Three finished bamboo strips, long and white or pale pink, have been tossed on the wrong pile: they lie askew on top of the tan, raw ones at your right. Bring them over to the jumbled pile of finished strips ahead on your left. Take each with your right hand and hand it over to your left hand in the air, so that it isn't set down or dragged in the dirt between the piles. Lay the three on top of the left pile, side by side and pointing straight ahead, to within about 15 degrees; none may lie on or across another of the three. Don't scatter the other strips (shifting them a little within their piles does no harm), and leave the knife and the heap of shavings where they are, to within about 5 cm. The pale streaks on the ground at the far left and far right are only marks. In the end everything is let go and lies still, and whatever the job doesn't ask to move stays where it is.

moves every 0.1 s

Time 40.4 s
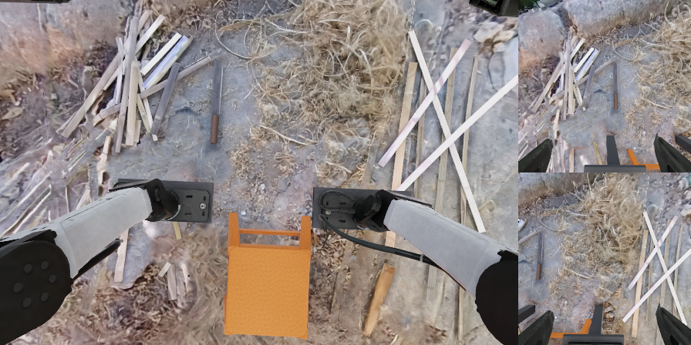C588 R574570298500589546600502496092 L436571305501588547600501496092

R504507501
R508514502500502500500
R513524503501503500500
R517528502502504499500
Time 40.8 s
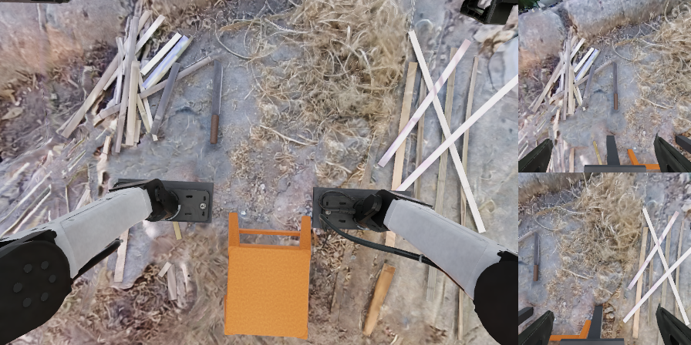C588 R576576300501590544600502494092 L436571305501588547600501496092

R516526500502503499500
R516526501502503499495
R517528502502503500495
R518531502502503500494
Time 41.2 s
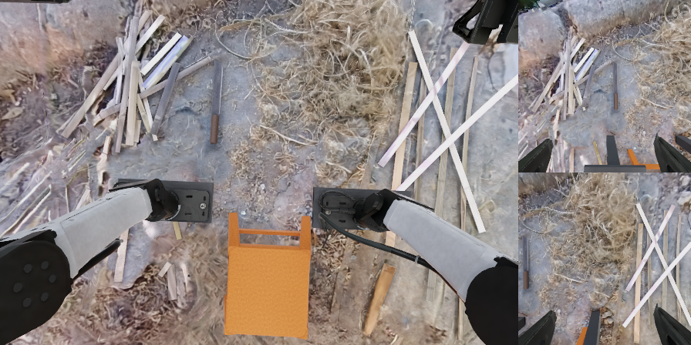C588 R583589301504590544599501487087 L436571305501588547600501496092

R512521501
R511520501502501500494
R514523504503502500495
R517530503502503500500
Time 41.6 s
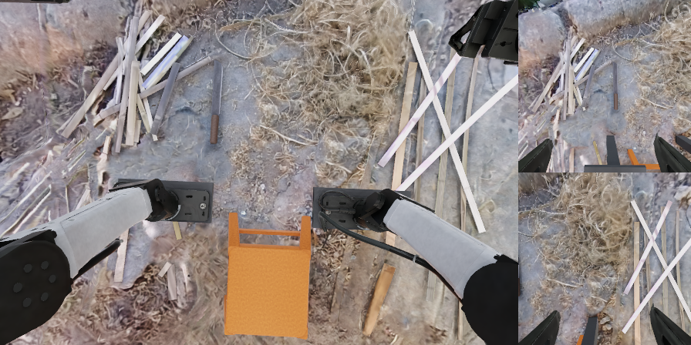C588 R589598302507589544599501483080 L436571305501588547600501496092

R512522501
R512525502501501501500
R515529505501502501500
R517537505500503501500
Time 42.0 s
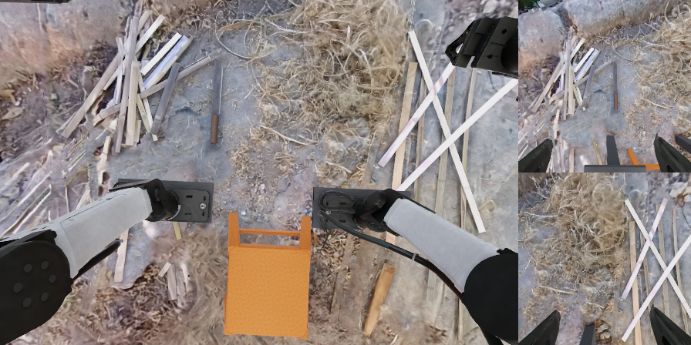C588 R594608303510589545598500479080 L436571305501588547600501496092

R511528503
R512527502500502501495
R516528504501502500495
R518536504500503501495
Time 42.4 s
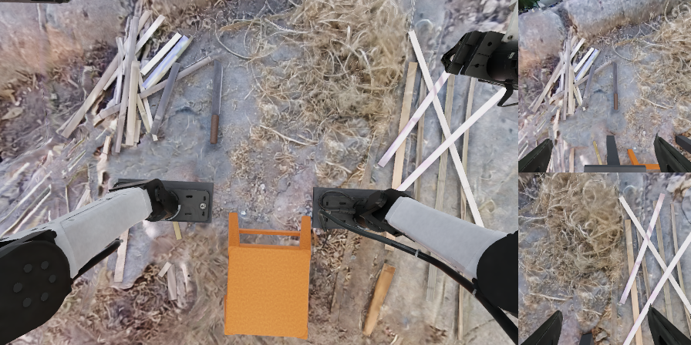C588 R600618304512589545597500475075 L436571305501588547600501496092

R512529501
R512528502500502502494
R516528505502503501495
R518536504501503501500
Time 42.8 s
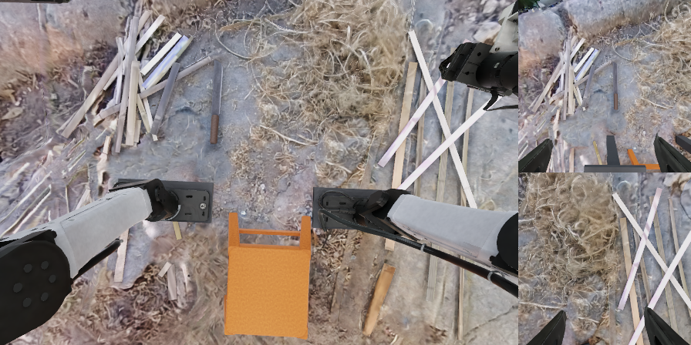C588 R605627305514588545596500471069 L436571305501588547600501496092

R511529501
R511528501499502502500
R515529505501503501500
R518536504501504501500
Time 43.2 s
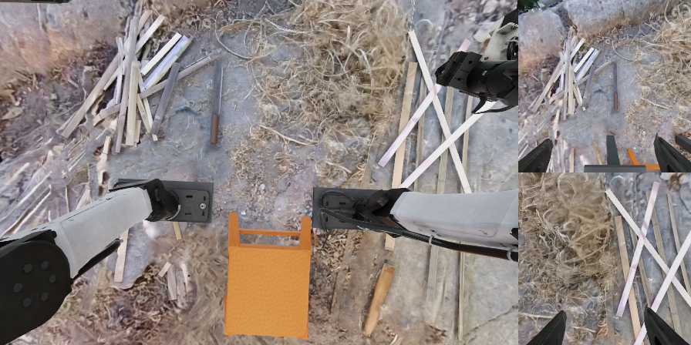C588 R611639307516588544594500467069 L436571305501588547600501496092

R511529500499503502500
R512528500499503502495
R517529504501504500495
R520537504501505501494
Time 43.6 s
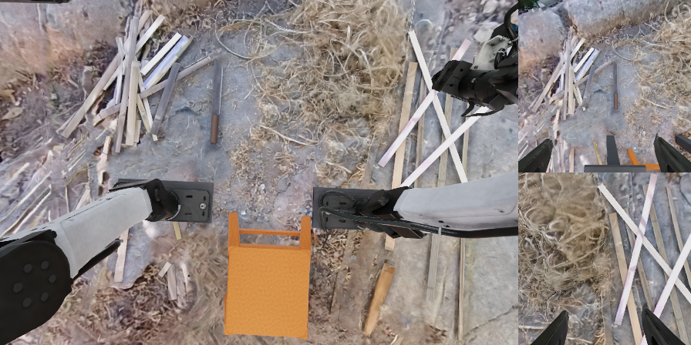C588 R616649308517588543593500463064 L436571305501588547600501496092

R513529501499504501500
R514528501499504501494
R519528505501505500500
R524535505501506500500
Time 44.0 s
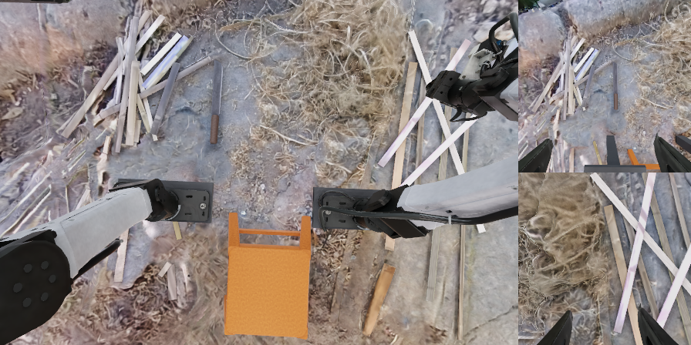C588 R618659307517589542592501461057 L436571305501588547600501496092

R520523506501505500500
R523520509502505499500
R527522513504505498500
R530530512503506498500
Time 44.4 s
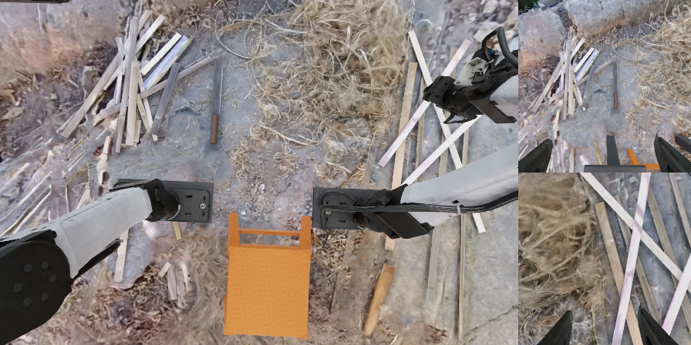C588 R625671308519589541590501456057 L436571305501588547600501496092

R521524506501505499500
R521523507501505499495
R526524511503506498495
R530532511503507498494
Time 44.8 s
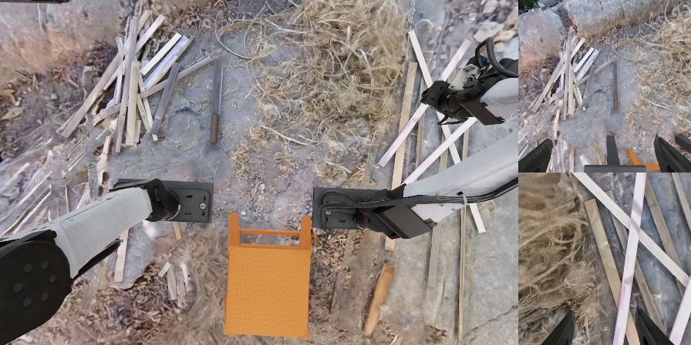C588 R629679310520589540589501454053 L436571305501588547600501496092

R522525506501506499500
R522525506501506499494
R526526509502506498500
R529530509502507498500
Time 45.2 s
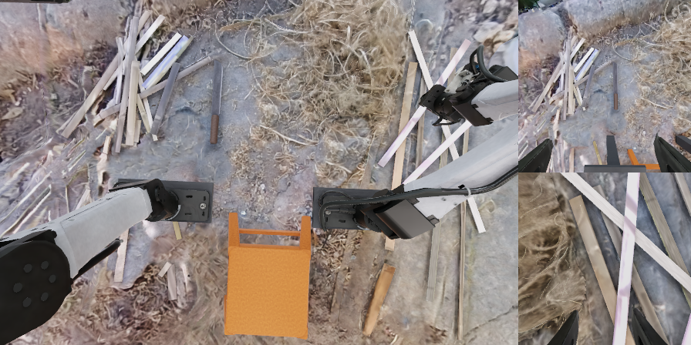C588 R634690311522589540586501450046 L436571305501588547600501496092

R522525505501506499500
R520520505502505499500
R521516508502504498500
R520515507502504498500
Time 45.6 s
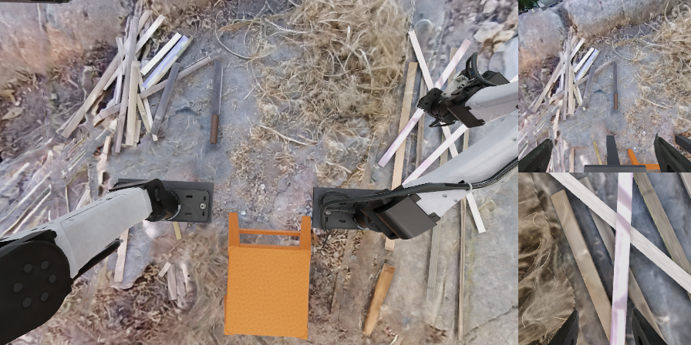C588 R639699312523590538584501446046 L436571305501588547600501496092

R517514505502504498500
R515512504502504498500
R514509504502504498500
R514508504502503498500
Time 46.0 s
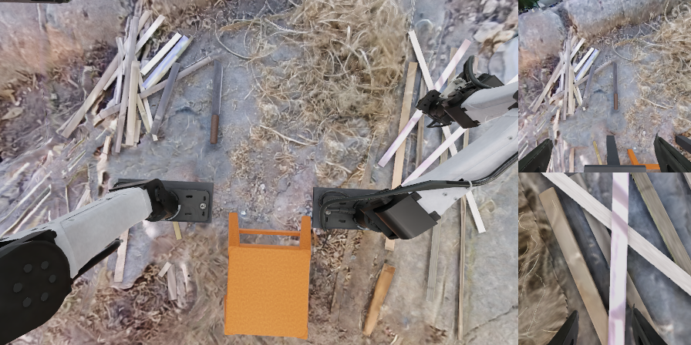C588 R641704312524589538583501444046 L436571305501588547600501496092

R514507505502503498500
R514507504501503499500
R513507504501503499500
R511505503501503499500
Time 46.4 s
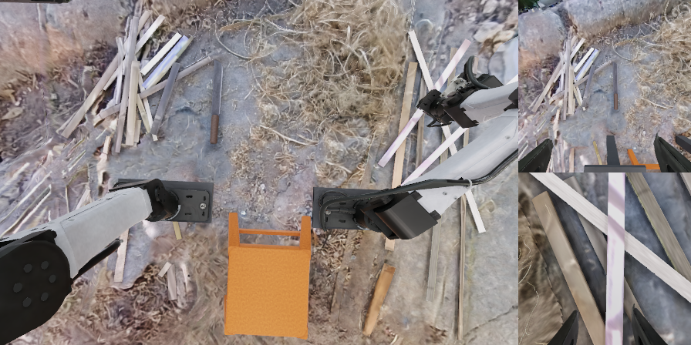C588 R643705313525589538582501443046 L436571305501588547600501496092

R507504501
R506503500
R506502501
R506502501
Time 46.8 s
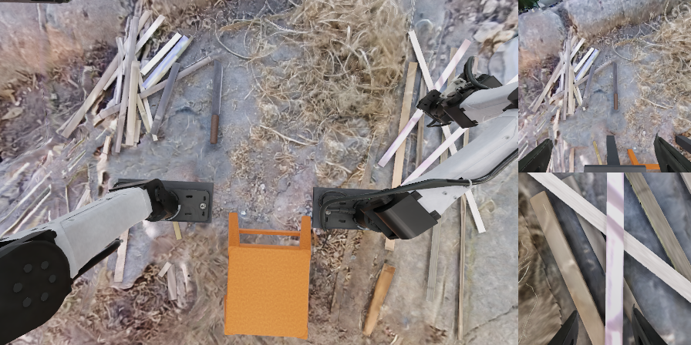C588 R643706313526589538582501443046 L436571305501588547600501496092

R506502501
R505502501
R504501500
R502500500
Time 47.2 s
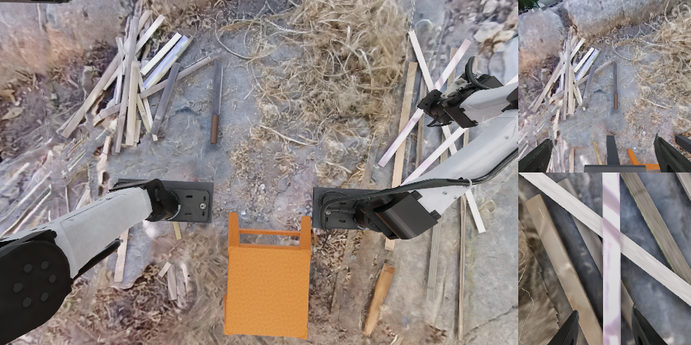C588 R645706313527589538581501442046 L436571305501588547600501496092

hold
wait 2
R504505502
R507510504
R512520507
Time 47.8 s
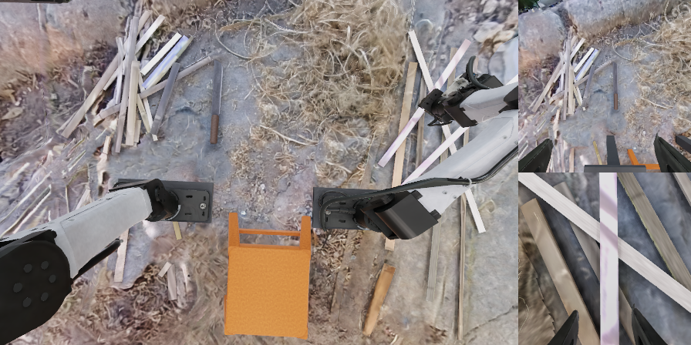C588 R647708315527588538581501441046 L436571305501588547600501496092

R513527509
R512529510
R508527510
R505518508
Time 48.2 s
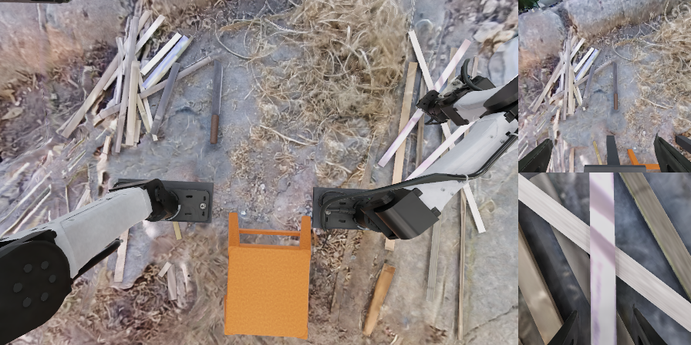C588 R651717317527589538581501441046 L436571305501588547600501496092

R503511506
R502506505
R501506505
R499504503500499500495
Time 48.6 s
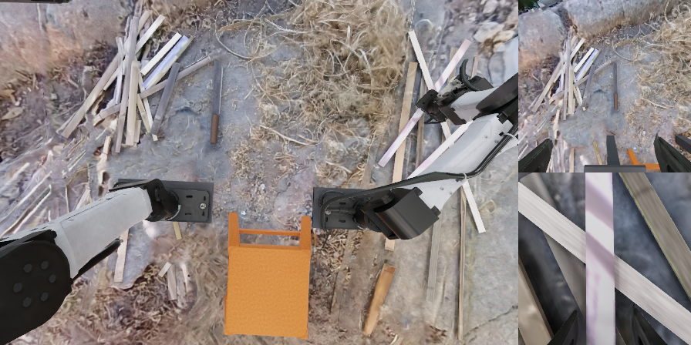C588 R652721319527588538580501441044 L436571305501588547600501496092

R497503502500499500495
R497502501500499500494
R497501502500499500494
R497501502500499500494
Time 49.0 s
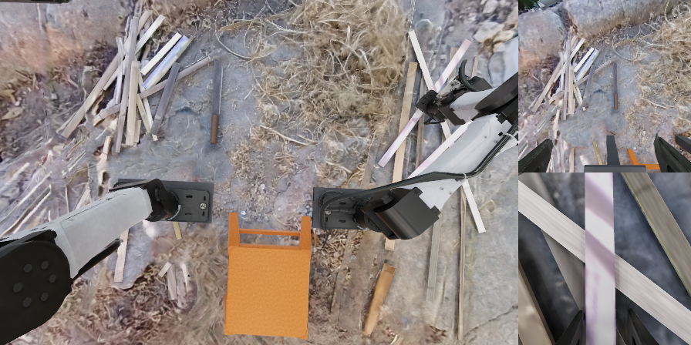C588 R652721319527588538580501441037 L436571305501588547600501496092

R498501502500499500494
R498501501500499500494
R499500501500499500494
R499501500500499500494
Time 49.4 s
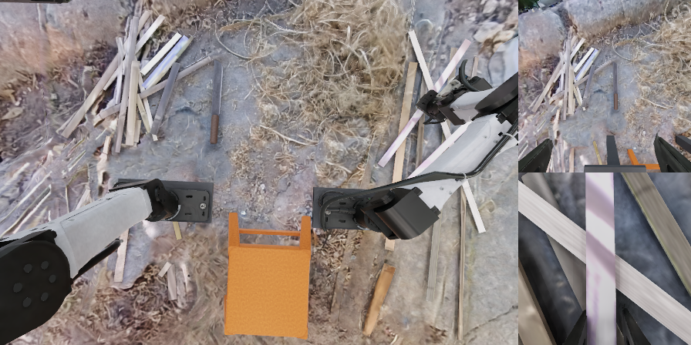C588 R652721319527588538581501441028 L436571305501588547600501496092

R499501500500500500494
R499501499500500500494
R500501499500500500494
R500501499499500500494
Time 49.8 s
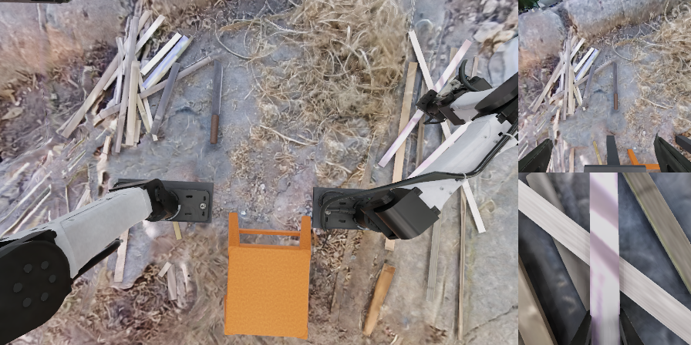C588 R652721319527588539581501441021 L436571305501588547600501496092

R500501499499500500494
R500501499499500500495
R500501499499500500495
R500497499500500500507
R500494499
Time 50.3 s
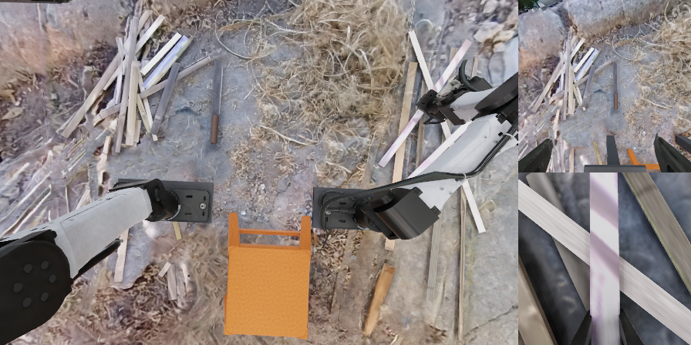C588 R652721319527588539581501441021 L436571305501588547600501496092

R500485499
R499477499
R499458500
R503439503
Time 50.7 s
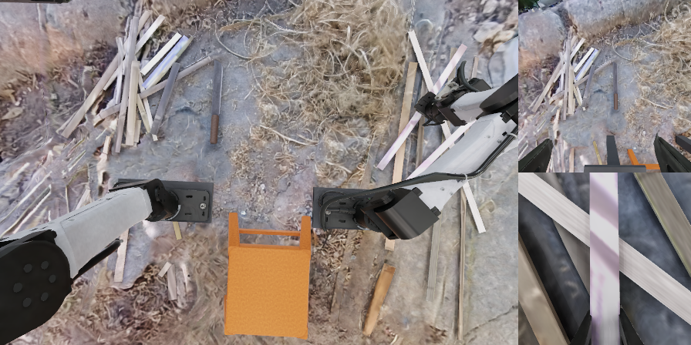C588 R648719315524591535580502441021 L436571305501588547600501496092

R510419510503500497500
R516428517506500494500
R516425517507500494500
R508425509505500497500
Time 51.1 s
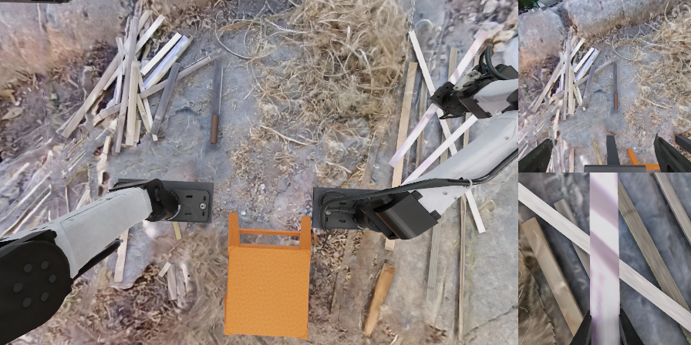C588 R651703318527589536580500440021 L436571305501588547600501496092

R503418506504499498500
R508412511506499496500
R510431513506499495500
R507437510506500496500
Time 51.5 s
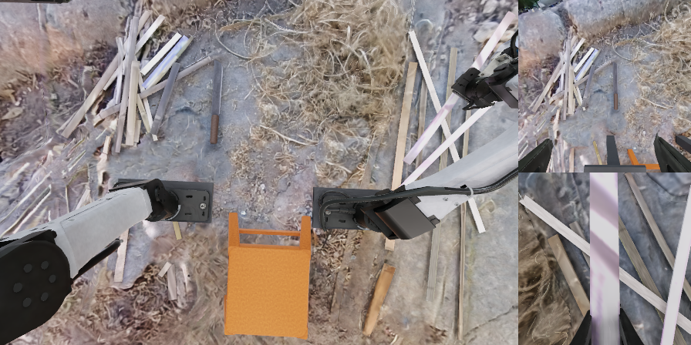C588 R652682319528589537580500441021 L436571305501588547600501496092

R500452503503500499500
R499454502503500499500
R503459506505500497500
R504467506505500497500
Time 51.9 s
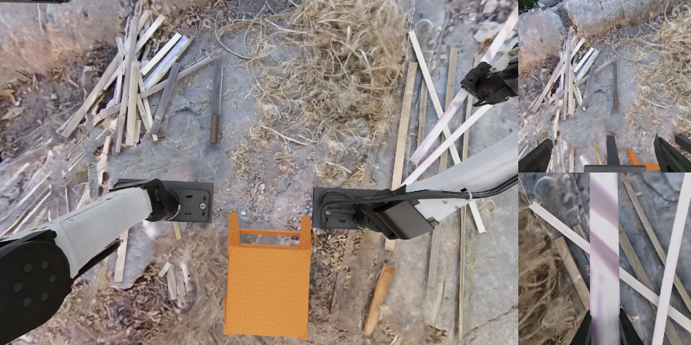C588 R652676318527589537580500441021 L436571305501588547600501496092

R502475504504500498500
R500479503503500499500
R500478503503500499500
R500478504503500499500
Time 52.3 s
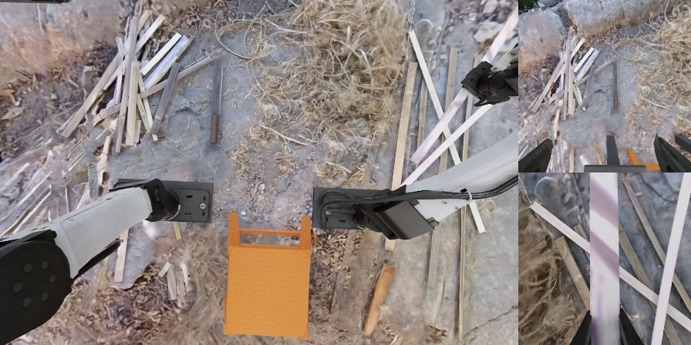C588 R652674318527589537580500441021 L436571305501588547600501496092

R502479505504500498500
R503484505503500498500
R501493502
hold
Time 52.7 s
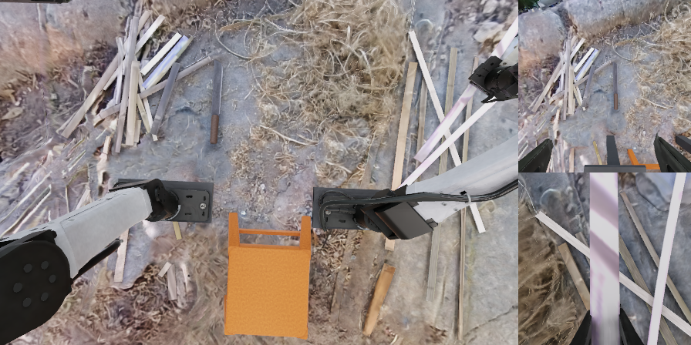C588 R653669319529587539580500440021 L436571305501588547600501496092

hold
hold
R493500501501497501500 L503505501500503500500
R488499501501494501500 L506509503500505500500
R476495503501487500500 L512520506500512500500
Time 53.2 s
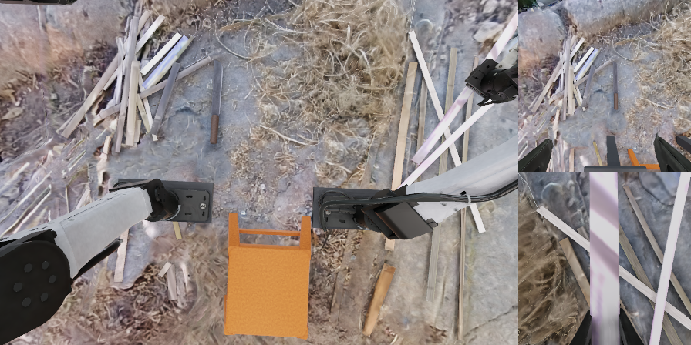C588 R651670318527588538581501441021 L436572305501588547600501496092

R467489506501481499500 L519527508500518500495
R459485510502476498500 L525532507500523499495
R455485513502474498500 L528532506501525499494
R464489511502478498500 L523522503502521499500
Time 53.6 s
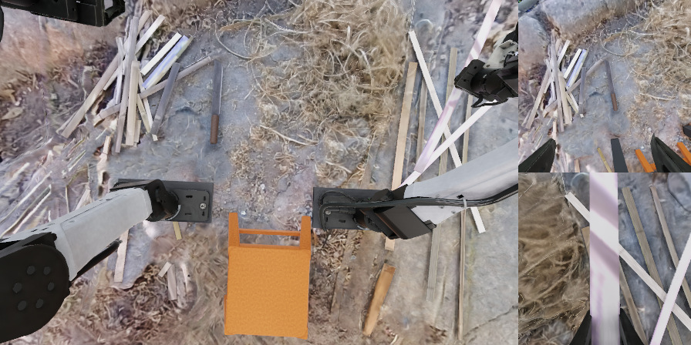C588 R638667318519588543591502458021 L442584309510589544597500477085

R464491509502478498500 L524522503502522499494
R461492508502476498500 L525524506503523499500
R466492508502479499500 L523521504502521499500
R464491509502478499500 L523525504501522499500
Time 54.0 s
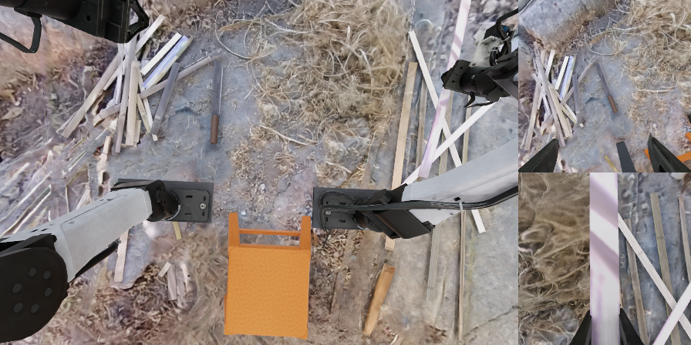C588 R628664319510588547597502476021 L447591312519588543591501459080

R460490508502476499500 L525529508501523499500
R464493505501479499500 L522528506500520499500
R460494506501478500500 L523531505499521499495
R457494504500477500500 L525531506500523499495
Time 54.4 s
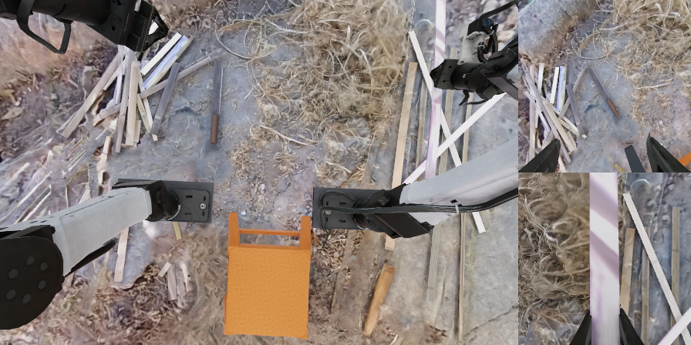C588 R619662320503587549600501492021 L452599314525588541583501445077

R463496504500480500500 L522528504499520498494
R461495505501478500500 L523531504499522498494
R458496504501477500500 L525532507501523498494
R463497502501480500500 L523527504500521498500
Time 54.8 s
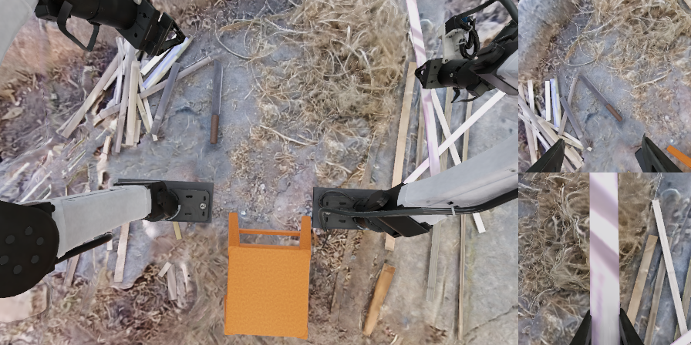C588 R606660321492588547599501514021 L459610318534588534569501428068

R460497504502478500500 L523530502499521498495
R457498502501477501500 L525531505501523498500
R462498502501479501500 L522528503500520498500
R460499502501478501500 L523531501499522498500
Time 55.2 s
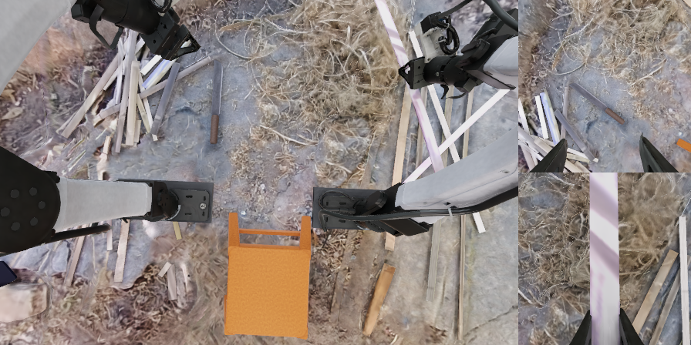C588 R596659322484588545595501531021 L464618320539588527557500418064

R458499502501477501500 L525531505500523498500
R463500501501480501500 L523526504500520498500
R460500502502479501500 L523526505501521498495
R458500501501477501500 L524525510503523497495
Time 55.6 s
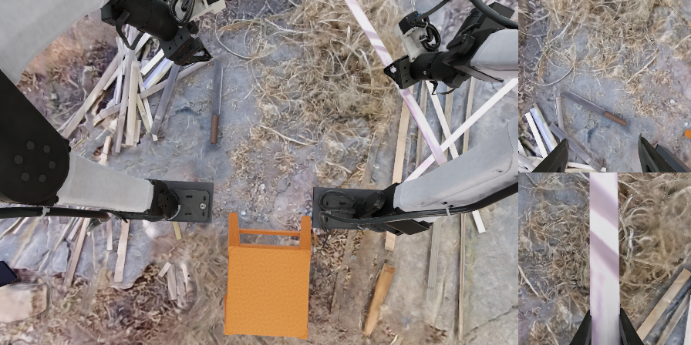C588 R585659322475588541587501550021 L470629321544589516538497408061

R463500500501480501500 L522520510503520497494
R461500502502479501500 L523521511504521497494
R459500502502478501500 L525521514505523496494
R463500501501481501500 L523518513504520496500
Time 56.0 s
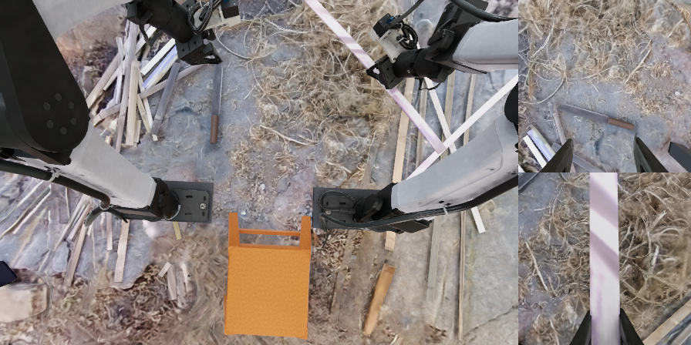C588 R575659322468588536577502564021 L475637323546588508522497403053

R462500502502479501500 L523522511503521496495
R460500504502478501500 L525522514504522496500
R466499505502481502500 L522518512504519496500
R463499507502479502500 L516510505503513496500
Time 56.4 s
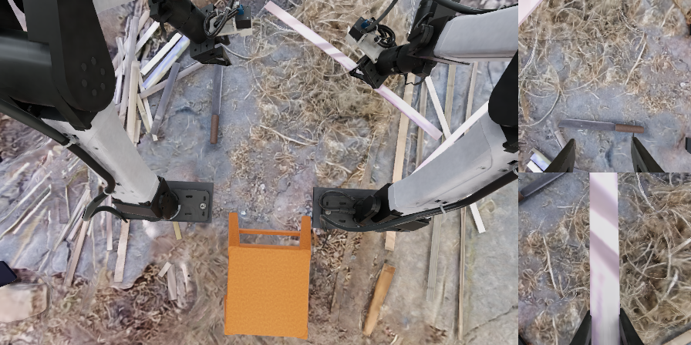C588 R562659322461588528562502579021 L481647325548588498502497400048

R461501506501478502500 L510500504503508496500
R464504506501480502500 L508496505503505496500
R461507504501479502500 L508496504502504497500
R459509501499478502500 L507498503501503497500
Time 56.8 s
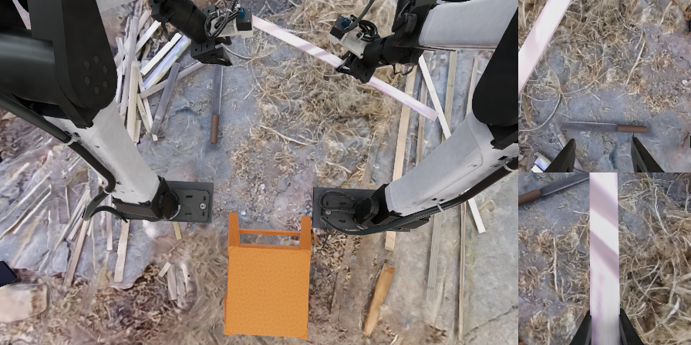C588 R551657324457587522545500589021 L481647326548588498499499400048

R465509501499481502500 L507498503501503497500
R464509502500481502500 L506499502501502498500
R467509502499482502500 L505500500
R466509501499481502500 L503500500
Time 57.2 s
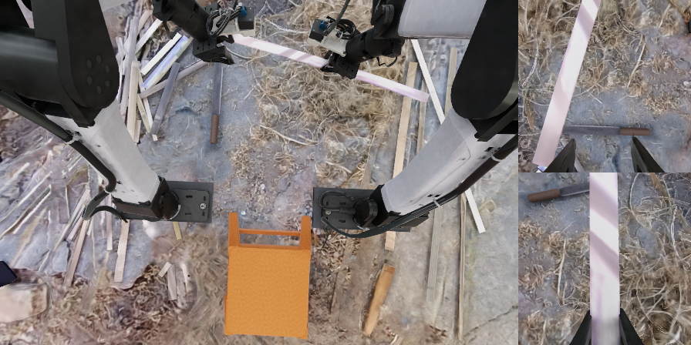C588 R541658325454588514529500596021 L483646327550587498497500400048

R474509501499486502500 L501500500
R478508501499488502500
R480508500499489502500
R480509500499489502500
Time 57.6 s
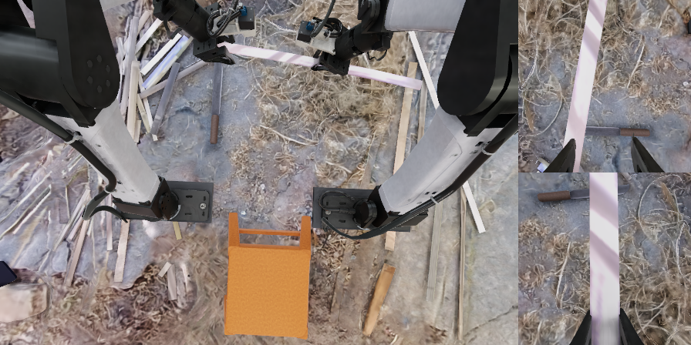C588 R535657325453588510519499598021 L483646326550587498497500400048

R481510499498490502500
R483510499498491502500
R484510499498491502500
R484509499498492503500
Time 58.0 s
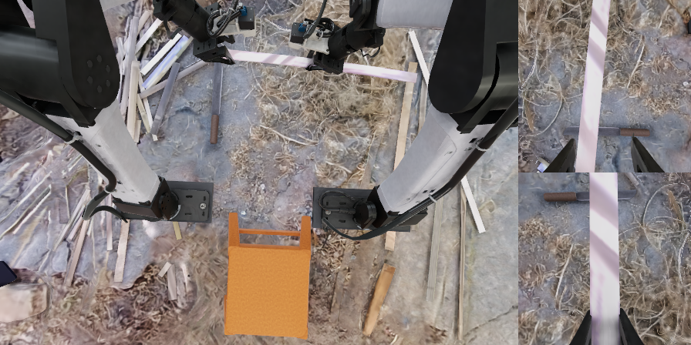C588 R531657325452588507512499599021 L483646326550587498497500400048

R484509499498492503500
R486509499498493502500
R489510499498494502500
R492510499497495502500
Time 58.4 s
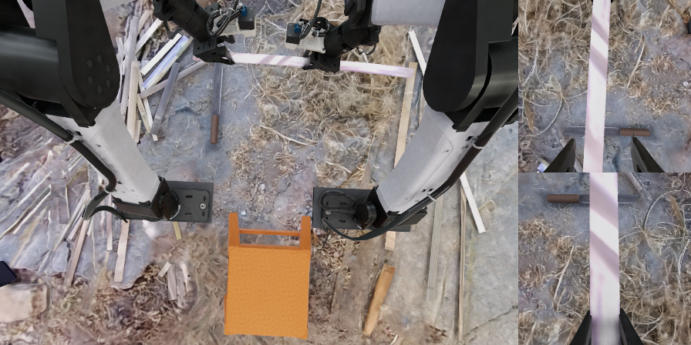C588 R529657326452587505509499600021 L483646326550587498497500400048

R493510498497496502500
R493510499498496502500
R493509499498497502500
R494508498498497502500
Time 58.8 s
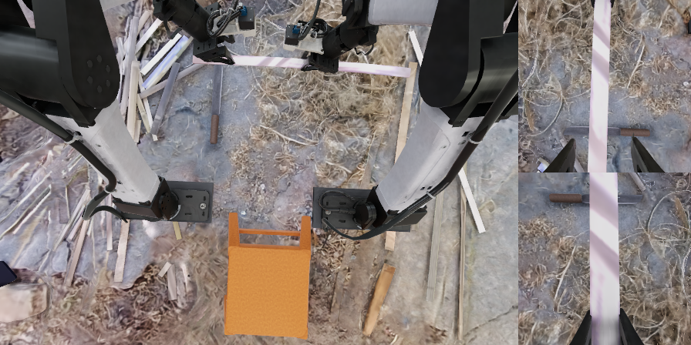C588 R528659325451587503507500600021 L483646327550587498497500400048

R496504498
R498501500
hold
hold
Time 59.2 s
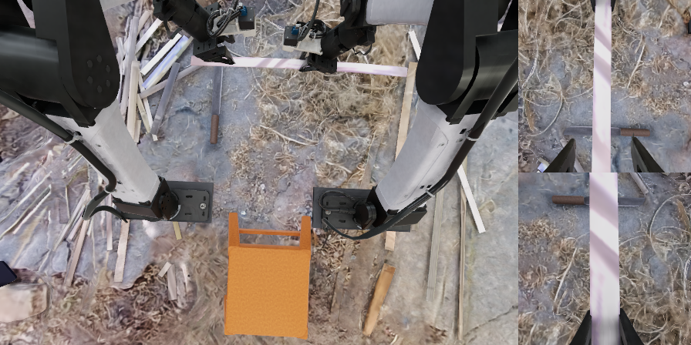C588 R528660325450587502505501600021 L483646327550587498497500400048

hold
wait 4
L502505500
L505510500
L510519499
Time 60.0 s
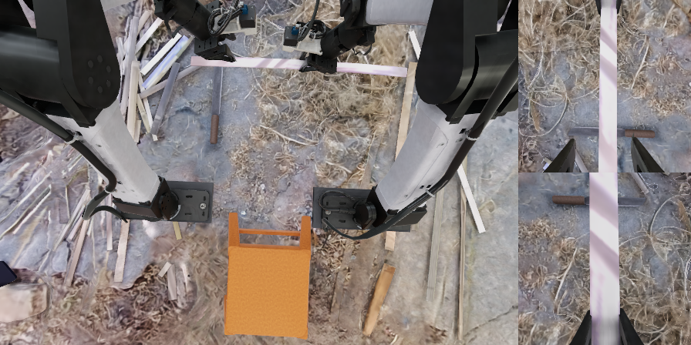C588 R528660325450587502505501600021 L484646328551586501496503400048

L512526495496500500500
L511529491495500501500
L507524491495500501500
L505520491495499501500
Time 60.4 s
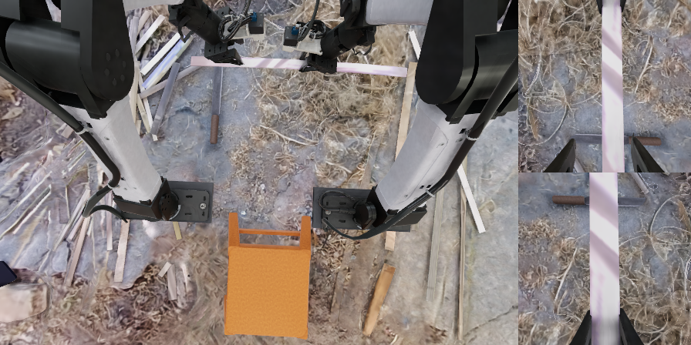C588 R528660325450587502505501600021 L488652329551586501495504400048

L504519491495499501500
L504518491496499501500
L503518491496499501500
L503517490495499501500
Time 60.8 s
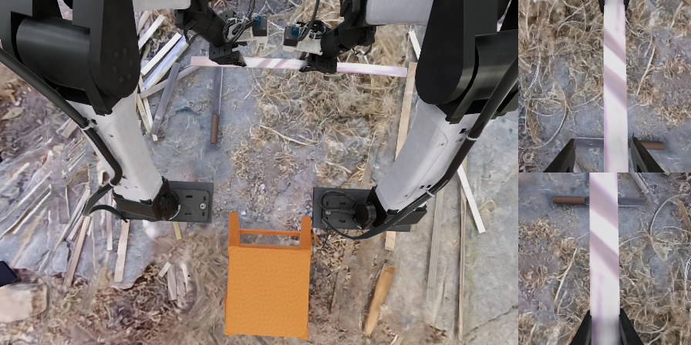C588 R528660325450587502505501600021 L490655330551586501495504400048

L502518490495499501500
L503518490495499501500
L501515490496500501500
L500512490496500501495
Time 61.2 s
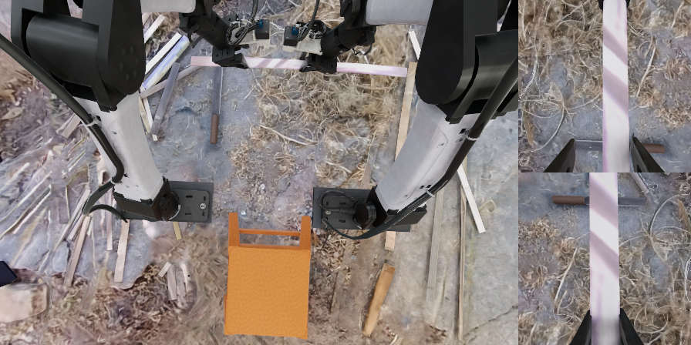C588 R528660325450587502505501600021 L491658330551586500495503400047

L499510490496500501495
L499510490496499501494
L499510491496499501494
L498510491496499501494
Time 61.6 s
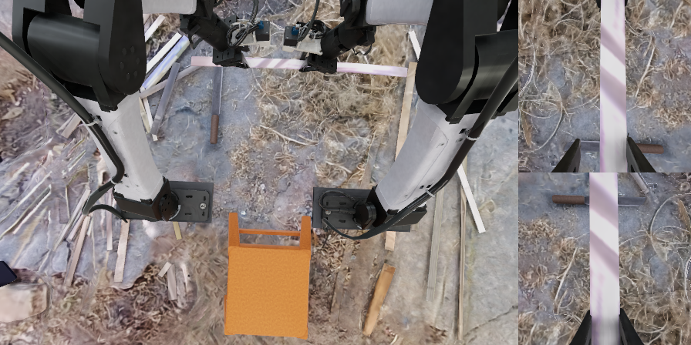C588 R528660325450587502505501600021 L491658329551586499496502400038

L498508493497500501494
L499505495498500501494
L499502497499500501494
L500501498499500501494
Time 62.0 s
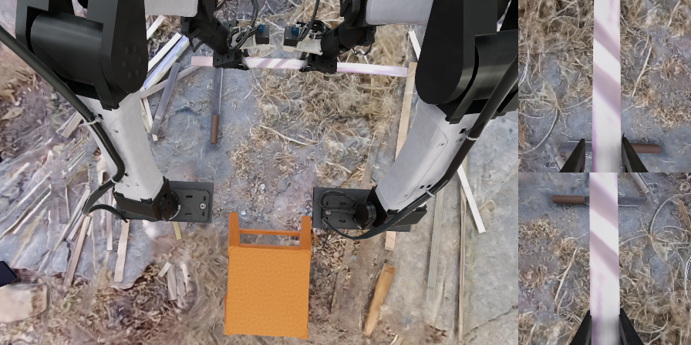C588 R528660325450587502505501600021 L491660327551586498496500400030

L499500499500500500494
L499500500500500500494
L499500500500500500494
L499500501500500500494
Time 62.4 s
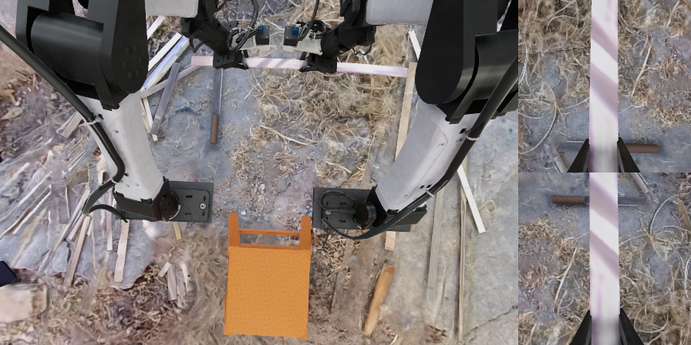C588 R528660325450587502505501600021 L491660327550586497496499400021

L499499501500500500494
L499499501500500500495
L499499501500500500495
L500499501500500500507
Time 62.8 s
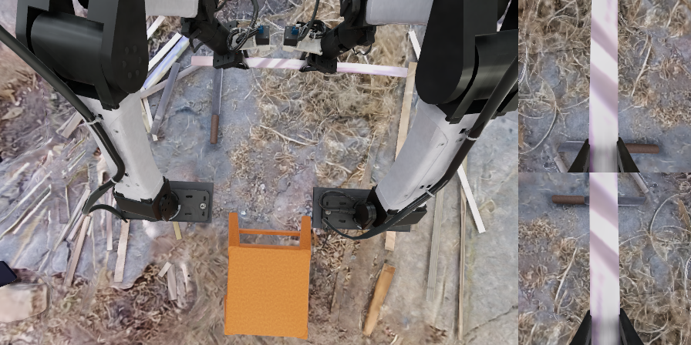C588 R528660325450587502505501600021 L491660327550586497496499400021

L500499502
L500499502
L500499502
L500499502
L500499502
L500499502
L500499502
L501499502
L501499502
hold
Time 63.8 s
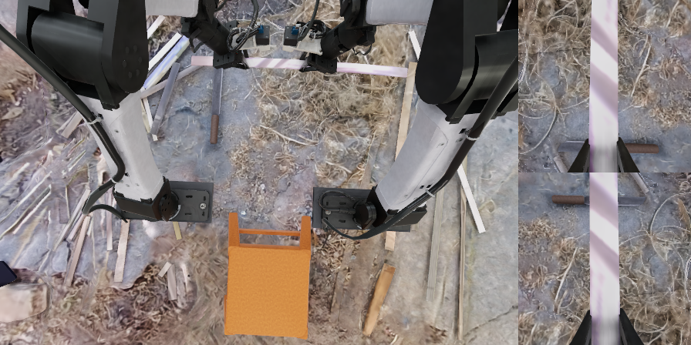C588 R528660325450587502505501600021 L491660327550586497496499400021

hold
hold
R500500499500500500521
R500500499500500500521
R500500499500500500511
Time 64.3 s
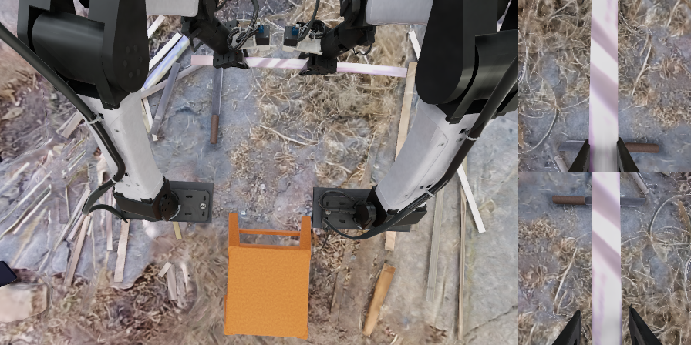C588 R527660325450586502505501600040 L491660327550587497496499400021

hold
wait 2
R505493499
R509486499
R518475500501502500500 L497500498500498500500
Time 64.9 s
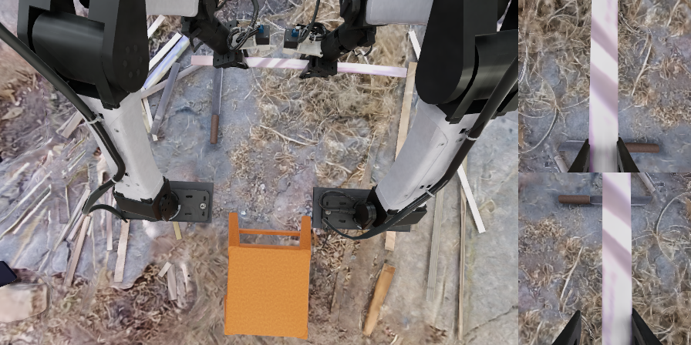C588 R528660323450587498504505600041 L491660327550586497495499400021

R525463504503504500500 L493500497500496500500
R528458506505505500500 L490500497500494500500
R534467504506510500500 L478501495500489502500
R539480499506515500500 L469499493500484502500
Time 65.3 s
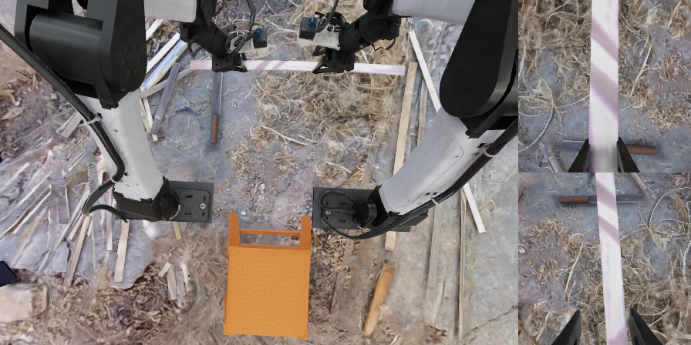C588 R537651322450587502511504599041 L489663325551586498501498400021

R536490492503515500500 L471495493501485502500
R537496492502518500500 L468490494502482501500
R537497492503521500500 L464490493502480501500
R532496494502519500500 L468491493501482501500
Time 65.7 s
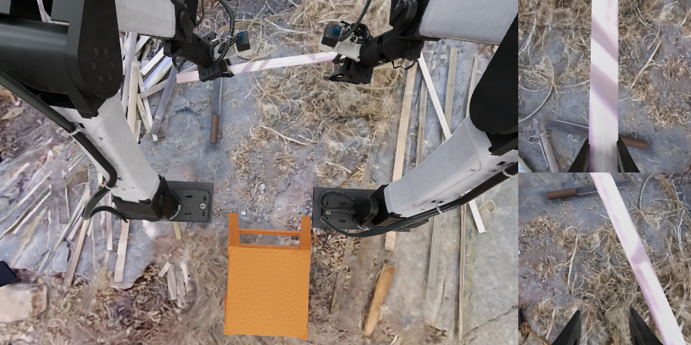C588 R548652317451586512527503596041 L478663323549587508518498402021

R534496492501520500500 L467493492500481501500
R537498492502522499500 L465493491501480501500
R533497493502519499500 L469493492501482501500
R535498492501520499500 L467494492501481501500
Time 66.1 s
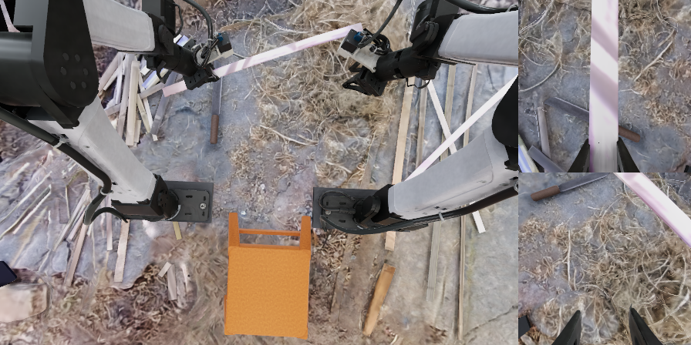C588 R557654314454586521545503589041 L468663320546587516536498407021

R538499492502521499500 L465495491501480501500
R534499492501519499500 L469495491501482501500
R536499491501520498500 L467498491501481501500
R539500491502522498500 L465501491501480501500
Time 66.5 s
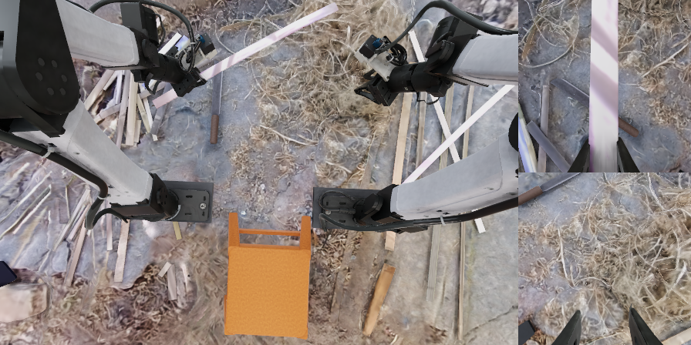C588 R567656310458586530561502579041 L458664318542587525553498415021

R535499492501519498500 L469501490500483501500
R536500490500520498500 L468505489500482501500
R539501490501521498500 L466507490501480502500
R536500491501519498500 L469506490501482502500
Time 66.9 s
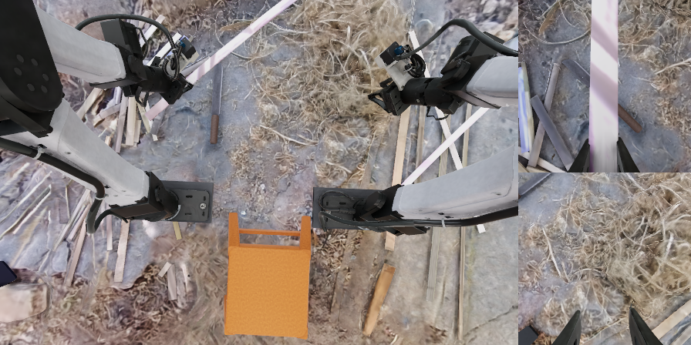C588 R577657306464586537575503566041 L448667316536587533569499427021

R537500490501520498500 L468511487499482501500
R538500490501520497500 L467516486499481501500
R536500490501519497500 L470518485498482501500
R536501490501519497500 L471526479495482500500
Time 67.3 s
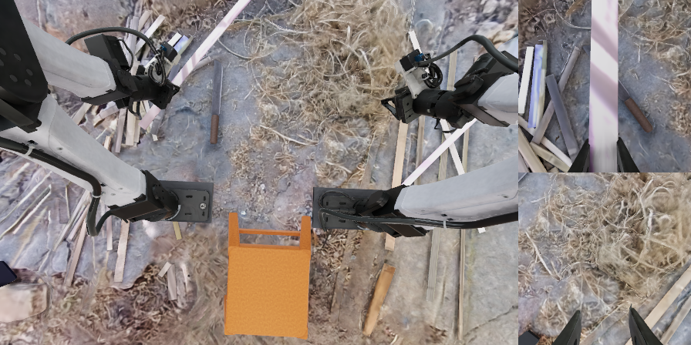C588 R587659303472585544586502552041 L437671315529586541581502441021

R537503489500520498500 L471529479496482500500
R537504487500520499500 L470528480496482500500
R536508486499520499500 L472530479495482499500
R535512484498520500500 L472531480496482499500
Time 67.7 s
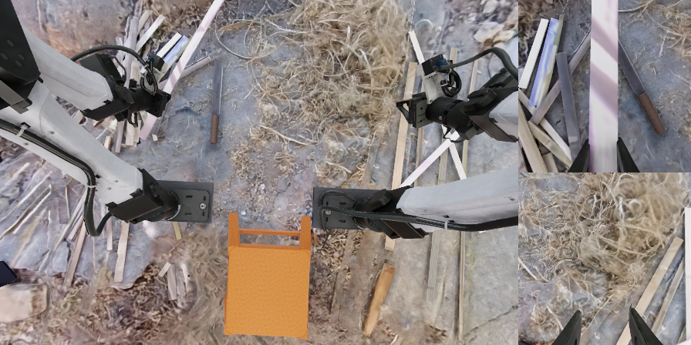C588 R598660300482584550594499535041 L427680312521587545590501456021

R533516483498521500500 L471532480496481500500
R533517482498521501500 L471532480496481500500
R532518481497521501500 L471531481497481500500
R533519481497521501500 L470531483497481500500
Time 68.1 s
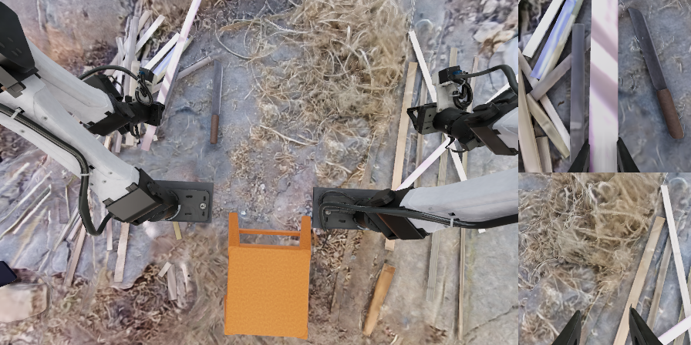C588 R608665296492584553599499517041 L418691307513588547597500474021

R534520481497521501500 L468531487498481500500
R535522480497522501500 L466530489498481501500
R535521482498521501500 L467529488498482501500
R538522483499522501500 L478519490498487501500
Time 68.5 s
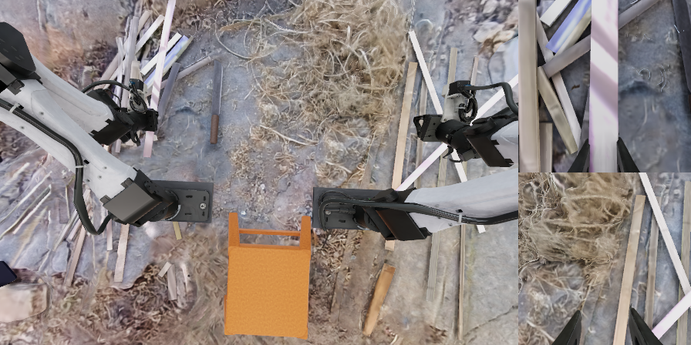C588 R617672291500585553600501498041 L408701304505588547600499492021

R542523484499522500500 L489508493499492501500
R541521486499521499500 L495501497500496501500
R541521486499521499500 L496500498
R542523485499522499500 L497500497
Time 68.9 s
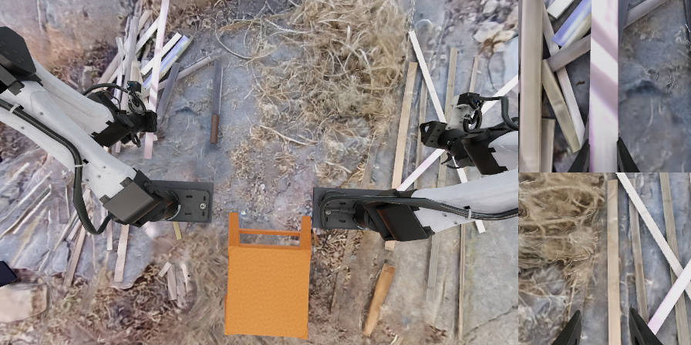C588 R625678287508585553598501482041 L407702304503588547600499495021

R541523484499522499500 L497500497
R541524483499522500500 L497501496
R542524483499523500500 L498501496
R541523483499522499500 L500501496
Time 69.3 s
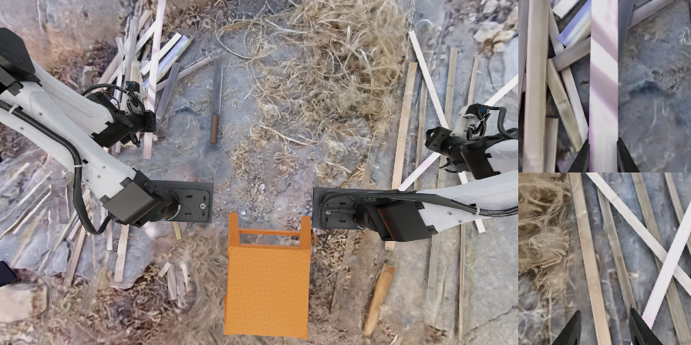C588 R635687284518585550593502464041 L406702304501588548600500496021

R541523482499523499500 L502501497
R540524481499522499500 L502501497
R539522482499522499500 L503501497
R530515485499517499500 L502500498
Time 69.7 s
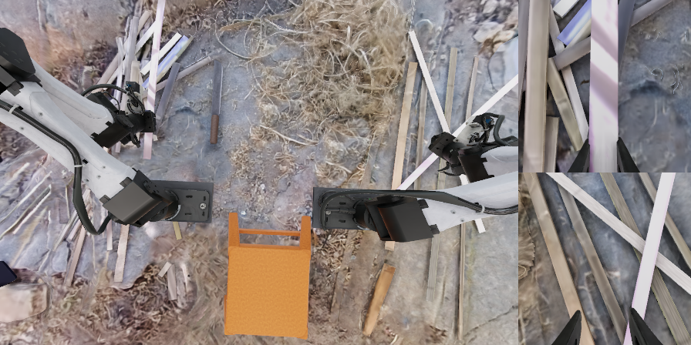C588 R645695280526585546585502448041 L406702303501588547600500497021

R527512486499515499500
R526510487499514498500
R526511487499514498500
R523510487499513499500
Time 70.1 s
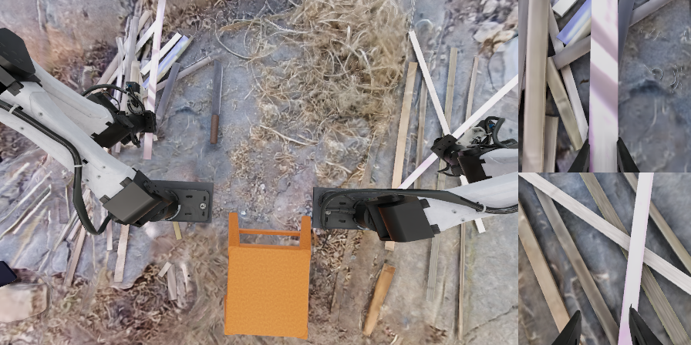C588 R650699278531585543579503439041 L406702303501588547600500497021

R521508488499511498500
R520506489499510498500
R519506489499509498500
R518506490499509498500
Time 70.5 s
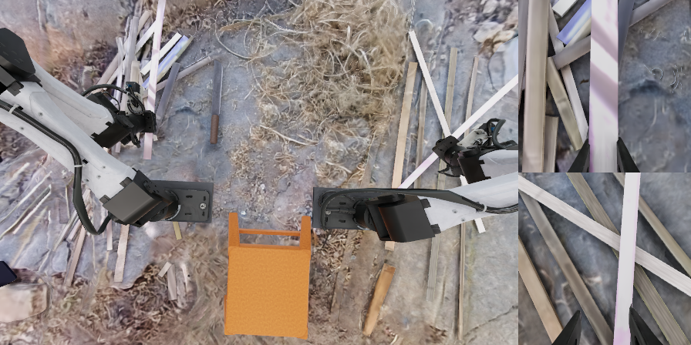C588 R653702277533585541575503434041 L406702303501588547600500497021

R518506489499509498500
R516505490499509498500
R515503490499508498500
R513501491499506498500
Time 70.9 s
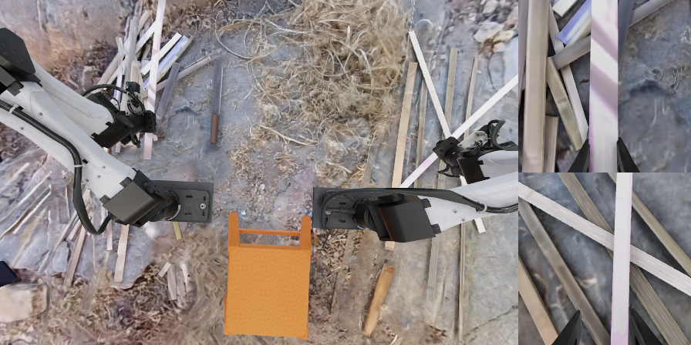C588 R654703276534585540573503432041 L406702303501588547600500497021

R512500492499506498500
R512500492499505498500
R511500492499505498500
R509500493499504498500
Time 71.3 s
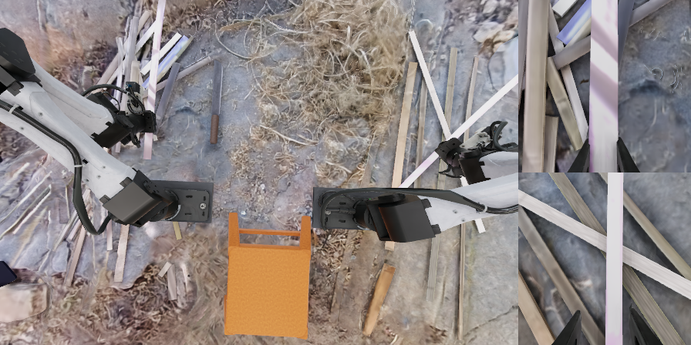C588 R656703275536585539571502430041 L406702303501588547600500497021

R505501496499503499500
R502501498
hold
hold
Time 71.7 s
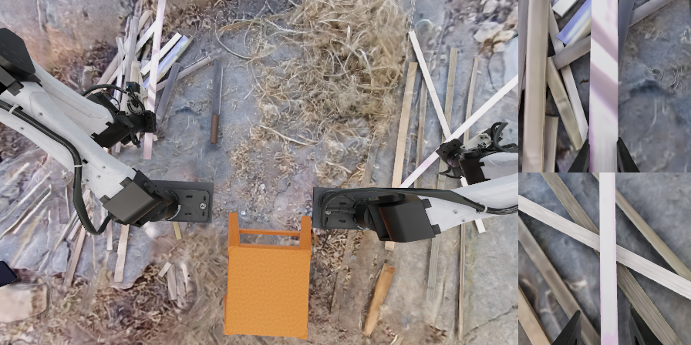C588 R657703274537585537570501428041 L406702303501588547600500497021

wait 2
R503505502 L500505501
R506510504 L499511501
R509519507 L501523499
R511524510 L499532500
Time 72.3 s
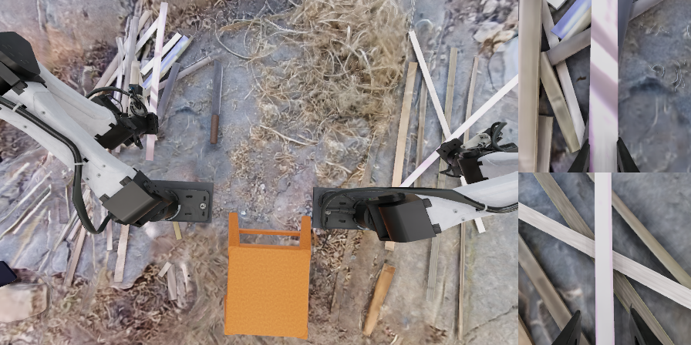C588 R661707275539584538569500428041 L406706302502588547600500497021

R509525510 L497532502
R507523509 L497528502
R502516508 L497520503
R500511508 L497514503
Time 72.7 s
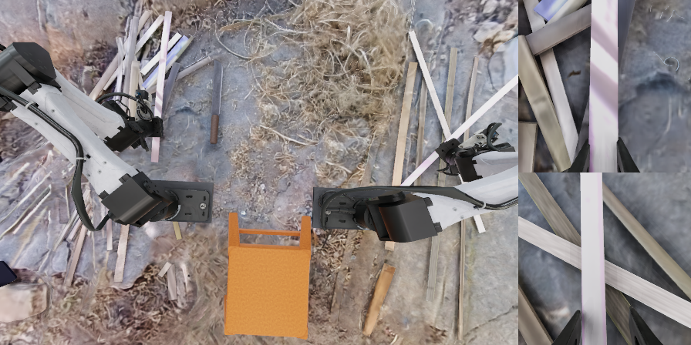C588 R665714276539584537568500427041 L406714302502589546600499497021

R497508508 L497510503
R497507508 L497509504
R495506507499499501495 L497507503500500501516
R494505506499499501495 L498505503500500501516
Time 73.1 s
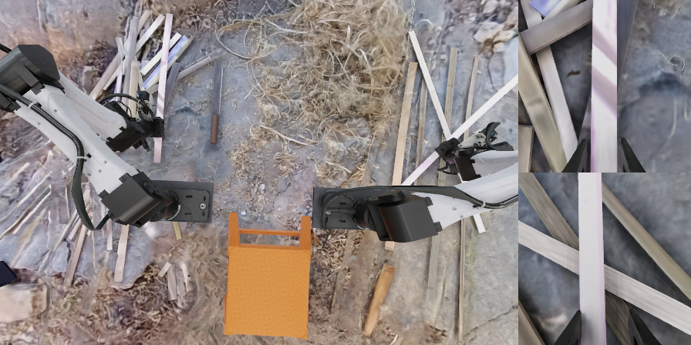C588 R666715277540584537568500427039 L406716302502589546600500497027

R494503505499499502491 L498504502500500501508
R495502505500499501491 L498504502
R496501505500498501491 L499504502
R496501504500498501491 L498504502
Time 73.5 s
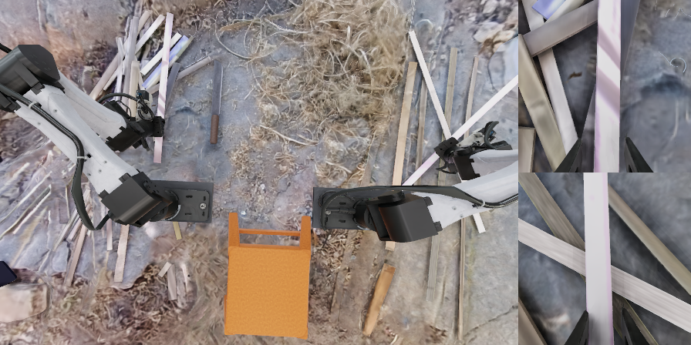C588 R665716278539584537568500427025 L406716303501588547600500497036

R497501503500499501491 L500504500
R498501502500499501491 L501503499
R498501501500499501491 L501502499
R499501501500499501495
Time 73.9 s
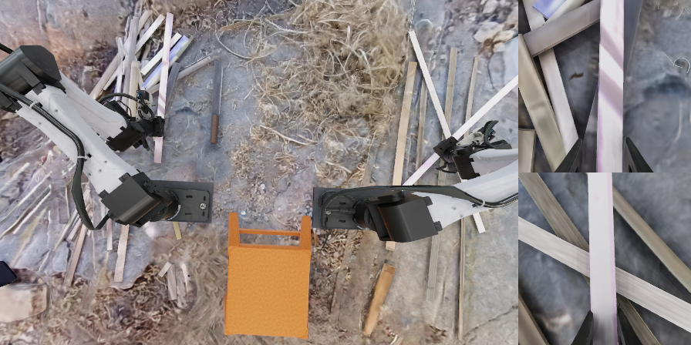C588 R665716278539584537569500427019 L405717303501588547600501497036

R499501501500499500495
R499497501500499500495 L501497499500501500505
R498494501500499501506 L501493499500500500505
R498487501 L501489499500500499508
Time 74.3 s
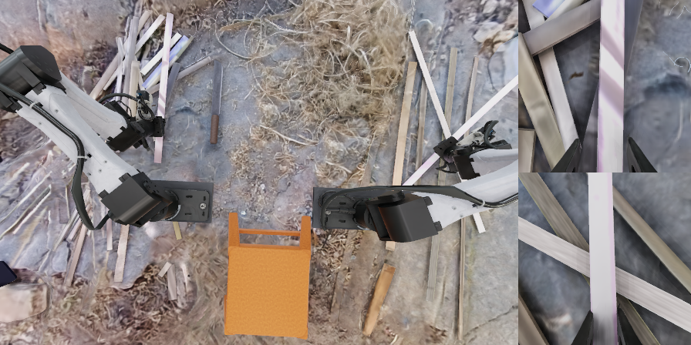C588 R665716278539584537569500427019 L405717303501589546600501497042

R499480501 L499485502500500500505
R499463501 L498475503
R503447502 L495464507
R510430504500500497500 L493448509503501502500
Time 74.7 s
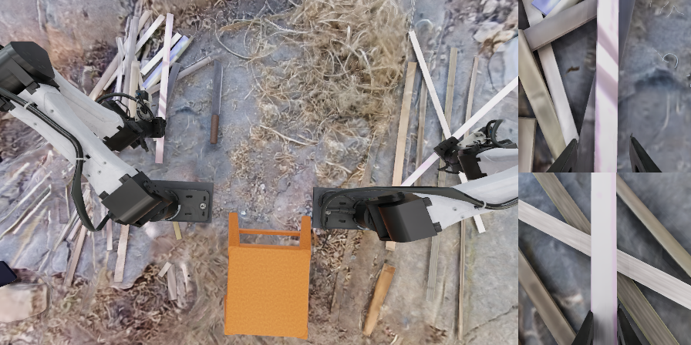C588 R660710277533587535569503428019 L407712301503590544600498497045

R515420506500499496500 L492436510504500502500
R515415506500499496500 L493431510504501503500
R513416506500499496500 L493432510504501503500
R510431505500499496500 L495449508504501502500
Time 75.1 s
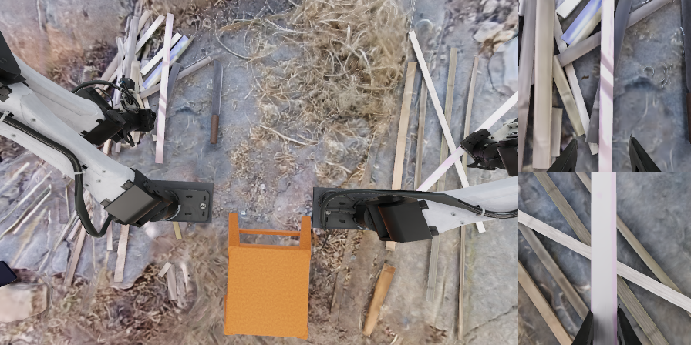C588 R663687278532588534569503428019 L406693302502590544600499498045

R507447504500499495500 L496466507504501502500
R504462502500499496500 L498479504503501502500
R500470500 L500483501
R501472501 L499483503
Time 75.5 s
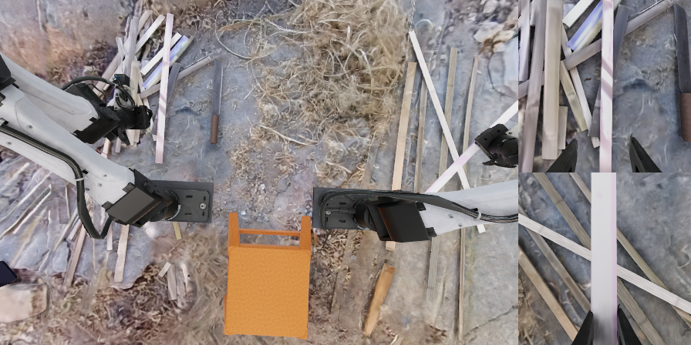C588 R664679278532589533569502428019 L406689302502589545600499498045

R503473502500499497500 L498484504
R504473502501499497500 L498486504
R505473503501499496500 L499488503
R507471504501499495500 L499489503
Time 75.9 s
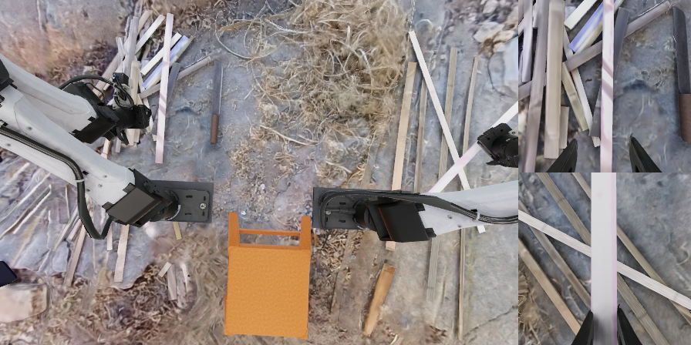C588 R663677278530590532569503428019 L406688302502589545600499498045

R507470504501499495500 L499489503
R507472504501499495500 L499489503
R507475503501499495500 L499491504
R507478503502499495500 L500495502
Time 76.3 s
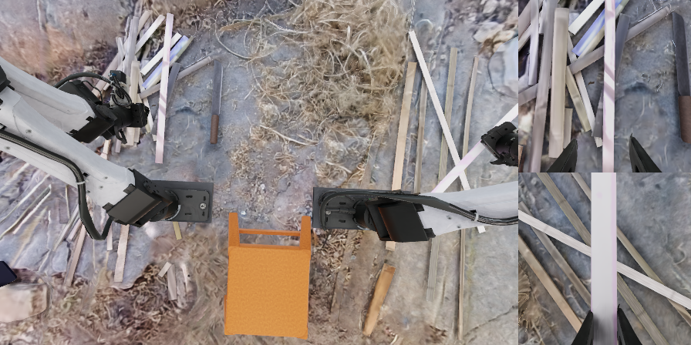C588 R663674278530590532569503428019 L405685303500588547600501498045

R507479503502499495500
R507479504502499495500
R507479504502499495500
R505482503501499496500
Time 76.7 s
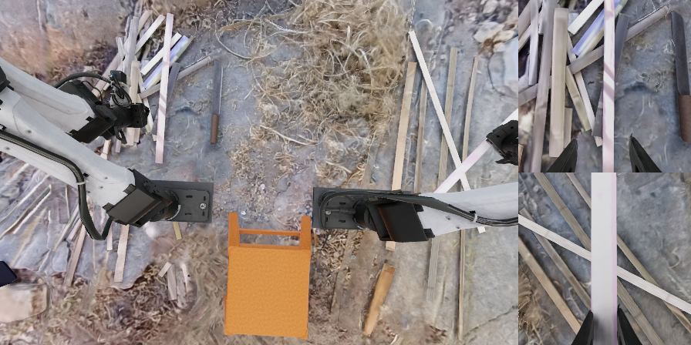C588 R665670278533588533569501428019 L405685303501589546600501497045

R501491501
R498499500
R496504499
R497503499
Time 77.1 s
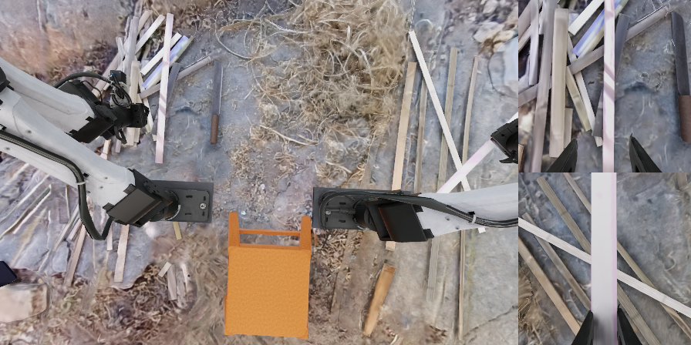C588 R665669279534588534569501428019 L405685303501589547600501497045

R498502499
hold
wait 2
R494500502500497500500 L505494502500503499500
R488499504500494500500 L510488503500505499500
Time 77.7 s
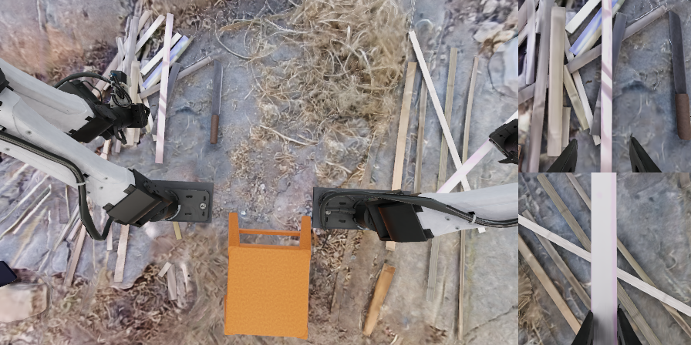C588 R664670278533588533570501429019 L406684302502589546600499496045

R478496508500489500500 L515477507501510500500
R474490513501486499500 L522470510502514501500
R477488514503485498500 L522472511503515501500
R475488515503484499500 L523471512503515501500
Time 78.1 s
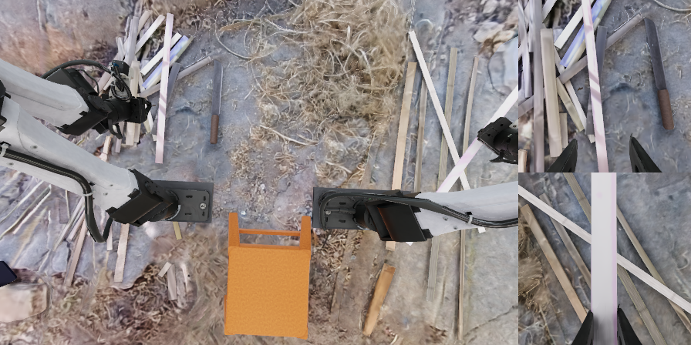C588 R656669280528589535578500437019 L411676305508588546599499485045

R473490514503483499500 L525471510502516501500
R470489516503482499500 L527468511502517501500
R478491513503487499500 L518477510503512501500
R477492513503486499500 L518478511503513501500
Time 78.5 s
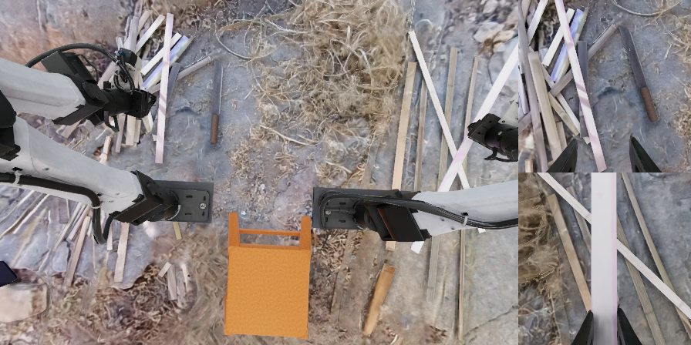C588 R646666284522589540587500451019 L421665306516588544595498469045

R473492512502485500500 L521475511502514500500
R468491514502483500500 L524469516503517501500
R465489516503480500500 L523465523506518502500
R463489517503479500500 L525466524506520502500
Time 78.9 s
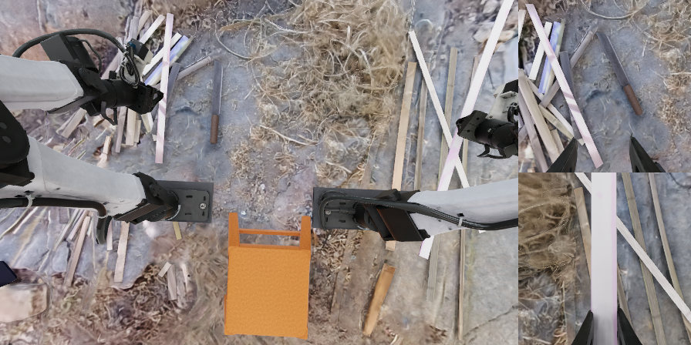C588 R636664287515589543594500467019 L430657307525589539588496453045

R467491515503481500500 L522472521505517501500
R465491516503481500500 L524475522506518501500
R462491516503480500500 L527476521505519501500
R466492514503482501500 L524480519505517501500
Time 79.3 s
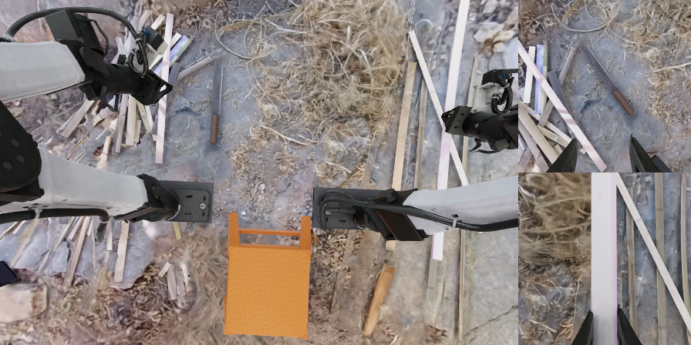C588 R625662292506589545599500487019 L439650310532588535577496437045

R465493514503482501500 L524482521505518501500
R463493514503481501500 L527485520504519501500
R465494513503482501500 L525488520504517500500
R464494514503481501500 L527494519503518500500
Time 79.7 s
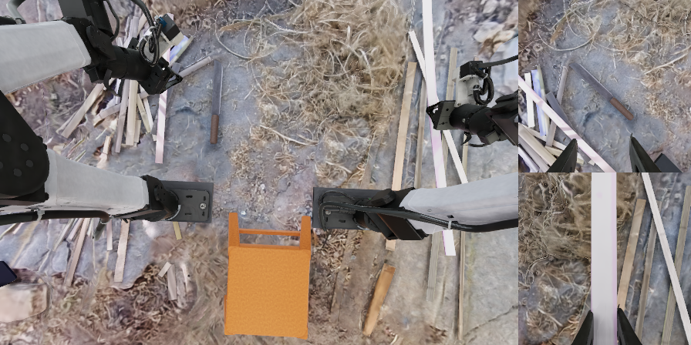C588 R614660295497589546600500506019 L448645315538587531564499423045

R462495514502481501500 L529500517502519500500
R465496513502483502500 L527503514501517500500
R464496513503482502500 L528504513500518499500
R462497513503482502500 L530504515500519499500
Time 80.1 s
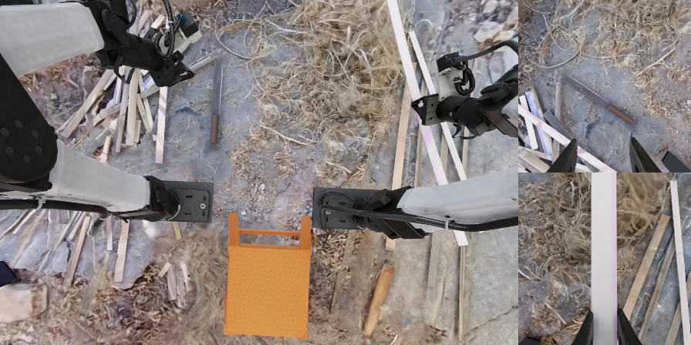C588 R603659300488589544597500526019 L457645317543587524549500413045

R465497512502483502500 L527505515501517499500
R463498512502483502500 L529505514501518500500
R462498513502482502500 L530505514500519500500
R466498512502484503500 L528505514500517500500
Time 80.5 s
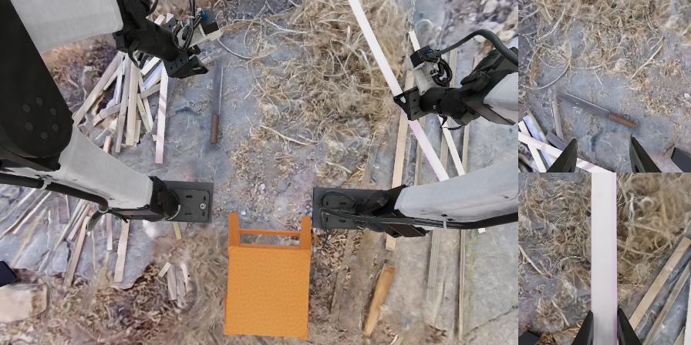C588 R591659303479589541590500544019 L466644321547587515531500405045

R464498512502483503500 L529506515501518499500
R463498514502482502500 L531506514500519499500
R467498514502483502500 L528507513500517499500
R466498516503483503500 L530507513501518499500
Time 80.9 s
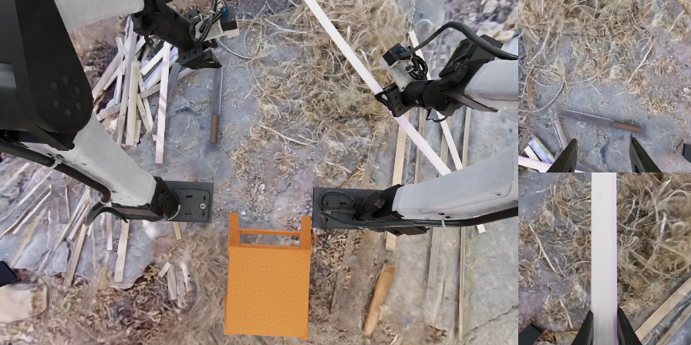C588 R580660305472589536581502559019 L474644323549587508515500401045

R466497519503482503500 L531507514500519499500
R468498518502484503500 L528508513500517499500
R466501517501483503500 L518508510501511499500
R463504516500482503500 L508508506501505499500
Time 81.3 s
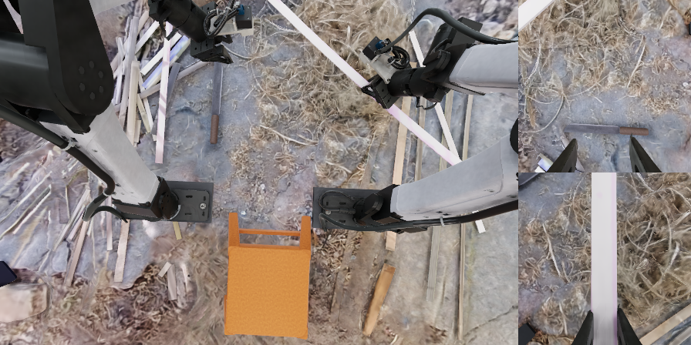C588 R568658310466589531566500575019 L482645326550587500498501400045

R467504514500484503500 L504508505
R465504514500484504500 L504508504
R463504516500483504500 L504508503
R466504515500484504500 L504508503
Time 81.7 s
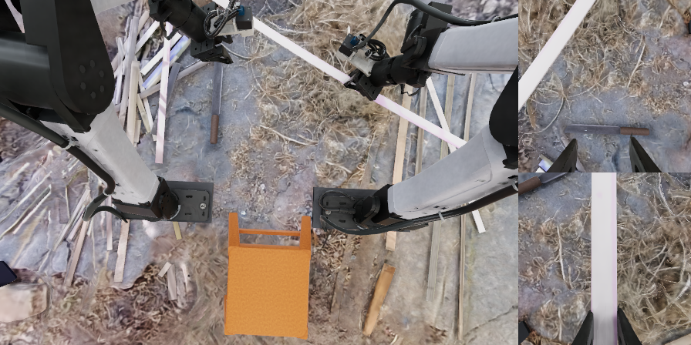C588 R557658314460589523551500586019 L482645326550586499498501400045

R464504515500483504500 L504507503
R463503515500482503500 L503504503
R466504514500484503500 L502501503
R465504514500484504500 L501500502
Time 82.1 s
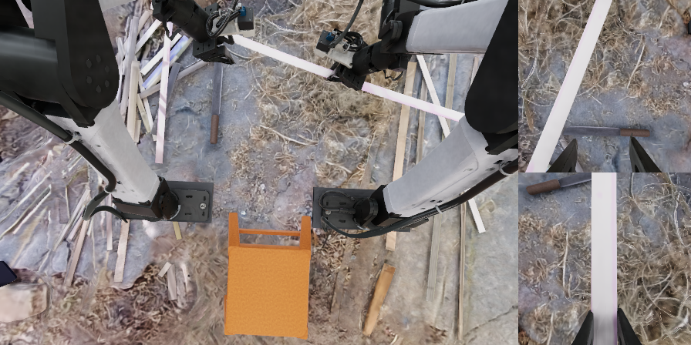C588 R546658319457589516534500594019 L483646326550586498497500400045

R467505513499484504500
R467505513500484504500
R475505510500489503500
R480505508500491503500
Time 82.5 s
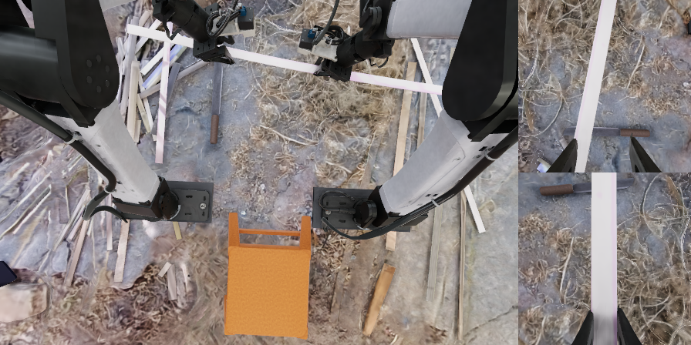C588 R537658322455589509519499598019 L483647326551586498497500400045

R482505507498492503500
R482506507498492503500
R483506507499493503500
R485506506499494504500
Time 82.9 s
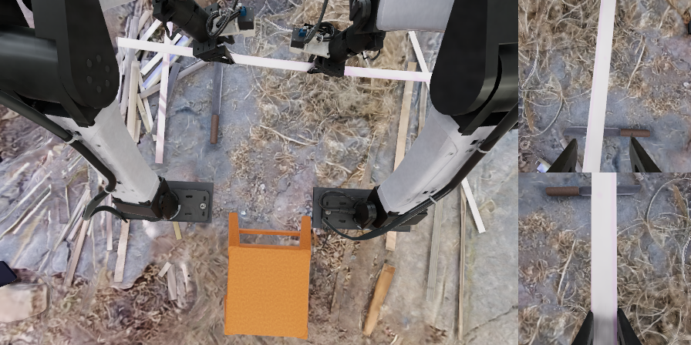C588 R533658323454589506512499599019 L483647326551586498497500400045

R487506505498495504500
R487506505498496503500
R487506505498496503500
R488506504498496503500
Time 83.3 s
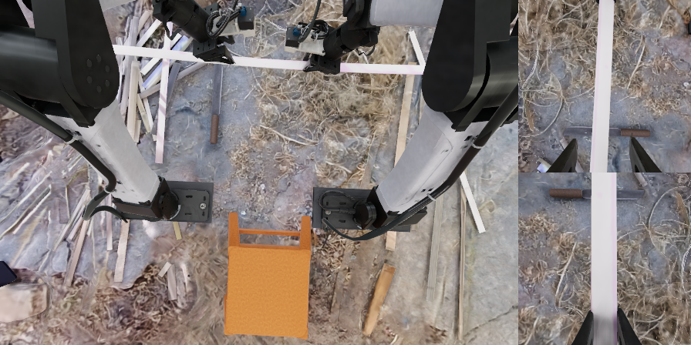C588 R530658324454589504507499600019 L483647327551586498497500400045

R491507503498497503500
R494507502498498503500
R495507502498499503500
R495506502498500503500
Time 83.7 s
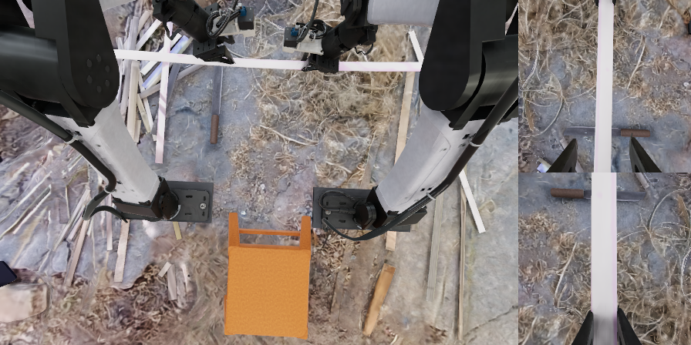C588 R529658325454589503504499600019 L483647327551586498497500400045

R495506502498500503500
R495506502498500503500
R496505501498500503500
R497502501
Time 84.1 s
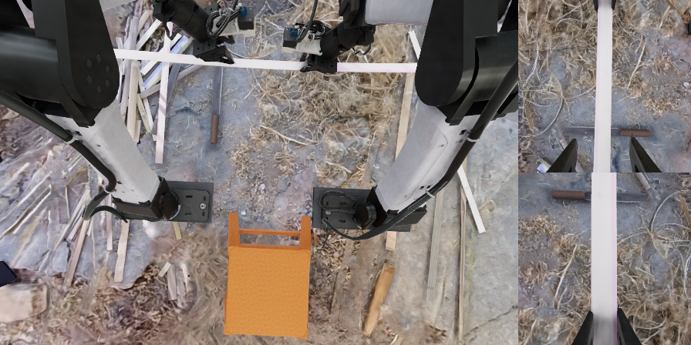C588 R528660325452588501504501600019 L483647327551586498497500400045

R498500501
hold
hold
hold
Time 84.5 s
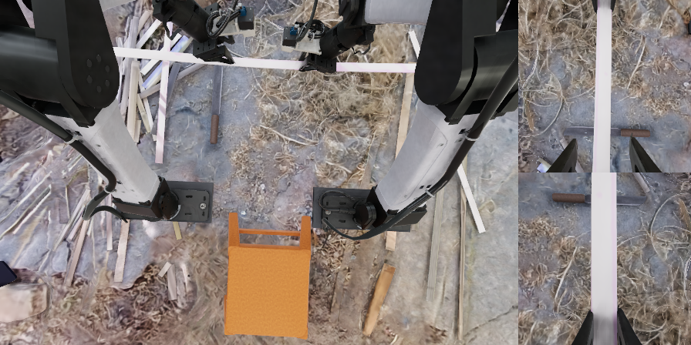C588 R527660325451587501504501600019 L483647327551586498497500400045

hold
L503505500
L506510500
L510518498
L510522496497500501500
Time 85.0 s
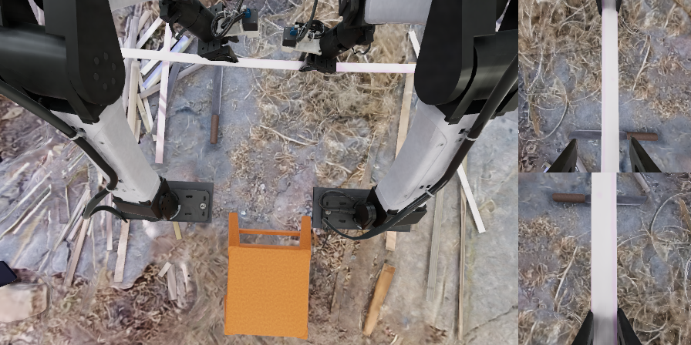C588 R527660325451587501504501600019 L485649329551586501495503400045

L509523493496499501500
L505519492496498501500
L504515493496498501500
L502515491495498501500
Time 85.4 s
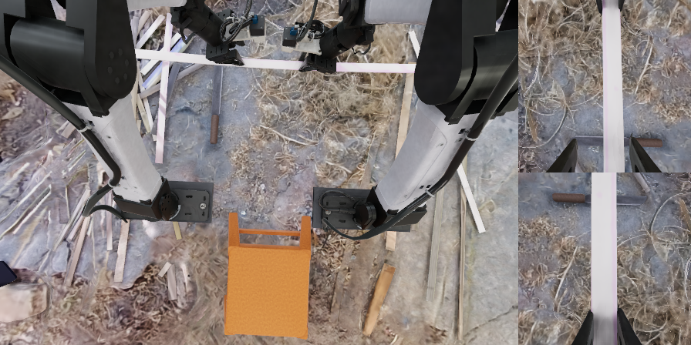C588 R527660325451587501504501600019 L489654329551586500494503400045

L502516490495498501500
L502514492496498501500
L502512492497498501500
L502513491496498502500
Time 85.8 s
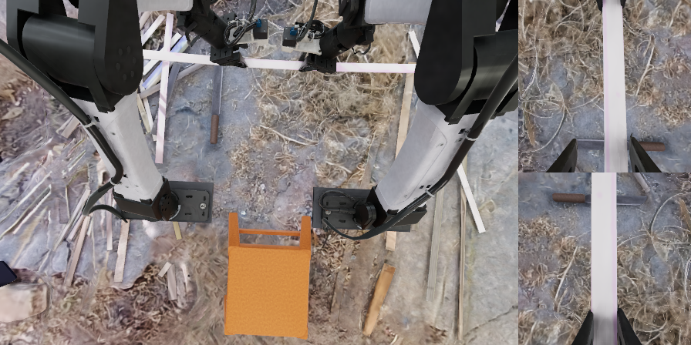C588 R527660325451587501504501600019 L491657329551586500494504400045

L501514490496498502500
L499512489495498502500
L496510490496498502495
L495508490496498502495
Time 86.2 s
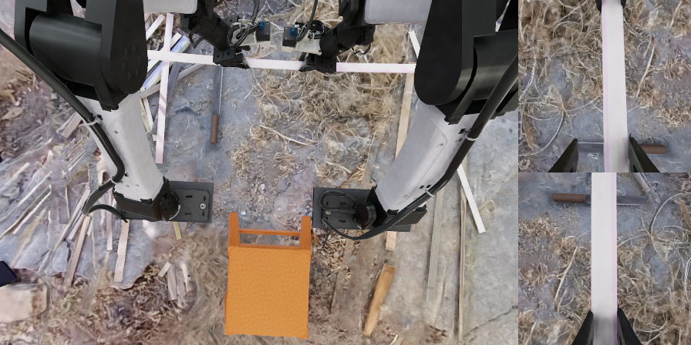C588 R527660325451587501504501600019 L492658329551586500494503400043

L495507490496498502491
L495507490496498502491
L495507490496498502491
L496506492497498502491
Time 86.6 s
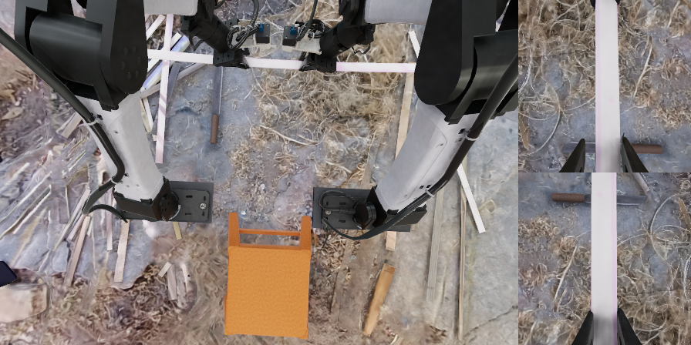C588 R527660325452587501504501600019 L492659328551586498494501400029

L497504496498498501491
L497502498499499501491
L498501500500499501491
L498501500500500501491
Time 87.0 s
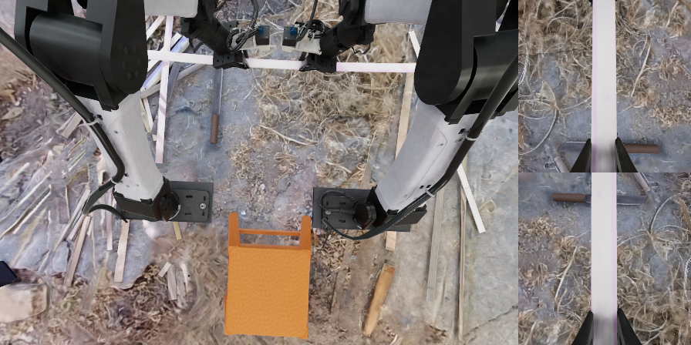C588 R527660325451587501504501600019 L491660327551586497495500400018

L498501500500500501492
L498501500500500501495
L498501500500500501495
L498501500500500501506
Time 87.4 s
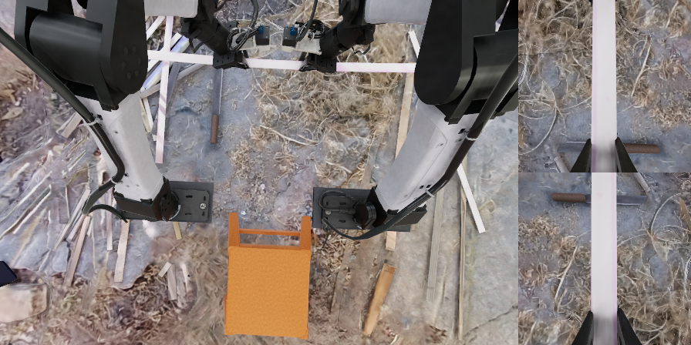C588 R527660325451587501504501600019 L491660327551586497495500400018

hold
hold
hold
R500501499500500500523
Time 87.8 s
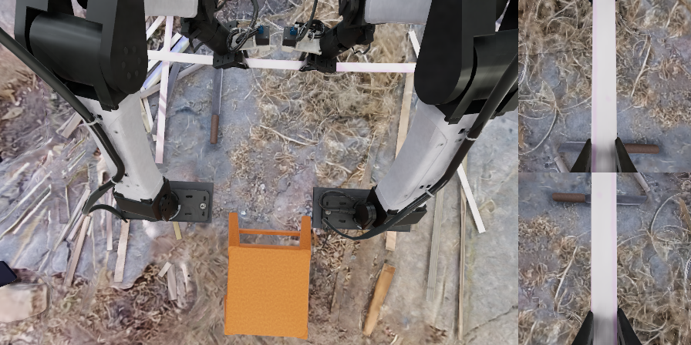C588 R527660325451587501504501600019 L491660327551586497495500400018

R500500499500500500523
R500501498499500500512
R500501498 L504497499
L504497499499500497500
L504497500
R504494499 L504497500
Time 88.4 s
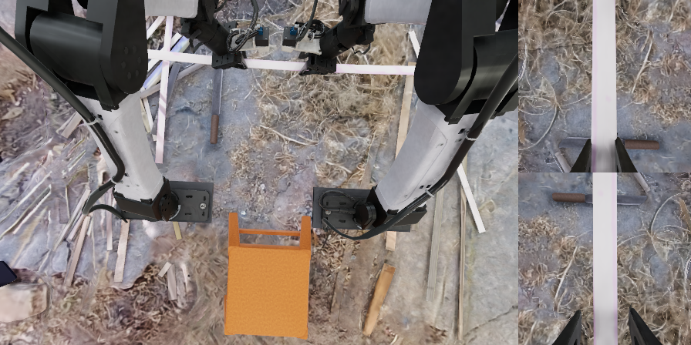C588 R527660325452587501504501600040 L490661327548588498496500400018

R508487499 L504497500
R516475500 L497498499500498498500
R524464505504501500500 L490499498500496498500
R526459510507502500500 L486499498501495500500
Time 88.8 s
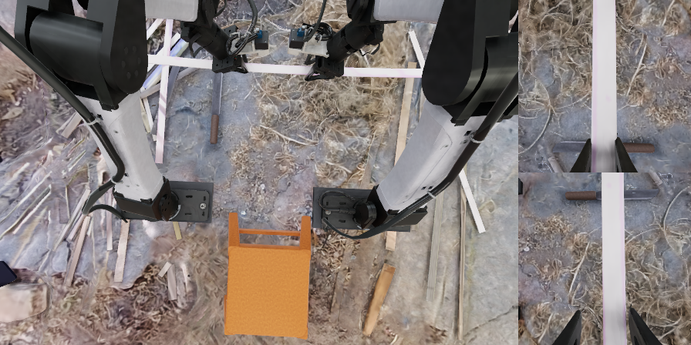C588 R532657321452587495505509599040 L490662324550586495496497400018

R531465512510504499500 L474496502502490501500
R536476507509506499500 L467493501503487501500
R543485499506509498500 L461489502504485501500
R532490497504506498500 L472484507505489501500
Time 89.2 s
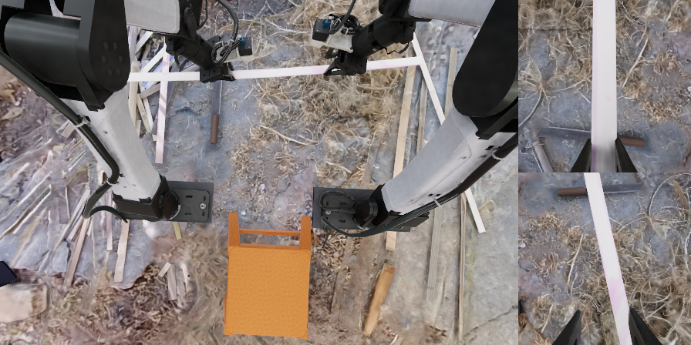C588 R544652321451587502515506599040 L480665321550587499508494401018

R531493498505506498500 L471484507506488501500
R535495498506507497500 L466486505506487501500
R542497496506509497500 L456487501504484502500
R534495500505507497500 L465487505505487502500
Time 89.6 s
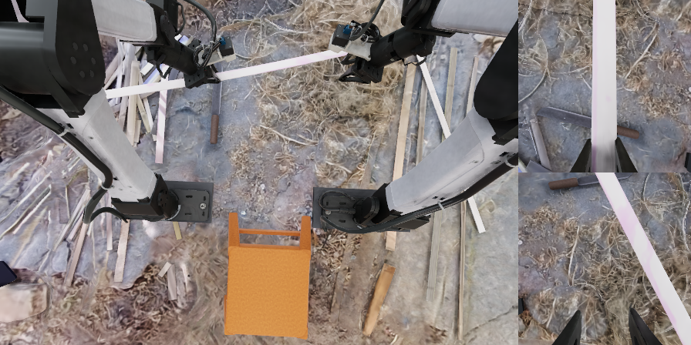C588 R554654318452587507524505597040 L469664319550586506522494403018

R533495500505507496500 L466487505505487503500
R537496499506508496500 L463488503505486503500
R543498496506510496500 L455489501505484503500
R536496498505507496500 L463489504505487504500
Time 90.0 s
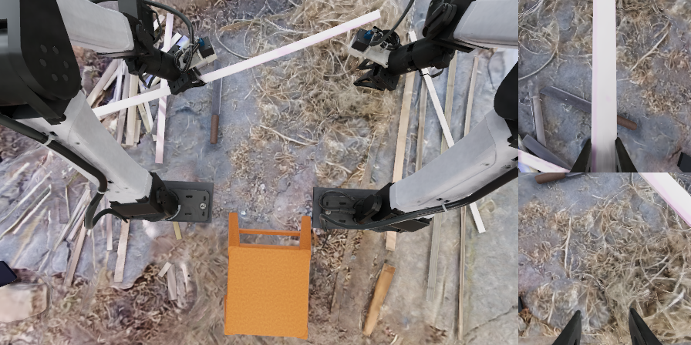C588 R565655316453587513535504594040 L458664317549586513536493407018

R535496498505507495500 L464490503505488504500
R538497498505507495500 L460491502505487504500
R544499495505509495500 L452493500504484504500
R536497497504507495500 L462492503504488504500
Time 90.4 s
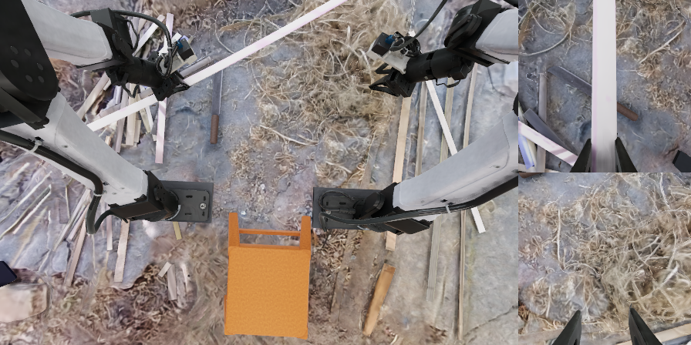C588 R577657314456588520544502590040 L447665315546587519550493414018

R535499496503507495500 L463494502504488505500
R538502495503508495500 L460495501504487505500
R544504493503509495500 L452497498504484505500
R535505493502507496500 L461496501503488505500
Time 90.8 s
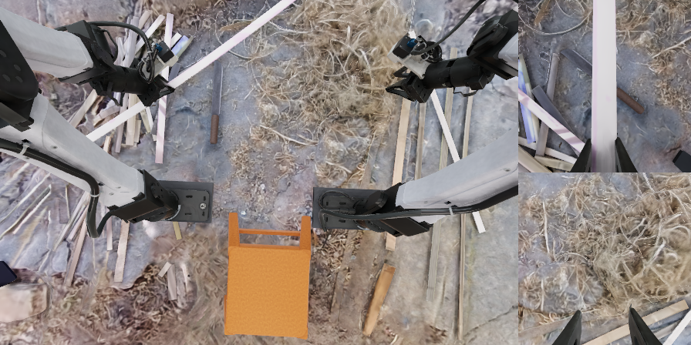C588 R588657312460588527553498585040 L436666313542587526562494422018

R533509492501507496500 L462499499502488505500
R535512492500507496500 L460503498502487505500
R541514490500509497500 L453507496502485505500
R535511493500507496500 L463508494500488504500
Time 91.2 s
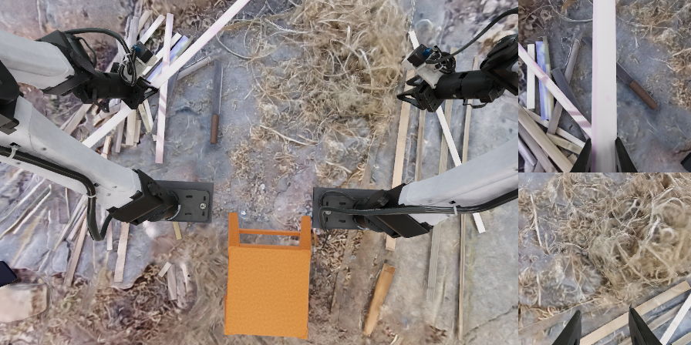C588 R597661308463588530562499579040 L424667313536587535572498431018

R537510498502507495500 L466513491498488503500
R541510500502507494500 L463515492498487503500
R546513498502509495500 L456517491498485503500
R539510497501507495500 L462513494499488504500
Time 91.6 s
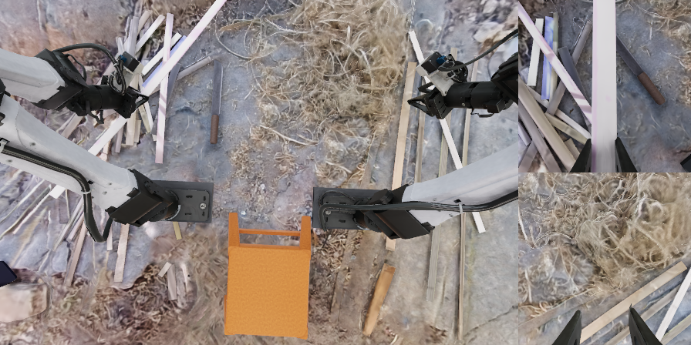C588 R606665306467588533568498573040 L416672309533587536580495440018

R538512497501507495500 L460512498500488505500
R540513498502508495500 L456513501501487505500
R545517496502509495500 L451517499500485505500
R536513496501507496500 L460513499500488504500
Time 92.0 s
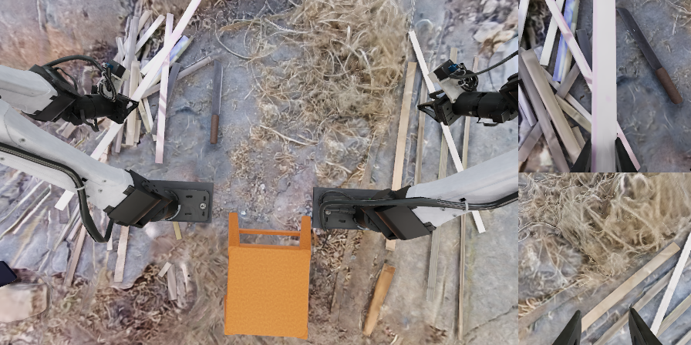C588 R617670304471588537575496567040 L405677306527587540587496451018

R536514497501507496500 L460514498499489504500
R539516498501508495500 L457516499500488505500
R544520496501509495500 L451520497500486505500
R535515495500508497500 L461515497499488504500
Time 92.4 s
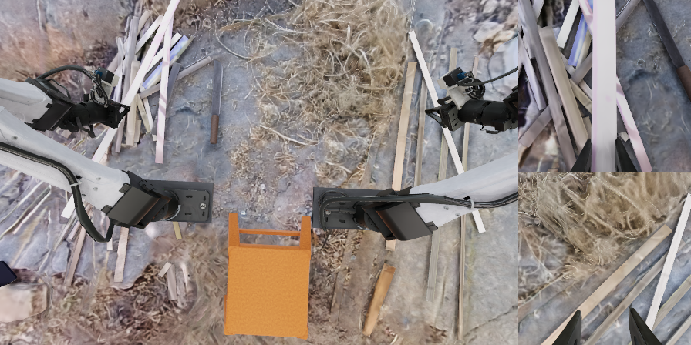C588 R628677302476588541580494560040 L394684304521588543593496463018

R534516495500508497500 L461515496499488504500
R537518497500508496500 L457516497499487505500
R542523495500510496500 L451520495499485505500
R534519495500509497500 L459516495499488504500
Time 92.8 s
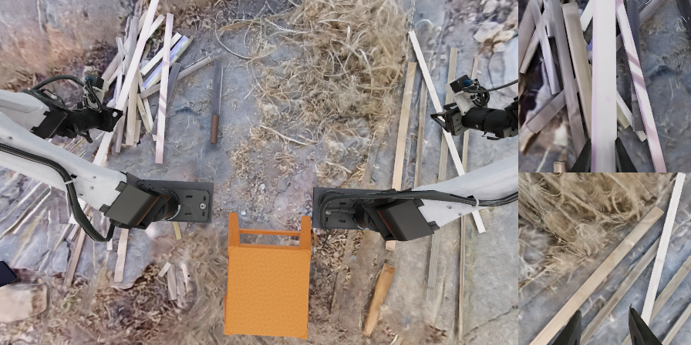C588 R637683300480588543584493553040 L384691302515588545597496475018

R534519494500509497500 L459516495499488504500
R538521495500509497500 L456517496499487505500
R543525494500511496500 L450520494499485505500
R533518494500509497500 L460514494498488504500
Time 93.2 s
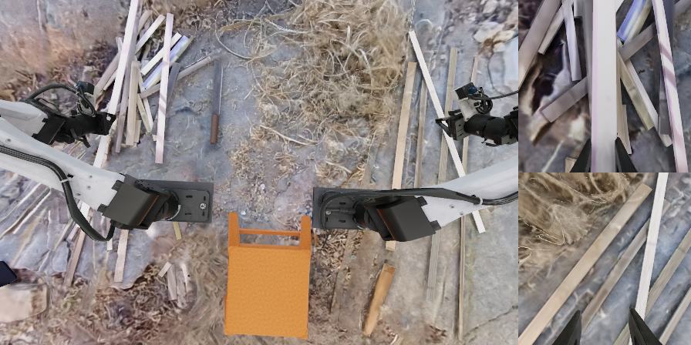C588 R646691298485588545589492546040 L374698300510588546599496487018

R532518493499509497500 L473506496498492504500
R537520495500509497500 L482500500499496504500
R541523493500510497500 L485498501499497504500
R533520492499509497500 L485498501499498505500
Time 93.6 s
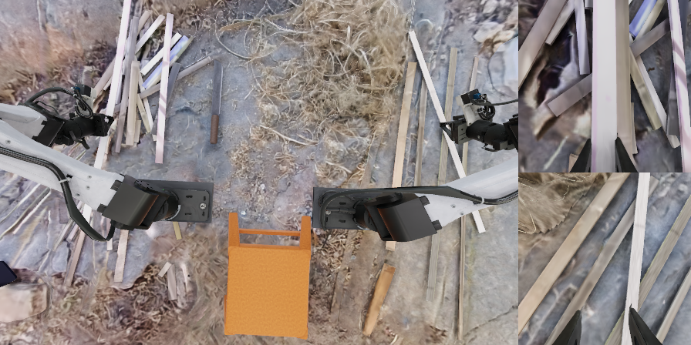C588 R655698296489588547592491538040 L372699300508589546599496491018

R528516493499508498500 L485498501499498505500
R526513496499507497500 L485498501499498505500
R526512496499507497500 L487498501499498504500
R523511494499507498500 L491499500
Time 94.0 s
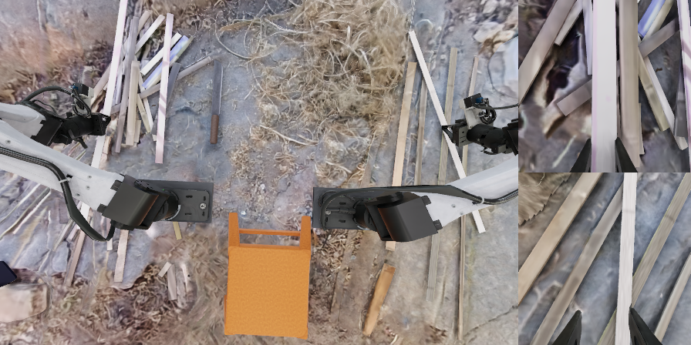C588 R660702295492588548594490534040 L370699300505589545600498492018

R521509495499506498500 L495499500
R518507495499505498500 L497499499
R516506495499505498500 L498499500
R515507495499504498500
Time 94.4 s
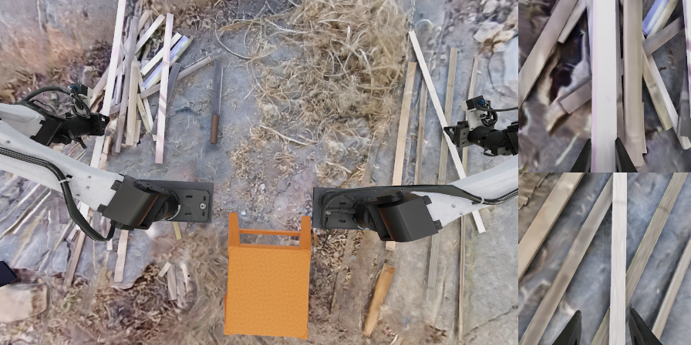C588 R663705295494587548595489530040 L369699300504589545600500492018

R515507495499504498500
R516507495498504498500
R514504496498504498500
R511502497498503499500
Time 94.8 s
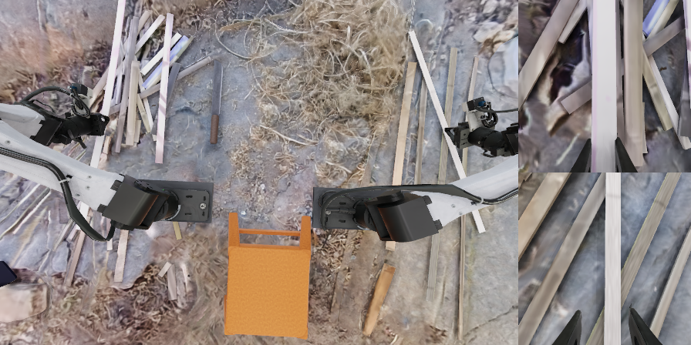C588 R666707294496587548595488529040 L369699300504589545600500493018

R509501496498503499500
R509501497499503498500
R507502496499503499500
R506502495498502500500
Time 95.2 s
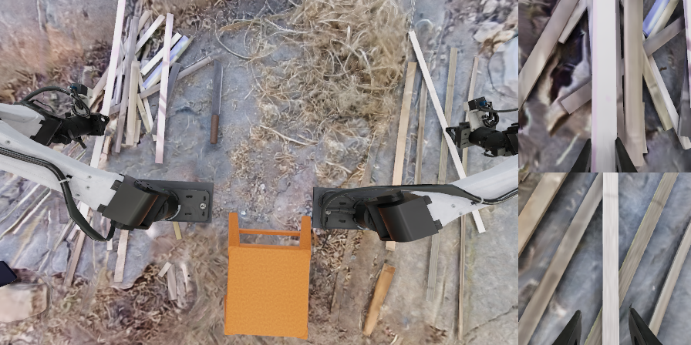C588 R666706294496587548595488528040 L369699300504589545600500493018

R506502496
R505501498
R502500499
hold
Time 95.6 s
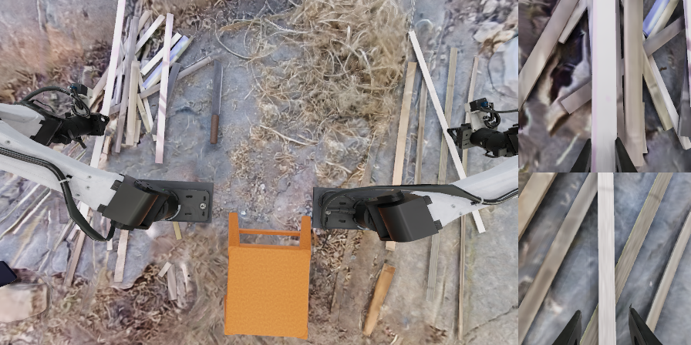C588 R668707293498588547596488527040 L369699300504589545600500493018

hold
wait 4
R500506503 L500506501
R501511505 L499512501
R500521509 L499524500
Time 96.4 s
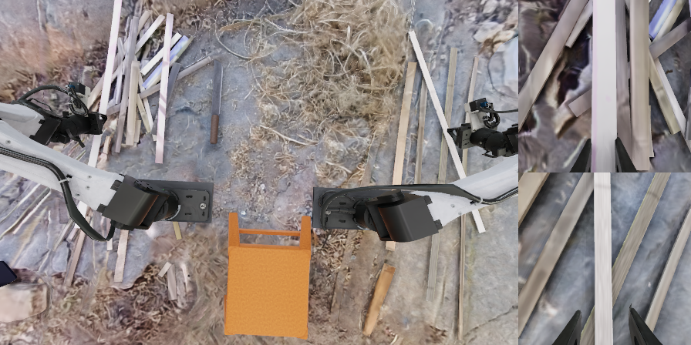C588 R669709294499588548596487526040 L366699301501589546600503493018

R499527513500501500500 L504537497499500497500
R498527514 L508540494498500496500
R495524515 L508536494498500496500
R497515515 L505525496
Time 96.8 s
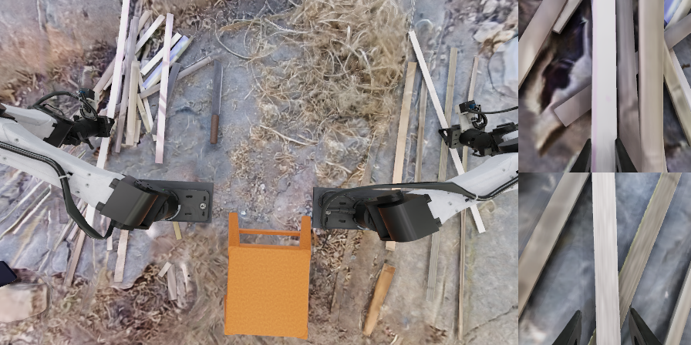C588 R669719296498588547596489525040 L366710301503589545600501493018

R499508513 L503518498
R500504511 L504514497
R499504511 L506515496
R497503509499499500495 L508513496499501498518
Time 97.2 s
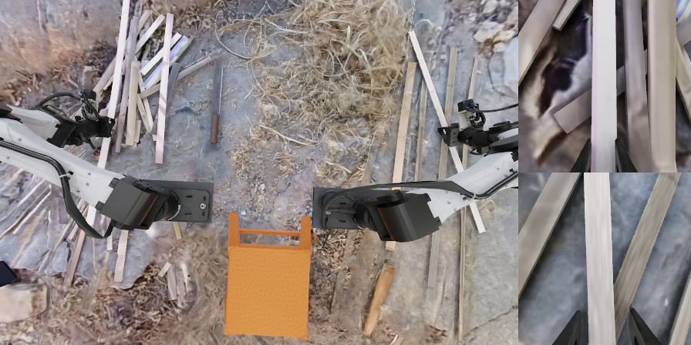C588 R670721297500588547596487524039 L365712301502589546600501493022

R495502508499499500495 L509511495499501498518
R496501507499499500494 L508509496499501498510
R496501506500498500494 L509509495
R495501506500498500494 L509509495
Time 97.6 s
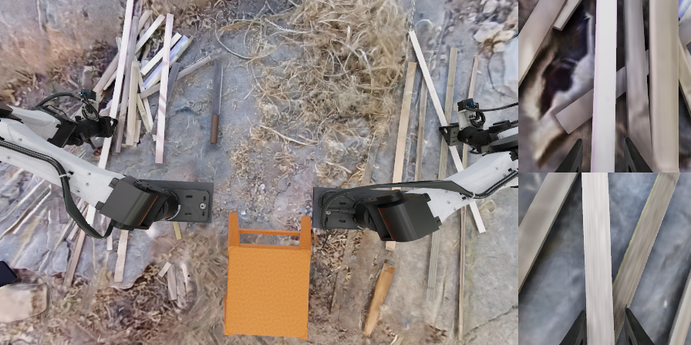C588 R670721298500588547596487524031 L365712301502589546600502493035

R495501506500498500494 L510509495499501497500
R494501506500498501494 L509508495
R493502505500498501494 L506505497
R494501504500499501494 L505504497
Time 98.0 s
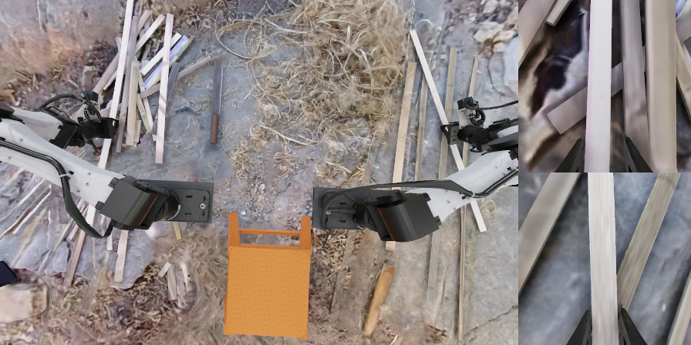C588 R670720299500588547596487525024 L366714301503589546600501493035

R495502502500499501494 L505504498
R497502498500500501495 L505503498
R498502498500500501495 L504503498
R498498497500500501507 L504500498499500499506
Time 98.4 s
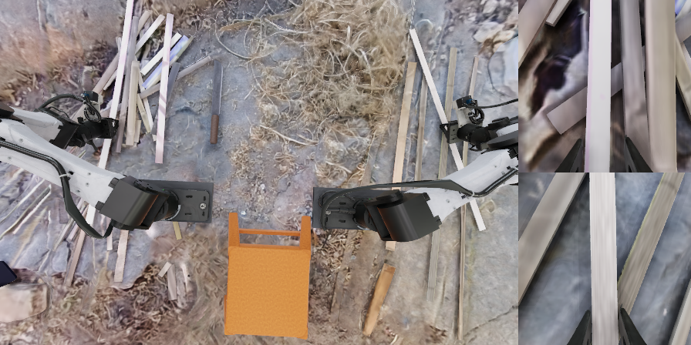C588 R670720300500588547596487526024 L366714301503589546600500492037

R498495498 L504496498499500499506
R498486498 L503492497498500500507
R498478498 L502489497498499500505
R501460499500501501500 L501478498
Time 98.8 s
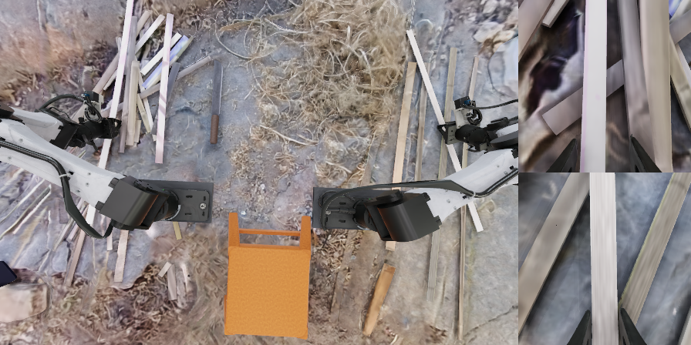C588 R666720298496589546596491526024 L368713300505588546600499492045

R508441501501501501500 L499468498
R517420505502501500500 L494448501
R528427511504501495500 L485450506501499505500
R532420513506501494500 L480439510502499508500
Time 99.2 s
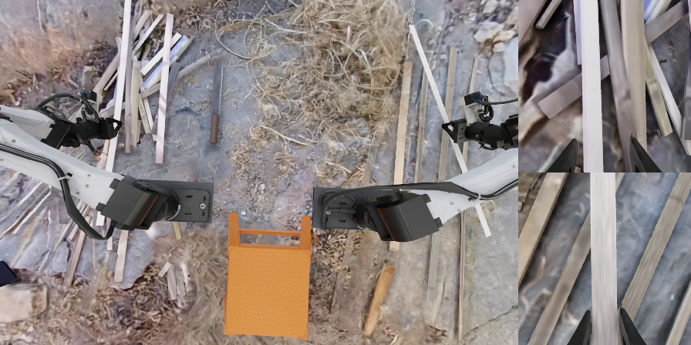C588 R663707298490590543596498526022 L371705298509589544600494492045

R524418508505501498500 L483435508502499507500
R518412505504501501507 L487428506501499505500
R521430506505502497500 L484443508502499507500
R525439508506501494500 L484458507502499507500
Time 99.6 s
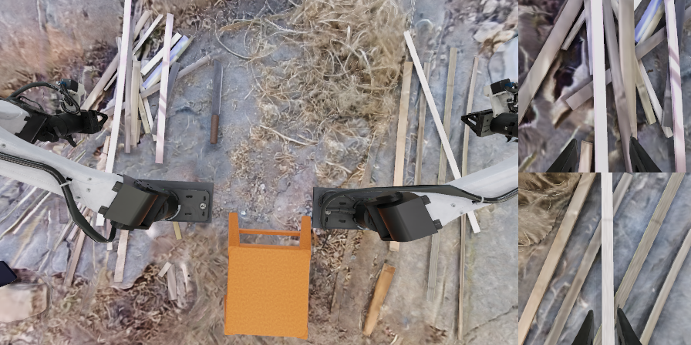C588 R663691299484589543596504527018 L369691299508589544600495492045

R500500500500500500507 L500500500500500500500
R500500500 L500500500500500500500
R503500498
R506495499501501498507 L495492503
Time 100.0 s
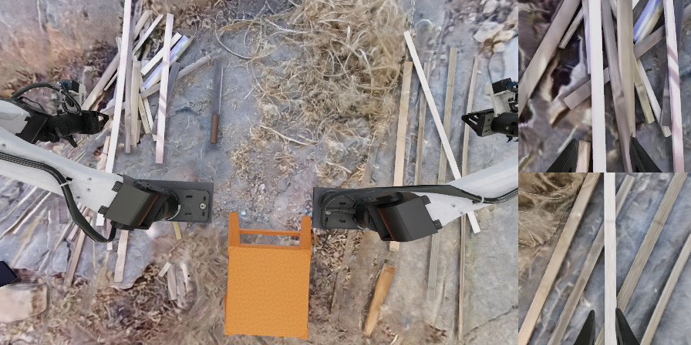C588 R662690299482588543596506527015 L370691299509589544600494492045

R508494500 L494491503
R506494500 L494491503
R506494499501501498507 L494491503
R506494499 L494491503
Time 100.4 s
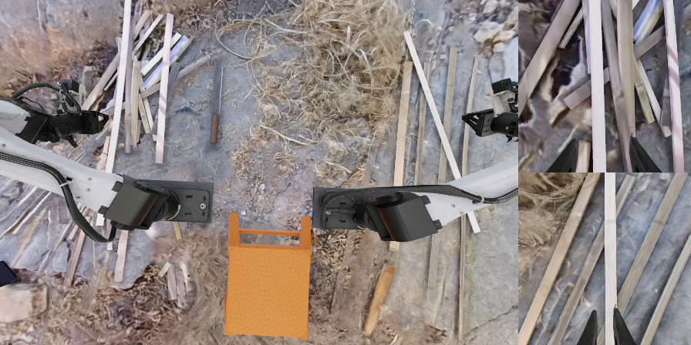C588 R662690299482588543596506527012 L370691299509589544600494492045

R506494500 L494492503
R506494500501501498507 L495492503
R506493500 L495492503
R505493500 L495493503
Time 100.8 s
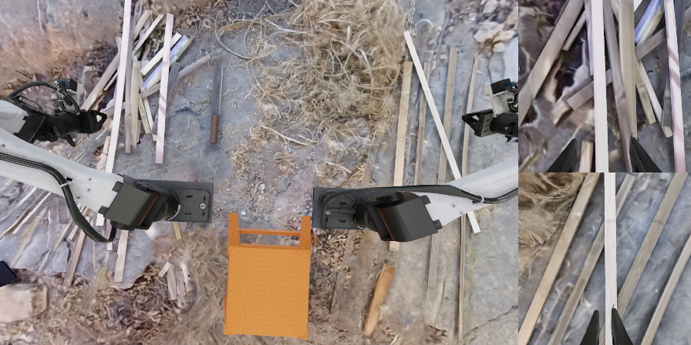C588 R662690299483588543596506527009 L369690300507589545600496492045

R505493501500500499507 L498497501
R504493502
R505493502
R505493502501500498507
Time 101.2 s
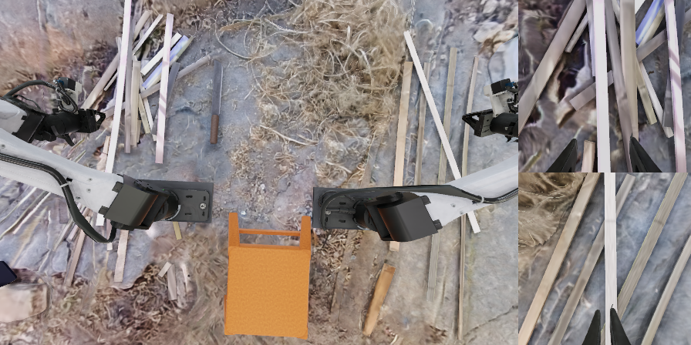C588 R662690299483588543596506527006 L368689300507589545600496492045

R506493502
R504494502
R503496501500500499507
R502498501
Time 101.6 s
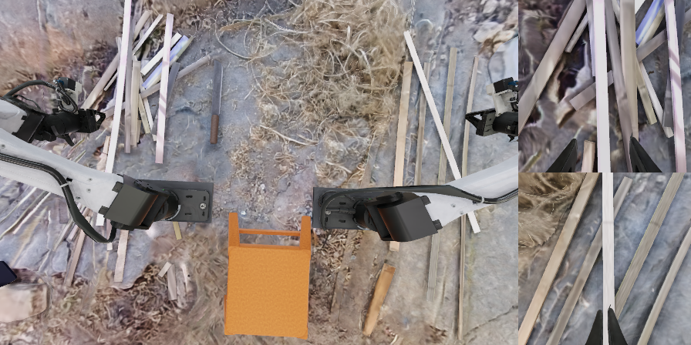C588 R663689299483588544596505527003 L368689300507589545600496492045

R502499501
R502499501500500499507
R502499500
hold
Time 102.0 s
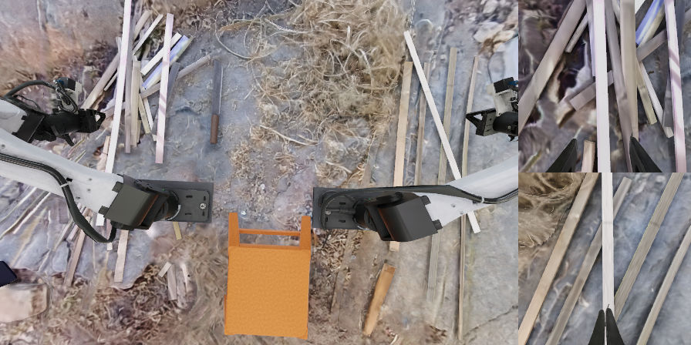C588 R663689299484588544596505527000 L368689300507589545600496492045

R501499500500500500507
hold
hold
hold
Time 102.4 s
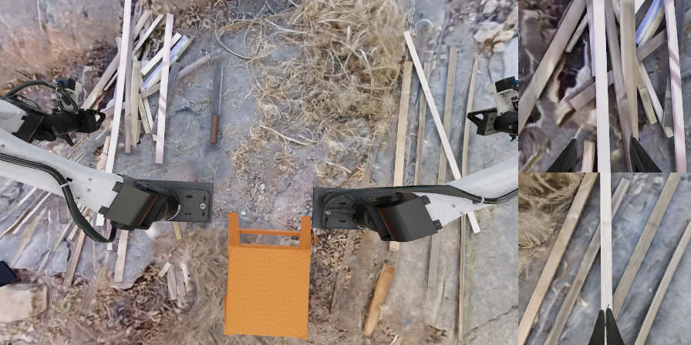C588 R664688299484588544596504527000 L368689300507589545600496492045

hold
R499509499500500500540
R500517499500500499540
R498532498499500500522
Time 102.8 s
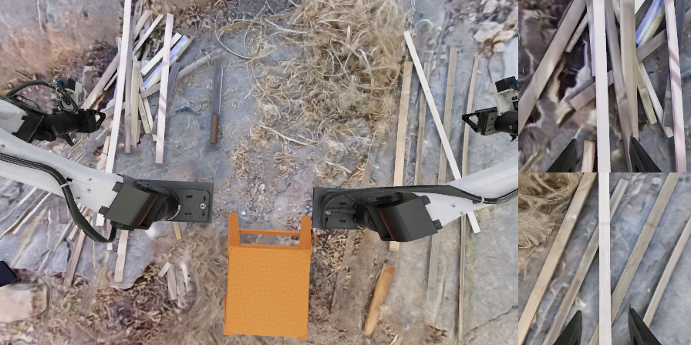C588 R665688300486588545596502527040 L368689300507589545600496492045

R496546496
R490557494497500502500
R482568490496500505500
R481571490496500505500
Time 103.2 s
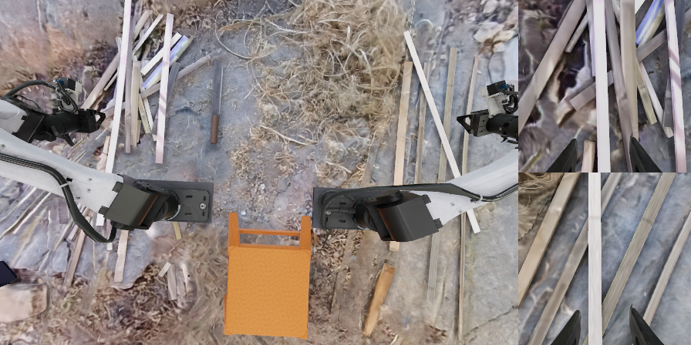C588 R667698300489588545596499526042 L368689300507589545600496492045

R484565492497500504500
R483560497497500504500
R482557502497500504500
R482550503497500504500
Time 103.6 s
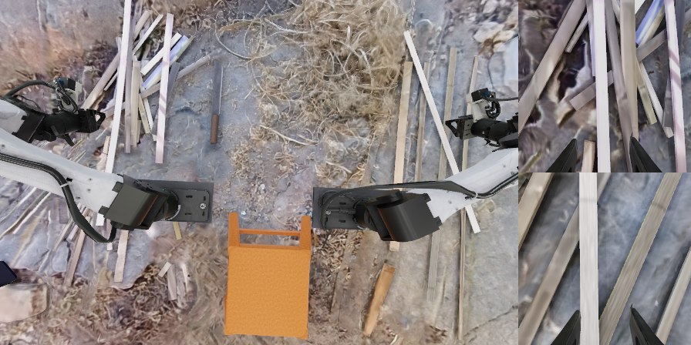C588 R668710301490589545597498526042 L368689300507589545600496492045

R478543503497499504500
R477537502497499504500
R479534500498500504500
R481531498498500504495
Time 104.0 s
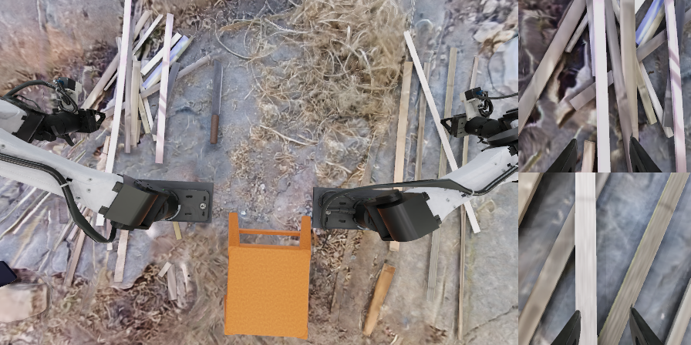C588 R667714303490589545597497526041 L368689300507589545600496492045

R479530495497500505495
R479528495497499505494
R478527495497499505494
R478527494497499505494
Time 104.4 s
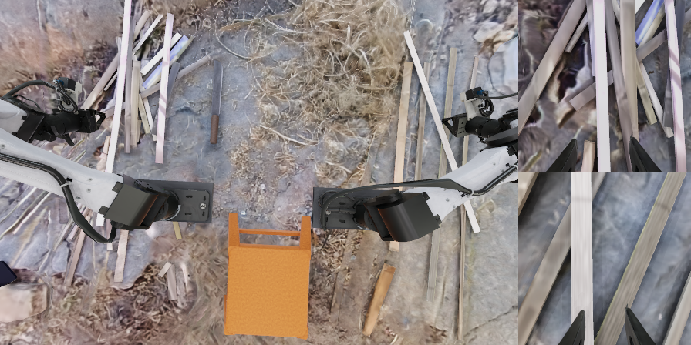C588 R668714303491589545597497525033 L368689300507589545600496492045

R476528494497499506494
R479525494497499505494
R487516496498499503494
R488513495498499503494
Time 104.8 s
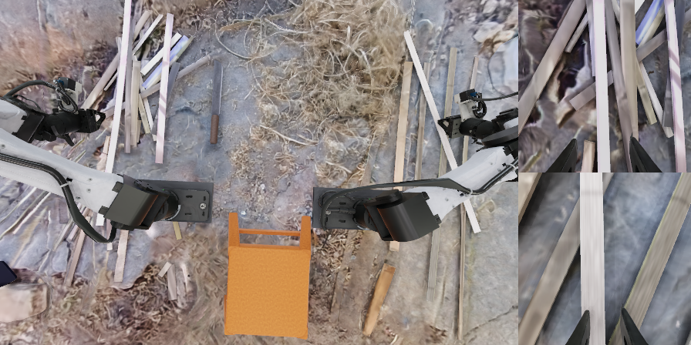C588 R665717303488589544597500526025 L368689300507589545600496492045

R489513495498499502494
R490512496498499502494
R490513495498499502494
R490513495498499502494
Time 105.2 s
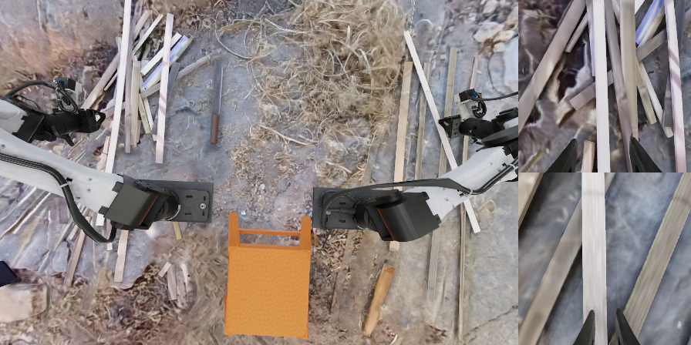C588 R665717303488589544597500526016 L368689300507589545600496492045

R490512496498499502494
R491512496498499501495
R491512496498499501495
R491512495498500501495
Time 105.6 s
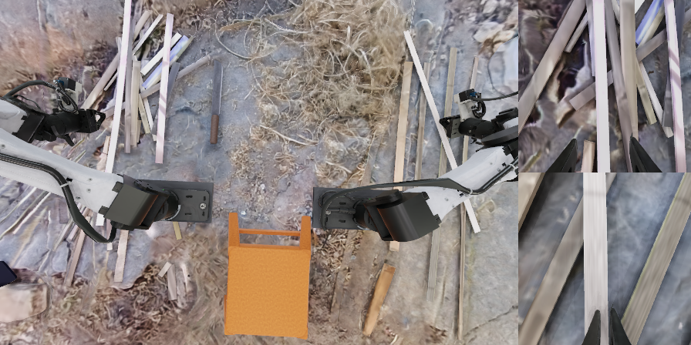C588 R665717303488589544597500526005 L368689300507589545600496492045

R492511495498500501495
R491511495
R489510494498500503500
R489509494498500503500
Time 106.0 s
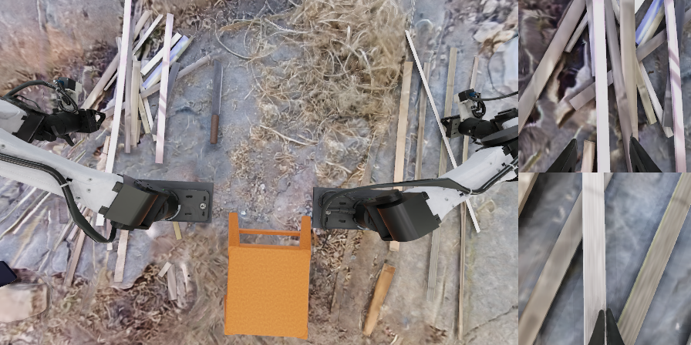C588 R665718303489589545597499526000 L368689300507589545600496492045

R489509494498500503500
R489506494498500503500
R489502494498500503500
R489494494498500504500
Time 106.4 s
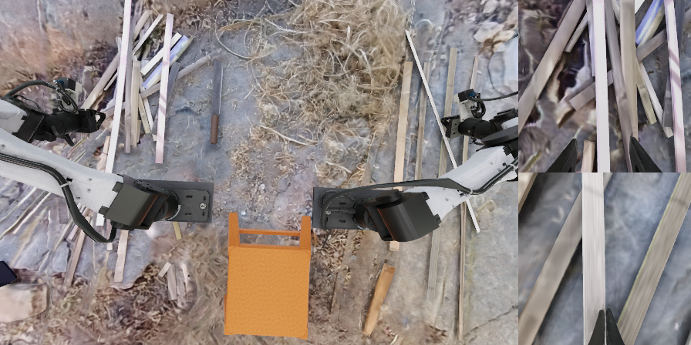C588 R665718303490589545597498526000 L368689300507589545600496492046

R490487495498500503500
R492473495498500503500
R496460497
R504443501501500500500
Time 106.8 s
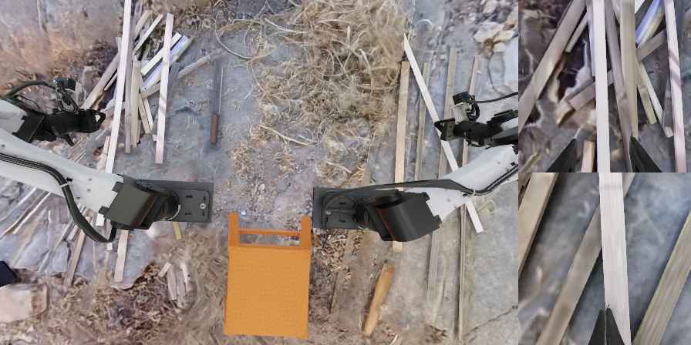C588 R657717299483590540596507526000 L368689300507589545600496492046

R515426508504500497500
R528427516507500493500
R533439518508500491500
R525438514507500494500
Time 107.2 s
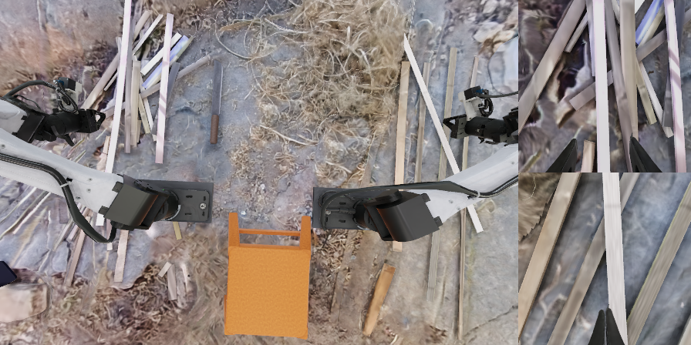C588 R658706299483590540596506526000 L368689300507589545600496492046

R517432510506500497500
R519418511507500496500
R527425515509500492500
R527422515510500492500
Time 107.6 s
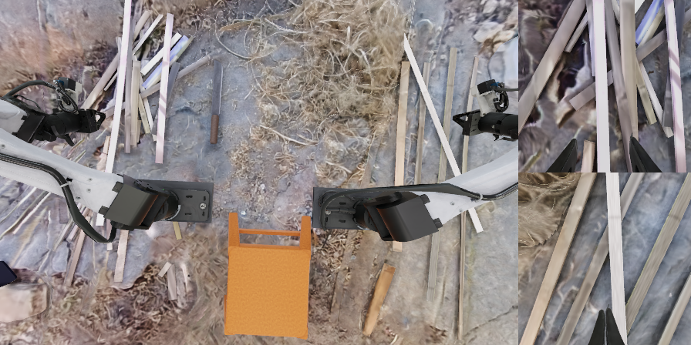C588 R659694300482590540596507526000 L368689300507589545600496492046

R519423511509500495500
R515419509509500496500
R519430511509500494500
R520437511510500493500
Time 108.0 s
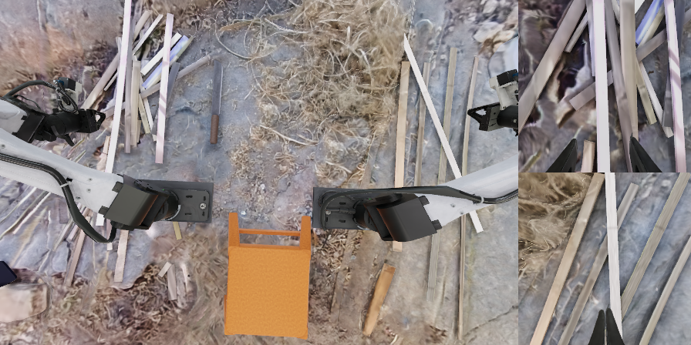C588 R659683300482590540596508526000 L368689300507589545600496492046

R516445509509500495500
R513452507508501496500
R515456508508501495500
R516458508508501495500
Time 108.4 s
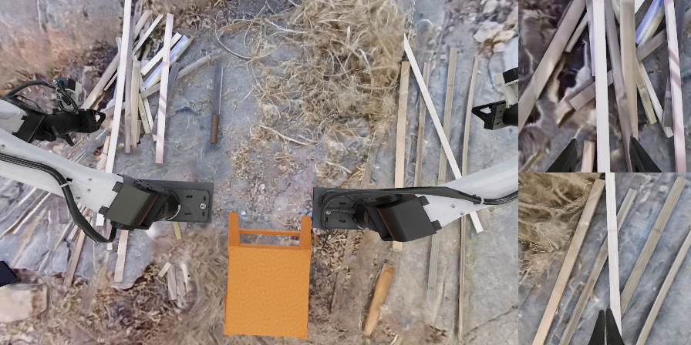C588 R659679301481589541596508527000 L368689300507589545600496492046

R515459508508501495500
R515460508508501495500
R516460508508501495500
R514463508507500495500
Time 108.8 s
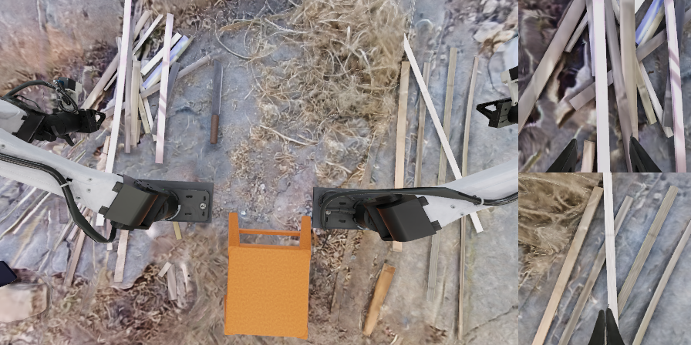C588 R660674302483588544596506527000 L368689300507589545600496492046

R512472505505500496500
R509484502503500497500
R505494500
R503498500
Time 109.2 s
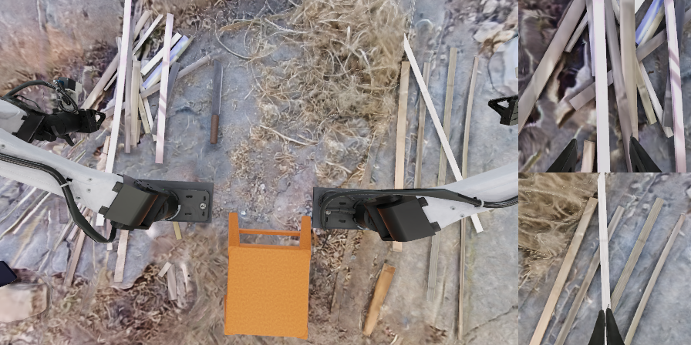C588 R662669303485587547596503527000 L368689300507589545600496492046

R502499501
R502499501
R502499501
R502499501
R502499501
R502499501
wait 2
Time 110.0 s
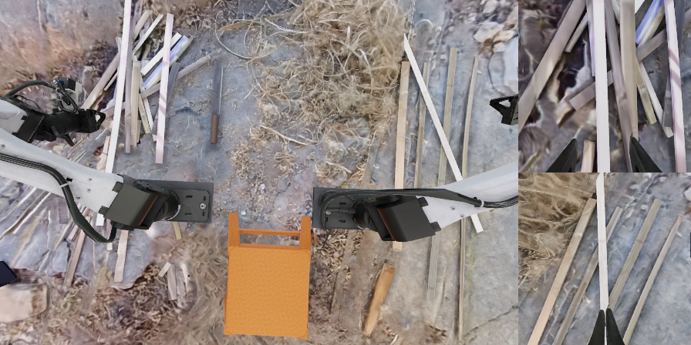C588 R663669303485587547596502527000 L368689300507589545600496492046

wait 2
R500509498499500500540
R500517496499500500540
R499531492498499500530
R499545488498499500510
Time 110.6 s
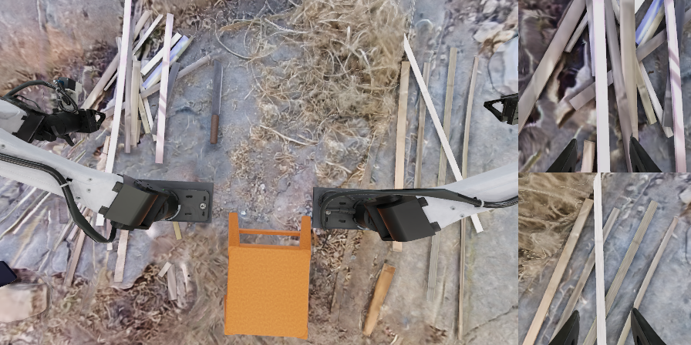C588 R664669303487587548596499527044 L368689300507589545600496492046

R495552485496500503505
R490563481495500505500
R490566482495499505500
R492560484496499504500
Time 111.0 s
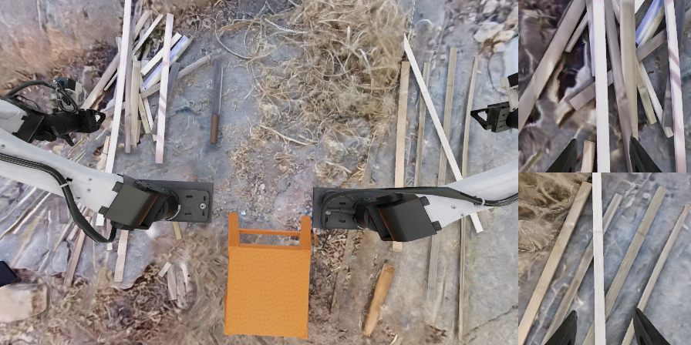C588 R665680301487587547596499528049 L368689300507589545600496492046

R493560483496499503500
R494560483496499502500
R493558484496499502500
R490560485496499503500
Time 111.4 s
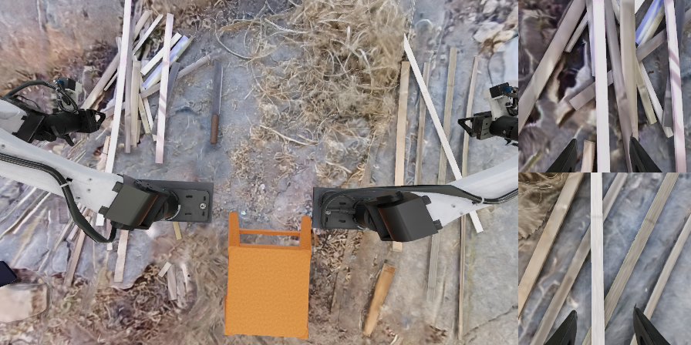C588 R666694298487588545596499529049 L368689300507589545600496492046

R489561487496499503500
R488557492496499503500
R485553496497500503500
R485547500497500503500
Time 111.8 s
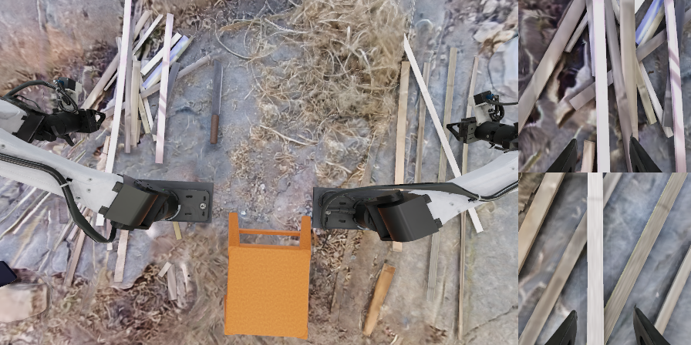C588 R666706297488589545595498530049 L368689300507589545600496492046

R484543502497500504500
R483536501497500504500
R479534501497500505500
R479533501497501505500
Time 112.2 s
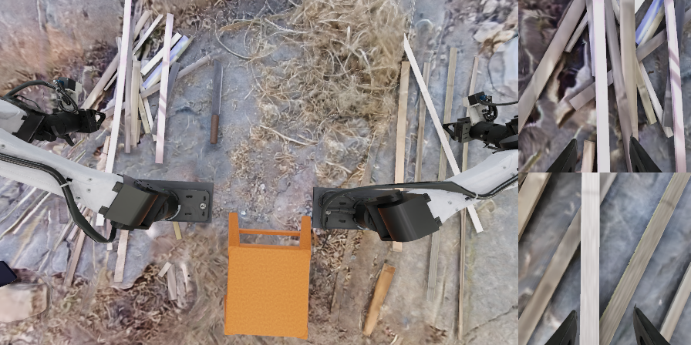C588 R667710299488589545595497531049 L368689300507589545600496492046

R480533501497501505500
R479534500497501505500
R479533500497501505500
R479532499497501505500
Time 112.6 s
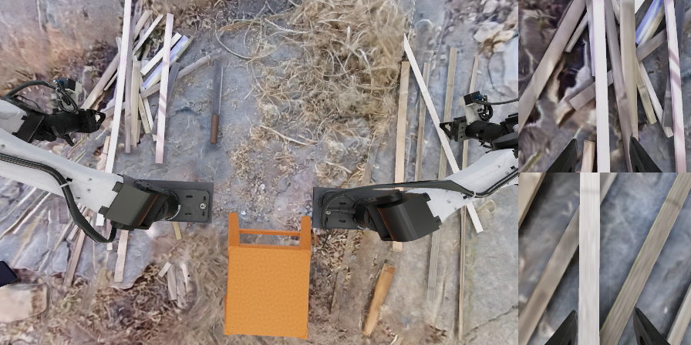C588 R666714300488589545595498530049 L368689300507589545600496492046

R480532500497501505500
R481531500497501505500
R480529498497501505500
R478527496496501505500
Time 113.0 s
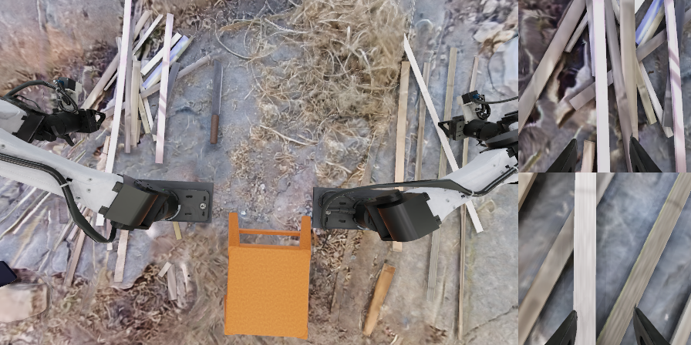C588 R667715301489589545595497530049 L368689300507589545600496492046

R478526495496501506500
R478526494496501506500
R479525494497501505500
R478525494497501505500
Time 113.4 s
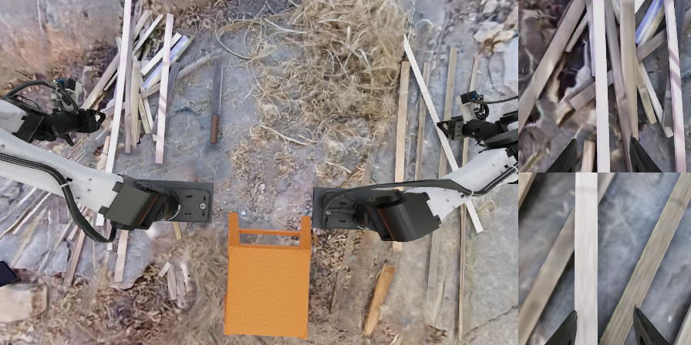C588 R666717302489589545595497530049 L368689300507589545600496492046

R480523494497500505500
R483518494497500505500
R485516495497500504500
R486515495497500503500
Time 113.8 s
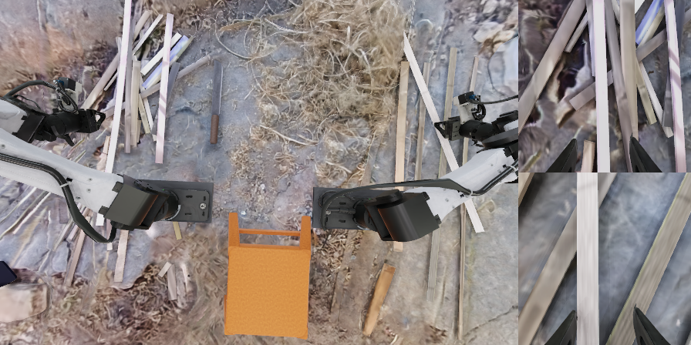C588 R665718302488589545596499529049 L368689300507589545600496492046

R486515495497499503500
R486515494497499503500
R487515495497499503500
R487515495497499503500
R487514495498499502500
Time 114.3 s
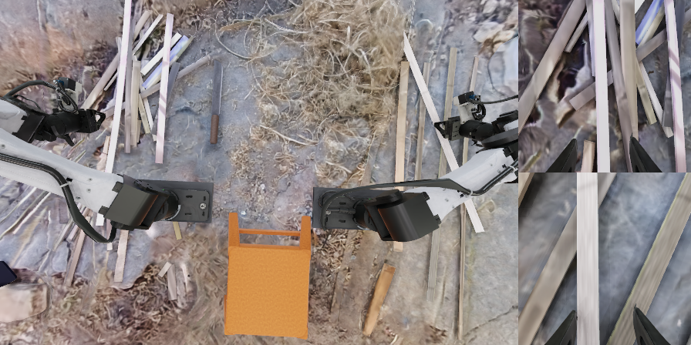C588 R665718302487589545596499529049 L368689300507589545600496492046

R487514495498499502500
R486515494497499503500
R486515494497499503500
R487514494498499502500
R487506495498499502500
R486498494497499503500
R487496494497499503500
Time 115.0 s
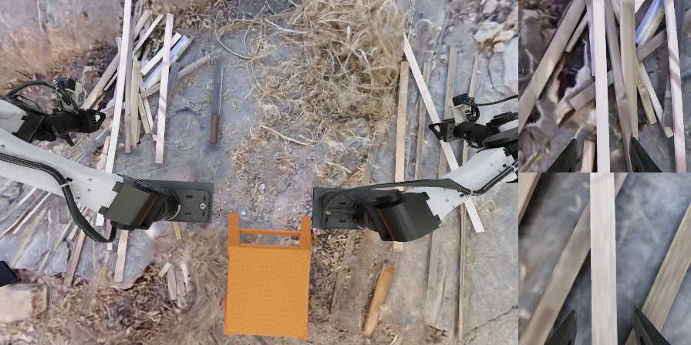C588 R662720300485589543596502529049 L368689300507589545600496492046

R499485500
R511479504502500497500
R514478505502500496500
R516478506503500495500
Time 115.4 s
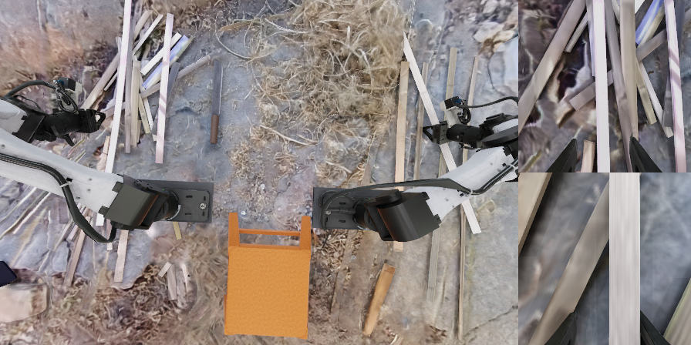C588 R656723298481590540595507529049 L368689300507589545600496492046

R517479507503500495500
R518480507503500496500
R518481507503500496500
R519483508503500495500
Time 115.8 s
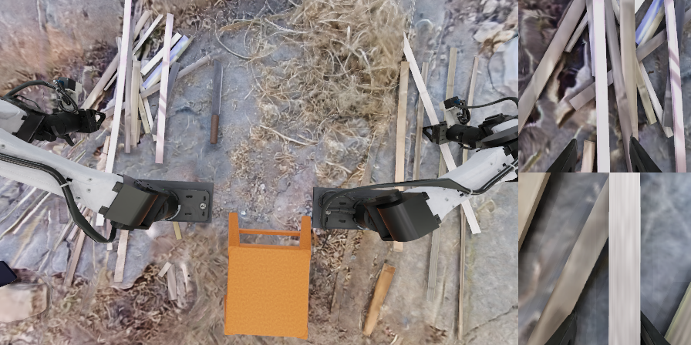C588 R656723298481590540595507529049 L368689300507589545600496492046

R519485508503500495500
R519487508503500495500
R518490507503500496500
R515493506503500496500
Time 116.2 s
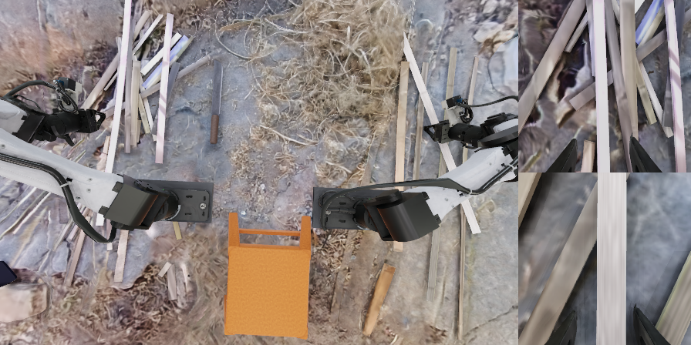C588 R659723299483590541595504529049 L368689300507589545600496492046

R512494505502500497500
R512492504502500497500
R512492504502500497500
R511492504502500498500
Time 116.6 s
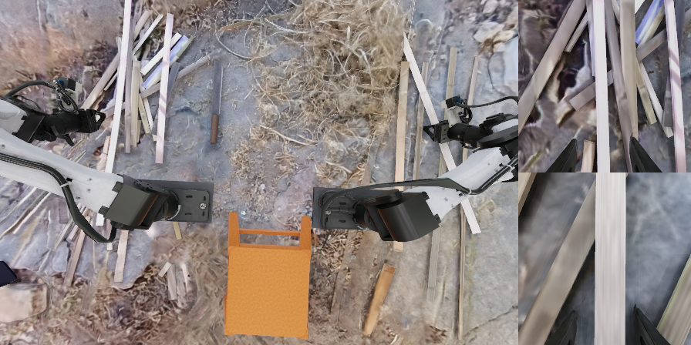C588 R659723299484590541595504529049 L368689300507589545600496492046

R511492504502500498500
R510492503
R509492503
R509492503
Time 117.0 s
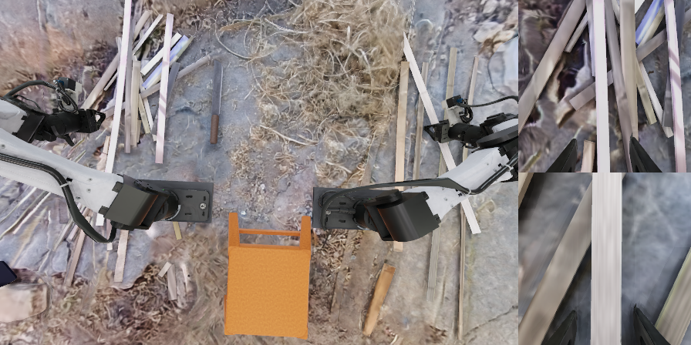C588 R659724300484590541596503529049 L368689300507589545600496492046

R509492502
R507493502
R504495501
R504496501
R503496501
R503496501
R503496502
R502496502
R502496502
R502497501
R502497501
R502497501
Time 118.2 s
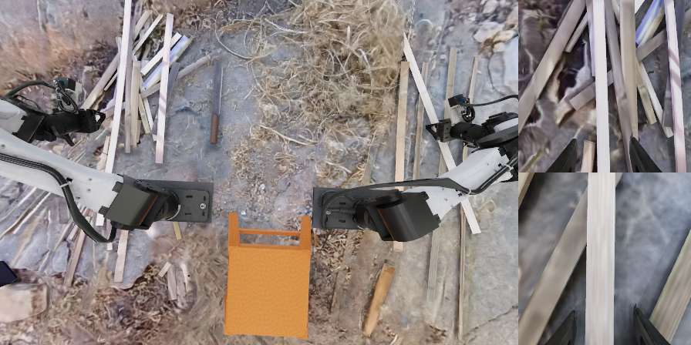C588 R661723300485589542595502530049 L368689300507589545600496492046

R502497501
R502497501
R502497501
R502497501
R502497501
R502498501
R502498501
R502498501
R501498501500502499495
R501498500500503499495
R499499499500503500494
R498501499499503501494
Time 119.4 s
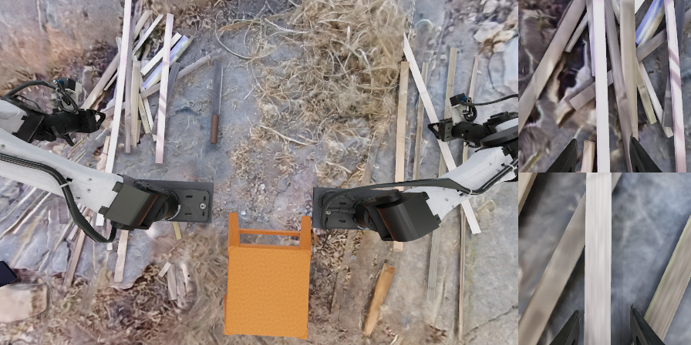C588 R661721301486589543596501529042 L368689300507589545600496492046

R497503498499502501494
R497504498499502501494
R497503498499502501494
R498502499499502501494
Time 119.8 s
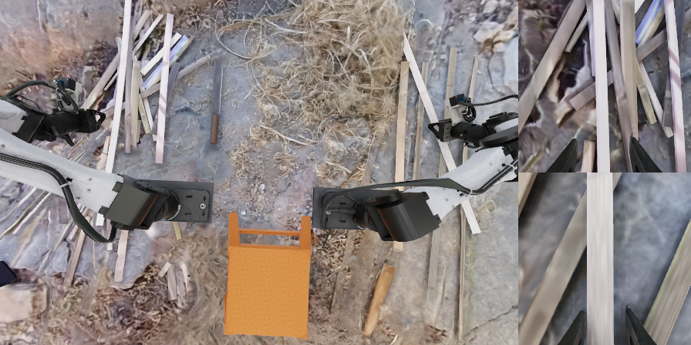C588 R660722300485589543596502528033 L368689300507589545600496492046

R499501499499501500494
R501501499500500500494
R501501499500500500494
R501500500500500499494
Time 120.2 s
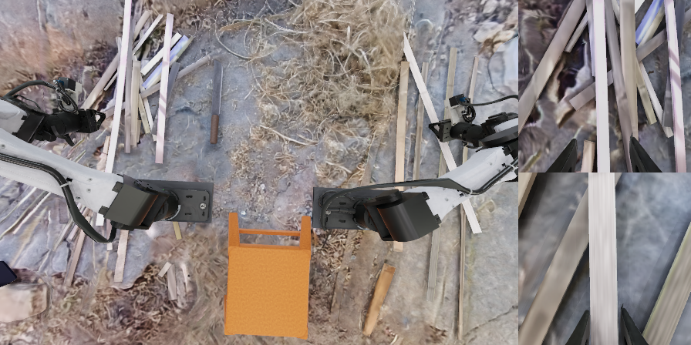C588 R660722300485589543596503527024 L368689300507589545600496492046

R501500500500500500494
R501500500500500500494
R501500500500500500495
R501500500500500500495
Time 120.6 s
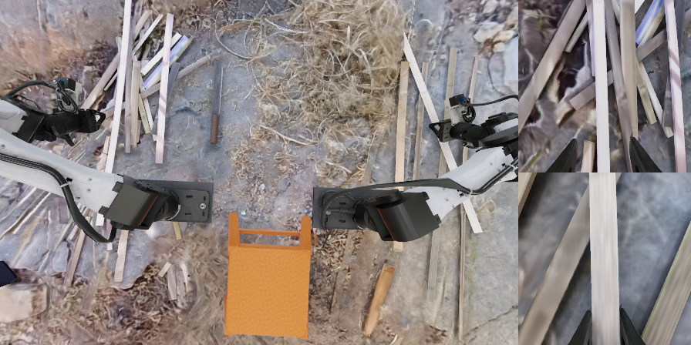C588 R660722300486589543596502527022 L368689300507589545600496492046

R501498500500501500507
R501495500
R500492500500503500500
R501488500500504500500
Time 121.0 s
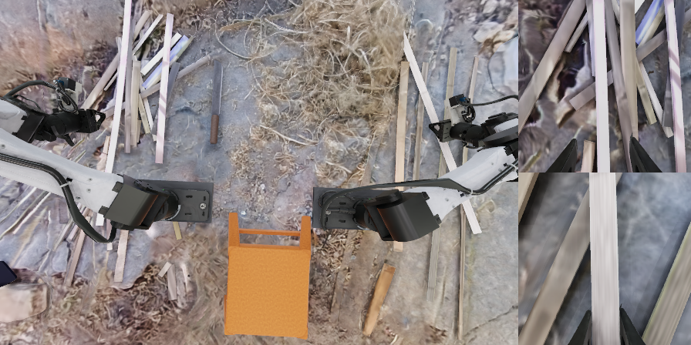C588 R660721300486589543597503526022 L368689300507589545600496492046

R502481501500504500500
R503475501500505499500
R503471501500505499500
R502469501500504500500
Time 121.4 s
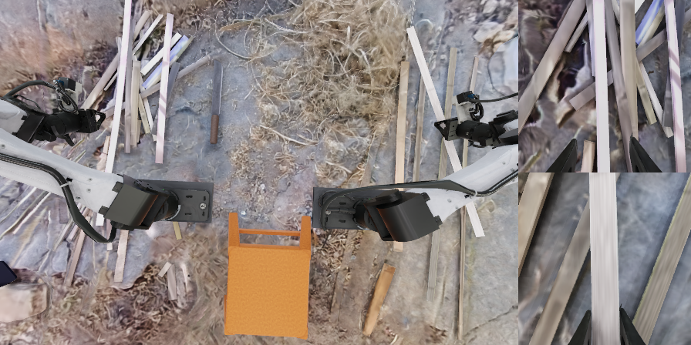C588 R660714300488589543598503522022 L368689300507589545600496492046

R501461501501503500500
R500454500
R501446501502501500500
R501441502
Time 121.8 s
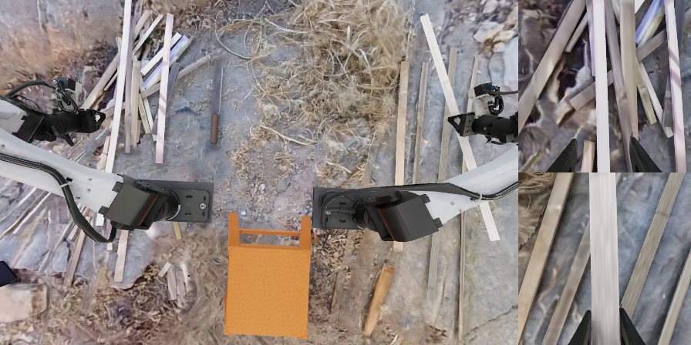C588 R661701300490589544598501520022 L368689300507589545600496492046

R499441501503500501500
R497443500503500502500
R496446500503500502500
R496448499504500502500
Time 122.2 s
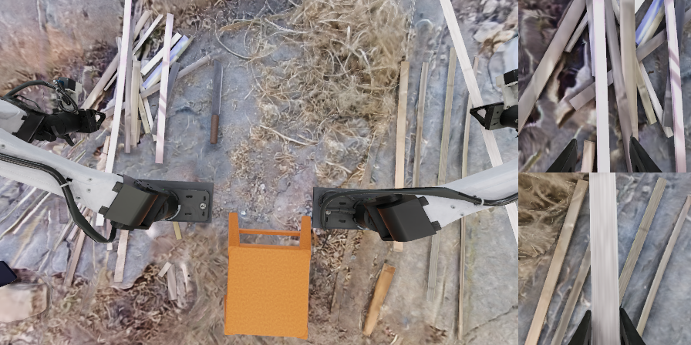C588 R662679301490589545598501520022 L368689300507589545600496492046

R497459499504500502500
R497469499503500502500
R496485498
R495495499
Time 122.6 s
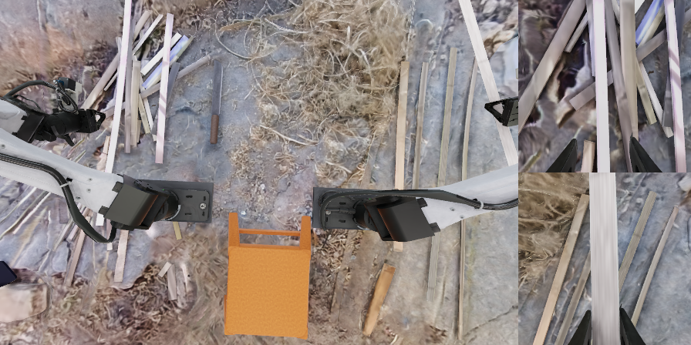C588 R662669301490588546598501520022 L368689300507589545600496492046

R496498499
R496498499
R496498499
R496498499
R497498499
R498498499
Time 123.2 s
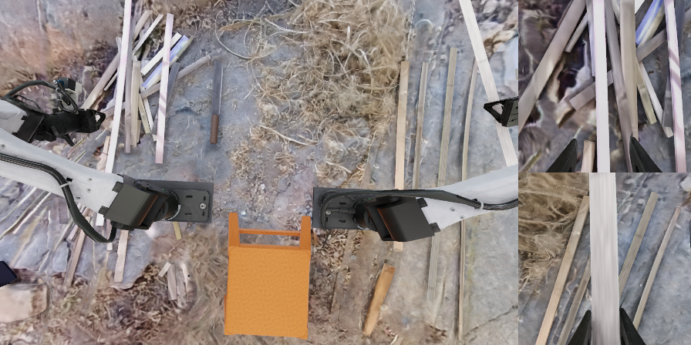C588 R662669301489587547598502520022 L368689300507589545600496492046

hold
hold
hold
hold
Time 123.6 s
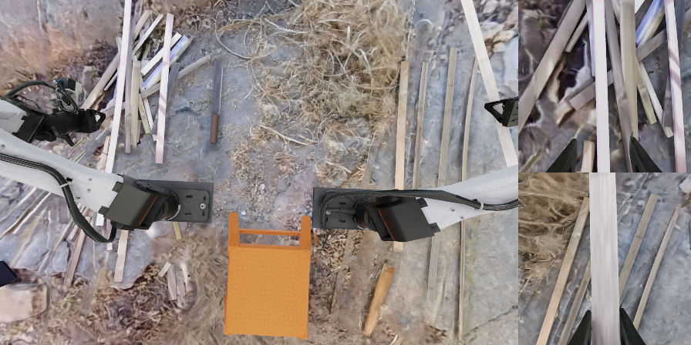C588 R661669301489587548598502520022 L368689300507589545600496492046

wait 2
R493499501500498499500 L505494502500502500500
R485498502500496499500 L511489503500504500500
R473496505500492500500 L521479505501508500500
R468493510501489498500 L526467509502511502500
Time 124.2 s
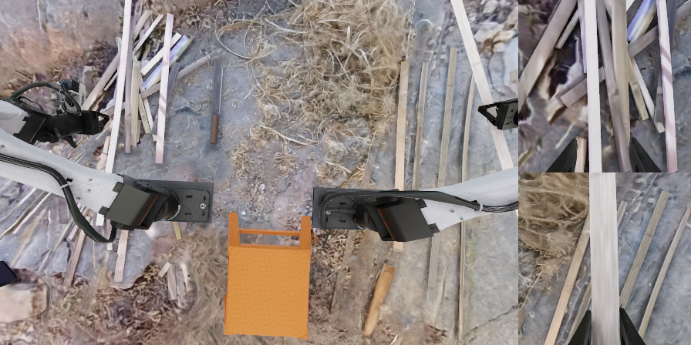C588 R655668299485587546597505523022 L373688298510590543599494490046

R468493514501489498500 L522464514503512503500
R465493516502487498500 L524463516504513503500
R463493515502487498500 L527464514504514502500
R460494514501486498500 L533463513504515501500
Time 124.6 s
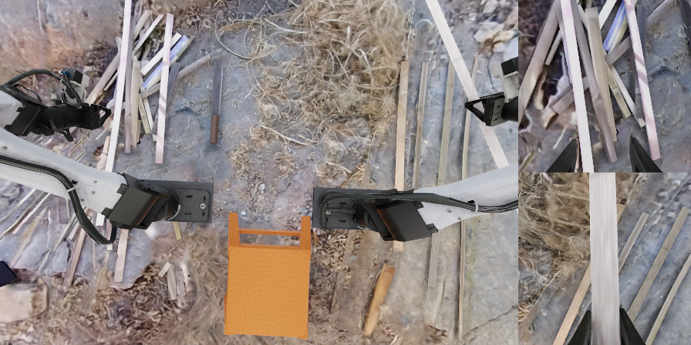C588 R643665302479587544594505534022 L381678301514589543598495478046

R471495513501489498500 L523470513504512502500
R471496513502489498500 L523470513505512502500
R467496511501489498500 L528469511504512501500
R460495512501487498500 L534464512504514501500
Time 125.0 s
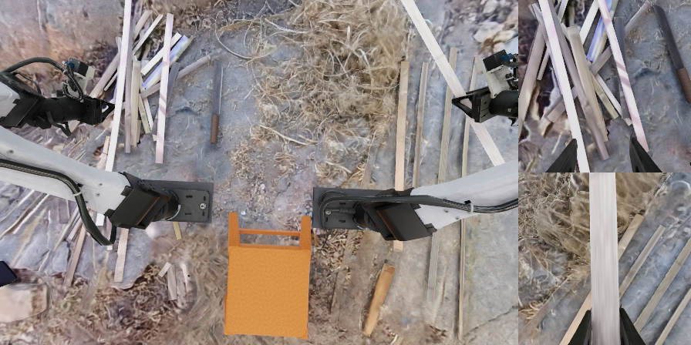C588 R632663304475587542589504545022 L389670303518589542595496468046

R471496512501490498500 L524470512505511501500
R471497512501490498500 L524471512505511501500
R468498510501489499500 L529471510503512500500
R459498511501487499500 L536466511503515500500
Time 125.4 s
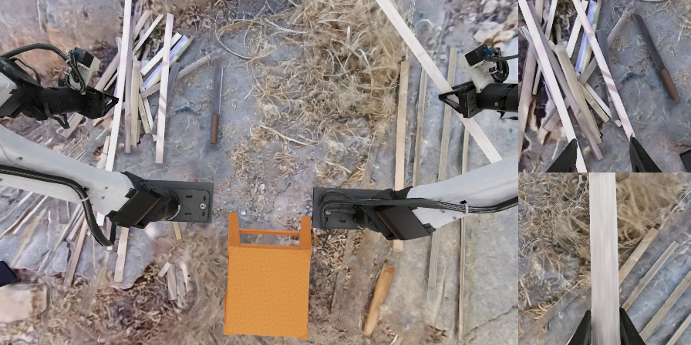C588 R623661306471587540585504553022 L395663305522589541591496460046

R470499511501489499500 L525472512505512501500
R470499511501490499500 L527474511505512501500
R466500510501489499500 L534476509503513500500
R458499511501487499500 L541472511503516500500
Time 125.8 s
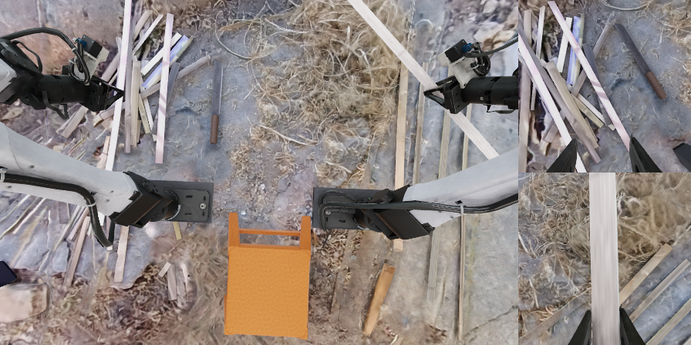C588 R613660308467587537578504562022 L404656308527588539586497449046

R469500510501490499500 L529477510504512501500
R470500510501490499500 L530480509504512500500
R466501509501490499500 L536482508503514499500
R457501511500487499500 L544480510503517499500
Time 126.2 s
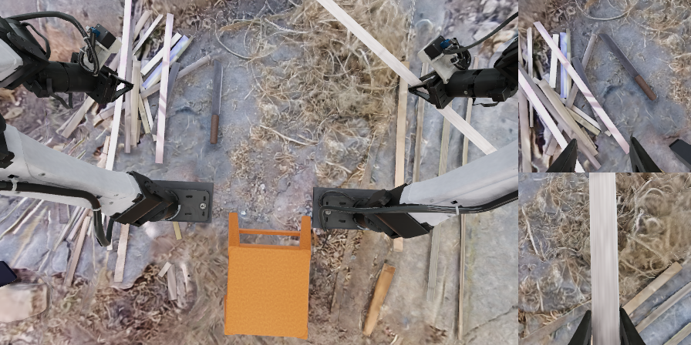C588 R600658311463587533569503572022 L415650311532588536577498436046

R469502509500490499500 L532483509504513500500
R470503509500491499500 L531486509504513500500
R467504508500490499500 L535488508503514499500
R458504509500488500500 L544488510503517499500
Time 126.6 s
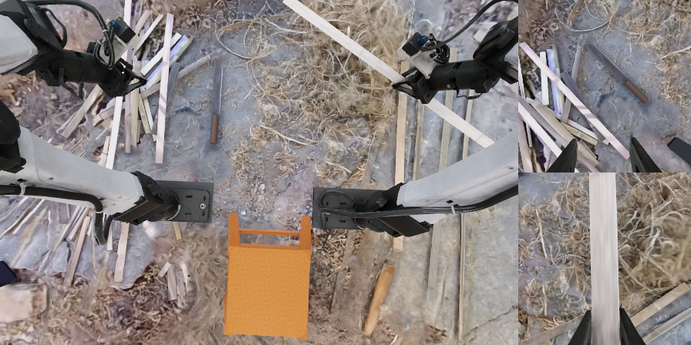C588 R588658313459587528560503580022 L426647314537588531567498426046

R468504507500491500500 L532488509503513499500
R469504507500492500500 L531488510504513499500
R466504508500491499500 L534489512504514500500
R457503510500489499500 L541489515504517500500
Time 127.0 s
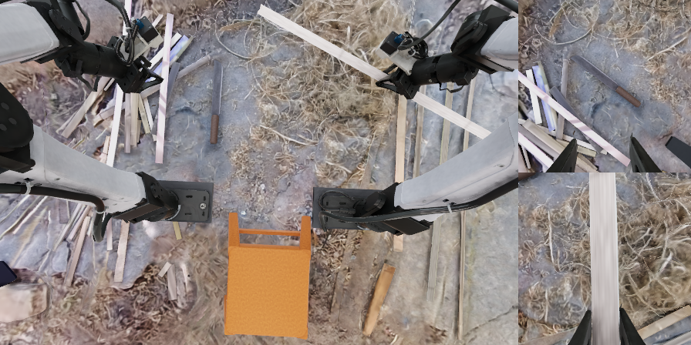C588 R577658315456587524550502586022 L437647315541588525556497417046

R454504510499488500500 L542489516504517499500
R455504509499489500500 L541491517504517499500
R456505509499489500500 L542494516503517499500
R470505508499493500500 L530497511502512499500
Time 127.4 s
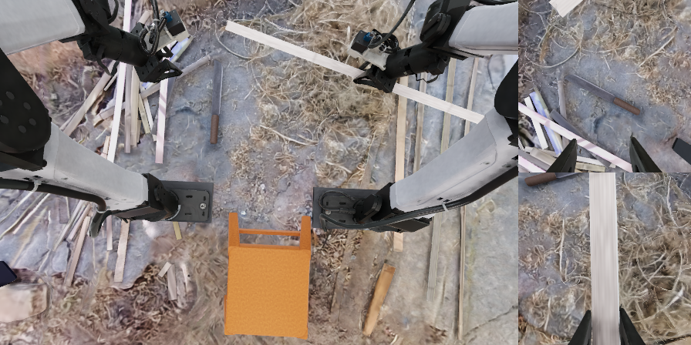C588 R563658317453587516537502593022 L450645319544587520541500409046

R471505509500494499500 L531499509501512498500
R467505512500493499500 L534499510500514498500
R458505513500490499500 L543499513500517498500
R470505512500493499500 L532498510501513498500
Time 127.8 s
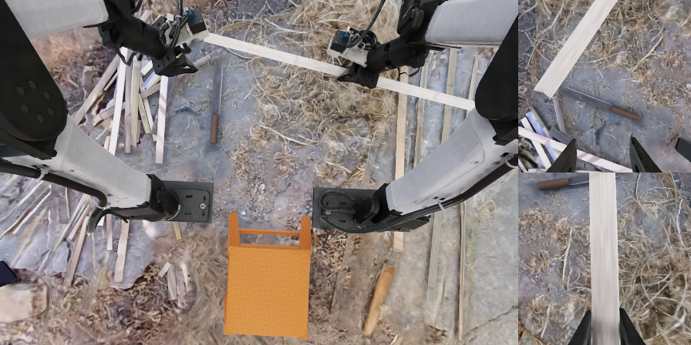C588 R551657319452587512527501596022 L460645321547587513528499404046

R471507512499493499500 L531498510502513498500
R467510512498492499500 L535498510501514498500
R461511512498491499500 L540499511501516498500
R468514507497493499500 L533500508501513498500
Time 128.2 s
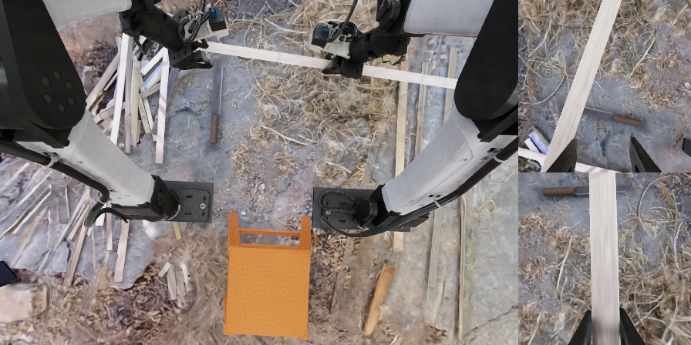C588 R541656323451586510516497599022 L470645324548587507515500401046

R475515504496495499500 L527500507501511498500
R479514505496496499500 L524499507500510498500
R478514505496495499500 L525499507500510498500
R480514504496496499500 L523499506501509498500
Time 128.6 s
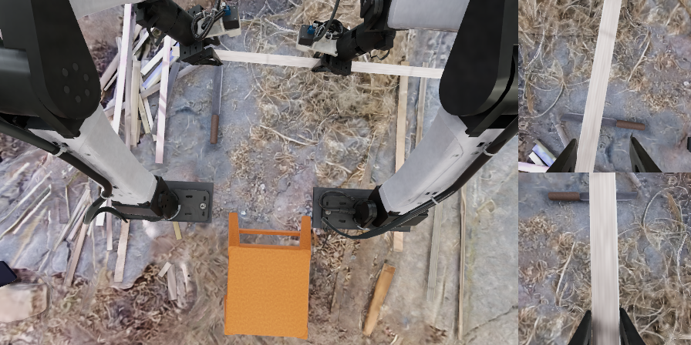C588 R535656324450586507510498599022 L476645325549587503507500400046

R483514504496497499500 L519499505501507498500
R486514503496498499500 L517499504500506498500
R487514503497498499500 L516499504500506498500
R487514502497498499500 L516500503500506498500
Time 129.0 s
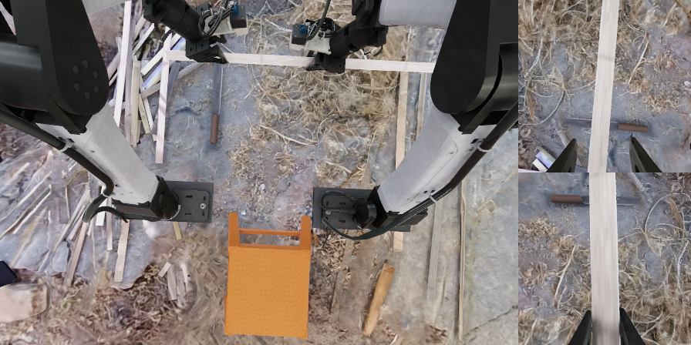C588 R531656325450586505507498600022 L479645326549587501502500400046

R486514502496498499500 L516500503500506498500
R487514503496498499500 L515500503500506498500
R490514502496499499500 L513500502500505498500
R493514502497500499500 L510500502500504498500
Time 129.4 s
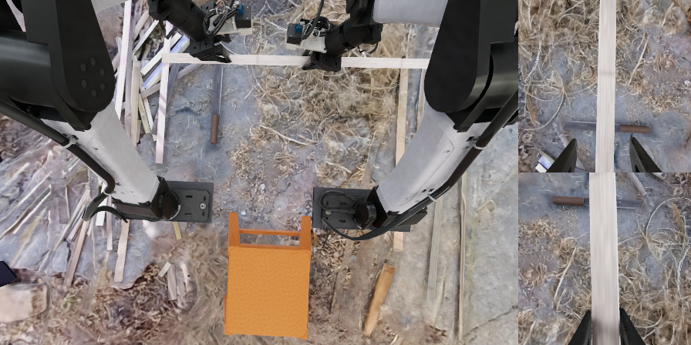C588 R529656325450586504504498600022 L481645327549587500499500400046

R495515501497500499500 L509499501500503498500
R495515501496500499500 L508499501500503498500
R495515500496500498500 L508499501500503498500
R495514501497500499500 L508499501500503498500
R496512499497500499500 L507500501
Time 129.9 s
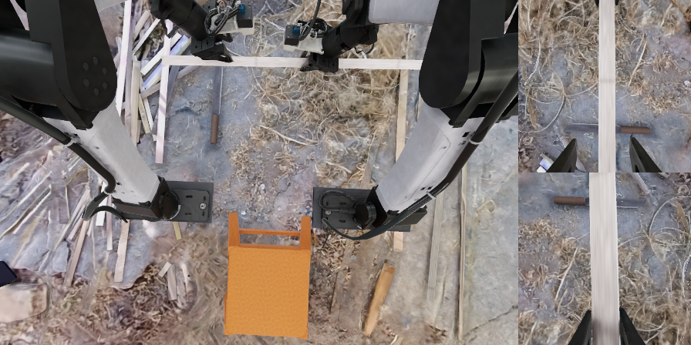C588 R528658325450587501504501600022 L482645327549587499497501400046

R499507500 L504500500
R500503501 L502500500
R500501502
hold
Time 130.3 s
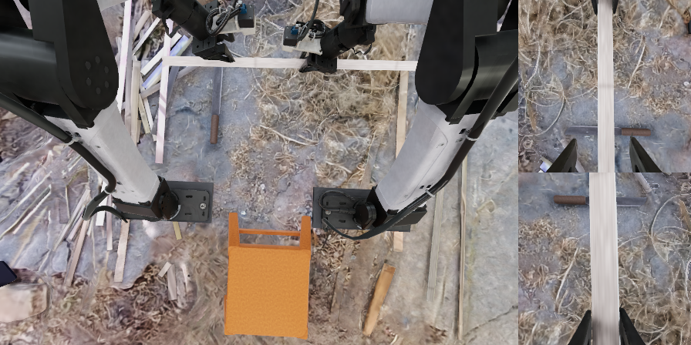C588 R527659325450587501504502600022 L483645327550586499496500400046

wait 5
L503505500
L506510499
L510518498499499500500
L511522497
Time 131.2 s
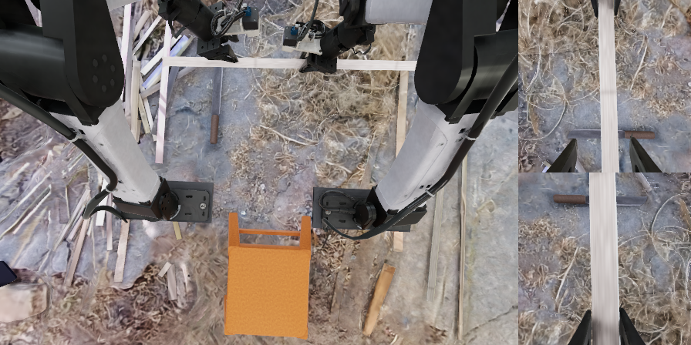C588 R527660325451587501504502600022 L486648328551586500495503400046

L509524493497497501500
L505521490496496501500
L503519490496496501500
L502517491496496501500
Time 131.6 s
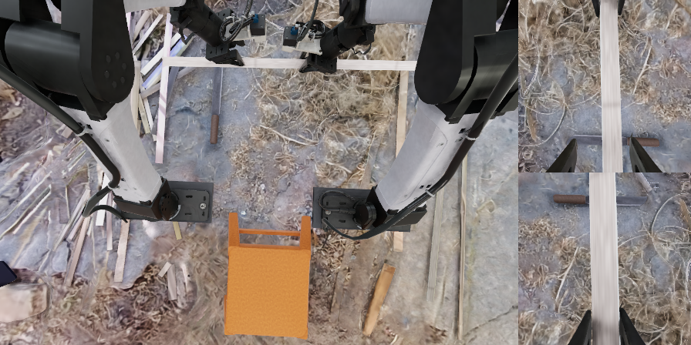C588 R527660325451587501504502600022 L489652328551586500495503400046

L502516490496497501500
L501516490496497501500
L501515491496497501500
L501515491497497501500
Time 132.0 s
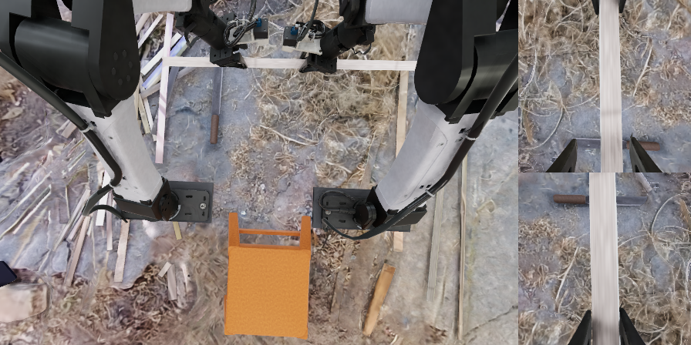C588 R527660325451587501504502600022 L491655328551586500496502400046

L501515491497498501500
L500512490496498502500
L498510491496498502495
L497508493497497501495
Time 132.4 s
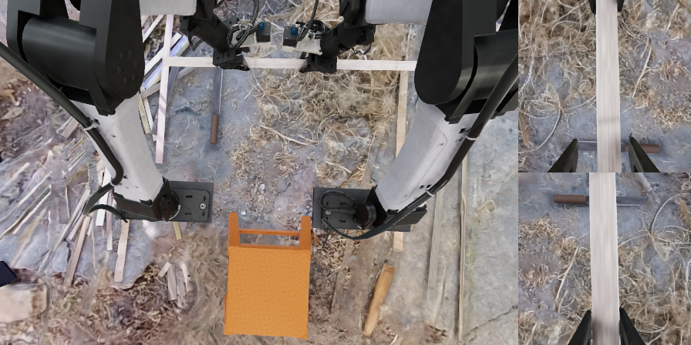C588 R527660325451587501504502600022 L492657327551586499496501400042

L496507494498497501494
L496507493498498501494
L496507492497498501494
L497505494498498501494
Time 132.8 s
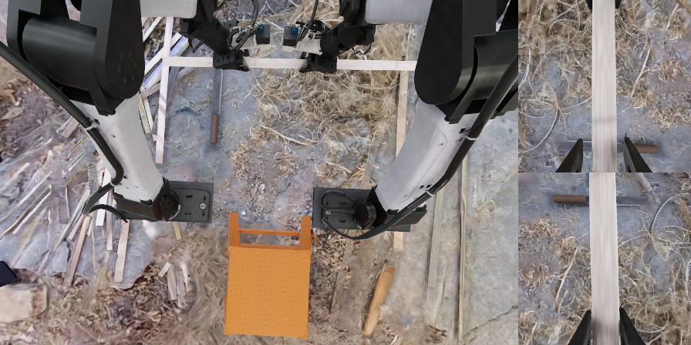C588 R527660325451587501504502600022 L492658326551586499497500400035

L497503498499498501494
L498502499500499501494
L498500501500500501494
L498500500500500501494
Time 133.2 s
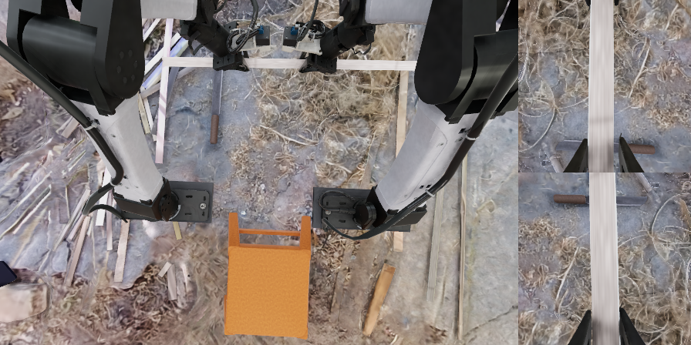C588 R527660325451587501504502600022 L491659325551586498498499400026

L499500501500500501494
L499499501500500500494
L499499501500500500494
L499499501500500500495
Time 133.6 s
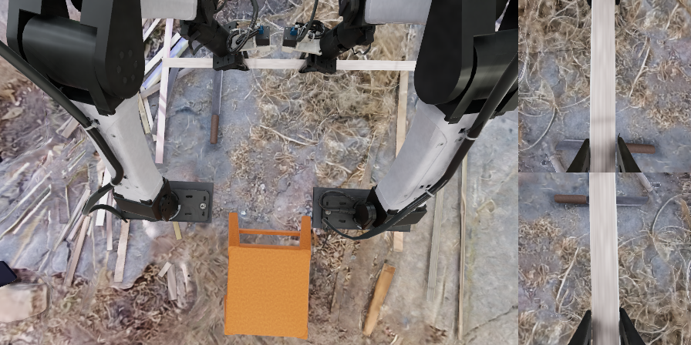C588 R527660325451587500504502600022 L491659325550586498498499400022

L500499501501500500507
hold
hold
hold
hold
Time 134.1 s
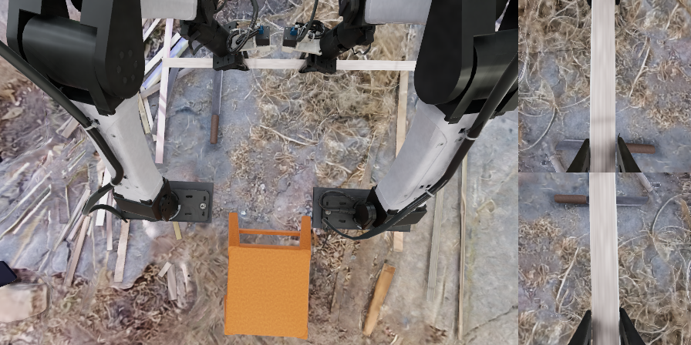C588 R527660325451587500504502600022 L491659325550586498498499400022

R501499500500500500519
R501499500500500500519
R501500500500500500510
R500500500 L501499500
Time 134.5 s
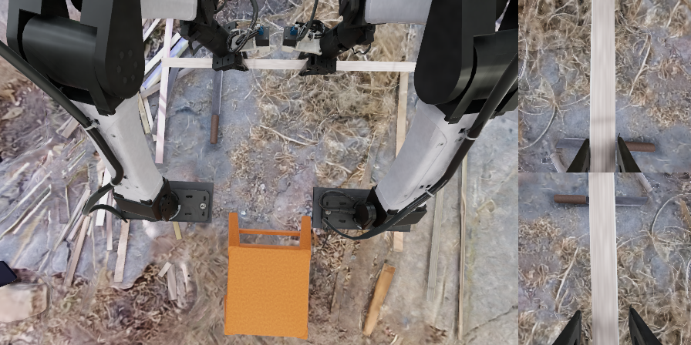C588 R527660325451587500504502600040 L491659325549587499498499400022

L502498500
L502498500
R505493500 L502498500
R508486500 L502498500
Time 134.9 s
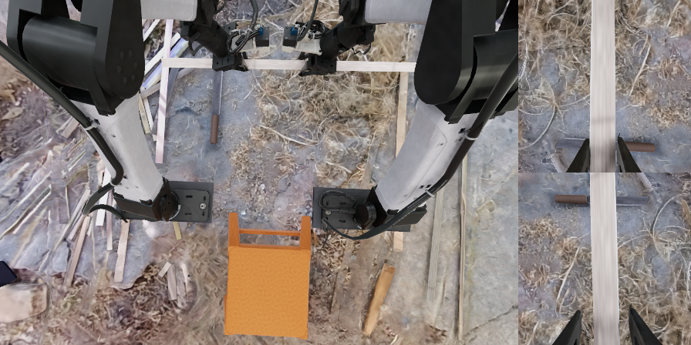C588 R527660324451587499504503600040 L491659325549587499498500400022

R514474501 L497498498500498499500
R520461505504500500500 L492498496500496499500
R520456509506500500500 L491497495499495499500
R520451512508499501500 L482493494501491499500
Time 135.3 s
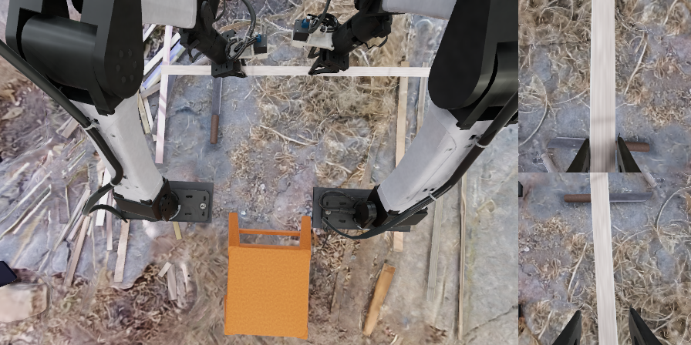C588 R533652323451587496506508600040 L489662322549587498500497400022

R520451509507498501500 L474489494502486499500
R519457506507498500500 L472488493502486499500
R515463507508498501500 L468490492501484500500
R511469506507498500500 L465492490501482500500
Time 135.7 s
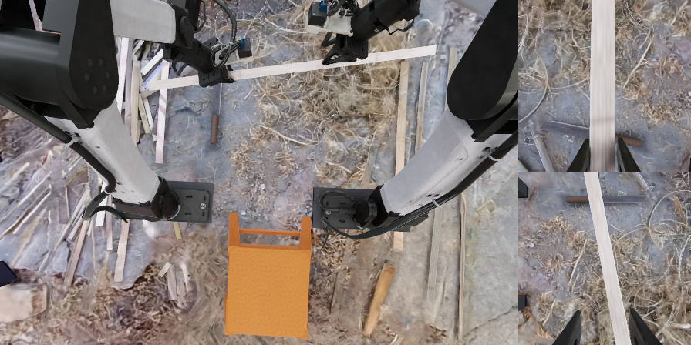C588 R538643324451587497505506600040 L481661318549587505513498401022

R509474504505498500500 L465493489501482501500
R506479504505499500500 L463494489501481501500
R504484505506499500500 L461495488501481502500
R503486504505499500500 L463496489500482502500
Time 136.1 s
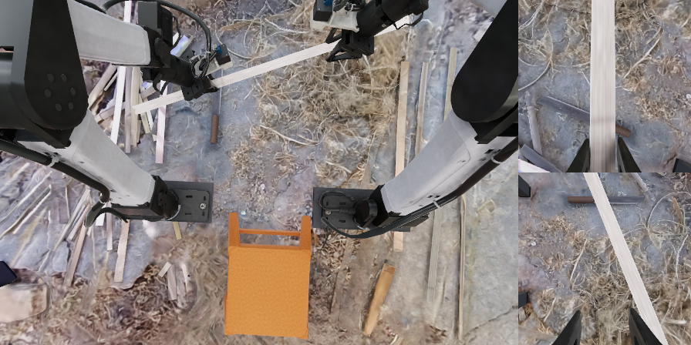C588 R540639324451587497504506600040 L468661312547587515534497406022

R503487504505499500500 L462496489500482502500
R503487504505500500500 L461497488501482502500
R503487503504500500500 L463498488501483502500
R502489503504500500500 L463500488501483502500
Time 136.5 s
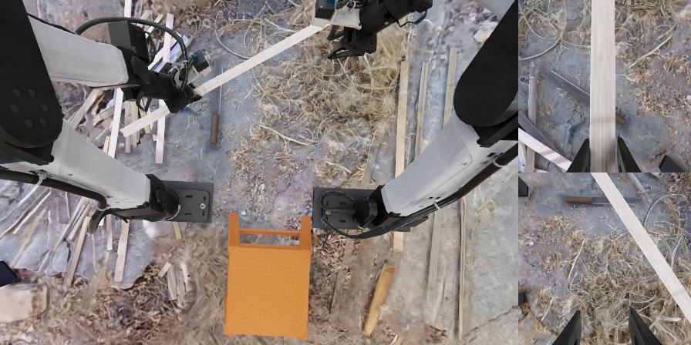C588 R541637325451587500504503600040 L456661306544587523551497414022

R501494501 L461503488501482503500
L462504488501483503500
L462506486500483503500
L461508486500483502500
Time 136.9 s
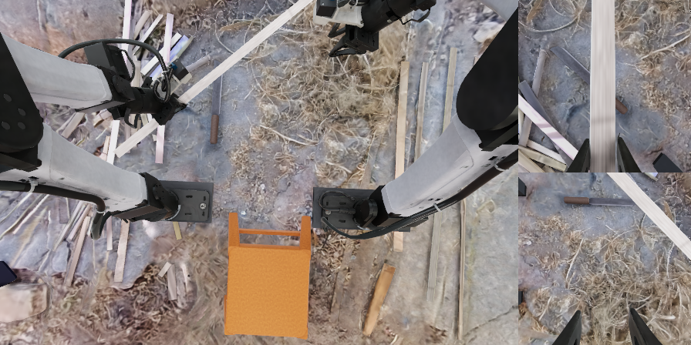C588 R541636325451587501504501600040 L444664301538587530567497426022

L462509486500483502500
L462513486500484502500
L464518483499484502500
L465522479497484501500
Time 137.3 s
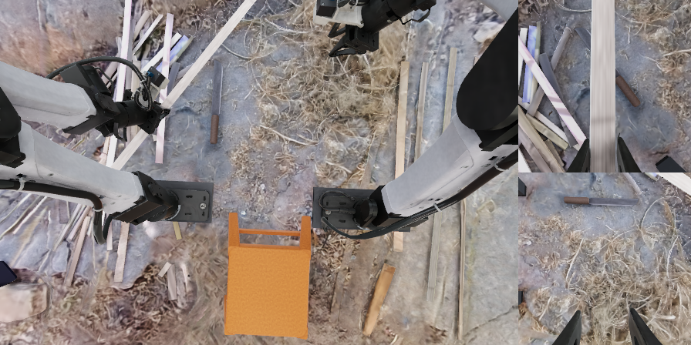C588 R541636325451587501504501600040 L431667297529587540581500441022

L467525476496485501500
L467527478497486501500
L467528478497487501500
R500501498 L479521483497492501500
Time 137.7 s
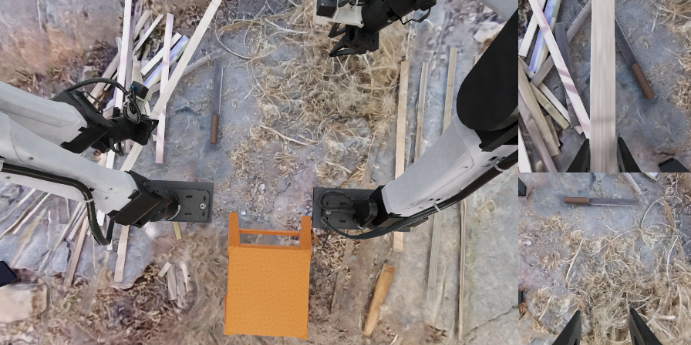C588 R541636325451587501504501600040 L420675291522588543590499457022

L479521484497492501500
L475524485498491501500
L470529481498487500500
L476522488498491501500
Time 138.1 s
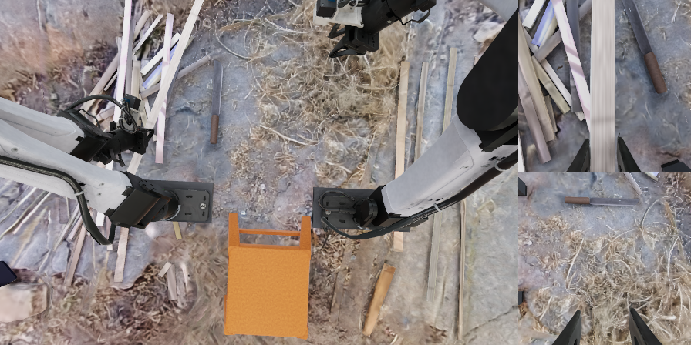C588 R541636325451587501504501600040 L414682286518588544594497467022

L473521491499491502500
L469524490499490503500
L465529485499487502500
L474523488498491501500
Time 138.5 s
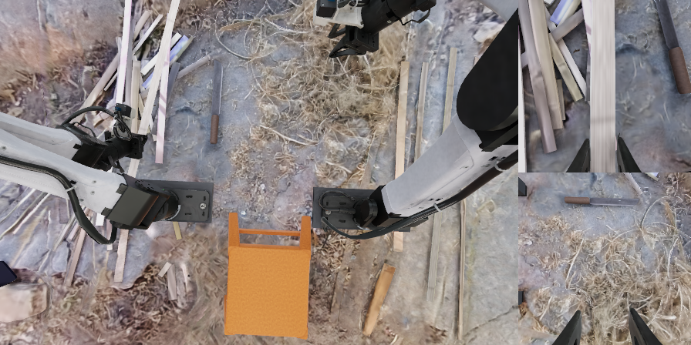C588 R541636325451587501504501600040 L405690282510588546598498481022

L475524488498491501500
L472526488499491502500
L469531485499488501500
L476536486498490501500
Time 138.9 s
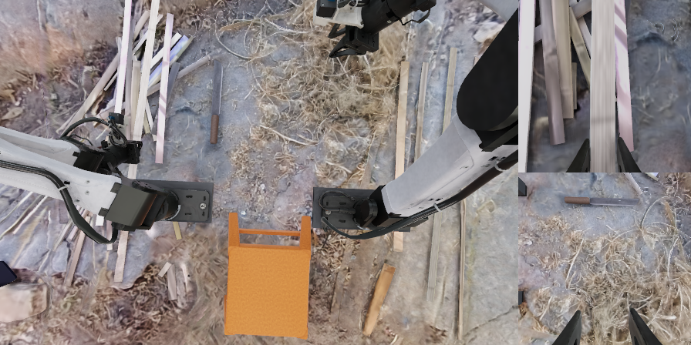C588 R541636325451587501504501600040 L397698279504588547600499493022

L481540490498493501500
L490542493498496500500
L495542494498497499500
L497533496
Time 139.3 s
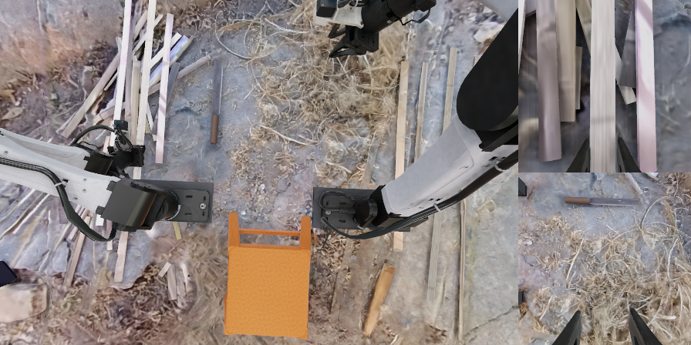C588 R541636325451587501504501600040 L394710277502588547600499496022

L498524496
L496516497
L496514497
L497511497498498501514
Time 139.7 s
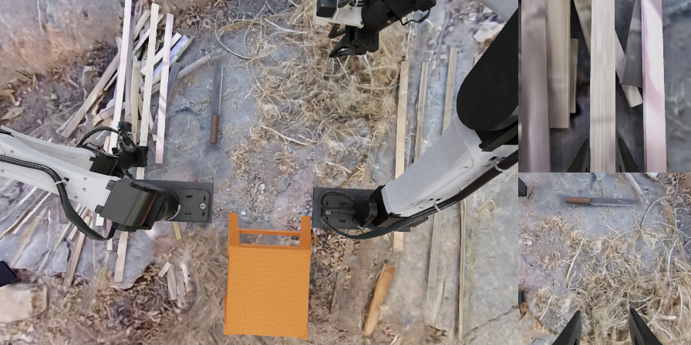C588 R541636325451587501504501600040 L394715277502588547600500496025

L498508496498498500514
L498507496498498500508
L499507496
L499507496
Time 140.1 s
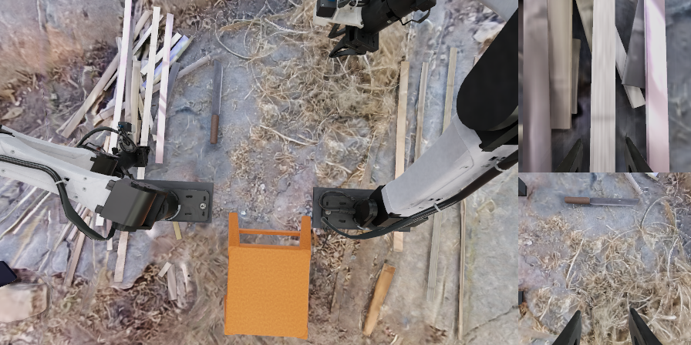C588 R541636325451587501504501600040 L393715277502588547600500496036

L499507495
L499502495498499500505
L499497496498499500505
L499492497498499500507
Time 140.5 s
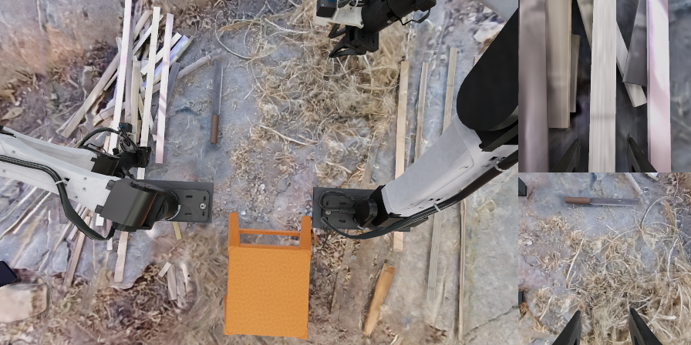C588 R541636325451587501504501600040 L393716277502589546600500497042

L497488499499500501505
L496478500
L494468500
L492458501
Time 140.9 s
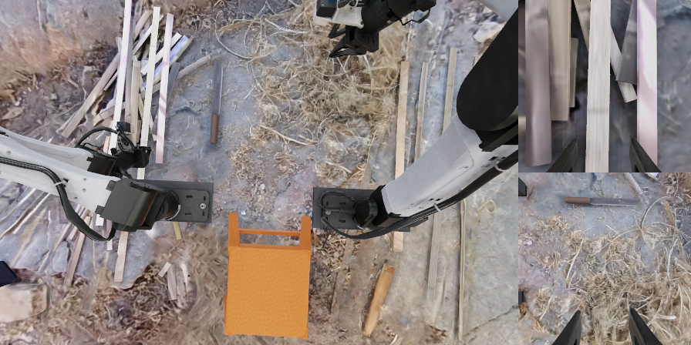C588 R541636325451587501504501600040 L394711276503589546600498497045

L491452502
L492453502
L493458501
L495464500
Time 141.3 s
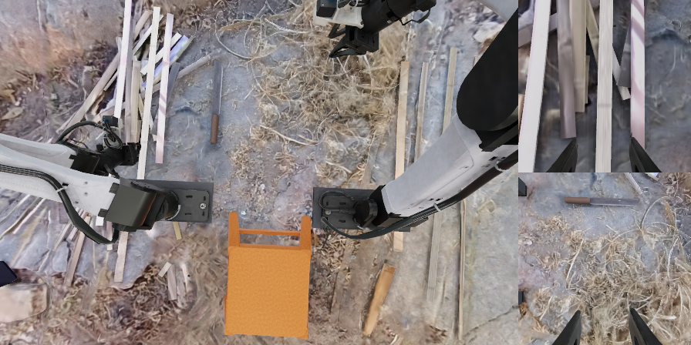C588 R541636325451587501504501600040 L393697277502589546600499497045

L496469500
L495474500
L496478500
L497482499
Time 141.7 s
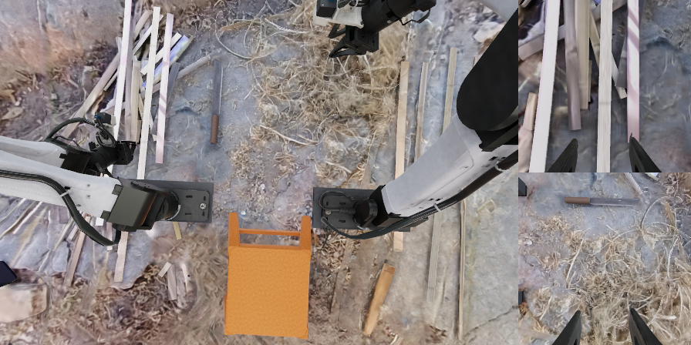C588 R541636325451587501504501600040 L393691277502589546600499498045

L497484499
L497485499
L496484499
L497484499
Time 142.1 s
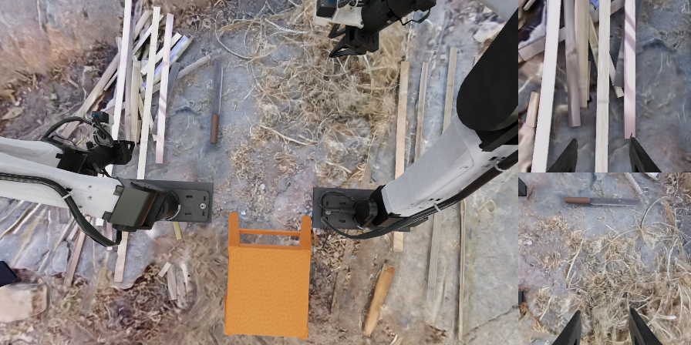C588 R541636325451587501504501600040 L393688277502589546600499498045

L497484499
L497488499
L497491499
L498493499
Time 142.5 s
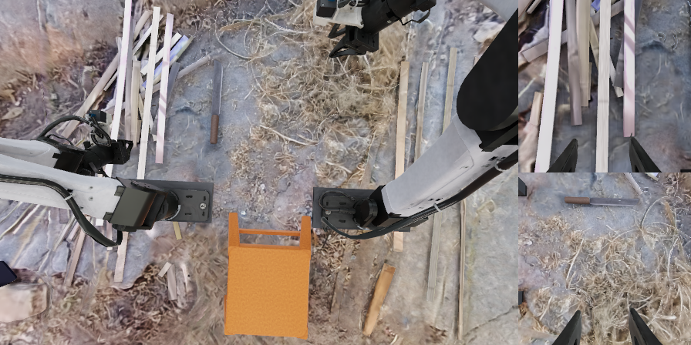C588 R541636325451587501504501600040 L393686277502589546600499498045

L499493498
L499493498
L498493499
L497495499
L499497499
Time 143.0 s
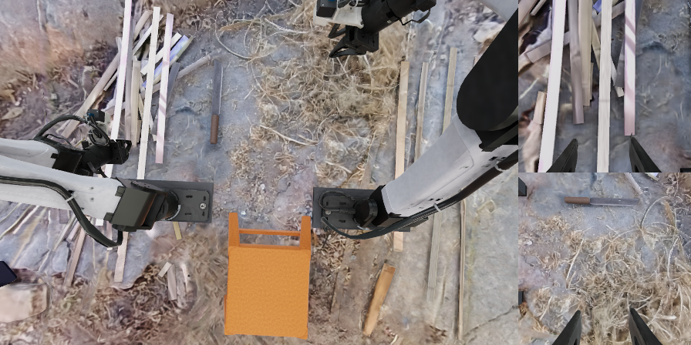C588 R541636325451587501504501600040 L393684277501589546600500498045

hold
hold
hold
hold
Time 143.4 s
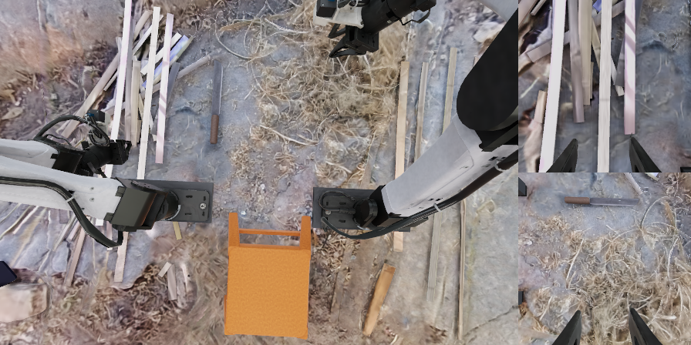C588 R541636325451587501504501600040 L393684277501589546600500497045

hold
hold
hold
hold
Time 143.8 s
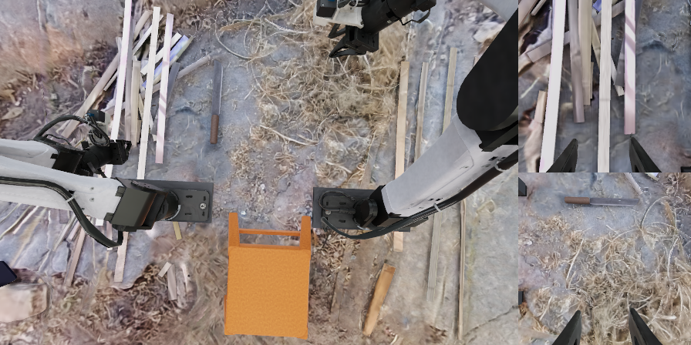C588 R541636325451587501504501600040 L393684277501589546600500497045

hold
hold
hold
hold
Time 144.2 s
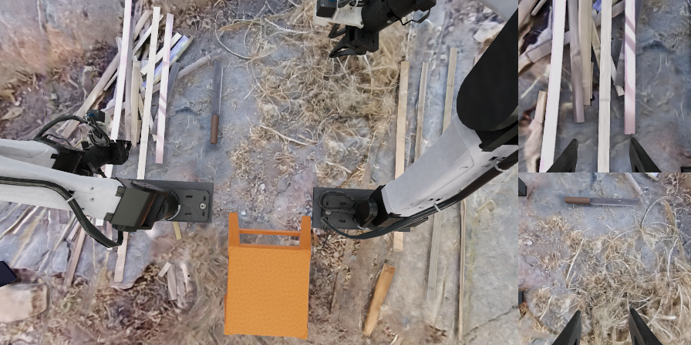C588 R541636325451587501504501600040 L393684277501589546600500497045

hold
hold
hold
hold
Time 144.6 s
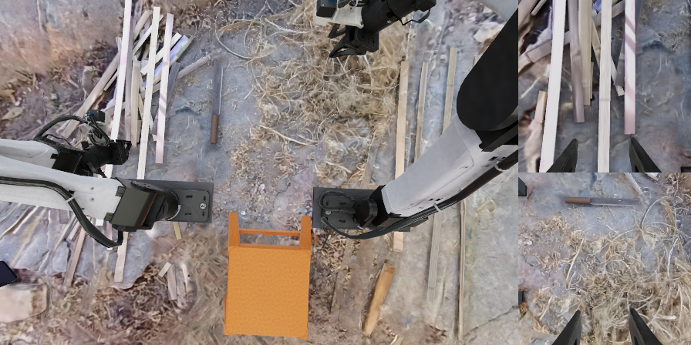C588 R541636325451587501504501600040 L393684277501589546600500497045

done
